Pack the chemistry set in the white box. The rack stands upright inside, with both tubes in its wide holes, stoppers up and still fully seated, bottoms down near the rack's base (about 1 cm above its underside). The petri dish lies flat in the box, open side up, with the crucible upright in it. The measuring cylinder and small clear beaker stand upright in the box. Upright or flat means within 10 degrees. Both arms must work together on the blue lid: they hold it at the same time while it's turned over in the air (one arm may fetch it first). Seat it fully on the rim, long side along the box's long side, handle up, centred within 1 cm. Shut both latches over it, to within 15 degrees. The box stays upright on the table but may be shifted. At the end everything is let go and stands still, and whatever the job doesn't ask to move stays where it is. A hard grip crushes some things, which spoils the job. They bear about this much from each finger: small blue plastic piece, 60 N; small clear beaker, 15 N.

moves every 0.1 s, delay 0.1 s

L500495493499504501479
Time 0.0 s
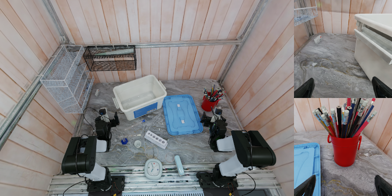C551 R601693374526522594597497474092 L434692380491517598599493510092

L500490486498509502479
L506480477496516503489
L514474472495522505500
L532478470491527506500
L545485470487530507500
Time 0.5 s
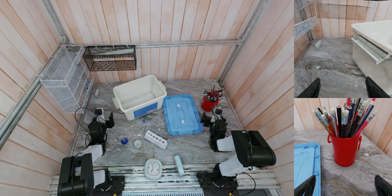C551 R601693374526522594597497474092 L433682373500516599600495501072

L551493474485528507500
L551497476485525506500
L549502477485522506500
L546504477486520506500
L544502476488518507500
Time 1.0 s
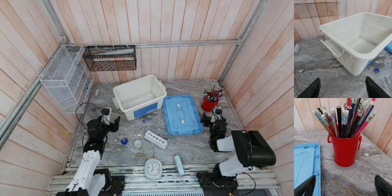C551 R601693374526522594597497474092 L448676363525526593597501474072

L544500475490517507500
L529500482494512505500
L526501483495510506500
L528502483495510506500
L537499479495513507500
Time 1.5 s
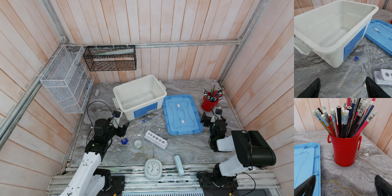C551 R601693374526522594597497474092 L465679352542540582589502454072

L526495486498509505500
L523496485498508506500
L525500483497509506500
L533500478496512507500
L524498485497509505500
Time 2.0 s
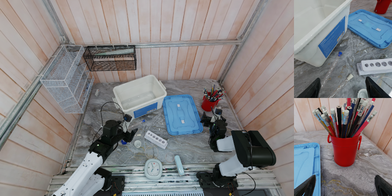C551 R601693374526522594597497474092 L477681342551549571580504439072

L522500485497507505500
L525504483496508505500
L532506477495511506500
L523501485497507504500
L522501486497506504500
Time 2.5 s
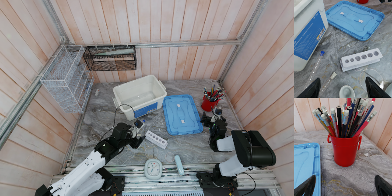C551 R601693374526522594597497474092 L489685332558557559568506427072

L524503483497507504500
L531504477496510505500
L523501484497507503500
L522502485497506503500
L525504482497507504500
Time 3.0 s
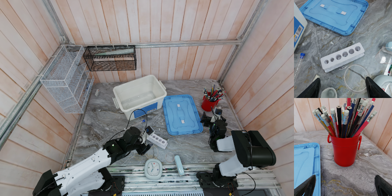C551 R601693374526522594597497474092 L498689323560564547558506419072

L532507476496510505500
L524504482497508503500
L522504484497507503500
L525504482497508504500
L530506479496509504500
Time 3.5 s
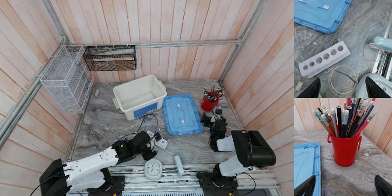C551 R601693374526522594597497474092 L506694314561571537547505412072

L528507479496509504500
L522506484497507503500
L519503487497506502500
L516500491498505501500
L515499493498504501500
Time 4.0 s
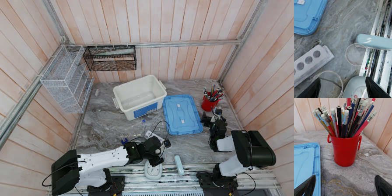C551 R601693374526522594597497474092 L513699306559577526536504407072

L514499493498504501500
L513500492498504501500
L511500492498504501500
L509499493498504500500
L510499494498504500500
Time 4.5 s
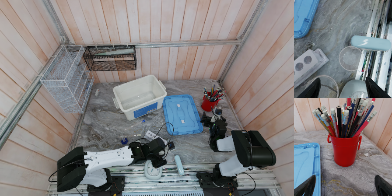C551 R601693374526522594597497474092 L517701304558578523533504406072

L510499493498504500500
L511498493498504500500
L509497494498503499500
L507495496498503499500
L506495496
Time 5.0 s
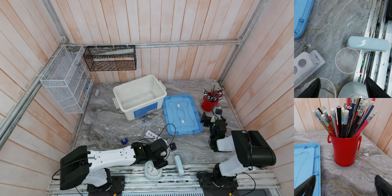C551 R601693374526522594597497474092 L518702303557579521531503405072

L506495496
L505496497
L503498497
L501500497
L500501498
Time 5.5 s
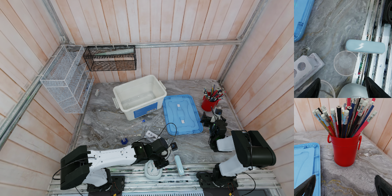C551 R601693374526522594597497474092 L519701302558579520530502405072

hold
hold
hold
hold
L504505501
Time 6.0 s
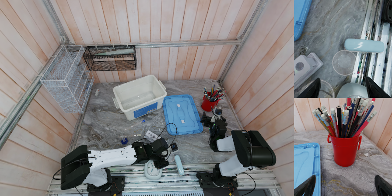C551 R601693374526522594597497474092 L519701302558579519529501404072

L508511501
L514517502
L519519504502499497500
L520516506502498496500
L519513507502498495500
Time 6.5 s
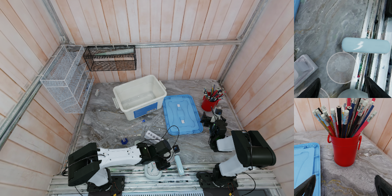C551 R601693374526522594597497474092 L522708301555582516527501404072

L514509508502497495500
L512507508502497496500
L508503506502497496500
L505501505502497497500
L503499505502497497486
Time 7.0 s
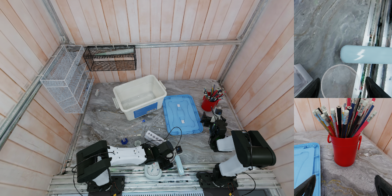C551 R601693374526522594597497474092 L526712302557580517526501404072

L502499505501497498486
L501500505501497498492
L501500504501497498500
L500501504501497499500
L498502503
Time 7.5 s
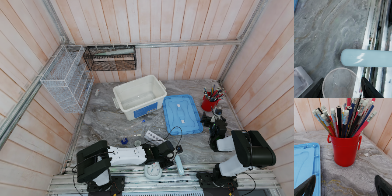C551 R601693374526522594597497474092 L527711302559579518527501404058

L497503501
L497503500
L497503500500500501493
L498502500500500501493
hold
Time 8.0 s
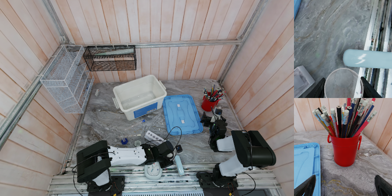C551 R601693374526522594597497474092 L527711303559579519529502404054

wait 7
L499496499
L499492499
L499486500
L499481500
L500478500
L502475500
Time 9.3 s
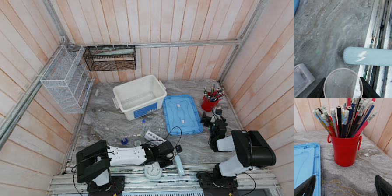C551 R601693374526522594597497474092 L526711303556580519529502404052

L504478501501500497500
L504482501501500497500
L504485501501500497500
L505485501501500497500
L506485502501500496500
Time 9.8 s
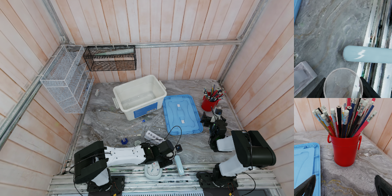C551 R601693374526522594597497474092 L525709302556581519529502404052

L506484502501500496500
L506485502501500496500
L505489501501500497500
L502496500
hold
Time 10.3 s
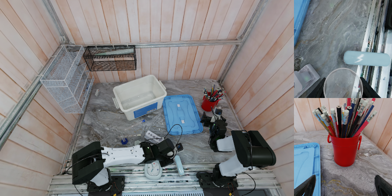C551 R601693374526522594597497474092 L527705303559579520529502404052

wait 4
L496496503
L493490507500498499500
L487479515500496498500
L483470521501495497500
L479462531501493497500
L476459534501493498500
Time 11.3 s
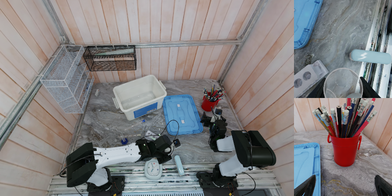C551 R601693374526522594597497474092 L524698308559577524535502406052

L473459540500493499500
L471460543500493500500
L470463546500494501500
L470465546500495502500
L474472539499496502500
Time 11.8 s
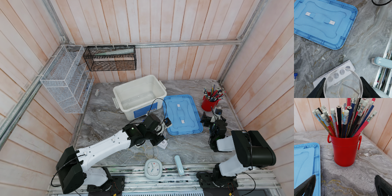C551 R601693374526522594597497474092 L515679329558573536550504413052

L479480533498498502500
L483489529497499503500
L488498519497501503500
L488495521497500502500
L488492524498499501500
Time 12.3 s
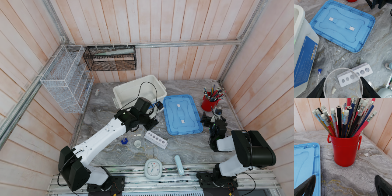C551 R601693374526522594597497474092 L507669344554573542557505418052

L485487533499498500500
L489492526
L489494525499499500500
L488495527498499500500
L485492535499498499500
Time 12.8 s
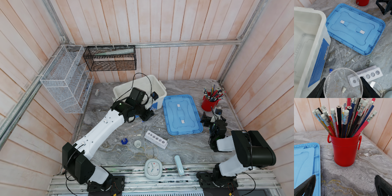C551 R601693374526522594597497474092 L501663356551572546562506422052

L488495528
L489498527498499500500
L489499528498499500500
L485498537498498499500
L487502529
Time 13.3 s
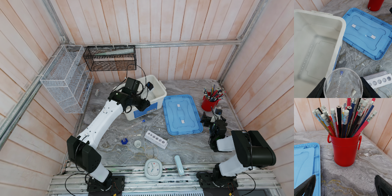C551 R601693374526522594597497474092 L496659370548572551568507427052

L487507528498499500500
L488510529497499500500
L485511537498498499500
L488511530
L489518527497499500500
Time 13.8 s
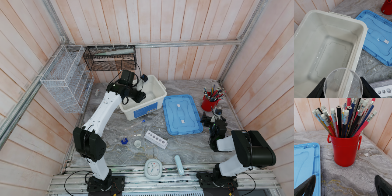C551 R601693374526522594597497474092 L489659384544572553573507432052

L491521528497500499500
L489524535497499499500
L489522528
L491526526498499499500
L494528525499500499500
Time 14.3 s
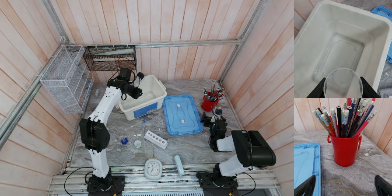C551 R601693374526522594597497474092 L484667395540575553576505435052

L493532531500499499500
L494528528
L494530527500499499500
L495530526501499498500
L494535529501498498500
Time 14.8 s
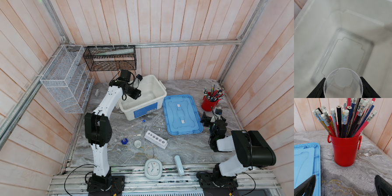C551 R601693374526522594597497474092 L481677401538578551578503438052

L495531525
L495536523500498499500
L495538522500498499500
L494543522500497499500
L494536517499497499500
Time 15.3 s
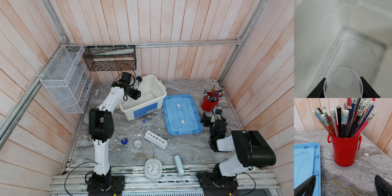C551 R601693374526522594597497474092 L480689409536578551579503439052

L493537514498497500500
L494534512499497500500
L494535511499497500500
L493533509499497500500
L493531507
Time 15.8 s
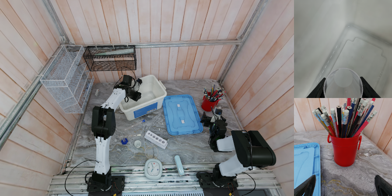C551 R601693374526522594597497474092 L480698413535578552581503441052

L494528506
L494526505
L494526504
L494525503
L494526503
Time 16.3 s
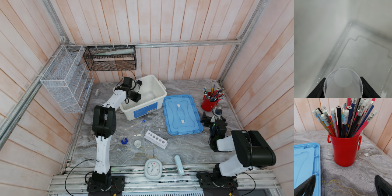C551 R601693374526522594597497474092 L480703414535578552581503442052

L494526502
L494526502
L494523501497498500500
L494520502
L494518501
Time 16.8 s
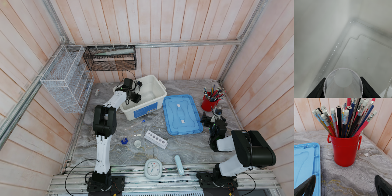C551 R601693374526522594597497474092 L479706415534578552581503442052

L494516501
L495515502
L495515501
L495513501
L497509500
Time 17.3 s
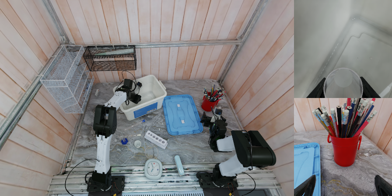C551 R601693374526522594597497474092 L479708415534579551582502443052

L499504500
hold
hold
hold
hold
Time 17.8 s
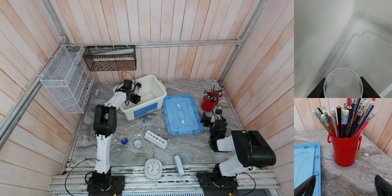C551 R601693374526522594597497474092 L478710415533579551582502443052

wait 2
L501503499
L501506499
L501505499500501500515
L501503500500501500515
L501500501501501500509
L501498501
L501498501
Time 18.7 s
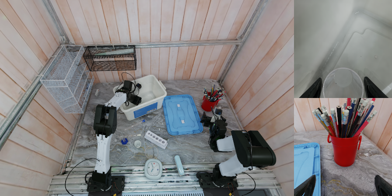C551 R601693374526522594597497474092 L478712415533580551582502443066

L501498500
L499491496
L497484493
L496466487502499500500
L496445483504498500500
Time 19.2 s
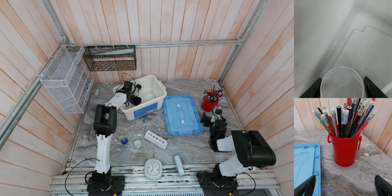C551 R601693374526522594597497474092 L478713413533580550582501443066

L496422478505496500500
L498430484506496500500
L498431480505495500500
L494439470502495500500
L491438459500494500500
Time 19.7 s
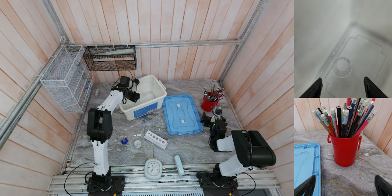C551 R601693374526522594597497474092 L476692409532576556584504447066

L487436447501494500475
L484437441502494499475
L484453441501495499486
L485468446500495499500
L486479451499495500500
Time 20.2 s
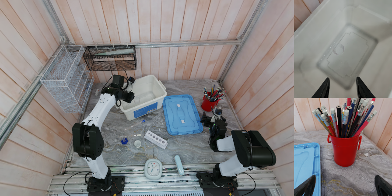C551 R601693374526522594597497474092 L472672391530574560587504451042

L490488463499496500500
L490489463500497500500
L489489460501497500500
L487489454501496500500
L490486464502497500500
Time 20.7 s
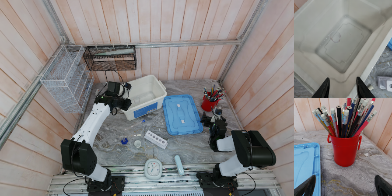C551 R601693374526522594597497474092 L468670376529575560589503454042

L490490464502497499500
L489498462501497499500
L488504454500496500500
L490497465501497500500
L490498466501497499500
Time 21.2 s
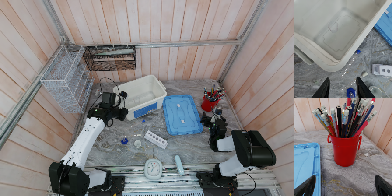C551 R601693374526522594597497474092 L464669361528574561590503456042

L490505465501496499500
L488513457500496500500
L490507466500497500500
L491507469501497500500
L491513468501497499500
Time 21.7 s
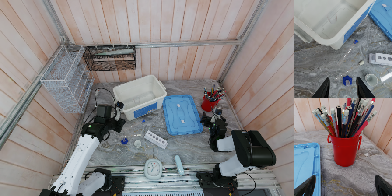C551 R601693374526522594597497474092 L461672348527572564591502458042

L490521462500496499500
L492511473501497500500
L493509480501497500500
L494512483500497500500
L494518481499497500500
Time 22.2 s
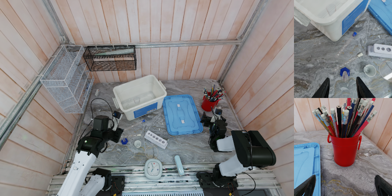C551 R601693374526522594597497474092 L459677337527571565592502460042

L495512485500497500500
L495508489501497500500
L496508491
L496509492
L497506494
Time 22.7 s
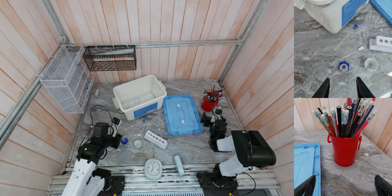C551 R601693374526522594597497474092 L457683332526571565593501462042

L498503496502498500500
L498503496502498500500
L498503496503498500500
L498502498503498500500
L498500500503499500500
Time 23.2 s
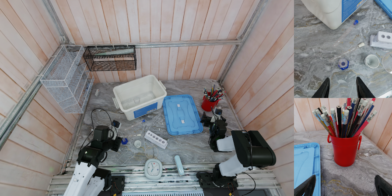C551 R601693374526522594597497474092 L456687330525572565593501463042

L499497502503499500500
L499495502503499500500
L500495502503499500500
L499495502503499500500
L499495502503499500500
L500496501
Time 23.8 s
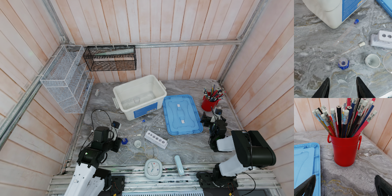C551 R601693374526522594597497474092 L456687330525571566593501464042

L500497501
hold
hold
hold
L502505504
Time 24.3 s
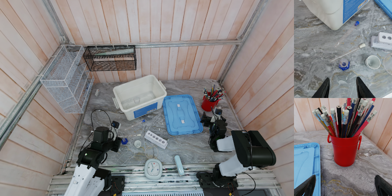C551 R601693374526522594597497474092 L456687330524570567593502464042

L504510508
L506517512
L507521516
L507519517
L506514518
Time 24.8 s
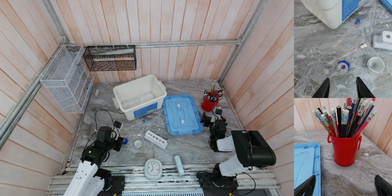C551 R601693374526522594597497474092 L458693333524572566593502464042

L505508516
L504505514
L503502509
L502501505
L501500502501500499495
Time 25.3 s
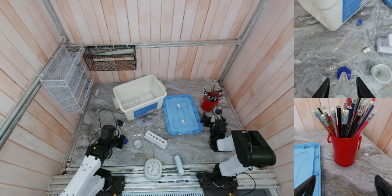C551 R601693374526522594597497474092 L459696337524570567593502465042

L501501501500500500495
L500502500499500500492
L500502500499500500492
L500502500499500500492
L500502500499500500492
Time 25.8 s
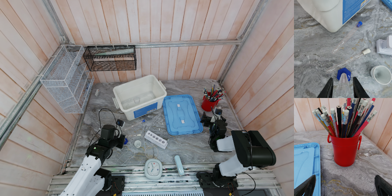C551 R601693374526522594597497474092 L459696338524570567594502465030

L500501500499500500492
L500500500500500500492
L500500500500500500492
L500500500500500500492
L500499500500500500492
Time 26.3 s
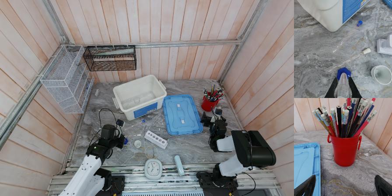C551 R601693374526522594597497474092 L459696338524570567594502465017

L500499500500500500493
L500500500500500500495
L500499500500500500495
L500495500500500500506
L500491500
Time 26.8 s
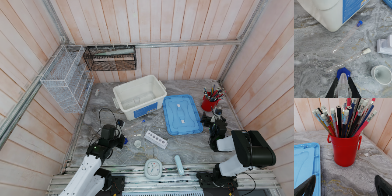C551 R601693374526522594597497474092 L459696338524570567594502465015

L500485500
L500480500
L500479500
L500483499
L500489497
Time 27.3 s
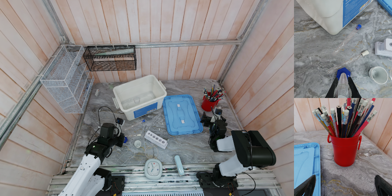C551 R601693374526522594597497474092 L460692338524570567594502465016

L499492497
L499494498
L500493499
L500493500
L500492500
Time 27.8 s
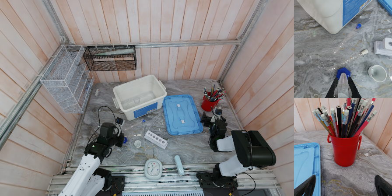C551 R601693374526522594597497474092 L459692337524571566594502465016

L500493500
L500497500
L500500499
hold
hold
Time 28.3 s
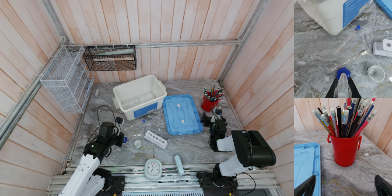C551 R601693374526522594597497474092 L459690337524570567594502465016

hold
hold
L501487504500497499500
L501473507500495499500
L502453513501490498500
L501443515500486498500
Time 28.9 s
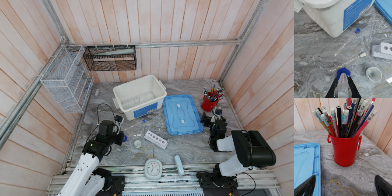C551 R601693374526522594597497474092 L460684339523569568594501467016

L500442518499483498500
L498443519497480499500
L497449524496478499500
L497452528496477499500
L496460536497475499500
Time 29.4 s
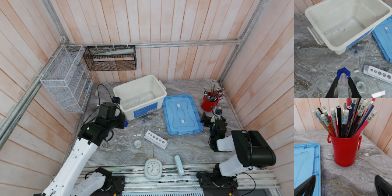C551 R601693374526522594597497474092 L464655351514566574599497484016

L497467542497474500500
L496479543498475500500
L496490542498477500500
L495499539498479501500
L495505539498480501500
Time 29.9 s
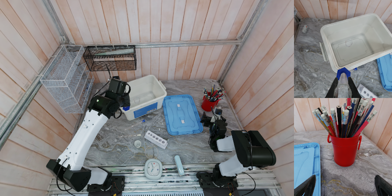C551 R601693374526522594597497474092 L466642371496567574599494510016

L495510540499480501500
L495515541498480501500
L494512527498485501500
L493516525499485501500
L489521525499484502500
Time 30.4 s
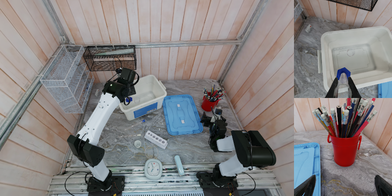C551 R601693374526522594597497474092 L468645388484568571596493528016

L489525533499482502500
L490523526498486503500
L488527523498486503500
L485528521498485503500
L483530526499483503500
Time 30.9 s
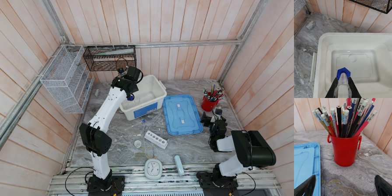C551 R601693374526522594597497474092 L467654399474570567590494543016

L485527521498486503500
L484532518498486503500
L483532517498486503500
L481536520499484504500
L483530517499487504500
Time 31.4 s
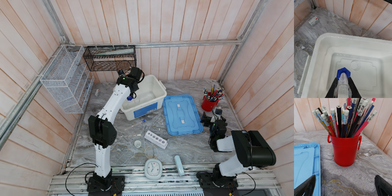C551 R601693374526522594597497474092 L464664408464571560583495556016

L483534514498487504500
L482534514499486504500
L481535516500485504500
L481538514499486504500
L482535510499488504500
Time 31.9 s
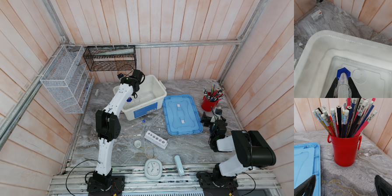C551 R601693374526522594597497474092 L460678415456572553575497567016

L484528507500489504500
L486519506501491504500
L488517504500493505500
L489517503500494505500
L489516502499495505500
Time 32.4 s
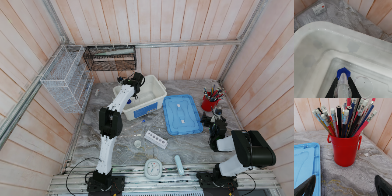C551 R601693374526522594597497474092 L458686418451572549569497573016

L489516501499496505500
L489516500498496505500
L489517499498497505500
L488521497497497505500
L489522497497497505500
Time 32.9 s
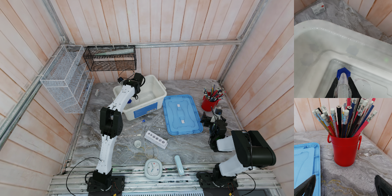C551 R601693374526522594597497474092 L458688419451572549567496574016

L489518496497497505500
L489513497498497505500
L489512496497497505500
L489512496497497505500
L489512496497497505500
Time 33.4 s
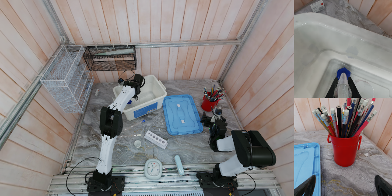C551 R601693374526522594597497474092 L457690420451572549567495574016

L489511496497497505500
L490512496496498505500
L493510496497498504500
L496507496497499503500
L498502497
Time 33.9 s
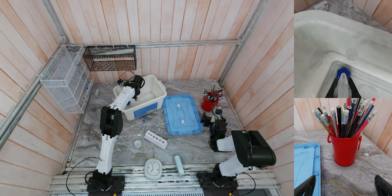C551 R601693374526522594597497474092 L455693419447570547565499576016

L499499498
L500499498
hold
hold
L501498500
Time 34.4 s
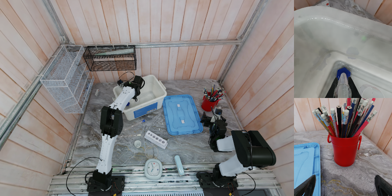C551 R601693374526522594597497474092 L454694418445570546565501576016

L501498501
L501498501
L501498501
L502498502
L502498502
L502498501
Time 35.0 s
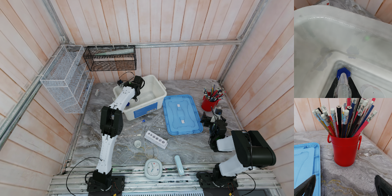C551 R601693374526522594597497474092 L454693418445570545565502576016

hold
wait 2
L501504500
L500506500
L500506500500500499518
L500506500500500499518
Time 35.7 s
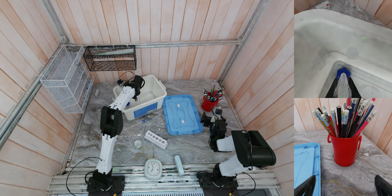C551 R601693374526522594597497474092 L454693419445570546565501576018

L501505500500501499512
L501504500
L501504500
hold
L505493497
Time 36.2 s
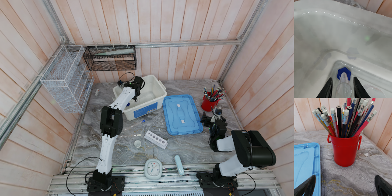C551 R601693374526522594597497474092 L454695418445570545565502576033

L509487493
L514479488499506500500
L518471483498510500500
L522463480497517500500
L523458479496522500500
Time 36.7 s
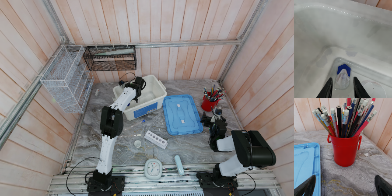C551 R601693374526522594597497474092 L457693416447571547569503573033

L521460480495526500500
L521464481495528501500
L522469481494530501500
L523470482495531501500
L523470481496531500500
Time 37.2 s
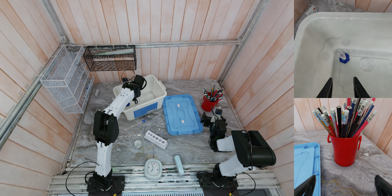C551 R601693374526522594597497474092 L464682406461574555586509549033

L522471480497531500500
L522471479497531499500
L522472479498532499500
L522475478498532499500
L521477477498532499500
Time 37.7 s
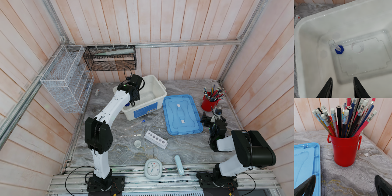C551 R601693374526522594597497474092 L470674396480578559598512517033

L521478476499532499500
L521479475499533499500
L519482473499533499500
L519483473499533498500
L518487471499532498500
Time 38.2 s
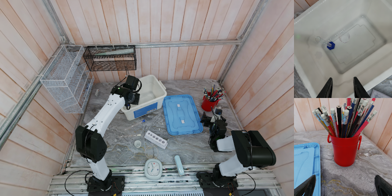C551 R601693374526522594597497474092 L475669384501581559597513481033

L518489470499532499500
L516492468499532499500
L515494468499532499500
L514496467498532498500
L514498468498532498500
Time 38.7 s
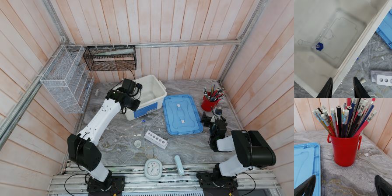C551 R601693374526522594597497474092 L479668373519583553586512450033

L513501467498532497500
L514503466498532497500
L513505465499533497500
L514505466499533496500
L513507466499533496500
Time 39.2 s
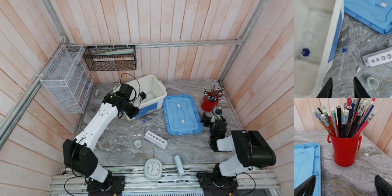C551 R601693374526522594597497474092 L480672358536585538560510421033

L513508467499532495500
L512510466499532495500
L512510465499532494500
L512511465499532494500
L512512465498532494500
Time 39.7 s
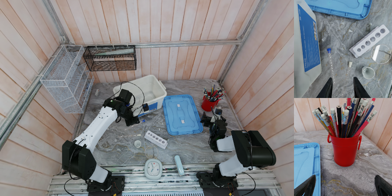C551 R601693374526522594597497474092 L481679346546586520529507404033

L511513465498532494500
L511515464498532493500
L512517463497532493500
L512518463496532493500
L512519464496532493500
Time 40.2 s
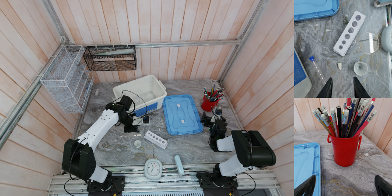C551 R601693374526522594597497474092 L479687336551586501495505400033

L512522463495532493500
L511523462494532493500
L511522463494532493500
L511521464494531492500
L510520465494529492500
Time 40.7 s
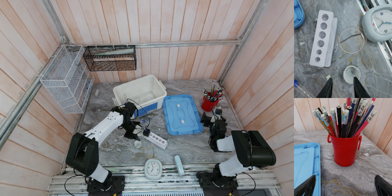C551 R601693374526522594597497474092 L479697326549585481459503409033

L509513471494522493500
L509509475494519493500
L509507477494517493500
L508509476493516494500
L506506479493512495500
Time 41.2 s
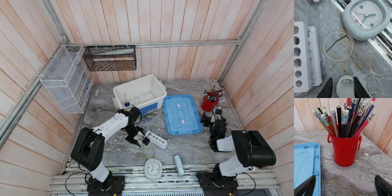C551 R601693374526522594597497474092 L479704320543584468436503423033

L506504481493510495500
L506502483493509495500
L506504481493509495500
L506504481492508495500
L506503481492508496500
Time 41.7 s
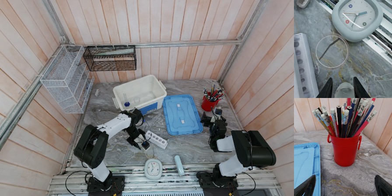C551 R601693374526522594597497474092 L479707318540583462427504432033

L506503483493507496500
L506501484493505496500
L505499486493503496500
L504497487493502496500
L504497487493501497500
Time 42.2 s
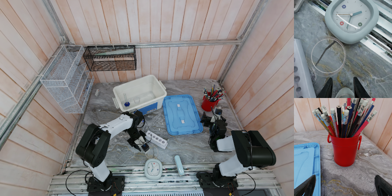C551 R601693374526522594597497474092 L479709317538583459423504437033

L504497487492501497500
L504497487492500497500
L503497488493500497500
L502496490494500498500
L501497493496500499500
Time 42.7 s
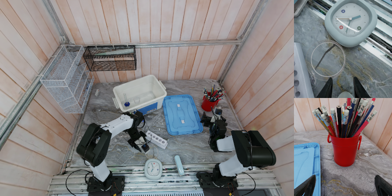C551 R601693374526522594597497474092 L480709315540580456422504437033

L500498496
hold
hold
hold
hold
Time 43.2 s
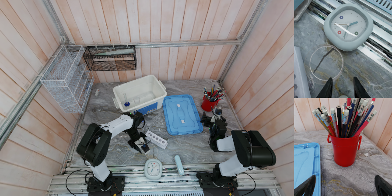C551 R601693374526522594597497474092 L480708313540579453422502437033

hold
L502506498
L505511495
L508518491
L512522491
L513521494
L514519498502497499500
L513515502503497498500
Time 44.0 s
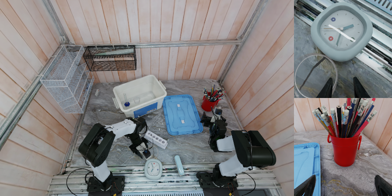C551 R601693374526522594597497474092 L482714307537578450420499439033

L511512503503497498500
L508507504503497498500
L507504505502498498500
L506502506502498498495
L505501505502498499495
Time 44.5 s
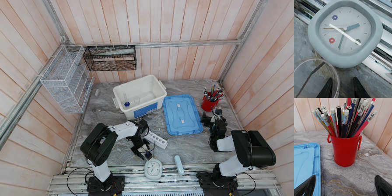C551 R601693374526522594597497474092 L484717306538579451421500439033

L505501505502498499490
L504501505502498499490
L503500504502499499490
L502500503501499499490
L501500502501500500491
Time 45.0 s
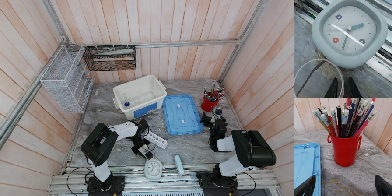C551 R601693374526522594597497474092 L485718307540579452422501438016

L500500501501500500493
L499500501500500500495
L499500501500500500495
L499500501500500500495
L499500500500500501495
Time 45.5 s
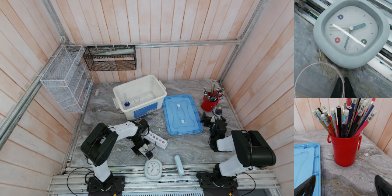C551 R601693374526522594597497474092 L485718307540578453422502437006

L499500500500500501505
L499496500
L499491500
L499486500
L500481501
L500479502
L500480501
L499486500
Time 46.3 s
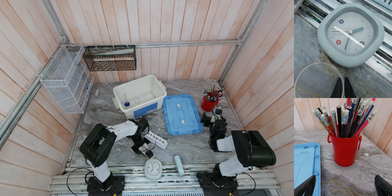C551 R601693374526522594597497474092 L485715307540578452422501437006

L499490500
L499493500
L500493501
L500493502
L500493502
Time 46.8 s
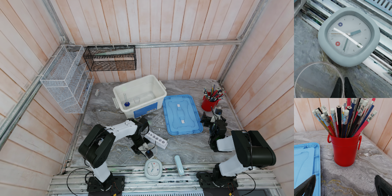C551 R601693374526522594597497474092 L485713307539578452422501437006

L500494502
L500496501
hold
hold
hold
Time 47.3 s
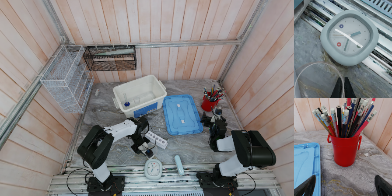C551 R601693374526522594597497474092 L485711307540578453422501437006

hold
hold
L499493500502497499500
L498486499503494498500
L496474500504488497500
L493468500504484497500
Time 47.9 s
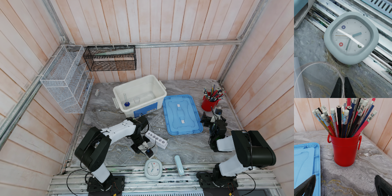C551 R601693374526522594597497474092 L486708308542580457424505435006

L492463507502480497500
L492460516501476498500
L495459529499475498500
L499455541499475497500
L500456551500476496500
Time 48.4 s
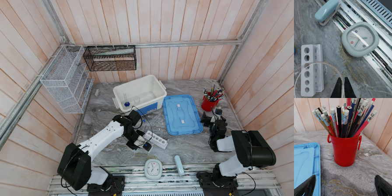C551 R601693374526522594597497474092 L485692313555580475444514419006

L500459554499477496500
L501470550497480497500
L502477545496484497500
L502481541497486496500
L502488530498490496500
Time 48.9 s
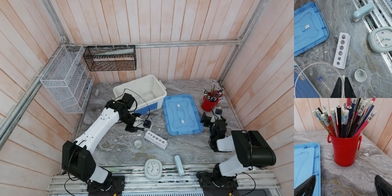C551 R601693374526522594597497474092 L485677331561578492466516407006

L503488531499490496500
L504487536499490496500
L504484545500489495500
L503489537500491495500
L503492536500492495500
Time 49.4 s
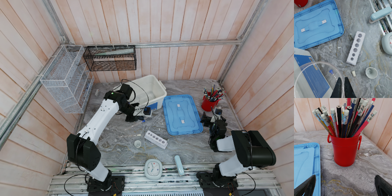C551 R601693374526522594597497474092 L486670345563577501481517403006

L503491538500491495500
L504488548501490494500
L503492538501492495500
L504496538500492495500
L504497541500492495500
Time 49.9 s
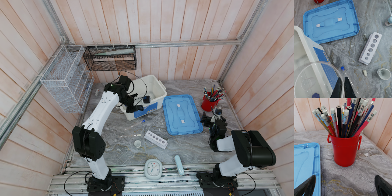C551 R601693374526522594597497474092 L487667359564576508493517402006

L504496551501490495500
L502499541501492495500
L503504539500492496500
L504507542500492496500
L505508552501491495500
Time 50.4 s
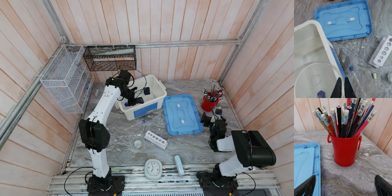C551 R601693374526522594597497474092 L488666372565575514503516401006

L503509540501493496500
L503515538501493497500
L506516540501493497500
L508519549502492497500
L510529550502491498500
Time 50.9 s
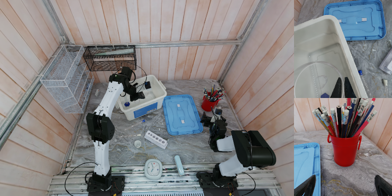C551 R601693374526522594597497474092 L490670384565574517512512401006

L510536545500491498500
L511536543501491499500
L509522536504494498500
L510524533504494499500
L513527530504495499500
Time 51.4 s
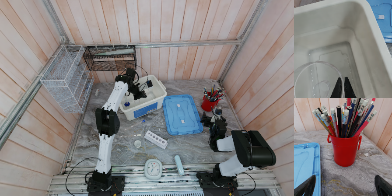C551 R601693374526522594597497474092 L493683395563576518522505403006

L517535532503494500500
L515530527503496500500
L515533525503496500500
L514533524503495500500
L515534525504495500500
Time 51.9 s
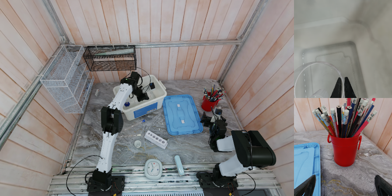C551 R601693374526522594597497474092 L497694400560578518527501404006

L514538522503495500500
L513537520502496500500
L510532518503497500500
L508526516503497500500
L507520516505498500500
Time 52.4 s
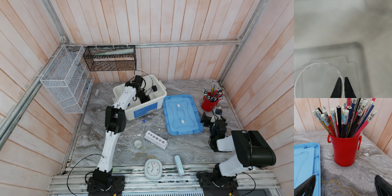C551 R601693374526522594597497474092 L501705402558579518532498405006

L506517515505499499500
L506519513505499499500
L505522511504499499500
L505521510503499500500
L505517512504500499500
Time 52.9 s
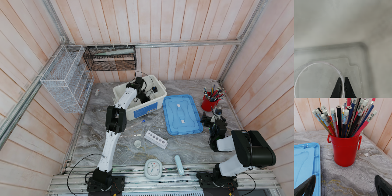C551 R601693374526522594597497474092 L501709403557580519533498406006

L505516512505500499500
L505515512505500499500
L505514512505500499500
L505512511505500499500
L504512510505500499500
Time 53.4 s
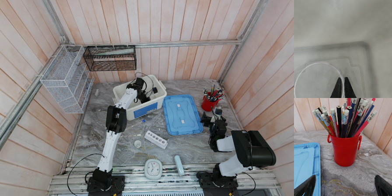C551 R601693374526522594597497474092 L501711404557580519534499406006

L504512509504500499500
L504510509504500499500
L504507510505500499500
L504507509504501499500
L503508507
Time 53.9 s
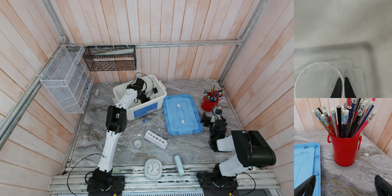C551 R601693374526522594597497474092 L502713405558579521534500406006

L502505505
L501499504
L501493504
L501491503
L501492502
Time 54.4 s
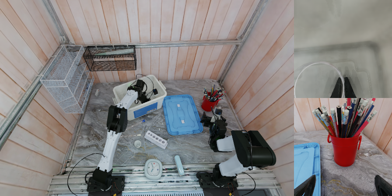C551 R601693374526522594597497474092 L502716406558579521534500406006

L501493502
L500493501
L500495500
L499498499
L499498498
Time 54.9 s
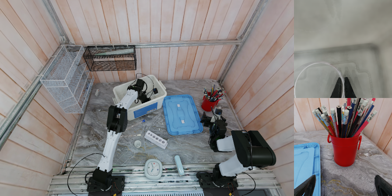C551 R601693374526522594597497474092 L503715407558578522533502406006

L500498499
L500498499
L500498499
L500498499
L499498499
L500498499
L500498499
L500498499
L500498500
L500498500
L500499500
L500501500
L500500500500499500518
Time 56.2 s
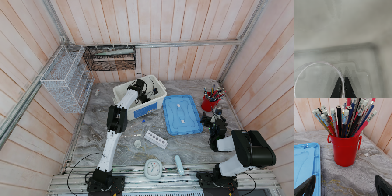C551 R601693374526522594597497474092 L502715406558579522533501406006

L500500500500499500518
L500500500500499500512
hold
hold
L500502499
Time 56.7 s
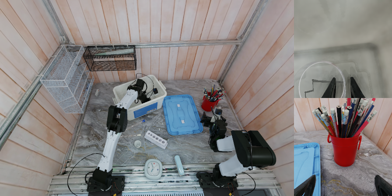C551 R601693374526522594597497474092 L503715406558578522533502406023

L495496498
L491489497
L483473496501498500500
L477460493501498499500
L469449489500496499500
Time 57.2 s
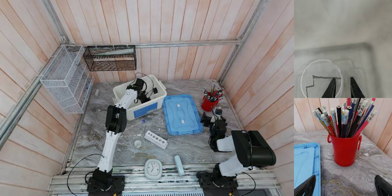C551 R601693374526522594597497474092 L502711405558578522534502406023

L463443487499494498500
L464444479498494498500
L468447473497494498500
L474451465496494498500
L477454461495493497500
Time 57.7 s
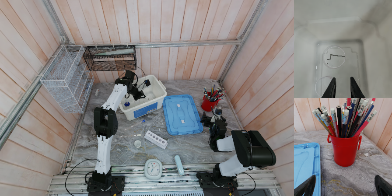C551 R601693374526522594597497474092 L489685400557576532541507409023

L480459454494492498540
L481463451494491498540
L485476452494491499526
L487487455494492501506
L489497459494492502500
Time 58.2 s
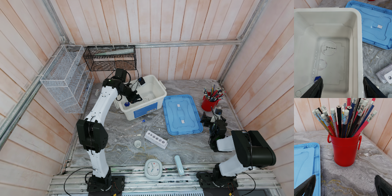C551 R601693374526522594597497474092 L483664382557574537549505413066

L491507460494492502500
L493513459495492502500
L495513460496492502500
L497508479499494502500
L497512483500494502500
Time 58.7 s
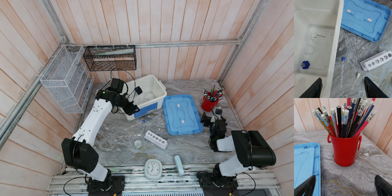C551 R601693374526522594597497474092 L480664362553576537555502417067

L497520482499494502500
L496528472497493502500
L497518482499494502500
L497517485500494501500
L497522486500494501500
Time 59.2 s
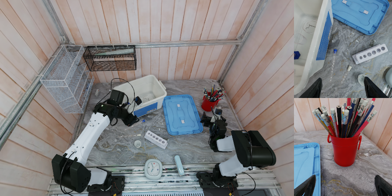C551 R601693374526522594597497474092 L479669350550577539559502420067

L497533477498494502500
L498525485499495502500
L498523488500494501500
L497526489501493501500
L496535481499493501500
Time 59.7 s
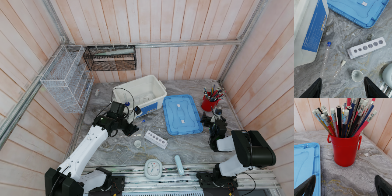C551 R601693374526522594597497474092 L478678339548578540563502422067

L497526488499494501500
L498524491500494501500
L498527490501494501500
L497534484500494501500
L496532486500494501500
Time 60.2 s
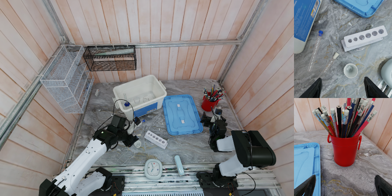C551 R601693374526522594597497474092 L477689329546579541566501425067

L498525493500493501500
L499521497500494501500
L499517500500494501500
L498515501500495501500
L499513501500495501500
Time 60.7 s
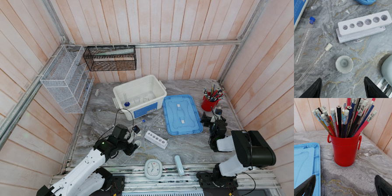C551 R601693374526522594597497474092 L476697323544579543569501428067

L499513501500496501500
L499512501500497501500
L499510502500497502500
L499510502500497502500
L499511502500497502500
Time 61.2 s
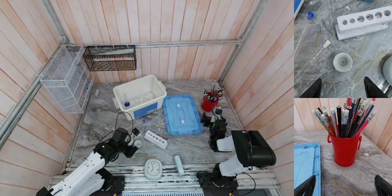C551 R601693374526522594597497474092 L476700321544578544571500429067

L498511502500497502500
L499508503500497502500
L499505504
L499504505
L499505505
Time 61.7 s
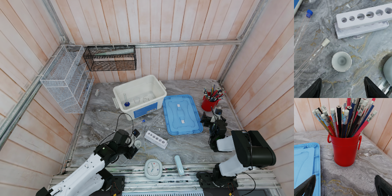C551 R601693374526522594597497474092 L476702321543578545572501430067

L499506505
L499505504
L499504502
hold
hold
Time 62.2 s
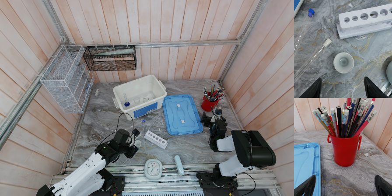C551 R601693374526522594597497474092 L476703322541579546573502431067

hold
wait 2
L503506502
L506511505
L510518508
L513519511
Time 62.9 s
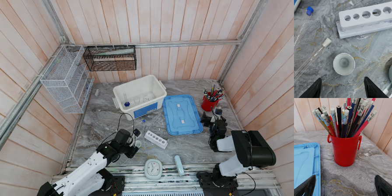C551 R601693374526522594597497474092 L477706322540580545573502431067

L513515513502500498500
L513510514503500497500
L511506513504500497500
L511502512504500496500
L508500508503500497500
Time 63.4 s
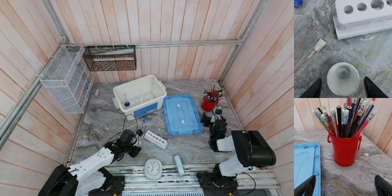C551 R601693374526522594597497474092 L480714325539581543573501431067

L505498505502500498500
L504497503502501498495
L502498501501501499495
L502498500501501499493
L501499500500501500493
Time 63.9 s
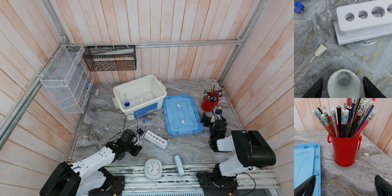C551 R601693374526522594597497474092 L481714327541579545573502432062

L501499500500501500493
L501499500500501500493
L501499499500500500493
L501499500500500500493
L501499500500500500493
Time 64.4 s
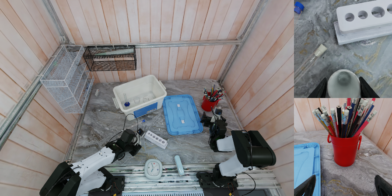C551 R601693374526522594597497474092 L481714327541579545573502432050

L500499500500500500493
L500499500500500500493
L500499500500500500493
L500499500500500500495
L500499500500500500495
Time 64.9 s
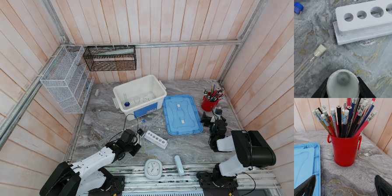C551 R601693374526522594597497474092 L481714327541579545573502431043

L500495500500500500506
L500490500
L500485500
L501480501
L501482501
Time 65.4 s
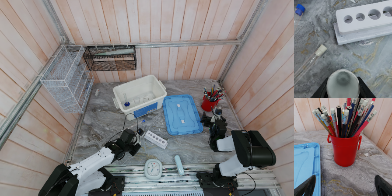C551 R601693374526522594597497474092 L481712326541579545573502431043

L500486500
L499493499
L499497499
L500497500
L501497501
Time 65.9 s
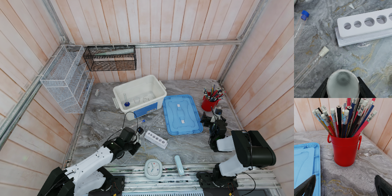C551 R601693374526522594597497474092 L481708326541579545573501431043

L501496501
L501496502
L501496502
L501497501
hold
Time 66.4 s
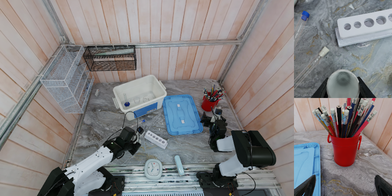C551 R601693374526522594597497474092 L481708327541579545573501431043

hold
hold
L501488506500499500500
L501476513501498499500
L503458524501496499500
L502451529501495499500
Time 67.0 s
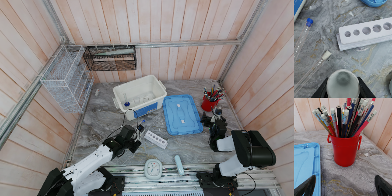C551 R601693374526522594597497474092 L483702329542578547573502432043

L501451533499494500500
L499454534498494501500
L499458536497494502500
L500460538497495502500
L500463542497495501500
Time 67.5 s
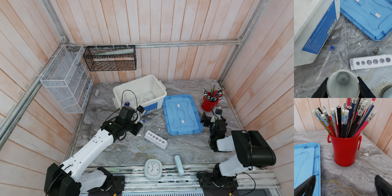C551 R601693374526522594597497474092 L486677347540574554579502439043

L500466545498495501500
L500475542497495501500
L500483538497496501500
L499489536497497501500
L498497523497498501500
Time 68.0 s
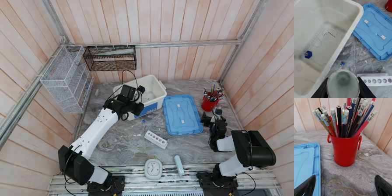C551 R601693374526522594597497474092 L488662366536573558584503445043

L499500526498498500500
L500503530498498500500
L501501542499497500500
L501508546499497500500
L501513544498497500500
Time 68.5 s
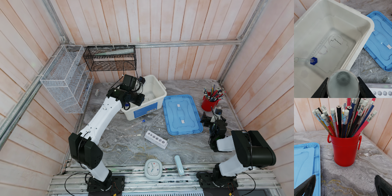C551 R601693374526522594597497474092 L489659378533573559586502449043

L501517543498497500500
L502521542498497499500
L503525541499497499500
L504528540499497499500
L503519530
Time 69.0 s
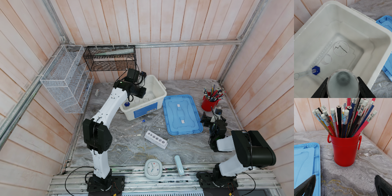C551 R601693374526522594597497474092 L490665395530575559588502452043

L504519530501497498500
L504521531501496498500
L506526538502496498500
L503524531501496499500
L503530527500496500500
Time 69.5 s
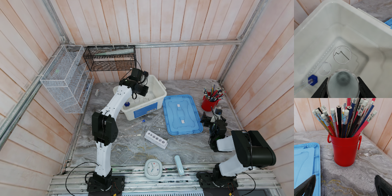C551 R601693374526522594597497474092 L494675406529576558589501454043

L504529526501495500500
L507533530502495500500
L510541528501495500500
L511545525500495501500
L511541521500495501500
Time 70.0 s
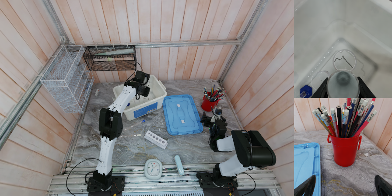C551 R601693374526522594597497474092 L496689414526578557591501458043

L511534517502496500500
L509527514503497500500
L505523512503497499500
L502524509502497500500
L500528506
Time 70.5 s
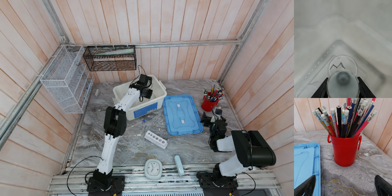C551 R601693374526522594597497474092 L500698418525578558592501460043

L500529504
L500528503
L500526503
L500523502
L499523502
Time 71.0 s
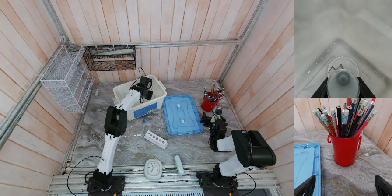C551 R601693374526522594597497474092 L500703419524578558592501461043

L499524502
L499523502
L499521502
L499519501
L499518501
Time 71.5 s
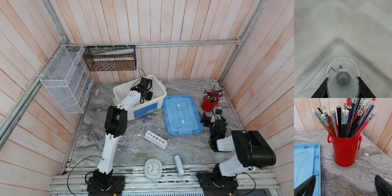C551 R601693374526522594597497474092 L500705419524577558592501461043

L499517501
L499517501
L499516500
L499511499
L499503500
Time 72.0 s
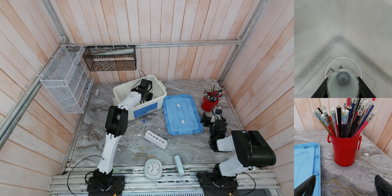C551 R601693374526522594597497474092 L500709419523578558592501461043

L500497501
L500496502
L500497501
L500497500
L500497500
L500497500
L500497500
L500497500
L500497500
L500497500
L500497500
L500497500
L500498500
L500498500
L500498500
L500498500
L500498500
L500499500
L500500501
L500500501500500500514
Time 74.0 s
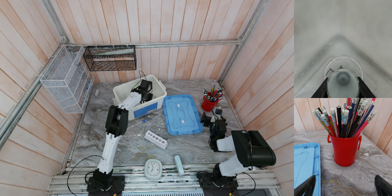C551 R601693374526522594597497474092 L500710419523578558592501462043

L500500500500500500514
L500500501500500500509
hold
hold
hold
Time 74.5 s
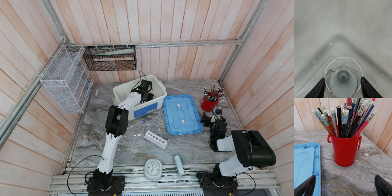C551 R601693374526522594597497474092 L500710419523578558592501462056

L497494496
L494488492499501500500
L486474486499504502500
L479459480498507503500
L472443475498511505500
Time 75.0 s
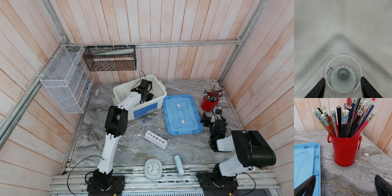C551 R601693374526522594597497474092 L499707418523579557592502461056

L464436473498515506500
L462438466496517508500
L465441460495519509500
L472448448494521510495
L478453439493522511495
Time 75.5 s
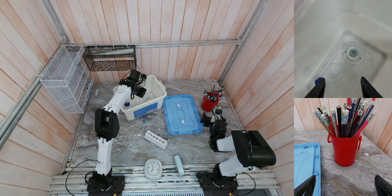C551 R601693374526522594597497474092 L486683409524580554585509448056

L483465437492521510493
L486475440492519509493
L488485444491517509493
L491498457491512507493
L493503456491512507493
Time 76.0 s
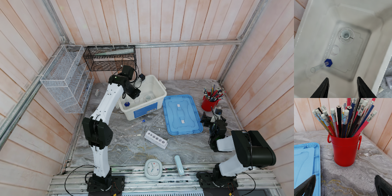C551 R601693374526522594597497474092 L479666390525584547572517432044

L494506452490513508493
L493503445490514509494
L496499456493512507500
L495504455493512508500
L493512454492513510500
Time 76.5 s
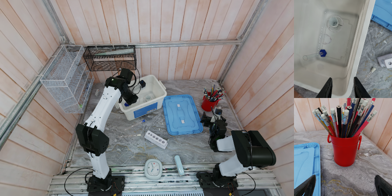C551 R601693374526522594597497474092 L476664375524589539561517423034

L491519447490514512500
L490524449489515513500
L488527452490515513500
L488531456490515513500
L486537462489515513500
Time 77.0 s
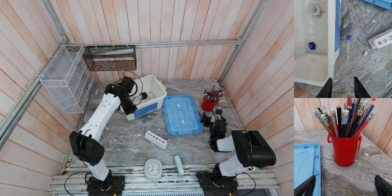C551 R601693374526522594597497474092 L472670358518594528546517413034

L486540467490515513500
L484544471490515512500
L489532479493511509500
L489531484494511508500
L489534486494511508500
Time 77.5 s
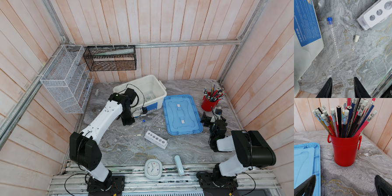C551 R601693374526522594597497474092 L467683347508598515530512405034

L486542483492512509500
L489532486493510508500
L491529489494509507500
L492529490494509506500
L490534487492508507500
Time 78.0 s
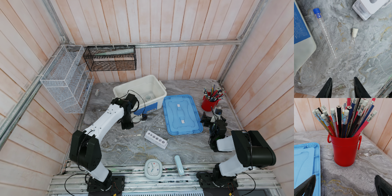C551 R601693374526522594597497474092 L463692344502599512519511403034

L491531487492507507500
L492528489492506506500
L492525488492506505500
L492523487492505505500
L492522487492505505500
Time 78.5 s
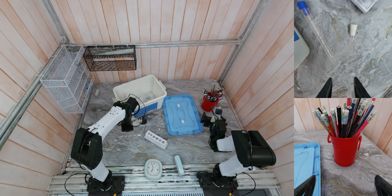C551 R601693374526522594597497474092 L461699343499600509513509401034

L492520487492504505500
L492521486492504505500
L492521485491504505500
L492520485491503505500
L493518486492503504500
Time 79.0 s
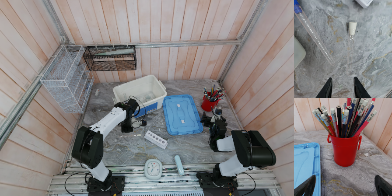C551 R601693374526522594597497474092 L460702343497600508509509401034

L493515486492502504500
L493513485492502504500
L494513486492502503500
L494513486492502503500
L494513485492501503500
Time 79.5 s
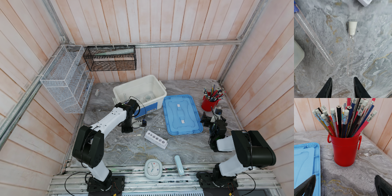C551 R601693374526522594597497474092 L459703343496600508508508401034

L495511487493501503500
L496506491496501502500
L498502494
L498500495
L499499497
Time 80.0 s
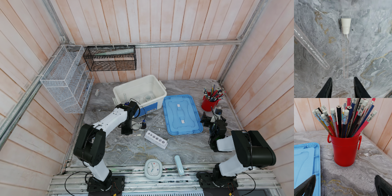C551 R601693374526522594597497474092 L458706341494600503507504400034

L499499498
hold
hold
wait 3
L500505500
L500512500
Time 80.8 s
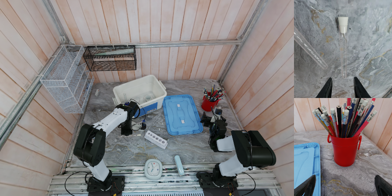C551 R601693374526522594597497474092 L458706340493600502507502400034

L500520501
L501525504
L501525507
L501525508
L502520510
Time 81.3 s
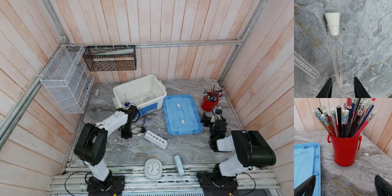C551 R601693374526522594597497474092 L457712337492600500507501400034

L502516510
L502510509
L501507508
L501505507501499499495
L501504506501499499495
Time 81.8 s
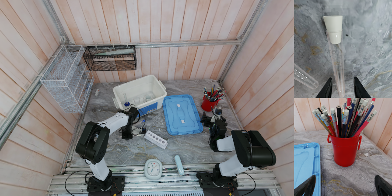C551 R601693374526522594597497474092 L457717338493600502506502400033

L501504505500499499490
L501503505501500499490
L501503505501500499490
L501501504501499499490
L500500503500499500491
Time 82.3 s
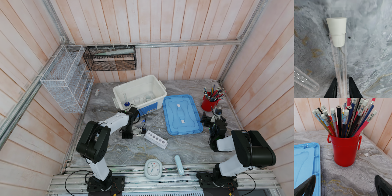C551 R601693374526522594597497474092 L457718339493600502506502400017

L500500501500499500493
L500500501500499500495
L500500501500500500495
L500495501500500500505
L500491501
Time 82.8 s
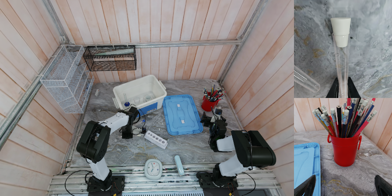C551 R601693374526522594597497474092 L457718339493600502506503400014

L501485500
L500481499
L500480499
L500481497
L499485496
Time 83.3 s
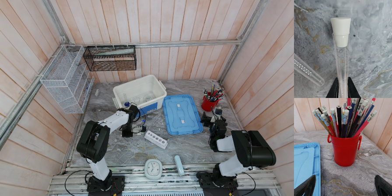C551 R601693374526522594597497474092 L457715340493600502506502400014

L499487497
L500488497
L500489498
L500489499
L500489499
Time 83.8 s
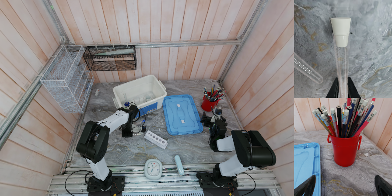C551 R601693374526522594597497474092 L457714340493600500506501400014

L501490500
L501494499
hold
hold
hold
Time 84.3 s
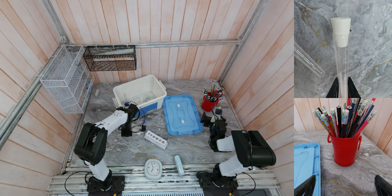C551 R601693374526522594597497474092 L457712340493600502506503400014

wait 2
L502495501503498497500
L503489503506496494500
L508480504511493488500
L512475504513490484500
L517475504515488482500
L521475505515488481500
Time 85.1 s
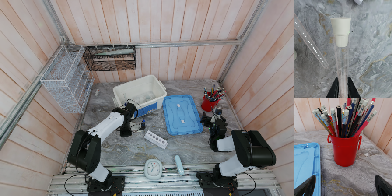C551 R601693374526522594597497474092 L459705340502599512512512401014

L527477505516488480500
L532477506517488479500
L538477506517489478500
L540476507518488477500
L542475508519488476500
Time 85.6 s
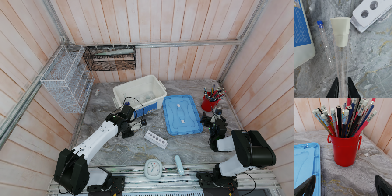C551 R601693374526522594597497474092 L469696340520592533528527408014

L543474508519488476500
L544473509520487475500
L543471511520486475500
L541470511521485475500
L541467512521485474500
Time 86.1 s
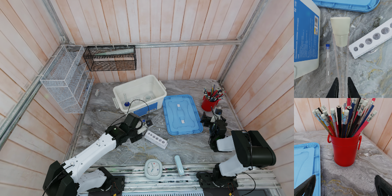C551 R601693374526522594597497474092 L485689337536578551544534417014

L540466511522484473500
L539465511522484471500
L538464509521483470500
L537462508521483469500
L536461506521482468500
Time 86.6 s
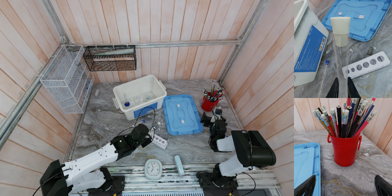C551 R601693374526522594597497474092 L500684335546557568560536429014

L534464504520482467500
L530471501517481467500
L527474499515480466500
L524480497513480465500
L521486496511480464500
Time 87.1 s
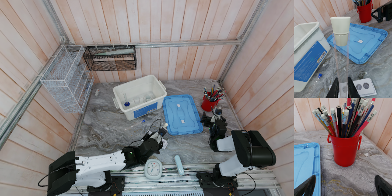C551 R601693374526522594597497474092 L515680332547532582577530444014

L514493497508481466500
L508495499507483469500
L503493500505486472500
L500494501504489477500
L499494501503492481500
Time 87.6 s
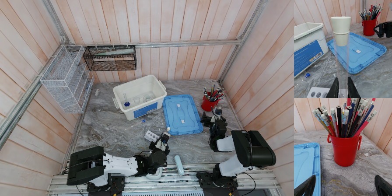C551 R601693374526522594597497474092 L522683330540516590590514458014

L498496502503494485500
L498499501502495487500
L498500500502496490500
L499501500502497491500
L498502500502497492500
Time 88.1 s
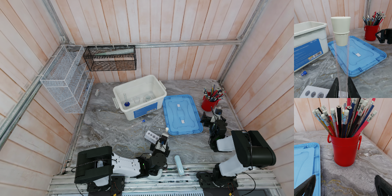C551 R601693374526522594597497474092 L523684330537511592592506462014

L498503500502497493500
L497500500501498493500
L498497500501498493500
L498495500501498494500
L498495500501498494500
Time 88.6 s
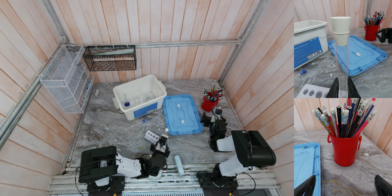C551 R601693374526522594597497474092 L523686330537510592593505463014

L498495500501498494500
L498495500502498494500
L498496500501498495500
L499498500501499496500
hold
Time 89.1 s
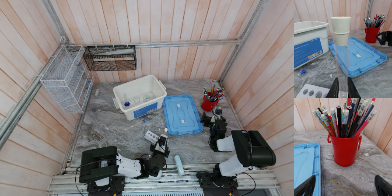C551 R601693374526522594597497474092 L523684331536508593593502464014

hold
hold
hold
hold
hold
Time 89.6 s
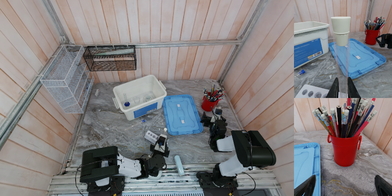C551 R601693374526522594597497474092 L522684331535506593593499464014

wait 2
L500502499500500499500
L500504499
L500506498
L500506498
L500505499
L500502500501499497500
L500502500501499497500
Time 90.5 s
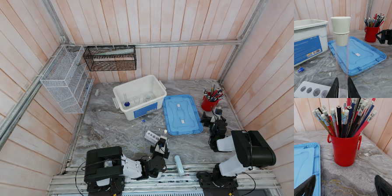C551 R601693374526522594597497474092 L523688330536507593593501464014

L500503500501499497500
L500503500
L499504501
L499504501
L500505501
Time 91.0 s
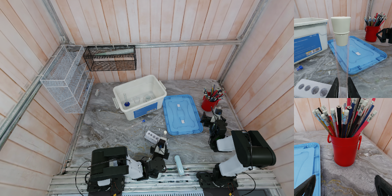C551 R601693374526522594597497474092 L523690330536506593593500464014

L500505501
L500505501
L500504501
L500505501
L500505501
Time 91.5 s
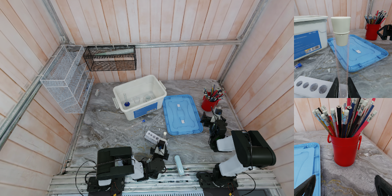C551 R601693374526522594597497474092 L523693330536506593593500464014

L500505501
L500505501
L500505501
L500506501
L499506501500500499500
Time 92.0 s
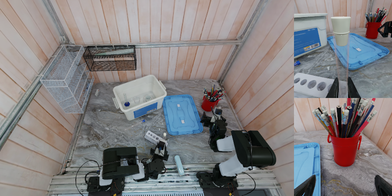C551 R601693374526522594597497474092 L523697330536506593593499464014

L499506501500500500500
L499506501
L500505501500500500500
L500503501
hold
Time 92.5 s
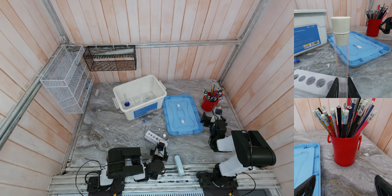C551 R601693374526522594597497474092 L522700330536507593593500464014

hold
hold
L500500501500500500514
L500500501500500501514
L501500500500500501510
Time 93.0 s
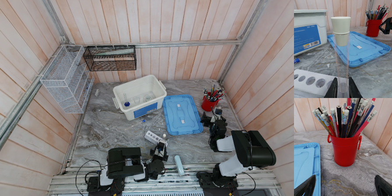C551 R601693374526522594597497474092 L522700330536506593593500464022

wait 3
L498498495
L495495489
L487491481498502504500
L480485475497503506500
L472483478496503511500
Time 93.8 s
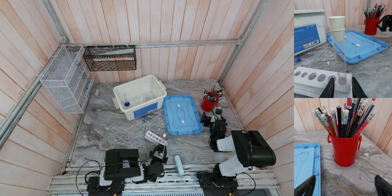C551 R601693374526522594597497474092 L521699325538508592592502462027

L467489482495504516500
L463500494493504523500
L462510501491505528500
L467516510488506531500
L469521516486506533500
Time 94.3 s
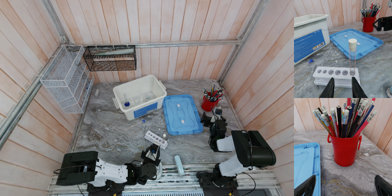C551 R601693374526522594597497474092 L510689321542518589589510456027

L475519520484507532500
L481514520483508530500
L483511520482508529500
L485509519481509527500
L486508519480509526500
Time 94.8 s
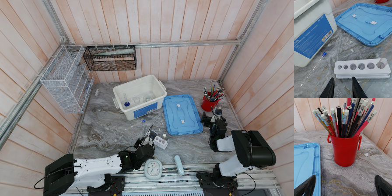C551 R601693374526522594597497474092 L499693332533546583582529451027

L486510520480509525500
L486511519480509525500
L486511518480509523500
L486510519480508522500
L485509519480508521500
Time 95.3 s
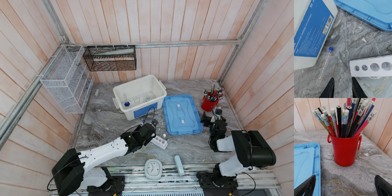C551 R601693374526522594597497474092 L493696343519571568570539440027

L485510519480507521500
L484512519480507521500
L483514518480507521500
L481515517480506520500
L484511508485505515500
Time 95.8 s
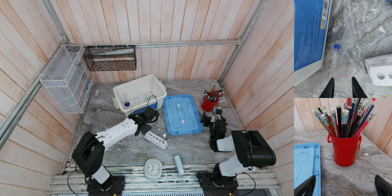C551 R601693374526522594597497474092 L488700354502587550557540428027

L485510505486504513500
L486508502488504512500
L488507507488503511500
L489506503491502509500
L489504501492501508500
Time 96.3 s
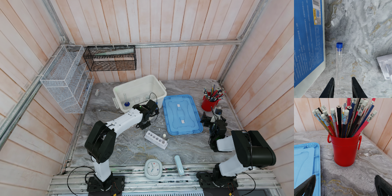C551 R601693374526522594597497474092 L484704358492592538549537421027

L490503500493501508500
L490503502493501507500
L489504503493500508500
L488504502493500508500
L488503503493500508500
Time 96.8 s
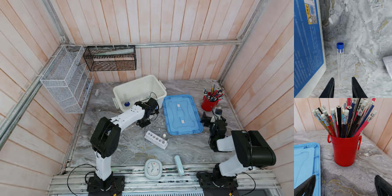C551 R601693374526522594597497474092 L482707360486594531545534418027

L489501500495500507500
L489500498496500506500
L490498496497500505500
L492498497498500504500
L492497498498500504500
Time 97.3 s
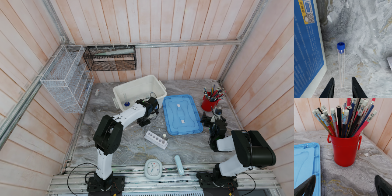C551 R601693374526522594597497474092 L481708361483595528543532416027

L492498498498499504500
L493498499499499503500
L495500498
L497500498
hold
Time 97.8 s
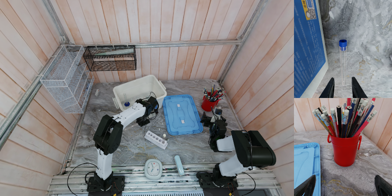C551 R601693374526522594597497474092 L479707361481594527543533416027

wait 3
L500503501
L500505501
L499508502
L498511501
L498512501
L498513502
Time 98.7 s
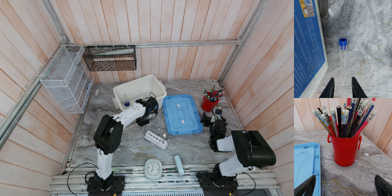C551 R601693374526522594597497474092 L479708361480594527543533416027

L499513503
L499512503
L499513503
L499513503
L499512503
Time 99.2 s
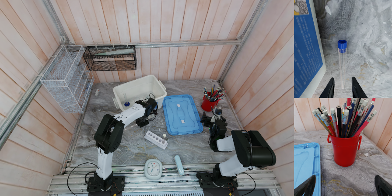C551 R601693374526522594597497474092 L478711361479594526543533416027

L499513503
L499513503
L500512503
L499512503
L499512503
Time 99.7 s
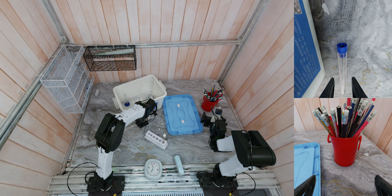C551 R601693374526522594597497474092 L477714362479594526543533416027

L499510502
L499511502
L499511502
L499510502
L499511502
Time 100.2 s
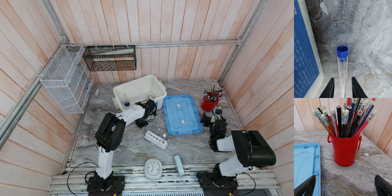C551 R601693374526522594597497474092 L477717363479594526543533416027

L499512502
L499511501
L499511501
L499510502
L500509502
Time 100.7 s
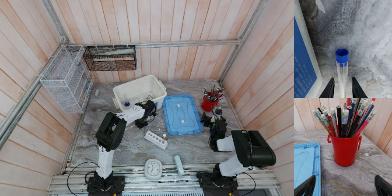C551 R601693374526522594597497474092 L476719363479594526543533416027

L500507501
L500506500
L500506500
L500506500
L500506500
L500506499
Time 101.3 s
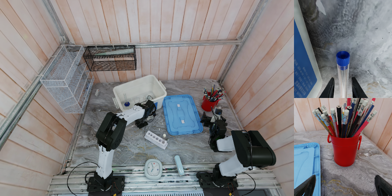C551 R601693374526522594597497474092 L476720364480594527543533416027

L500500500
hold
L500499500
L500498499
L501497499
L501497499
L501499499
L500500498
L501500498499499500495
L501500498499499500495
L500500498499500500490
L500500498499500500490
L500500498499500500490
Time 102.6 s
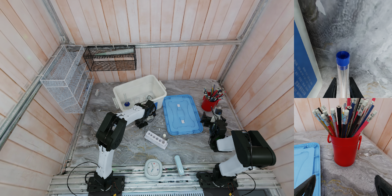C551 R601693374526522594597497474092 L476720364480594527543533416018

L501500498499500500492
L501500498499500500493
L501500499500500499495
L501500500500500499495
L502495498500500499505
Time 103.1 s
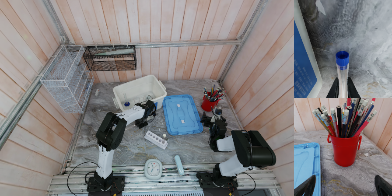C551 R601693374526522594597497474092 L476720364480594527543533416014

L503491497
L505485496
L506480495
L507478497
L508477498
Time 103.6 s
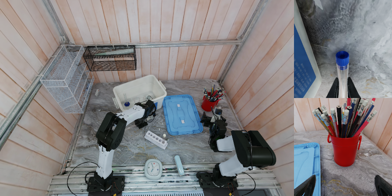C551 R601693374526522594597497474092 L476719362478594525543532415014

L507479500503499498500
L506481501503499497500
L506482502504500497500
L506484503504500497500
L506484503504500497500
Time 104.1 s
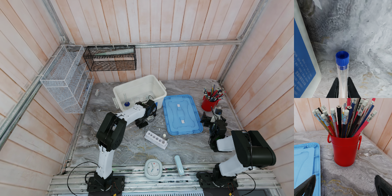C551 R601693374526522594597497474092 L476717361477595523543531415014

L506484503504500497500
L506485503504500497500
L504489503503500498500
L502496501
hold
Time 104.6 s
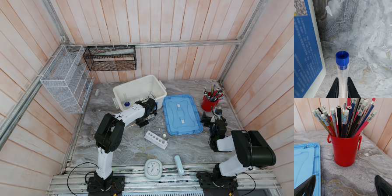C551 R601693374526522594597497474092 L478713362480594527544533416014

L500502499
L500502500
L500502500
L500502500
L500502500
L500502500
L500502500
L500502500
L500502500
L500502500
L500502500
hold
L500502500
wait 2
L503496495500501495500
L506490490501503491500
L510480481502505484500
L515469477504507478500
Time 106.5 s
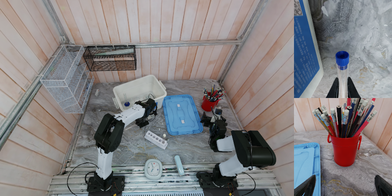C551 R601693374526522594597497474092 L478713360483595525545530416014

L520461477506509474500
L524461479506510471500
L524466478505510471500
L524469478503511471500
L524469479503511471500
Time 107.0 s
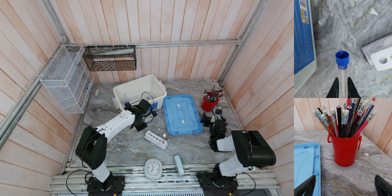C551 R601693374526522594597497474092 L483701351509595530546522414014

L524467481504511470500
L522466482504511469500
L522465482504511469500
L523465483504512469500
L524465483505513468500
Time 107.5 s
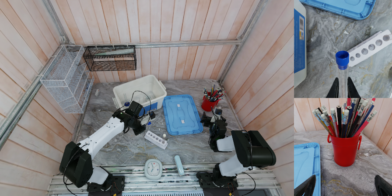C551 R601693374526522594597497474092 L490689341544585527542507410014

L524465483505513468500
L523464484506514468500
L524462485506514467500
L524462486507515467500
L524464487507515467500
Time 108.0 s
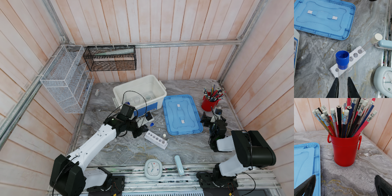C551 R601693374526522594597497474092 L496679334572566521533495406014

L524464488508516467500
L524465489509516467500
L524465490510517468500
L525468492511519468500
L525471493512520469500
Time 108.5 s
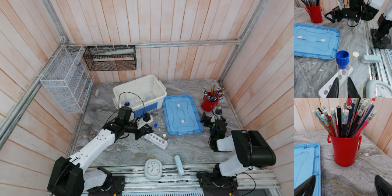C551 R601693374526522594597497474092 L503673329591540510516488402014

L524481495512519472500
L521486494512518475500
L515484494513515480500
L510485493513512484500
L505486492512509487500
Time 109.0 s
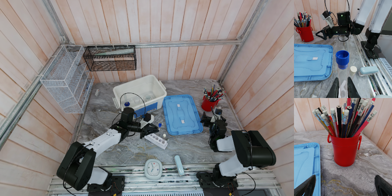C551 R601693374526522594597497474092 L510673329599516497499489401014

L503493492510507490500
L502497492508506492500
L501498493507506494500
L500499493507505495500
L499499493506504495500
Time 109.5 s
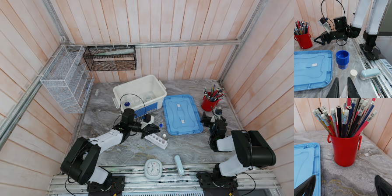C551 R601693374526522594597497474092 L511673329599510494494494400014

L499498493506504495500
L499497493505504496500
L499495493506504496500
L499494493505504496500
L499494493505504496500
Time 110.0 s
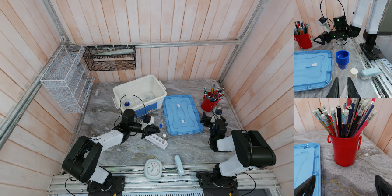C551 R601693374526522594597497474092 L512675329599510493494494400014

L499494493505504496500
L499495494504503497500
L499496496503502498500
L499497498
L499498499
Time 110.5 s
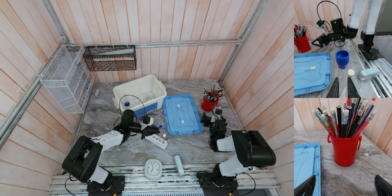C551 R601693374526522594597497474092 L511674328599507490491497400014

hold
hold
hold
hold
L500499501502499500500
L501501501
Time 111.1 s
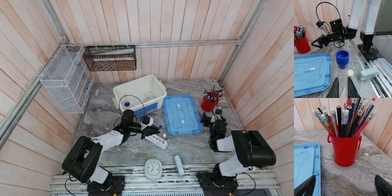C551 R601693374526522594597497474092 L511673327599506490490498401014

L502504501501499499500
L503507501
L504509501
L505511502500499500500
L504511503
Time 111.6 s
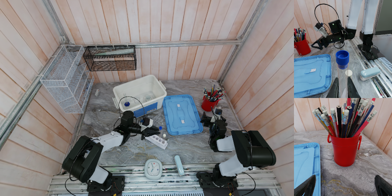C551 R601693374526522594597497474092 L511674326599505489489502401014

L503511503
L502512504
L502513504498498501500
L503514504498498501500
L502514504498498501500
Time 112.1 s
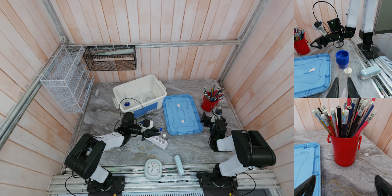C551 R601693374526522594597497474092 L512677326599505489489503401014

L502514504498498501500
L502514504498498501500
L502514504498498501500
L502514504498498501500
L502514504498498501500
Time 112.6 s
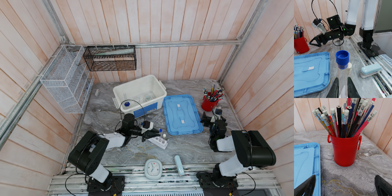C551 R601693374526522594597497474092 L512680326599505489489503401014

L502514504498498501500
L502514504498498501500
L502514504498498501500
L502514504498498501500
L502514504498498501500
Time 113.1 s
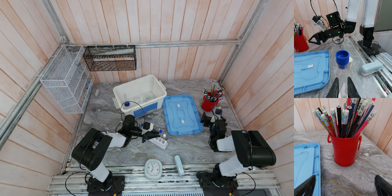C551 R601693374526522594597497474092 L512684326599505489489503401014

L502511504498498501500
L501512503497498502500
L501512503497498502500
L501515502496498502500
L501514503496498502500
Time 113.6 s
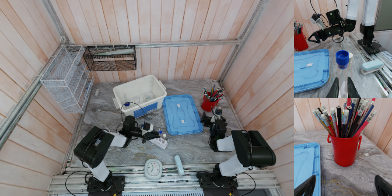C551 R601693374526522594597497474092 L512686326599505489489503401014

L501511503496498502500
L502507503497498502500
L502506503497498502500
L502506503497498502500
L501507503497498502500
L501506503497498502500
L501505503498498501500
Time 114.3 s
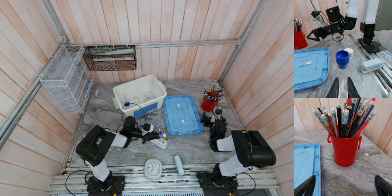C551 R601693374526522594597497474092 L512688326599506489489501401014

L501504502
L500502502
hold
hold
L500501501500500500514
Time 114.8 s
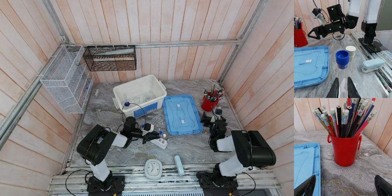C551 R601693374526522594597497474092 L512689326599506490490499400014

L500501501500500500514
L500500500500500500510
L500498500
L500497500
L500497500
L494495501
L488493502500500500500
L481491503497497501500
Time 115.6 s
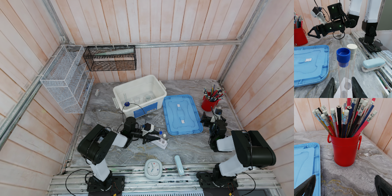C551 R601693374526522594597497474092 L512690327599507491491498400027

L475489503495495502500
L476492503489491504500
L478497503484488506500
L481501506480485507500
L482504510478482508500
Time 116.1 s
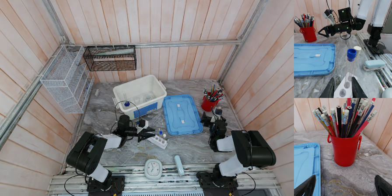C551 R601693374526522594597497474092 L505684330600509502503492400027

L483506513477480508500
L484507514476479508500
L485507515476479508500
L486507516476478508500
L488505517477478508500
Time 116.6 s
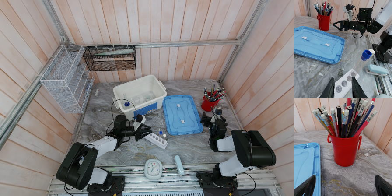C551 R601693374526522594597497474092 L501683336596520521527470408027

L490501518478477508500
L493499518479478508534
L494498516480478508534
L495500514480478508519
L494500513480477508500
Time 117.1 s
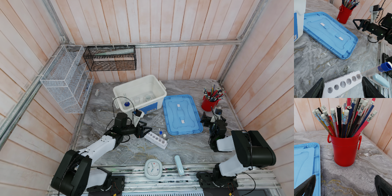C551 R601693374526522594597497474092 L500683343585537538552454428061

L495499512480476507500
L495498511481476507500
L495499510481476507500
L495498509482476508500
L495499507482476508500
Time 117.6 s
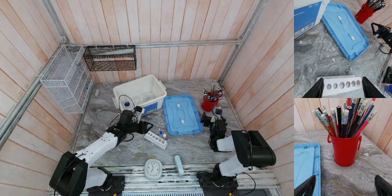C551 R601693374526522594597497474092 L501682348570554547572446456061

L495502506481475508500
L494506504480475509500
L494507503480475509500
L494507501481475509500
L494507499481474509500
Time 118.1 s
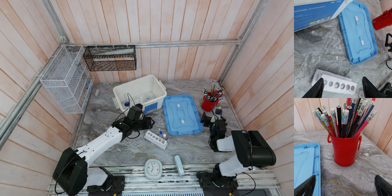C551 R601693374526522594597497474092 L503682352551570550584447488061

L493508498482474510500
L493508497482474510500
L492510495482474510500
L491510493482474510500
L491512490482475511500
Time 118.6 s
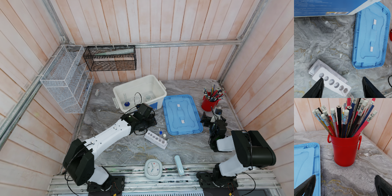C551 R601693374526522594597497474092 L504684354531583546587456522061

L491513488482475511500
L491514486482475512500
L491515484482474513500
L491516481482474513500
L491517479482475513500
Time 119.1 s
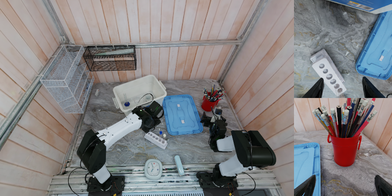C551 R601693374526522594597497474092 L506689354512593534580471553061

L488513481487481511500
L487511482488483511500
L487509483489485511500
L490509485490486511500
L490508486492490510500
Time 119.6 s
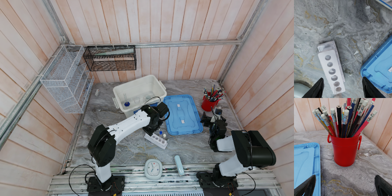C551 R601693374526522594597497474092 L506694351499598521568485572061

L488507485492491509500
L489506486492491509500
L490506487492491509500
L491507486492492509500
L490507484492493509500
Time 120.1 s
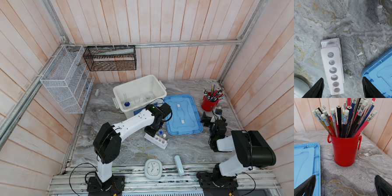C551 R601693374526522594597497474092 L506697350493599515560492579061

L489504486493495508500
L489502488494496507500
L489502489495498506500
L490502490495499506500
L490502490495499506500
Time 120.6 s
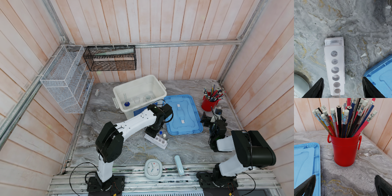C551 R601693374526522594597497474092 L506698349490599512556495582061

L490502490495499506500
L491502491496500505500
L493501493497500504500
L495500496498500503500
L497500498
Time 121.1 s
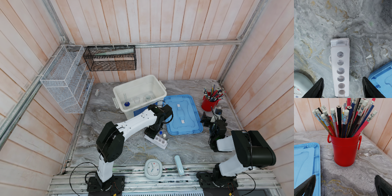C551 R601693374526522594597497474092 L504699346486599509556501583061

hold
hold
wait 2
L500506501
L499513502
L499522502
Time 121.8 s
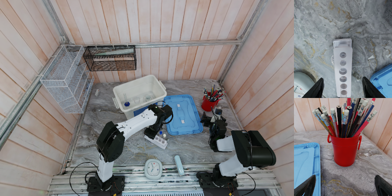C551 R601693374526522594597497474092 L503699346485599508556502583061

L498530503
L498530504
L499526506
L500520506
L501516506
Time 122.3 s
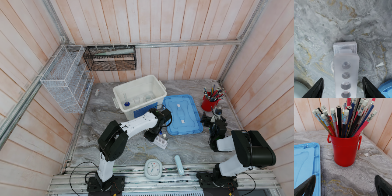C551 R601693374526522594597497474092 L502708345483598507556504583061

L500512505
L499508504
L498506503501500499492
L498505503500500499492
L497505502500500500484
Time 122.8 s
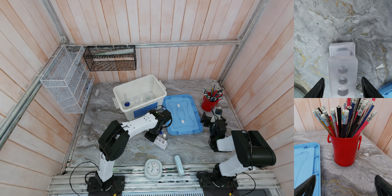C551 R601693374526522594597497474092 L503710346485599508556502583056

L497504502500500500484
L497504502500500500484
L498503502500500500485
L499502501500501500488
L499502501500500500492
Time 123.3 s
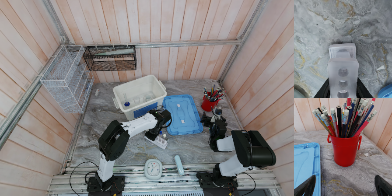C551 R601693374526522594597497474092 L503710346485599508556502583038

L499502501500500500492
L499497501500500500492
L499493501
L499488501
L499482501
L499479501
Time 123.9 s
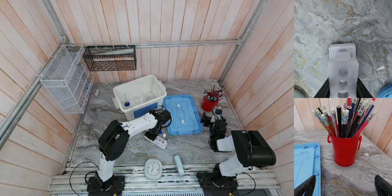C551 R601693374526522594597497474092 L502710346485598508556502583038

L501477500
L501481499
L501484498
L501485499
L502485499
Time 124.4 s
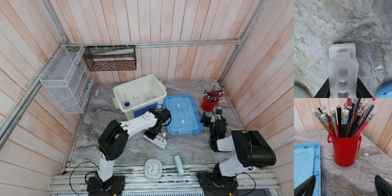C551 R601693374526522594597497474092 L502708346484598507556503583038

L502485500
L503485500
L502487500
L501490499
L501493498
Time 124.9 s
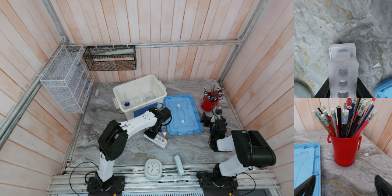C551 R601693374526522594597497474092 L502707347484598507556503583038

L501495499
L501498500
hold
hold
hold
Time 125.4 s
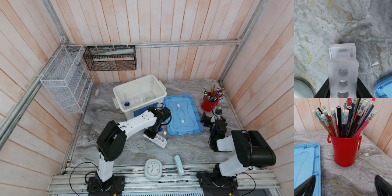C551 R601693374526522594597497474092 L502705346484598507556503583038

L500494502501505500490
L498488503501510500490
L495478506502517501490
L493470507502523502490
L490466509502527503490
L486466510502529504490
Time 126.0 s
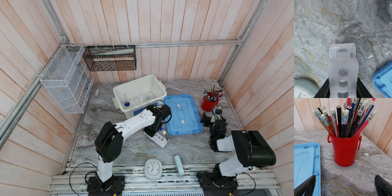C551 R601693374526522594597497474092 L503699347486598511565501576038

L483468510502530505490
L483469509502531506490
L483469510502531506490
L484468512502531506490
L483469513502531506490
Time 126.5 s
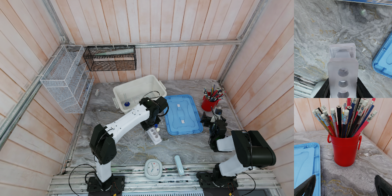C551 R601693374526522594597497474092 L500684349490598519588500547038

L482469514503532505490
L482471514503532506490
L482471515504532505490
L484472518505532505490
L484473519505532505490
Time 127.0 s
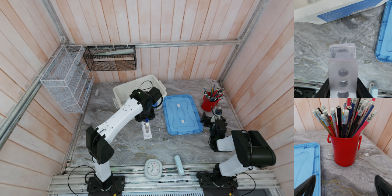C551 R601693374526522594597497474092 L494671352494597525599503514038

L485474521506532505490
L486476522506532505490
L486480523506532506490
L488481525506532505490
L490484528506532505490
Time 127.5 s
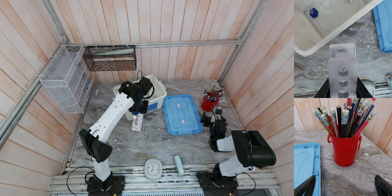C551 R601693374526522594597497474092 L486660358500594533598508479038

L492488530506533505490
L495494534506533505490
L497499536506533505490
L500501540507532505490
L503501543509532504490
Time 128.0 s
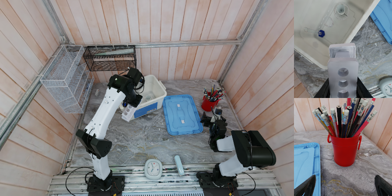C551 R601693374526522594597497474092 L479654364506592540586515452038

L507503547511531503490
L510506551512531502490
L515513554511528501490
L518519556509526500490
L520529552506521500490
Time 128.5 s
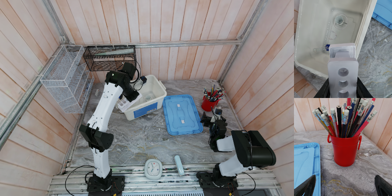C551 R601693374526522594597497474092 L476656376515590542563524426038

L519536547503517499490
L516533538502513499490
L513534534501510498490
L511536532500508498490
L509541531499507498490
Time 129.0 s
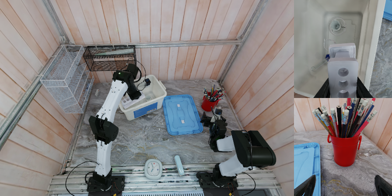C551 R601693374526522594597497474092 L478668385518592535549523416038

L508548529497506498490
L507552527495505499490
L506551523495504499490
L506554519493504499490
L505552516494503498490
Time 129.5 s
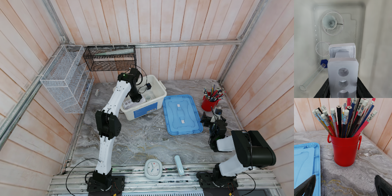C551 R601693374526522594597497474092 L478684390517595525545516412038

L505544514495503498490
L505542512495502498490
L505540511495502498490
L505537511496502498490
L505529511498502498490
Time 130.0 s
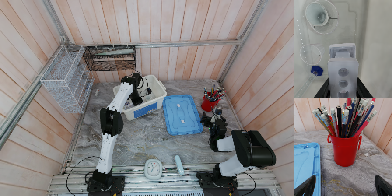C551 R601693374526522594597497474092 L478697390515598516543508410038

L505524511499502497490
L505521511499501497490
L505522511499501497490
L504523510498501498490
L503523507498501498490
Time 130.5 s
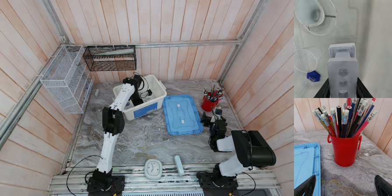C551 R601693374526522594597497474092 L478702391514598513542506410038

L503521506498501498490
L503521505497501498490
L503522505497501498490
L503522505497501498490
L502519503497501498490
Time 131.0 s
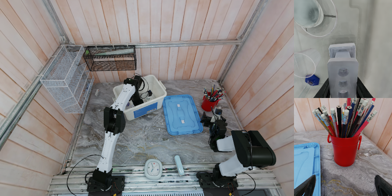C551 R601693374526522594597497474092 L478704392513598511542505409038

L502515504498501498490
L502513504499501497490
L502514504499501497490
L502515504498501497490
L502514504
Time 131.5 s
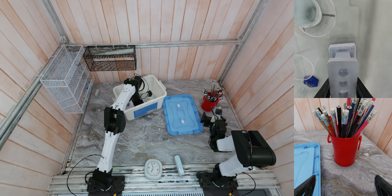C551 R601693374526522594597497474092 L478705392514598511542504409038

L503511503
L503504503
L503496503
L503496503
L502496502
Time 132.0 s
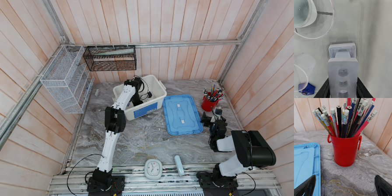C551 R601693374526522594597497474092 L478709392515598508542501409038

L501497502
hold
hold
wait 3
R495502497499496499460 L500501499
R489503495497491497460 L501503499
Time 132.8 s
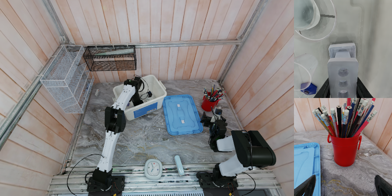C551 R601693374526522594597497474092 L479709393516598509542501409038

R481505491495484495460 L501503499500500501514
R476506488493479494472 L500503498500500501514
R472509487491475493481 L499496497501499500511
R469513487489472492495 L498489498503499499500
R466516486488471492500 L502475502506497495500
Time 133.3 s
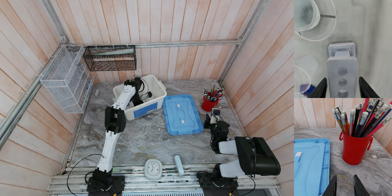C551 R595692373510524597599492492026 L479710393516598509542501409051

R465517486487470492500 L507460508510495491500
R465516486487470492500 L514453515512492485500
R467513487488469492500 L518455518511489481500
R468509488489469493500 L519459518508487478500
R468508487490469493500 L519460518506486476500
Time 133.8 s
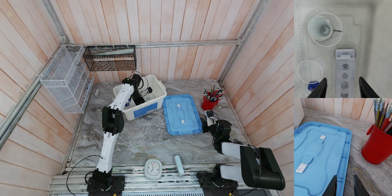C551 R584696370481536591595484526026 L483701397527594519547504412051

R467509484490469494500 L519455517505487474500
R468509481489469494500 L520447517506487472500
R469508479489469495500 L519441514506487471500
R470506478490469495500 L519438511504488470500
R470507476490468496500 L518441506501489470521
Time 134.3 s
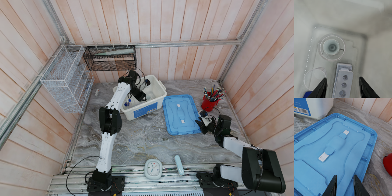C551 R573697368456547577579480558026 L490690402548584526560491420051

R470509473489468496500 L517446503499490470521
R470511471488468497500 L515452498496492471511
R471512468487468498500 L514452496495493471500
R470512467487468498500 L514450494495494470500
R470511465487467499500 L514450492494494470500
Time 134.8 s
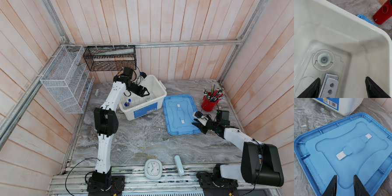C551 R564698364439557555554479582026 L496676403568567529563467430071

R472511464487467499500 L513450490494495470500
R474511463486468500500 L512449491494496470500
R476511463486469501500 L510450489493498471500
R478510463486471501500 L508451489493499471500
R482508466487474502500 L506453486492500472500
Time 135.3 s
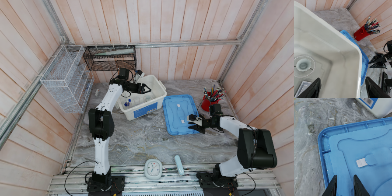C551 R556702358429566525520485597026 L500664400584547528554439442071

R485507468488478503500 L505454484491500472500
R488505471489482503500 L503453482490501473500
R489503473489486504500 L501453481490503473500
R491499477490491504500 L499455480489504475500
R493498480490494504500 L497458478488505476500
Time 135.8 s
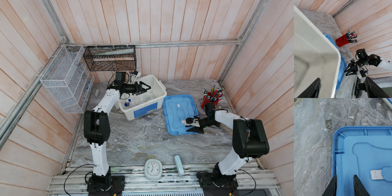C551 R552706354427568506497489599026 L500653396594526524534416458071

R494497481490496504500 L494464474487506479500
R494497483490497504500 L493467471487508481500
R494498483490498504500 L492472470488508484500
R495498484491499504500 L492476472490508488500
R496497487493500503500 L493479475493507491500
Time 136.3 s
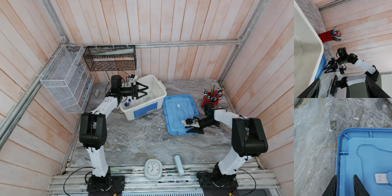C551 R551706352426568501494492599026 L497648389598509516512403480071

R497498490494500502500 L494482479495506494500
R498499493496500501500 L495485481497505495500
R499500496 L495488482498504496500
L495490483499503497500
L496489487
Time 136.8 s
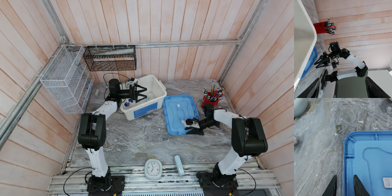C551 R550705349425566497493497600026 L495647385600503509504400492071

L496489488501501498500
L496490488501501498500
L496492488
L496491490
L496490493
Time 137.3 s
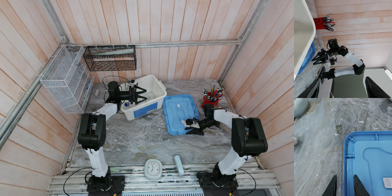C551 R550705349425566497493497600026 L494647382600502506502400497071

L496490494503499499500
L497490494503499499500
L497491494503499499500
L498492496503499500500
L498494498
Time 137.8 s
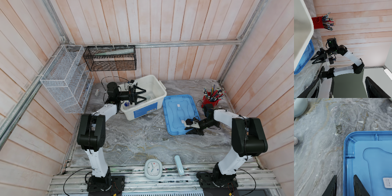C551 R550705349425566497493497600026 L494645380600501506501400496071

hold
L500503501
L500505502
L500504502
L500503502
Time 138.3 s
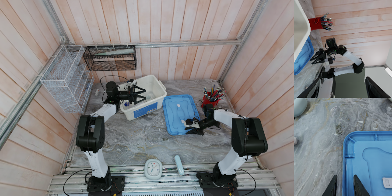C551 R550705349425566497493497600026 L493644380600501506501400493071

L500502502
L500502501
L500501501
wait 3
R500502499
R499504499
R498507499
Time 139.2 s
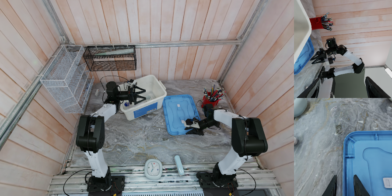C551 R550705349425566497493497600026 L493644380600501506502400494071

R498508499
R498507500
R498507501
R498507502
R498506501
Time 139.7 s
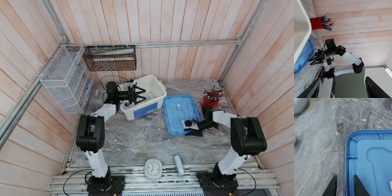C551 R549708348425566496493498600026 L493644380600501506502400494071

R499507501501499500500
R499507502
R499506502
R500506501
R500506502
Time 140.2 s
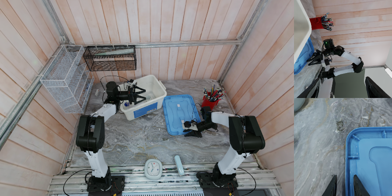C551 R548711347425566496493498600026 L493644380600501506502400494071

R500508502
R500509502
R500509502
R500509502
R501512501
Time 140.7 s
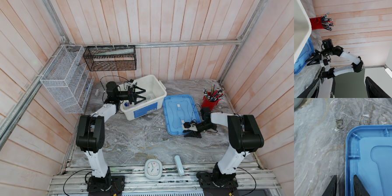C551 R548713348424565496493498600026 L493644380600501506502400494071

R500500500500500500500
R500500500500500500500
hold
hold
R501501501500500499474
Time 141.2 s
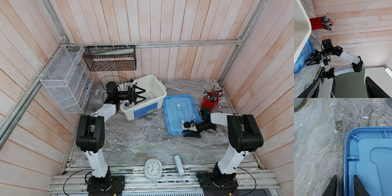C551 R547713348423564497493497600026 L493644380600501506502400494071

R501501501500500499474
R502496499500500499491
R503491498
R505484497
R507477495
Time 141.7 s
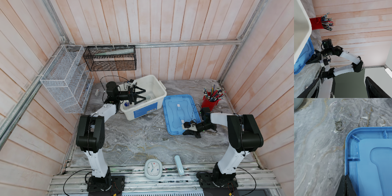C551 R547713348423564497493497600001 L493644380600501506502400494071

R507473495
R507472497
R507474501504499500500
R506476503505499500500
R505480505506499501500
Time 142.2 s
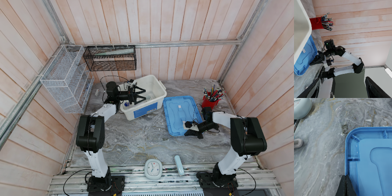C551 R548708344424564493493503600001 L493644380600501506502400494071

R503483507507499501500
R503485509508499501500
R502485509508499501500
R502485509508499501500
R502485509508499501500
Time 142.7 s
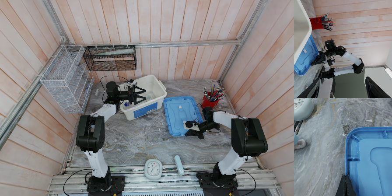C551 R549707343424565492494504600001 L493644380600501506502400494071

R501487510508499501500
R500491509508498501500
R500496506505499501500
R499499503503499501500
hold
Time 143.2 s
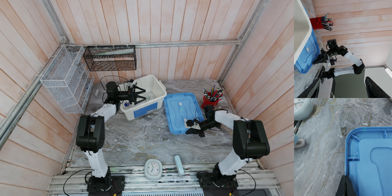C551 R550703345424565495492498600001 L493644380600501506502400494071

hold
hold
hold
R499498491500501502500
R499497480500502504500
R499496465499503506500
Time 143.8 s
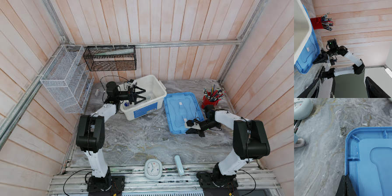C551 R550703345424565496492497600001 L493644380600501506502400494071

R497495456497504508500
R496495462497503508500
R493494463497503509500
R491494461497503510500
R490495459496503509500
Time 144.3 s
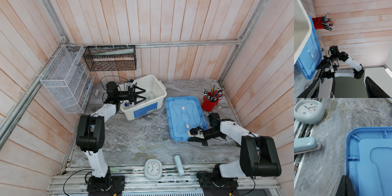C551 R550701331421561500496494600001 L493644380600501506502400494071

R488492458495503509500
R487489457494503509500
R487489458492503509500
R486485457491502508500
R485480458490501507500
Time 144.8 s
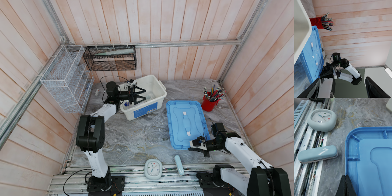C551 R547697317418556505499489599001 L493644380600501506502400494071

R487472467491501505500
R490467476491501503500
R492459492491502501500
R492451505494502499500
R491448519497502498500
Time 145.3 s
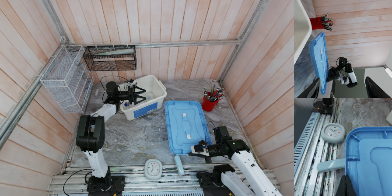C551 R543683309416554506498487599001 L493644380600501506502400494071

R490451528498502495500
R488460539496503493500
R486466546496504492500
R485471550497505492500
R483474552498505492500
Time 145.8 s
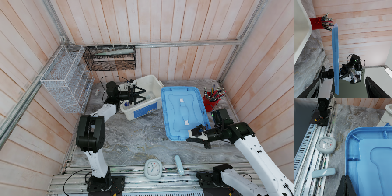C551 R538662321417556505496486599001 L493644380600501506502400494071

R485480545499505492500
R487485537500504494500
R491492528500504494500
R494497521499504495500
R495499519499504495500
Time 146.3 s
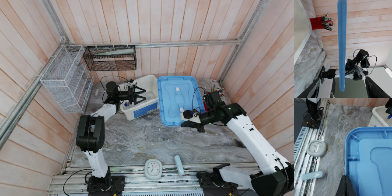C551 R532654334421560505497488599001 L493644380600501506502400494071

R495499517499504496500
R495499517500503496500
R494499516500503497500
R495500515500503497500
R495500515501502497500
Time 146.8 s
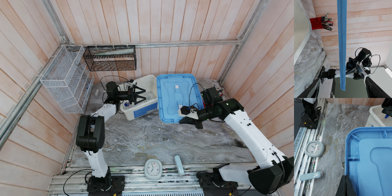C551 R531653338422562506498489599001 L493644380600501506502400494071

R495499516501502497500
R496500515501502497500
R496501513501502497500
R497503510501502497500
R498503509501502497500
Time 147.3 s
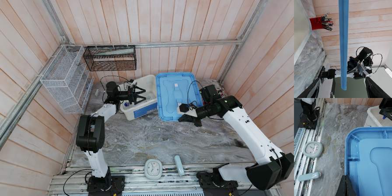C551 R530651340422563506498489599001 L493644380600501506502400494071

R498503509501503498500
R498503509501503498500
R498502509
R498501508
R498499507
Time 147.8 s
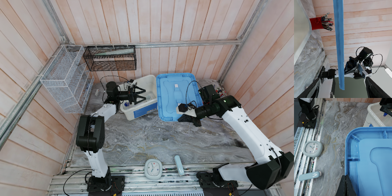C551 R530653341424565506500490600001 L493644380600501506502400494071

R499498504
R499497502
R500498501
hold
hold
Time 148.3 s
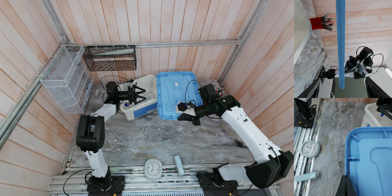C551 R529652342424564508501488599001 L493644380600501506502400494071

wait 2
L509501501
L517501502
L530502503
L538502504
L532501504
L526500504501499499500
L521499504
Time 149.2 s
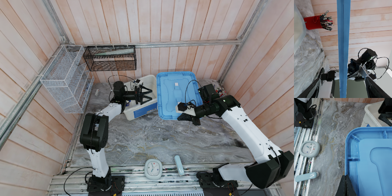C551 R529652342424564508501488599001 L503645380600501505502400495071

L521498504
L517495503
L517494501
L514494501
L513496501
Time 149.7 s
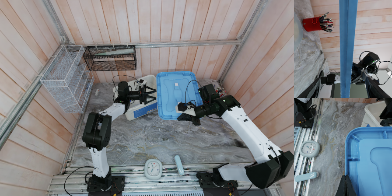C551 R529652342424564508501488599001 L509646381600501507501400495071

L514497501
L511497501
L511497501
L511498500
L510498500
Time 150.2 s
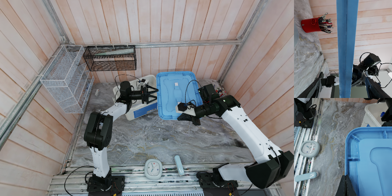C551 R529652342424564508500488599001 L512646382600501507501400494071

L509498500
L506498500
L505498500500501500460
L505498499501501500460
L505498499501501500460
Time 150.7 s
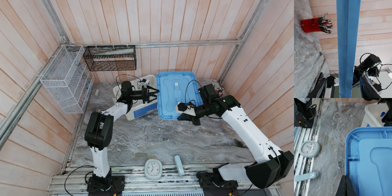C551 R529652342424564508500488599001 L513646382600501507501400494043

L504498499501501500467
L503499499500501500477
L502499499499500500482
L501499499499500500482
L501499499499500500482
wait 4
R499499502502499500500 L499498501501499500490
R498498505505498500500 L496496502504498500490
R495496510510496499500 L491490505508496500490
R492494515515494499500 L486484507512494499490
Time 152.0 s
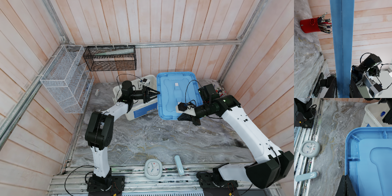C551 R530652342424565508501488599001 L514645382600501507501400493018

R488491523522491499500 L478474510518491499490
R483489529527488500500 L472465511523489499490
R481487534531486500500 L469461512526488500490
R480486535532486501500 L469460512527488500490
R480486535532487502500 L471461510527489501490
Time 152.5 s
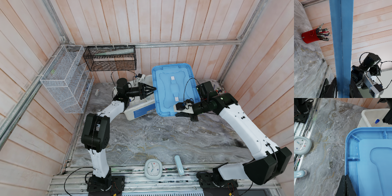C551 R527651348424564513492471595001 L508637384599498515502403476018

R479486535531487502500 L471463509526490501490
R478485536531488503500 L472464508526490502490
R477484537532488504500 L472463507526490503490
R477483536533488505500 L474464505527490504490
R477482536533488505500 L475464503527491504490
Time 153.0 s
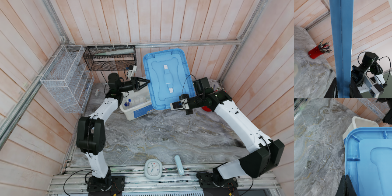C551 R522648358421558520482447583001 L499626387596494526507413451018

R476482537532488505500 L476466502527491504490
R476481537532489506500 L477469502526491505490
R475480536532489507500 L478470501526492506490
R476479535532490507500 L480469500527492506490
R476478535533490508500 L481470498527492507490
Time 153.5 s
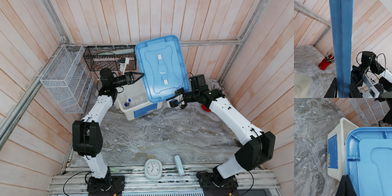C551 R516646370416548527477425562001 L492616389594489533517430430018

R475477534532490508500 L482472497527493507490
R475476534532491509500 L482473497527493508490
R476475533532492509500 L483473496527493508490
R476473531533492510500 L485474494527494509490
R476472529533492510500 L486474492528494509490
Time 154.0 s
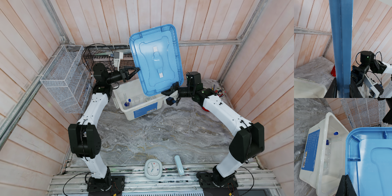C551 R510643381411534531479410538001 L487608389592486537527453416018

R476470528533493510500 L487474491528495509490
R477470527533494510500 L488476490528495509490
R477469525532494511500 L489477489527496510490
R477468523532495511500 L490478488527496510490
R477467520531495511500 L491479486527497511490
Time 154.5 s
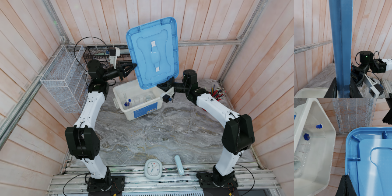C551 R504640391407516533486401510001 L485602388591484538535481408018

R478466518531496511500 L491480485527497511490
R479466516531496511500 L492481484527498511490
R479467514530497512500 L493483483527498511490
R480468511530498512500 L495486482526499512490
R481469509529498512500 L496487481526499512490
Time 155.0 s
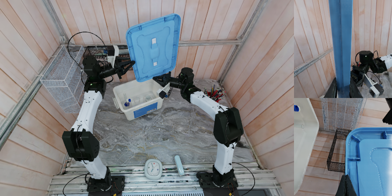C551 R499633400405497531497402481001 L484597385591482537539511409018

R482468507528499512500 L497488480526500512490
R484468505528499511500 L497489480526500512490
R486469503527500511500 L499491479525501512490
R488469502527500511500 L500493478525501512490
R490470500527501511500 L501495478525502512490
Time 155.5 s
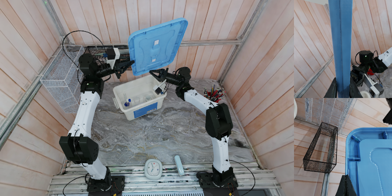C551 R495626405406479527508411455001 L484593380593483534538540417018

R493471498527501511500 L501496478526502512490
R496471496527502511500 L503498478525502512490
R497472494526502511500 L504499477525502511490
R500472491526503511500 L505500476524502511490
R501473490526503510500 L506502476524503511490
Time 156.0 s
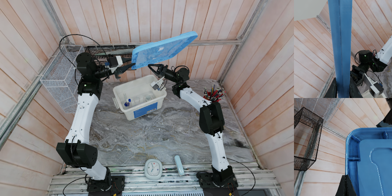C551 R494616406410462519516429432001 L485592373595485527530567432018

R504475488525503510500 L507504476523503510490
R505477487525503510500 L508506477523503510490
R509480485524503509500 L510508477522503510490
R510481483524504509500 L511510478522503509490
R511485482521504508500 L510511480519502508490
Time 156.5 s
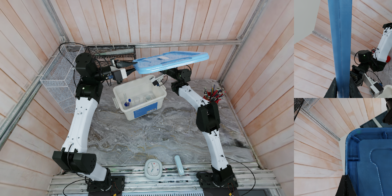C551 R496606403415448510519452415001 L489591365597488519520585452018

R509489483518503506500 L509511483516502507490
R507493486515502505500 L507511487512501506490
R504497490511502504500 L504510492509500504490
R501500492508501503500 L503509495506500503490
R500503494506500502500 L502509497504500502490
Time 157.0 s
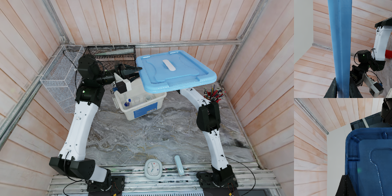C551 R502599398420441502517474405001 L493592357599492512511596472018

R500503495505500501500 L502508497503500502490
R500502494505500501500 L502507496503500502490
R498504495504500501500 L501507497
R498505496 L501506497
R498505498 L501505496499500500490
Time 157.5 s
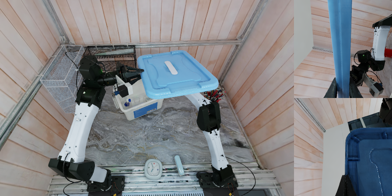C551 R504597396421439499516480403001 L494592355599494510508597478018

R497505498 L501505497
R496506499 L500504498
R496505500 L500504499
R496505500 L499504500
R496505500 L499504500
R496505500 L499504500
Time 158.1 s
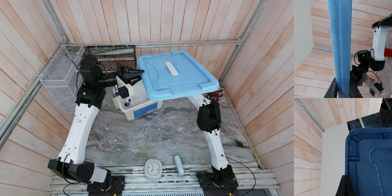C551 R504597395421439498517481403001 L495593354599494510508597479018

R496505501 L500503500
R496505501 L500503501
R496505501 L500502501
R497505501 L500502501
R497505501 L500502501
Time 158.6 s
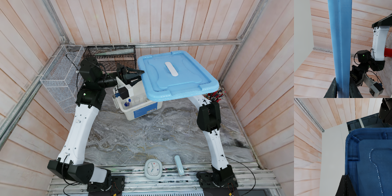C551 R504597395421439498517482403001 L495593354599494510508597479018

R497505501 L500502501
R497505501 L500502501
R497504501 L500502501
R497503501
R498502500
R498502500
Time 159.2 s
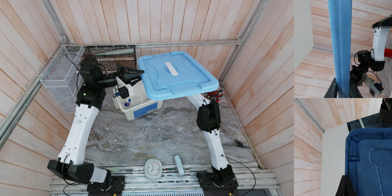C551 R504598395420439498517481403001 L495593354599493511509597478018

hold
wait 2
R499500500500501500518
R499500500500501500518
R500498501498500501513
R510493509495501503500 L499498499505500500490
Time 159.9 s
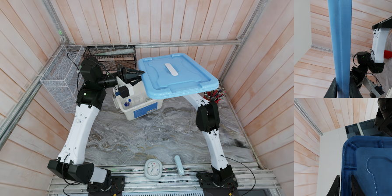C551 R500601393419442494517486403018 L495594354599494511509596473018

R517500511491502501500 L499497500505500500490
R517509508488501499500 L499497500505500500490
R519519505484501497500 L499496499506500500490
R524514497484501496500 L499494498506500500490
R525503493484500499500 L499496497506495500490
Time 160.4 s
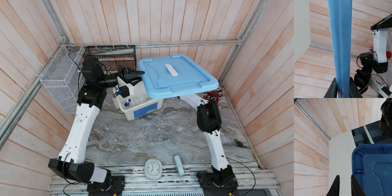C551 R500611396416446501516473405018 L495595355599495511508596472018

R524495494483499501500 L499498498505490501490
R521493501480498504500 L499502499504483501490
R520496509476498506500 L498502500504477501490
R520497516473499508500 L496504501504473502490
R522498521470500509500 L494504504504470502490
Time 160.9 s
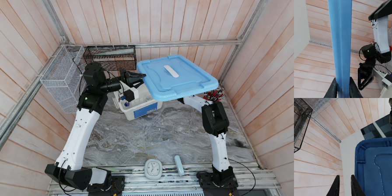C551 R504620396414451512517449415018 L496599355597497523509596475018

R523497523469500509500 L492506507503468503490
R523497524468500509500 L489508510503467503490
R523497524468501510500 L486507511503467503490
R523500524468501510500 L484506511504466502490
R523502525468501510482 L482503510505466502490
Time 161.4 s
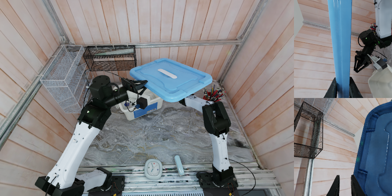C551 R508627404416454528521425438018 L496607355585505552509597476018

R524503525468501510482 L480501508507466501490
R525504526468501510495 L477497508508465501490
R524505525467501510500 L475495508508465500490
R523506524468501510500 L473492508509465499490
R523507523467501510500 L471491507510465498490
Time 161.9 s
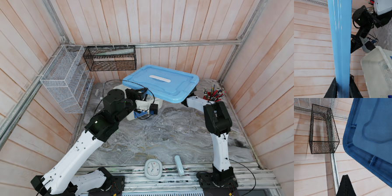C551 R512635413418462543526409468000 L495619356563515576506597477018

R523508521468501510500 L471491507510464497490
R523510521467501510500 L471487507511464496490
R523511520468501510500 L472486507512465495490
R523511519468501510500 L473489509511464494490
R522512519468501510500 L476498512510464494490
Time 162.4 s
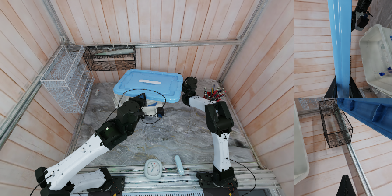C551 R517644421420474554532405502000 L489627357532517593501598482018

R521513518468502510500 L478503513509465494490
R520513518468502510500 L480509516509466494490
R519513517468502510500 L483512518509467494490
R518511516470501510500 L488514521509471494490
R517511515472501510500 L493516522509475494490
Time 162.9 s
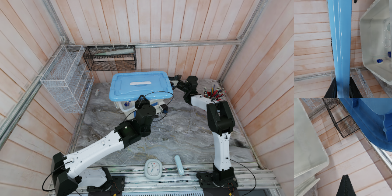C551 R522654427421490561538414534000 L486638363498514599498599486018

R515510512476501509500 L493513519508479494490
R513513511476501509500 L496515519507482494490
R511519510475500508500 L498515521507484494490
R509519509477499508500 L499513520507486494490
R510524508474499508500 L501512521507487494490
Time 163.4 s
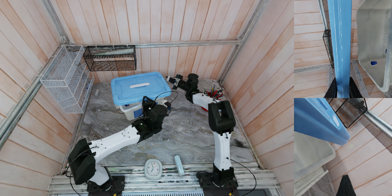C551 R525659431423500563544428554000 L489651371481512597496599487018

R510528507471498509500 L502510520508488493490
R509530505469498510500 L502504518508489493490
R507532503468497510500 L501499516509490492490
R505533500467496510500 L499490512509491492490
R502532498468496510500 L496485509509491491490
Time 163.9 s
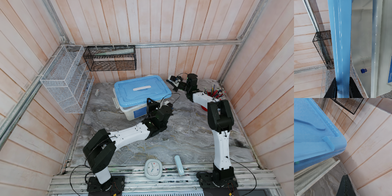C551 R526671433421513560547450573000 L493663378475512596494599486018

R503522497474497509500 L494482506508492492490
R502518495477497508500 L493482504508492493490
R501514495479497508500 L492482502507493493490
R501512496481497508500 L492483502507493494490
R502509498484497507500 L492484502506493494490
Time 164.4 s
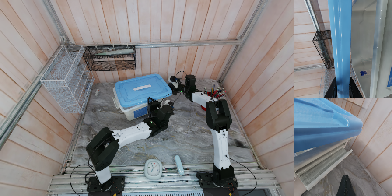C551 R525680432418521553547473584000 L494663379473510596496599488018

R502509497485498506500 L492484502506493494490
R502507497486498506500 L493486502505494495490
R502506497487498505500 L495491501504496497490
R501505498488498505500 L498497500
R501506498488498505500
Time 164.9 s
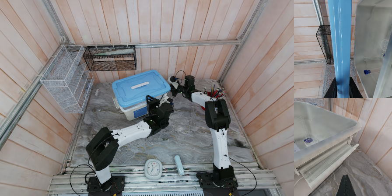C551 R524684431416524548546485588000 L492659380468506594502600494018

R501506497487498505500 L501502500
R501504497489498505500 L502504500
R502502498491499504500 L502503500
R503499499493499504500 L502503500
R503499500494499504500 L501502500
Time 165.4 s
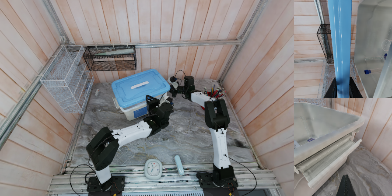C551 R523686430415526545545491589000 L492659380467505594503600495018

R503498500494499503500 L501502500
R503499500495499503500 L501502500
R504499500496500503500 L501502500
R504500500497500502500 L501502500
R503501501 L501502500
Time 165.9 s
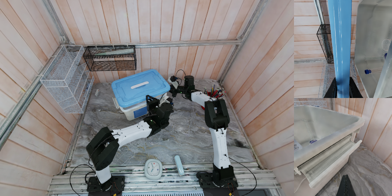C551 R523686430414525544544496590000 L492659380467506594502600495018

L501502500
L501502499
hold
hold
hold
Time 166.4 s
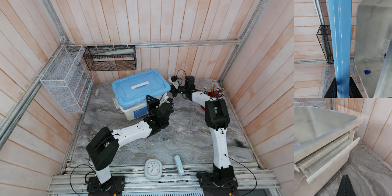C551 R524687430414526543544498590000 L492659380468506594502600494018

hold
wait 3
L500503506499501498490
L501506510499502497490
L502506510499502497490
L500505512
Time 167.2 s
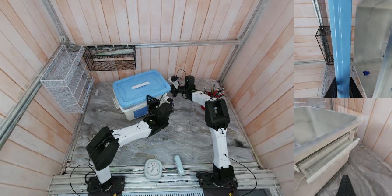C551 R524686430414525543544498590000 L492660381469507595503600494018

L499504511
L498501511500499499490
L497500511
L497498511501497498490
L497496511501497498490
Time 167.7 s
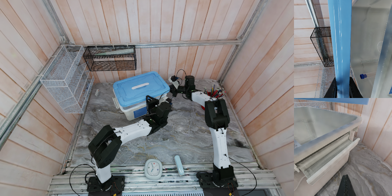C551 R524686430414525543544498590000 L491664384469509595501600491018

L498494510502497497490
L498493507502498498490
L499492505502499498490
L499491504502499498490
L499491504502499498490
L499491504502499498490
L500492504502499498490
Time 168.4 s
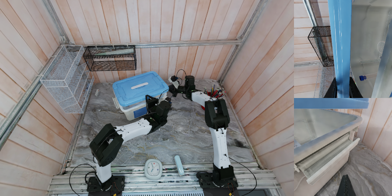C551 R524686430414525543544497590000 L491665386468509594501600491018

L500494503
L501497501
hold
hold
hold
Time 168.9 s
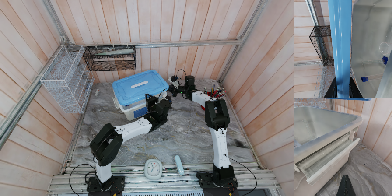C551 R524686430414525543544497590000 L491664387467509594503600492018

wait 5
L499501500
L499503500
L499506500
L499510500500499501490
L499515499
L498518499
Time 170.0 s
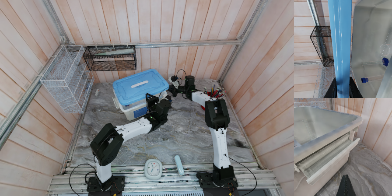C551 R524686430414525543544497590000 L491663387467508594504600493018

L497521498
L496522497
L496519497
L496518497
L496516497
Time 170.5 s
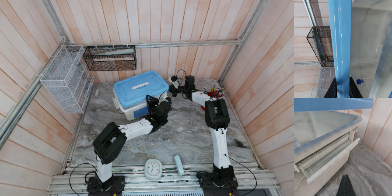C551 R524686430414525543544497590000 L492668388467507594504600494018

L496518497
L495516496
L495517496499498502490
L495517496
L496516497
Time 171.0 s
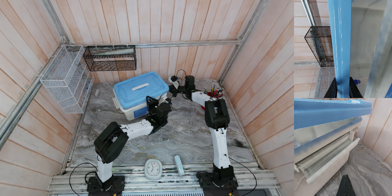C551 R524686430414525543544497590000 L492670388467507594505600494018

L496515496498499502490
L496512496498499502490
L496510496
L495510496498499502490
L495510496498499502490
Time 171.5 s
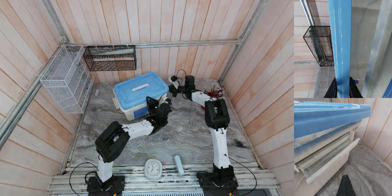C551 R524686430414525543544497590000 L492672388466507594505600495018

L496509496
L497506497
L497505497
L498504498
L498503498
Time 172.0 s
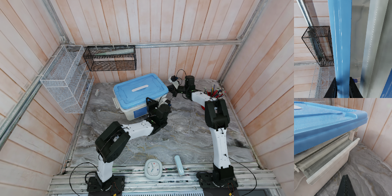C551 R524686430414525543544497590000 L491673387466508594502600493018

L498502499
L498502499
hold
hold
hold
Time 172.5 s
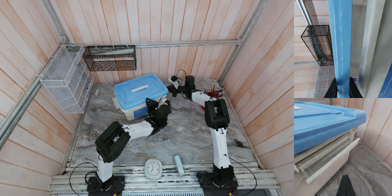C551 R524686430414525543544497590000 L491674387466507594502600493018

L499498500499500500490
L499496499498500501490
L499493500
L499491501
L499490502498500500490
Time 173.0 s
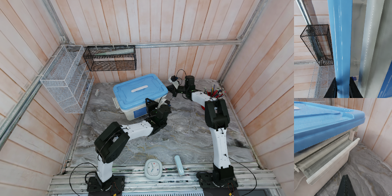C551 R524686430414525543544497590000 L490674386465508593503600492018

L498489502
L497488502
L497488503498500500490
L498483504499501501490
L497480505500500500490
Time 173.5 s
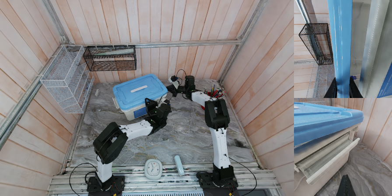C551 R524686430414525543544497590000 L490673386465510593505599491018

L498481504
L498482505
L498483504
L498484504
L498484504
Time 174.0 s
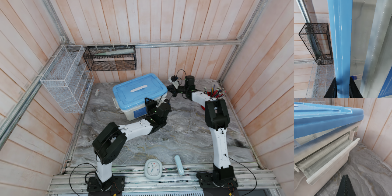C551 R524686430414525543544497590000 L489672386465511593506599491018

L498484504
L499484504
L501484502
L502486501
L503490500
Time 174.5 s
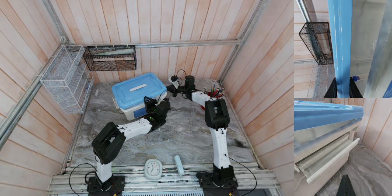C551 R524686430414525543544497590000 L488670387464511593505599490018

L503495500
L503500500
L502501499
L502501499
L502501500
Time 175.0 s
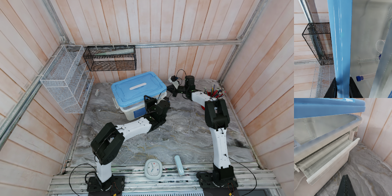C551 R524686430414525543544497590000 L488668387464511593504599490018

hold
hold
hold
L500502500
L500503500
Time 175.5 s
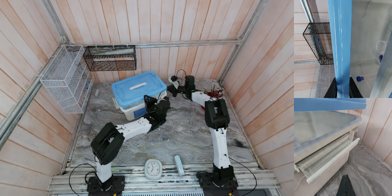C551 R524686430414525543544497590000 L488668388464510593505599491018

L500503500
L500504500
L501505500
L501507499
L501510499500501500490
L501513499
L501516499
L501517500
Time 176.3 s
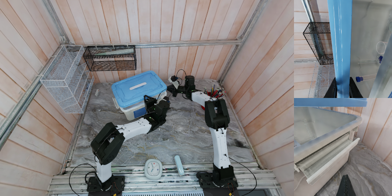C551 R524686430414525543544497590000 L488668387465509593507600493018

L502518500498501502490
L502519500497501503490
L502520500497501503490
L502522501497501503490
L502520501497501503490
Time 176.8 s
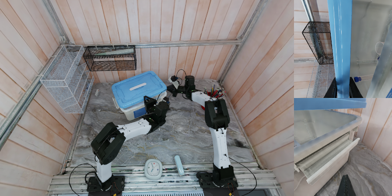C551 R524686430414525543544497590000 L488670387465509593508600493018

L502518501497501503490
L502516500497501503490
L502515500497501503490
L501515500497501503490
L501513500497501503490
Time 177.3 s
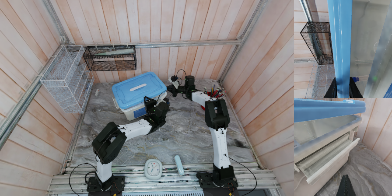C551 R524686430414525543544497590000 L488671387465509593507600493018

L501509500
L502504500
L502504500
L501504500
L501503500
L501503500
L501503500
L501503500
L501503500
L501503500
L501503500
L501503500
L501503500
L501503500
L501503500
L500502500
L500502500
L500502500
L500502500
L501502500
L502501499
L504501498
L505500498
L505500498500500500514
L505500498500500500509
L504499499500500500508
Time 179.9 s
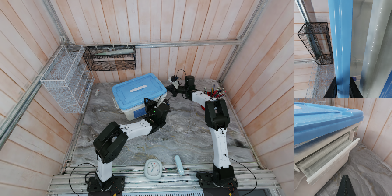C551 R524686430414525543544497590000 L489675387465510593505599491024

L501493499
L501493499
L500493500
L501493500
L502493497
L502494495
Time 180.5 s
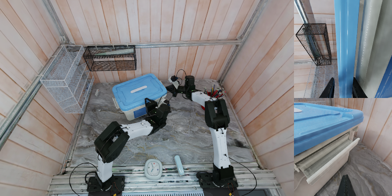C551 R524686430414525543544497590000 L490676387465511593506599491027

L503494492
L503495489
L503496486
L503497485
L500496488
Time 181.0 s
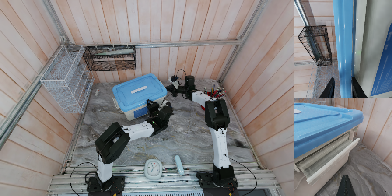C551 R524686430414525543544497590000 L493676384467511594503599489027

L496493490502497498500
L493493491502496498500
L493492491503496498500
L493490491503496497500
L494489491503496497500
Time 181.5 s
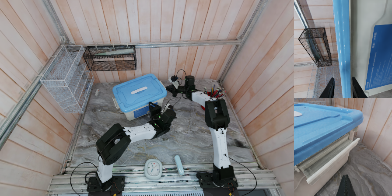C551 R524686430414525543544497590000 L495678380468512594502599488027

L493489491503496498500
L493486493504496497500
L492485495504496497500
L491484497504496497500
L490484498504496497500
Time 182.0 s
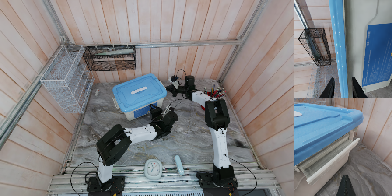C551 R524686430414525543544497590000 L496679377468513594502599487027

L491484499504496497500
L491484499504496496500
L492486499504497497500
L495491500503498498500
L498496501
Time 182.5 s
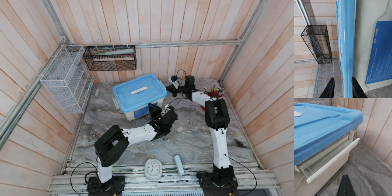C551 R524686430414525543544497590000 L495676377466511593504599490027

L499501501
L500502501
L500503500
L500504500
L500504500
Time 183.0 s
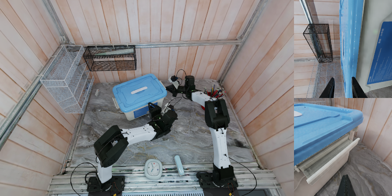C551 R524686430414525543544497590000 L495674377466510593506600492027

L500504500
L500504500
L500503500
L500503500
L501502500
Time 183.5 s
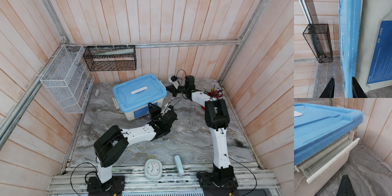C551 R524686430414525543544497590000 L494675377466510593505600492027

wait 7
L491495499500501496473
L481488496500503491473
L469481495501504486489
L461471495502505480500
L466470497503505479500
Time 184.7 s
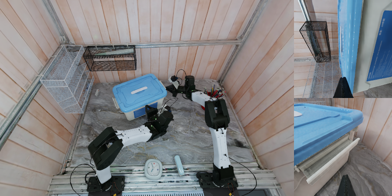C551 R524686430414525543544497590000 L488673375468512594511599491000

L467478499503507479500
L467487500502508480500
L469492501501508482500
L470489503503508479500
L470489504504509478500
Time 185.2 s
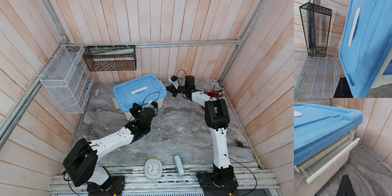C551 R524686430414525543544497590000 L474667375473517595530595492000

L472492504504509479500
L472493505505509478500
L473492506507510477500
L477493505507510478500
L477494505508510477500
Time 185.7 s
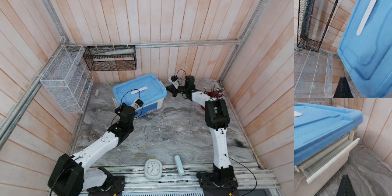C551 R524686430414525543544497590000 L459667376480521596550586491000

L478495506509512476500
L482494505508511478500
L483497505509512477500
L485498506510513475500
L490497505510512479500
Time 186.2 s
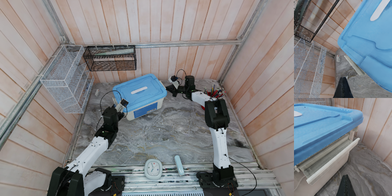C551 R524686430414525543544497590000 L444672377489523597571570492000

L492500506510513478500
L493501507511514476500
L497499506510513481500
L499503507509513480500
L503502508511515478500
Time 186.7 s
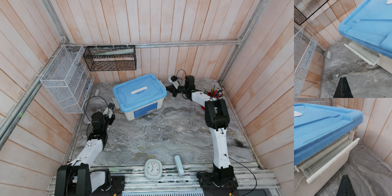C551 R524686430414525543544497590000 L435680377499524597587549489000

L503509509510516475500
L505512509509516474500
L513496508511515481500
L518487509513514484500
L519484509513513486500
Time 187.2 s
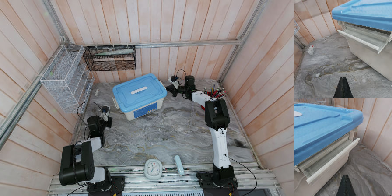C551 R524686430414525543544497590000 L435691379515524596596521480000

L516490508511511486500
L514492507509510488500
L513488506509509491500
L513485505510508493500
L512485505509507494500
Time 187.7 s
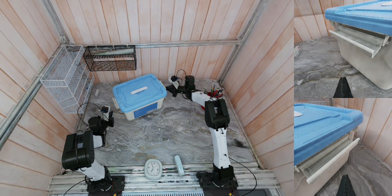C551 R524686430414525543544497590000 L439694381525518595596505473000

L510485505509506496500
L510486505508506496500
L511487505508506496500
L510487505508506497500
L509485505508506499500
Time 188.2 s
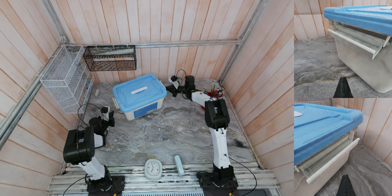C551 R524686430414525543544497590000 L441695381528515595596498472000

L508483504508506500500
L508482504508505501500
L507482504508505501500
L506483504508504501500
L505485504507504501500
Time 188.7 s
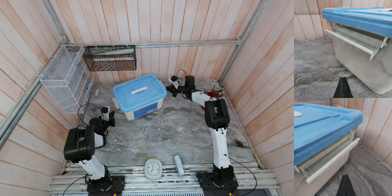C551 R524686430414525543544497590000 L442694382530513594595497470000

L504490502505503501500
L502495501
hold
hold
hold
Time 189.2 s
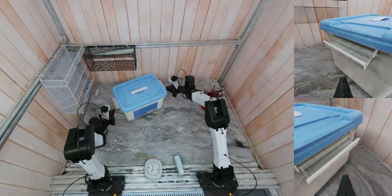C551 R524686430414525543544497590000 L443690382534508594594499466000

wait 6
R495500498 L503501504
R490501496 L507501508
R486502493 L510501513
R481503491 L511501516
R480502490 L508502515498497500500
R483497492 L505504512497496500500
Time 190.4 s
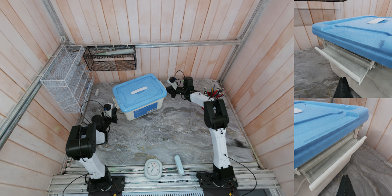C551 R521689428414527543544498590000 L447689386536506593593501464000

R491493497 L500505507497496499500
R497490499502502501500 L499502504498497499500
R498485500502501502500 L499498502
R498483499 L499494501
R498477499 L499489501
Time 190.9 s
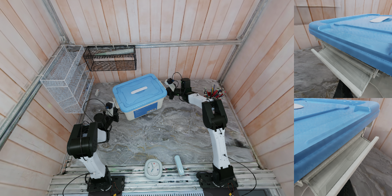C551 R518690427414528543544499590000 L448690388534508594594500466000

R498472499 L498483501
R498467499 L498478500
R498463499503501501500 L498474501
R498459499504500502500 L499470501504499500500
R498455500504500502500 L500467502505500500500
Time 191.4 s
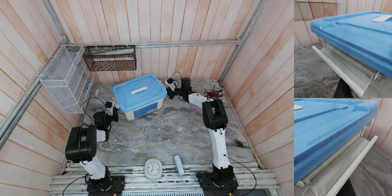C551 R518690427415529543545500589000 L448689388532514594595498468000

R497452499505499503500 L501465503506501500500
R495450498506499503500 L503465503506501500500
R491451496507498503500 L506469503506502499500
R488454494506497503500 L507480501502502499500
R487461493505497503500 L507486500
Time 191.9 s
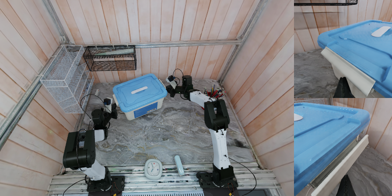C551 R520684428416530545547500588000 L447682389531510594595500469000

R489470493503497503500 L507487500
R491476493503497503500 L507486499503502499500
R491475493503497503500 L507486499503502499500
R491475493503497503500 L507486499503502499500
R491475493503497503500 L507486499503502499500
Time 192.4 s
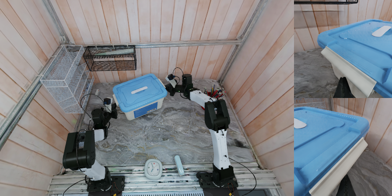C551 R519682428416529545547499588000 L447682389531512594595499469000

R491476494503497502500 L507487500504502499500
R491476494504497502500 L506487500504502500500
R491477495505497502500 L506487500505502500500
R491478496506497503500 L506488500505503500500
R491482497506497502500 L507488500505503500500
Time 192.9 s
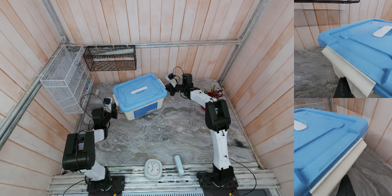C551 R520680428416530546548501588000 L447682389530513595595498470000

R491486497505496502500 L507488500505503501500
R491488497505496502500 L506488500505503501500
R491489497505496502500 L506488500505503501500
R491489497505496502500 L506488500505503501500
R497487498505496502500 L502487497505503501500
R502485499505497502500 L497485493505503501500
R513480498505496502530 L491482485505503501530
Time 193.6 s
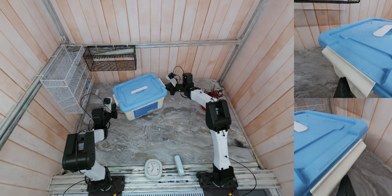C551 R520679427416529546548500588000 L447681389530513595595498470000

R523477497504496502530 L485481477504503501530
R521480497504496501521 L490488479503504501521
R518482493503496501500 L496493478501506501500
R519488493502497500500 L491507479496503500500
R523496494 L483521480491498500500
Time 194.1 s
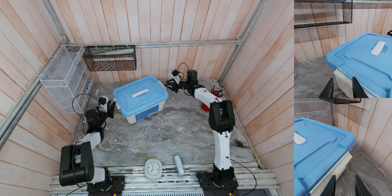C551 R523668426414524544545496589030 L446667383536500593593503464029

R527515502496502498500 L479531484488495499500
R529531506492504496500 L479537487486494499500
R532540509489506496500 L479540489485494498500
R534541510489507495500 L478539489485493498500
R534539510489507495500 L479537489486493498500
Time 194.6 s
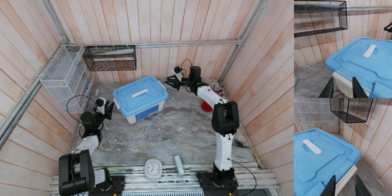C551 R524658421410518540539491592030 L445663378539497592592505461029

R531539509489507495500 L480538491486493498500
R530538508489507496500 L480538492486493498500
R531537508489507496500 L479539492485492498500
R530539508489508496500 L480539492485492498500
R529541509488508495500 L481539494486492498500
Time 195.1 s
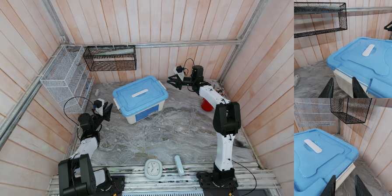C551 R526656421410518540538490592030 L444662375540497592592505461029

R527545510488508495500 L482540497486493498500
R525546511488507495500 L482542498485492498500
R525546511488507496500 L481541498485492498500
R525546511488508496500 L481541499485492497500
R522544510488507496500 L484536499487493498500
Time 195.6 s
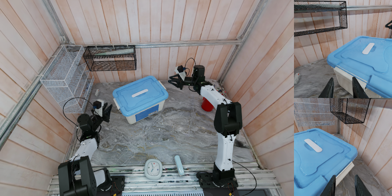C551 R529656421411519541540490591030 L442664374538500592592504462029

R514537508490505497500 L489526500490495498500
R505527507494503497500 L494515500494496499500
R500521505496502498500 L496506501498498500500
R499514503497501499500 L498502501
R499504501
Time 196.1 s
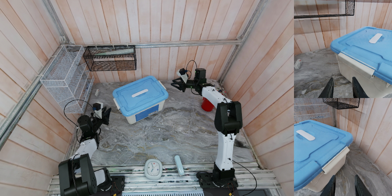C551 R534666423414525544544497590030 L439672374534509594594499466029

L500498500
R499498500 L501497500
R499498500 L501497500
R499498500 L500497500
R499498500 L501497500
L501497500
L501497500
L501497500
L500497500
L501498500
hold
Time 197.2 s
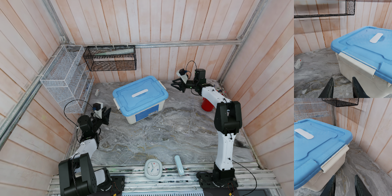C551 R534667423414526544545498589030 L439672374533509594594499467029

hold
hold
hold
R495502501501499500471 L505502502500499499470
R490506502501498500471 L509505504500499499470
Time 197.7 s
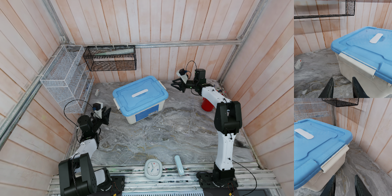C551 R534667423414526544545498589022 L439671374533509594594500467021

R483512504501498500488 L513510508500497499488
R476516505501497500500 L515513511499496499500
R473514505501496500500 L513513511499494499500
R475509506502497500500 L510510511500493499500
R482503507503499501500 L506506510501493499500
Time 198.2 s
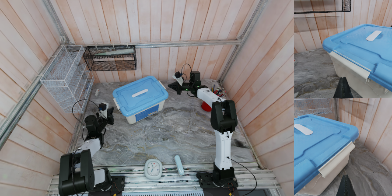C551 R527674424412527539541499591000 L446676376533510594594500467000

R488500507503500501500 L503505509501494499500
R491496505 L501502507501495499500
R492495503 L502500506501496499500
R491493501 L504499506500497499500
R490493500 L504499506
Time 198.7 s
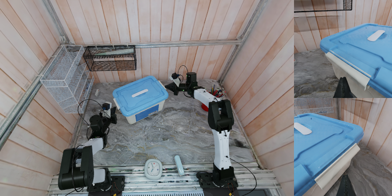C551 R523676424411526538539499592000 L448677378529509595595501470000

R491493499 L503499506
R492492498 L503499506
R490491497 L503498506
R489490495 L504497507
R487489494 L505496507
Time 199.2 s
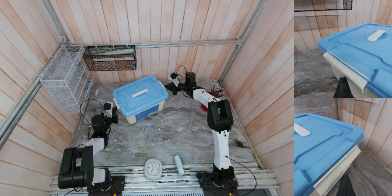C551 R522676425412526540541499591000 L449678379528509596596501472000

R486488492 L506496507
R485487491 L508495507
R484486490502498501500 L509494508
R485484490503497501500 L509494507
R486483490503497501500 L509493507501502498500
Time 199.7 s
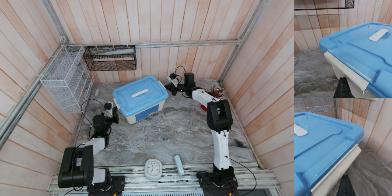C551 R521678425413528541543499590000 L449679380525510596597501475000

R486483489503497501500 L509493506501503498500
R486483489503497501500 L509492506502503498500
R487483489503496502500 L509492506502503498500
R487482489503496502500 L509492506502503498500
R488481490503496502500 L508491505502503499500
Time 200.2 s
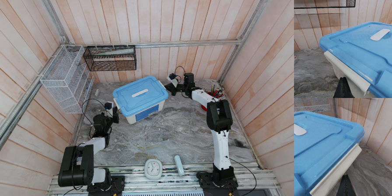C551 R520678425414528542543499590000 L449679380524511596597500475000

R488482490503496502500 L509491503502504499500
R488482490503496502500 L509491502502504499500
R489482491503495502500 L509491502502504499500
R489483491503495502500 L508492502503504500500
R491486492503495502500 L507494500502504500500
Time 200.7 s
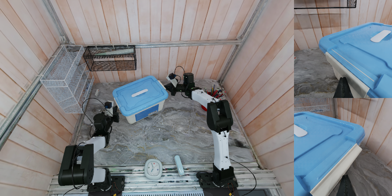C551 R520677425414529543544499590000 L449678381524511596597499476000

R491486492503495502500 L507494500502504500500
R491486492503495502500 L507494500502504500500
R495487494503495503500 L506494499502504500500
R498488496503495503500 L504494499502503500500
R500488497503495502500 L504494498502503500500
R502488498503495502500 L503494498502503500500
R504488499503495503500 L502494498502503500500
R507487500503495503500 L501494497502503500500
R507487500503495503500 L502494497502504500500
R507486501503495502500 L501494497502503500500
R508484502503495502500 L501495497502503500500
R507484502503495502500 L500495497502503500500
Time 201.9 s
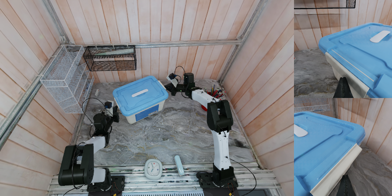C551 R520677424414529542544499590000 L450678381525511596597499475000

R507485502504495503500 L500495497502502500500
R506486502504496503500 L500495497
R506486502505496503500 L500495497
R506486503505496503500 L500495497
R506486503505496503500 L500495497
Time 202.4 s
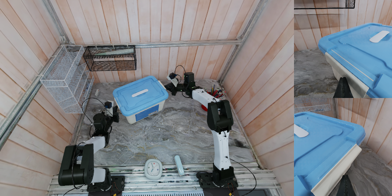C551 R521677424414529541543500590000 L450678381526510596597499474000

R505487503504497502500 L500496498
R503492503503498501500 L499498498
R502500502
R504511503498502498500 L498501499
R508516507497505497500 L496503500
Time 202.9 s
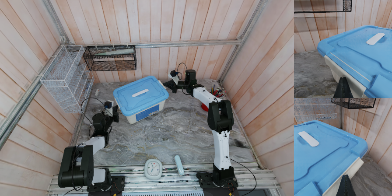C551 R519669423409522535535496593000 L451676380529508595596499471000

R509516508496506497500 L496504500
R509515508496506497500 L496504500
R507515507496506497500 L496504500
R505514505496505498500 L496504500
R504513503496503498500 L496505500
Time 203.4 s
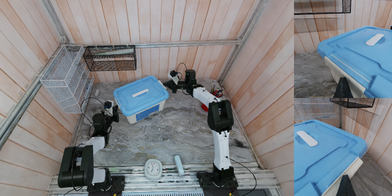C551 R520670424410523537537495593000 L451675380529507595596499471000

R503511501497502499500 L496506500
R503510500497501499500 L496506500
R503510500497501499500 L496507500497498500500
R502510500497501499500 L496506500497498500500
R501509500497501499500 L497506500
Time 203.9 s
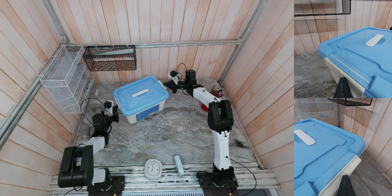C551 R520670424411524539539495592000 L451675380529507596596500471000

R501508499497500500500 L498506500
R501508499497500500500 L499506500
R500508499497500500500 L499505500
R500508499497500500500 L499503500
R499507498497500500500
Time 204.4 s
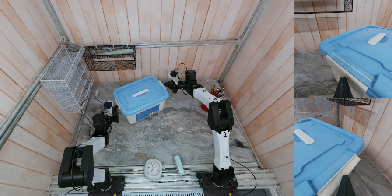C551 R521671425411524539539494592000 L450676380527508596596500472000

R499507498497500500500
R499507498497500500500
R499507498496500499500
R499507498496500499500
R499506498496500499500
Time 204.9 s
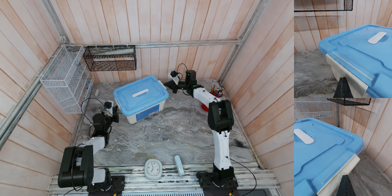C551 R521671425411524540540494592000 L450677380527509596596499472000

R499506498497500499500
R499506498497500499500
R498506498497499500500
R498506498497499500500
R498505498497499500500
R498505498497499500500
R498501498
R495492499504498502500
R494484500506497502500
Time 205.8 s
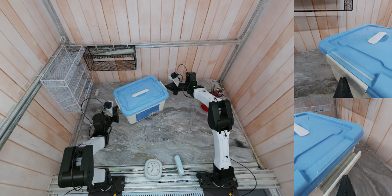C551 R523677425413530540542501591000 L450677380527509596596499472000

R494483500507497503500
R494483500507497502500
R498486502506497502500 L500487501498502501500
R503490503505498502500 L499474502496503502500
R506496505505498502500 L506461506493504504500
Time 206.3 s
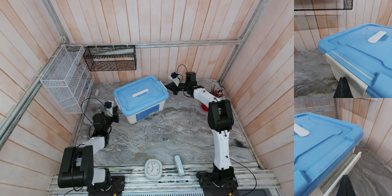C551 R523676425413528540541500591000 L451676380528511595596499472000

R509500507505499501500 L512458509490505505500
R511504508504499501500 L515474508486505505500
R512510508503500500500 L525494509481505505500
R510514507 L531506510478504505500
R510516507 L535506513479504506500
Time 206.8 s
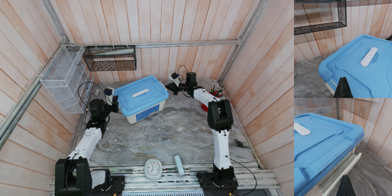C551 R523677425411526538539500592000 L456657385534517593594503465000

R509517506 L534509515480502507500
R509518505 L532512515481501507500
R509520505 L534513514481501508500
R509516505 L521513509485499506500
R509513506502502499500 L521513508486499506500
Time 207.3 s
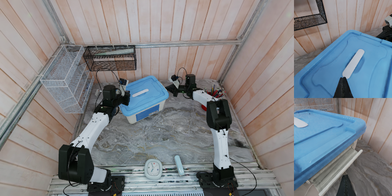C551 R523682425411525537538500592000 L473656391540536584590501457000

R509511505502502499500 L524513509486499507500
R509511505503502499500 L532511514486500507500
R509510505502502499500 L524510509489499505500
R509509505502502499500 L522514506488499506500
R509507505502502499500 L524515507486498506500
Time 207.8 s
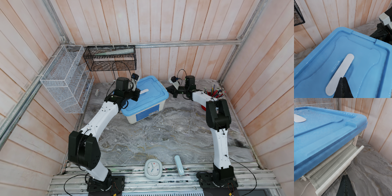C551 R523685425411525537538499593000 L486659395541549577588502452000

R509506505501502499500 L529512511487499506500
R509506505501502499500 L529517508487500506500
R509506505501503499500 L521520503487499506500
R509505505501502499500 L514519502488498506500
R508504504 L509515501490497505500
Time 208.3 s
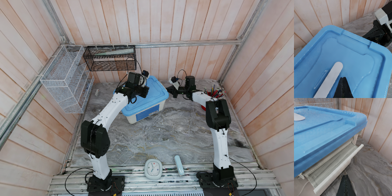C551 R523685425411525537538499592000 L498662399540560569586502449000

R505502503 L507514500491498505500
R501500502 L505513499492498504500
L504512500493498504500
L504513499493498504500
L503511499494498503500
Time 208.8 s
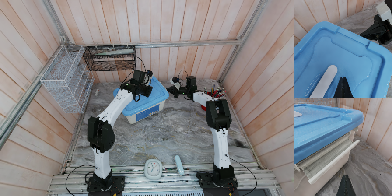C551 R525686426411525538539498592000 L502665400538566565586501448000

L503511499494498503500
L503511499494498503500
L503510500495498503500
L502509499496498503500
L500508498496498503500
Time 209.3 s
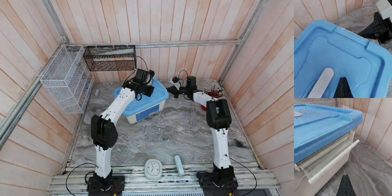C551 R525686426411525539539498592000 L504666400537569562585501448000

L498506498497497502500
L498505499497497502500
L498505499497497501500
L498505499498498501500
L499505499
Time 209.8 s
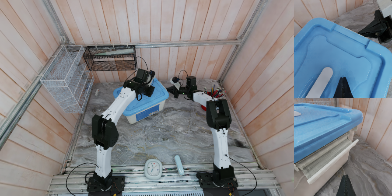C551 R525687426411525539540498592000 L504667400536570561586501448000

L499504499
L499504499
L499504500
L500503500
L500503500
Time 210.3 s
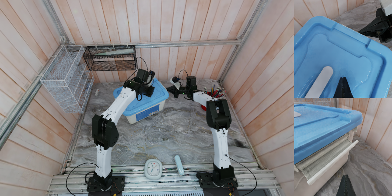C551 R525686427411525539540497592000 L504667400535571561586501449000

hold
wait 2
R498501498 L500504499
R496503497 L500506499
R495503496 L500507500
R493504495 L501503502
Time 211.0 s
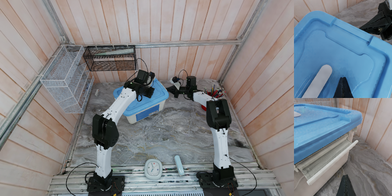C551 R526686427412525539540497592000 L503670399534573559586501449000

R491505494 L502499503
R490506492 L502498504503500499500
R490505492 L502497504503500499500
R490503492 L502497504503500499500
R491501493 L502499503503500499500
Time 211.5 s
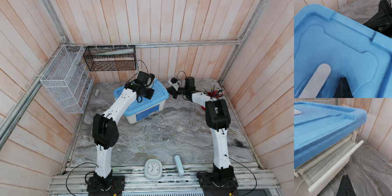C551 R523688426412526539539497592000 L503673399534574559586501449000

R491499492 L502500503503500499500
R491498492 L502500503503500499500
R492496492
R494494494 L500503500
R496492495 L500504499
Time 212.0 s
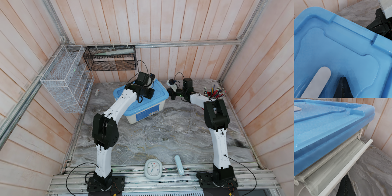C551 R520689424412526539539498592000 L504673400534572560586501450000

R500500500500500500500 L500500500
L500500500
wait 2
R500497498 L500503499
R500495496500501501500 L499505499
R500491495 L499507498
R500488495 L499508498
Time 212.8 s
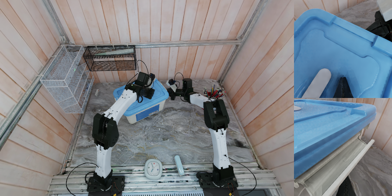C551 R520690424412526539540498592000 L504673401535571561586501450000

R499483495 L499509498
R499479495 L499509497
R499474495 L498510496
R499470495 L498510496
R499465495 L497510495
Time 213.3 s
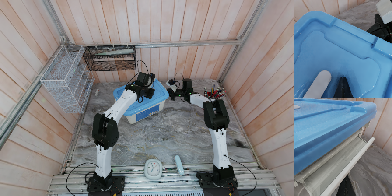C551 R520690424412527539540499592000 L504673402535570562586502450000

R499460496 L497510495
R499456497503500501500 L497511495
R499455497504500501500 L497511494
R499457496504500501500 L497511494
R498455495504499502500 L497511494
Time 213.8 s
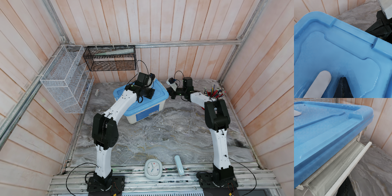C551 R520688424413529539541501591000 L505673402535569563586502450000

R496453494505499502500 L497512494497500501500
R494451493506499503500 L497512494497500501500
R494452493507498503500 L497512494497500501500
R491452492507498504500 L497512494496500502500
R489451491507497504500 L497512494496500502500
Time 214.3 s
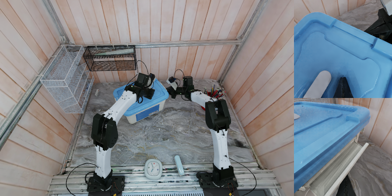C551 R521687424414531540543502590000 L505673402536568564586502450000

R487450490507497504500 L497512494496500502500
R486450489508497504500 L497512494496500502500
R484450488508496504500 L497512494496500502500
R482450487508496504500 L497512494496500502500
R482451487508495505500 L497512494496500502500
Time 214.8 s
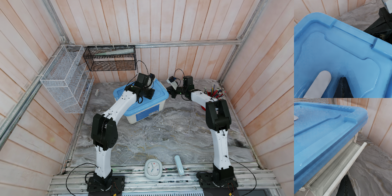C551 R521686425415533541545503590000 L505673402536568564586502450000

R482451487509495505500 L497512494496500502500
R482451486509494505500 L497512494495500502500
R482451486509494505500 L497512494495500502500
R482451486509494505500 L497512494495500502500
R482452486509494505500 L497512494495500502500
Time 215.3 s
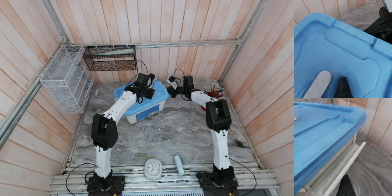C551 R522685425416533543546503589000 L504673402536568564586502450000

R482457485509493505500 L498512494495500502500
R481465485507492505500 L498512494495501502500
R484479486504492504500 L498512494495501502500
R494493492501495502500 L499512495496501502500
R495495492500495502500 L499512495496501501500
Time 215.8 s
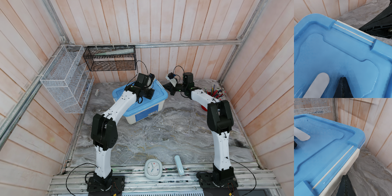C551 R518675424414528544545497589000 L504673402535568564587502450000

R495495492500495502500 L499512495496501501500
R495495493500495502500 L499511495496501501500
R497497495500495502500 L499511495496501501500
R500499497500495502500 L499511495496501501500
R505500500501495502500 L499508495496501501500
R510501503500495502500 L499504495496501501500
R514502506500496501500 L499495494496501501500
R517505510 L498486493496501501500
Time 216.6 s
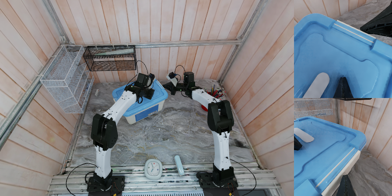C551 R518673423413526541542498591000 L504673402535568564587502450000

R522512511498501498500 L493475492497500501500
R529521513495505496500 L488463491500499499500
R537525514493508495540 L478456489504497498500
R542522515493509494540 L472449489508496496500
R546518515494511494526 L465444488510495495500
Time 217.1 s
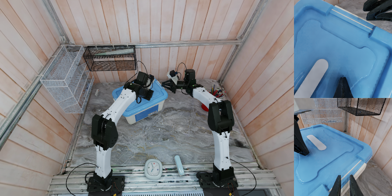C551 R517666420407519531531495595027 L500673395531577556587501450000

R547513514494511494500 L461442489513494494540
R545508511495511494500 L462445490515495493540
R544506508496510494500 L462452489515495494526
R539509509496510495500 L474455496515497494500
R537513510495510495500 L475455499517497494500
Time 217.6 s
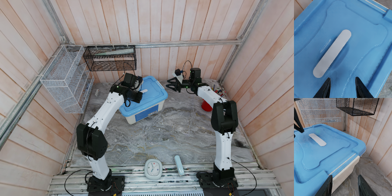C551 R525663419407520532531495595040 L484668387526578557591500458039

R536518510494510494500 L473457498519497494500
R537520510493510494500 L465460494519496494500
R535520510493511494500 L472456500520497494500
R534518511493511494500 L474453502521497494500
R532518511494511495500 L474457501521497495500
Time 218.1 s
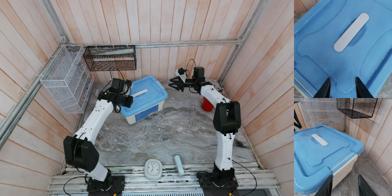C551 R529660418407519531531494595040 L471666380523576560594499465039

R532519510493511495500 L467462495520496496500
R532521512493511495500 L473461499520497496500
R530522512493511494500 L474459500522497497500
R529524513493511494500 L473461499522497497500
R527524513493511494500 L467465495521496497500
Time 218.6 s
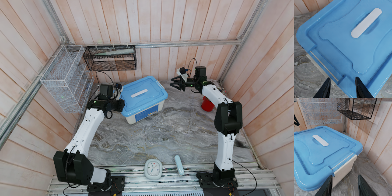C551 R530659417407519531531494595040 L458666374520573565596498472039

R527523513494511495500 L476462501521498498500
R527522513494511495500 L480461503521499499500
R524521513494510495500 L483463504521500499500
R517517511496508495500 L481466502520499500500
R507513507497506496500 L484465504520499500500
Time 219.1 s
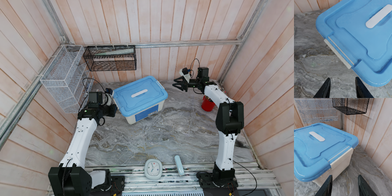C551 R536662419409522535536497593040 L448667368517569570598497479039

R501509505499503497500 L488463506520500501500
R500506503 L489464508519500501500
R499504502 L490464508518500501500
R499503501 L491464509518501501500
R499502501 L493464509518501502500
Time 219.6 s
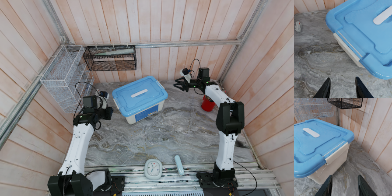C551 R538664420412526539540497592040 L443667366516567572598497482039

R499502501 L492465509518501502500
R499502501 L492465508518501502500
R499502501 L492465509518501502500
R499502501 L495464510517501502500
L497464512517502503500
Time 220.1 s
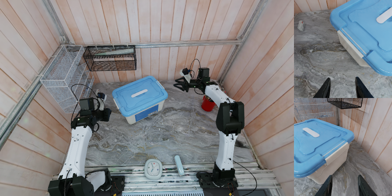C551 R538664420412526539540497592040 L440667364515566574599496483039

L498464513517502503500
L498464513517501503500
L498464513517501503500
L497465512517501503500
L498468512515501502500
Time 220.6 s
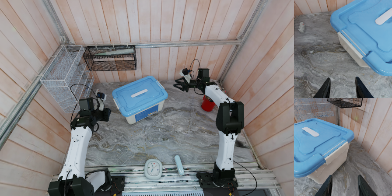C551 R538665421412526539540498592040 L440665365515564576598497483039

R500497500 L498475511512501502500
R500497500 L499483509508501501500
R500497500 L499488507505500501500
R500497500 L499491505504500501500
R500498500 L499494503
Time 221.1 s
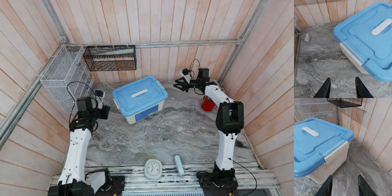C551 R538665421412526539540498592040 L440660367515556582598500482039

R499498500 L499496502
L500498500
hold
hold
hold
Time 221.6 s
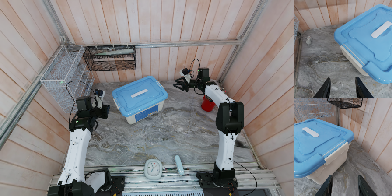C551 R538664421412526539539497592040 L440658368515554583598501481039

hold
hold
hold
hold
hold
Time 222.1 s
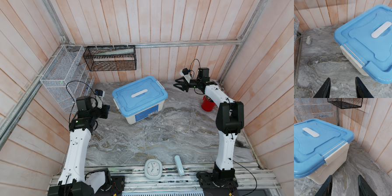C551 R538664421411526539539497592040 L440658368515554583598501481039

hold
hold
hold
hold
hold
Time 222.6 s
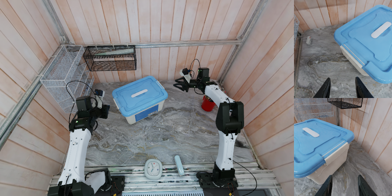C551 R538664421411526539539497592040 L440658368515554583598501481039

done
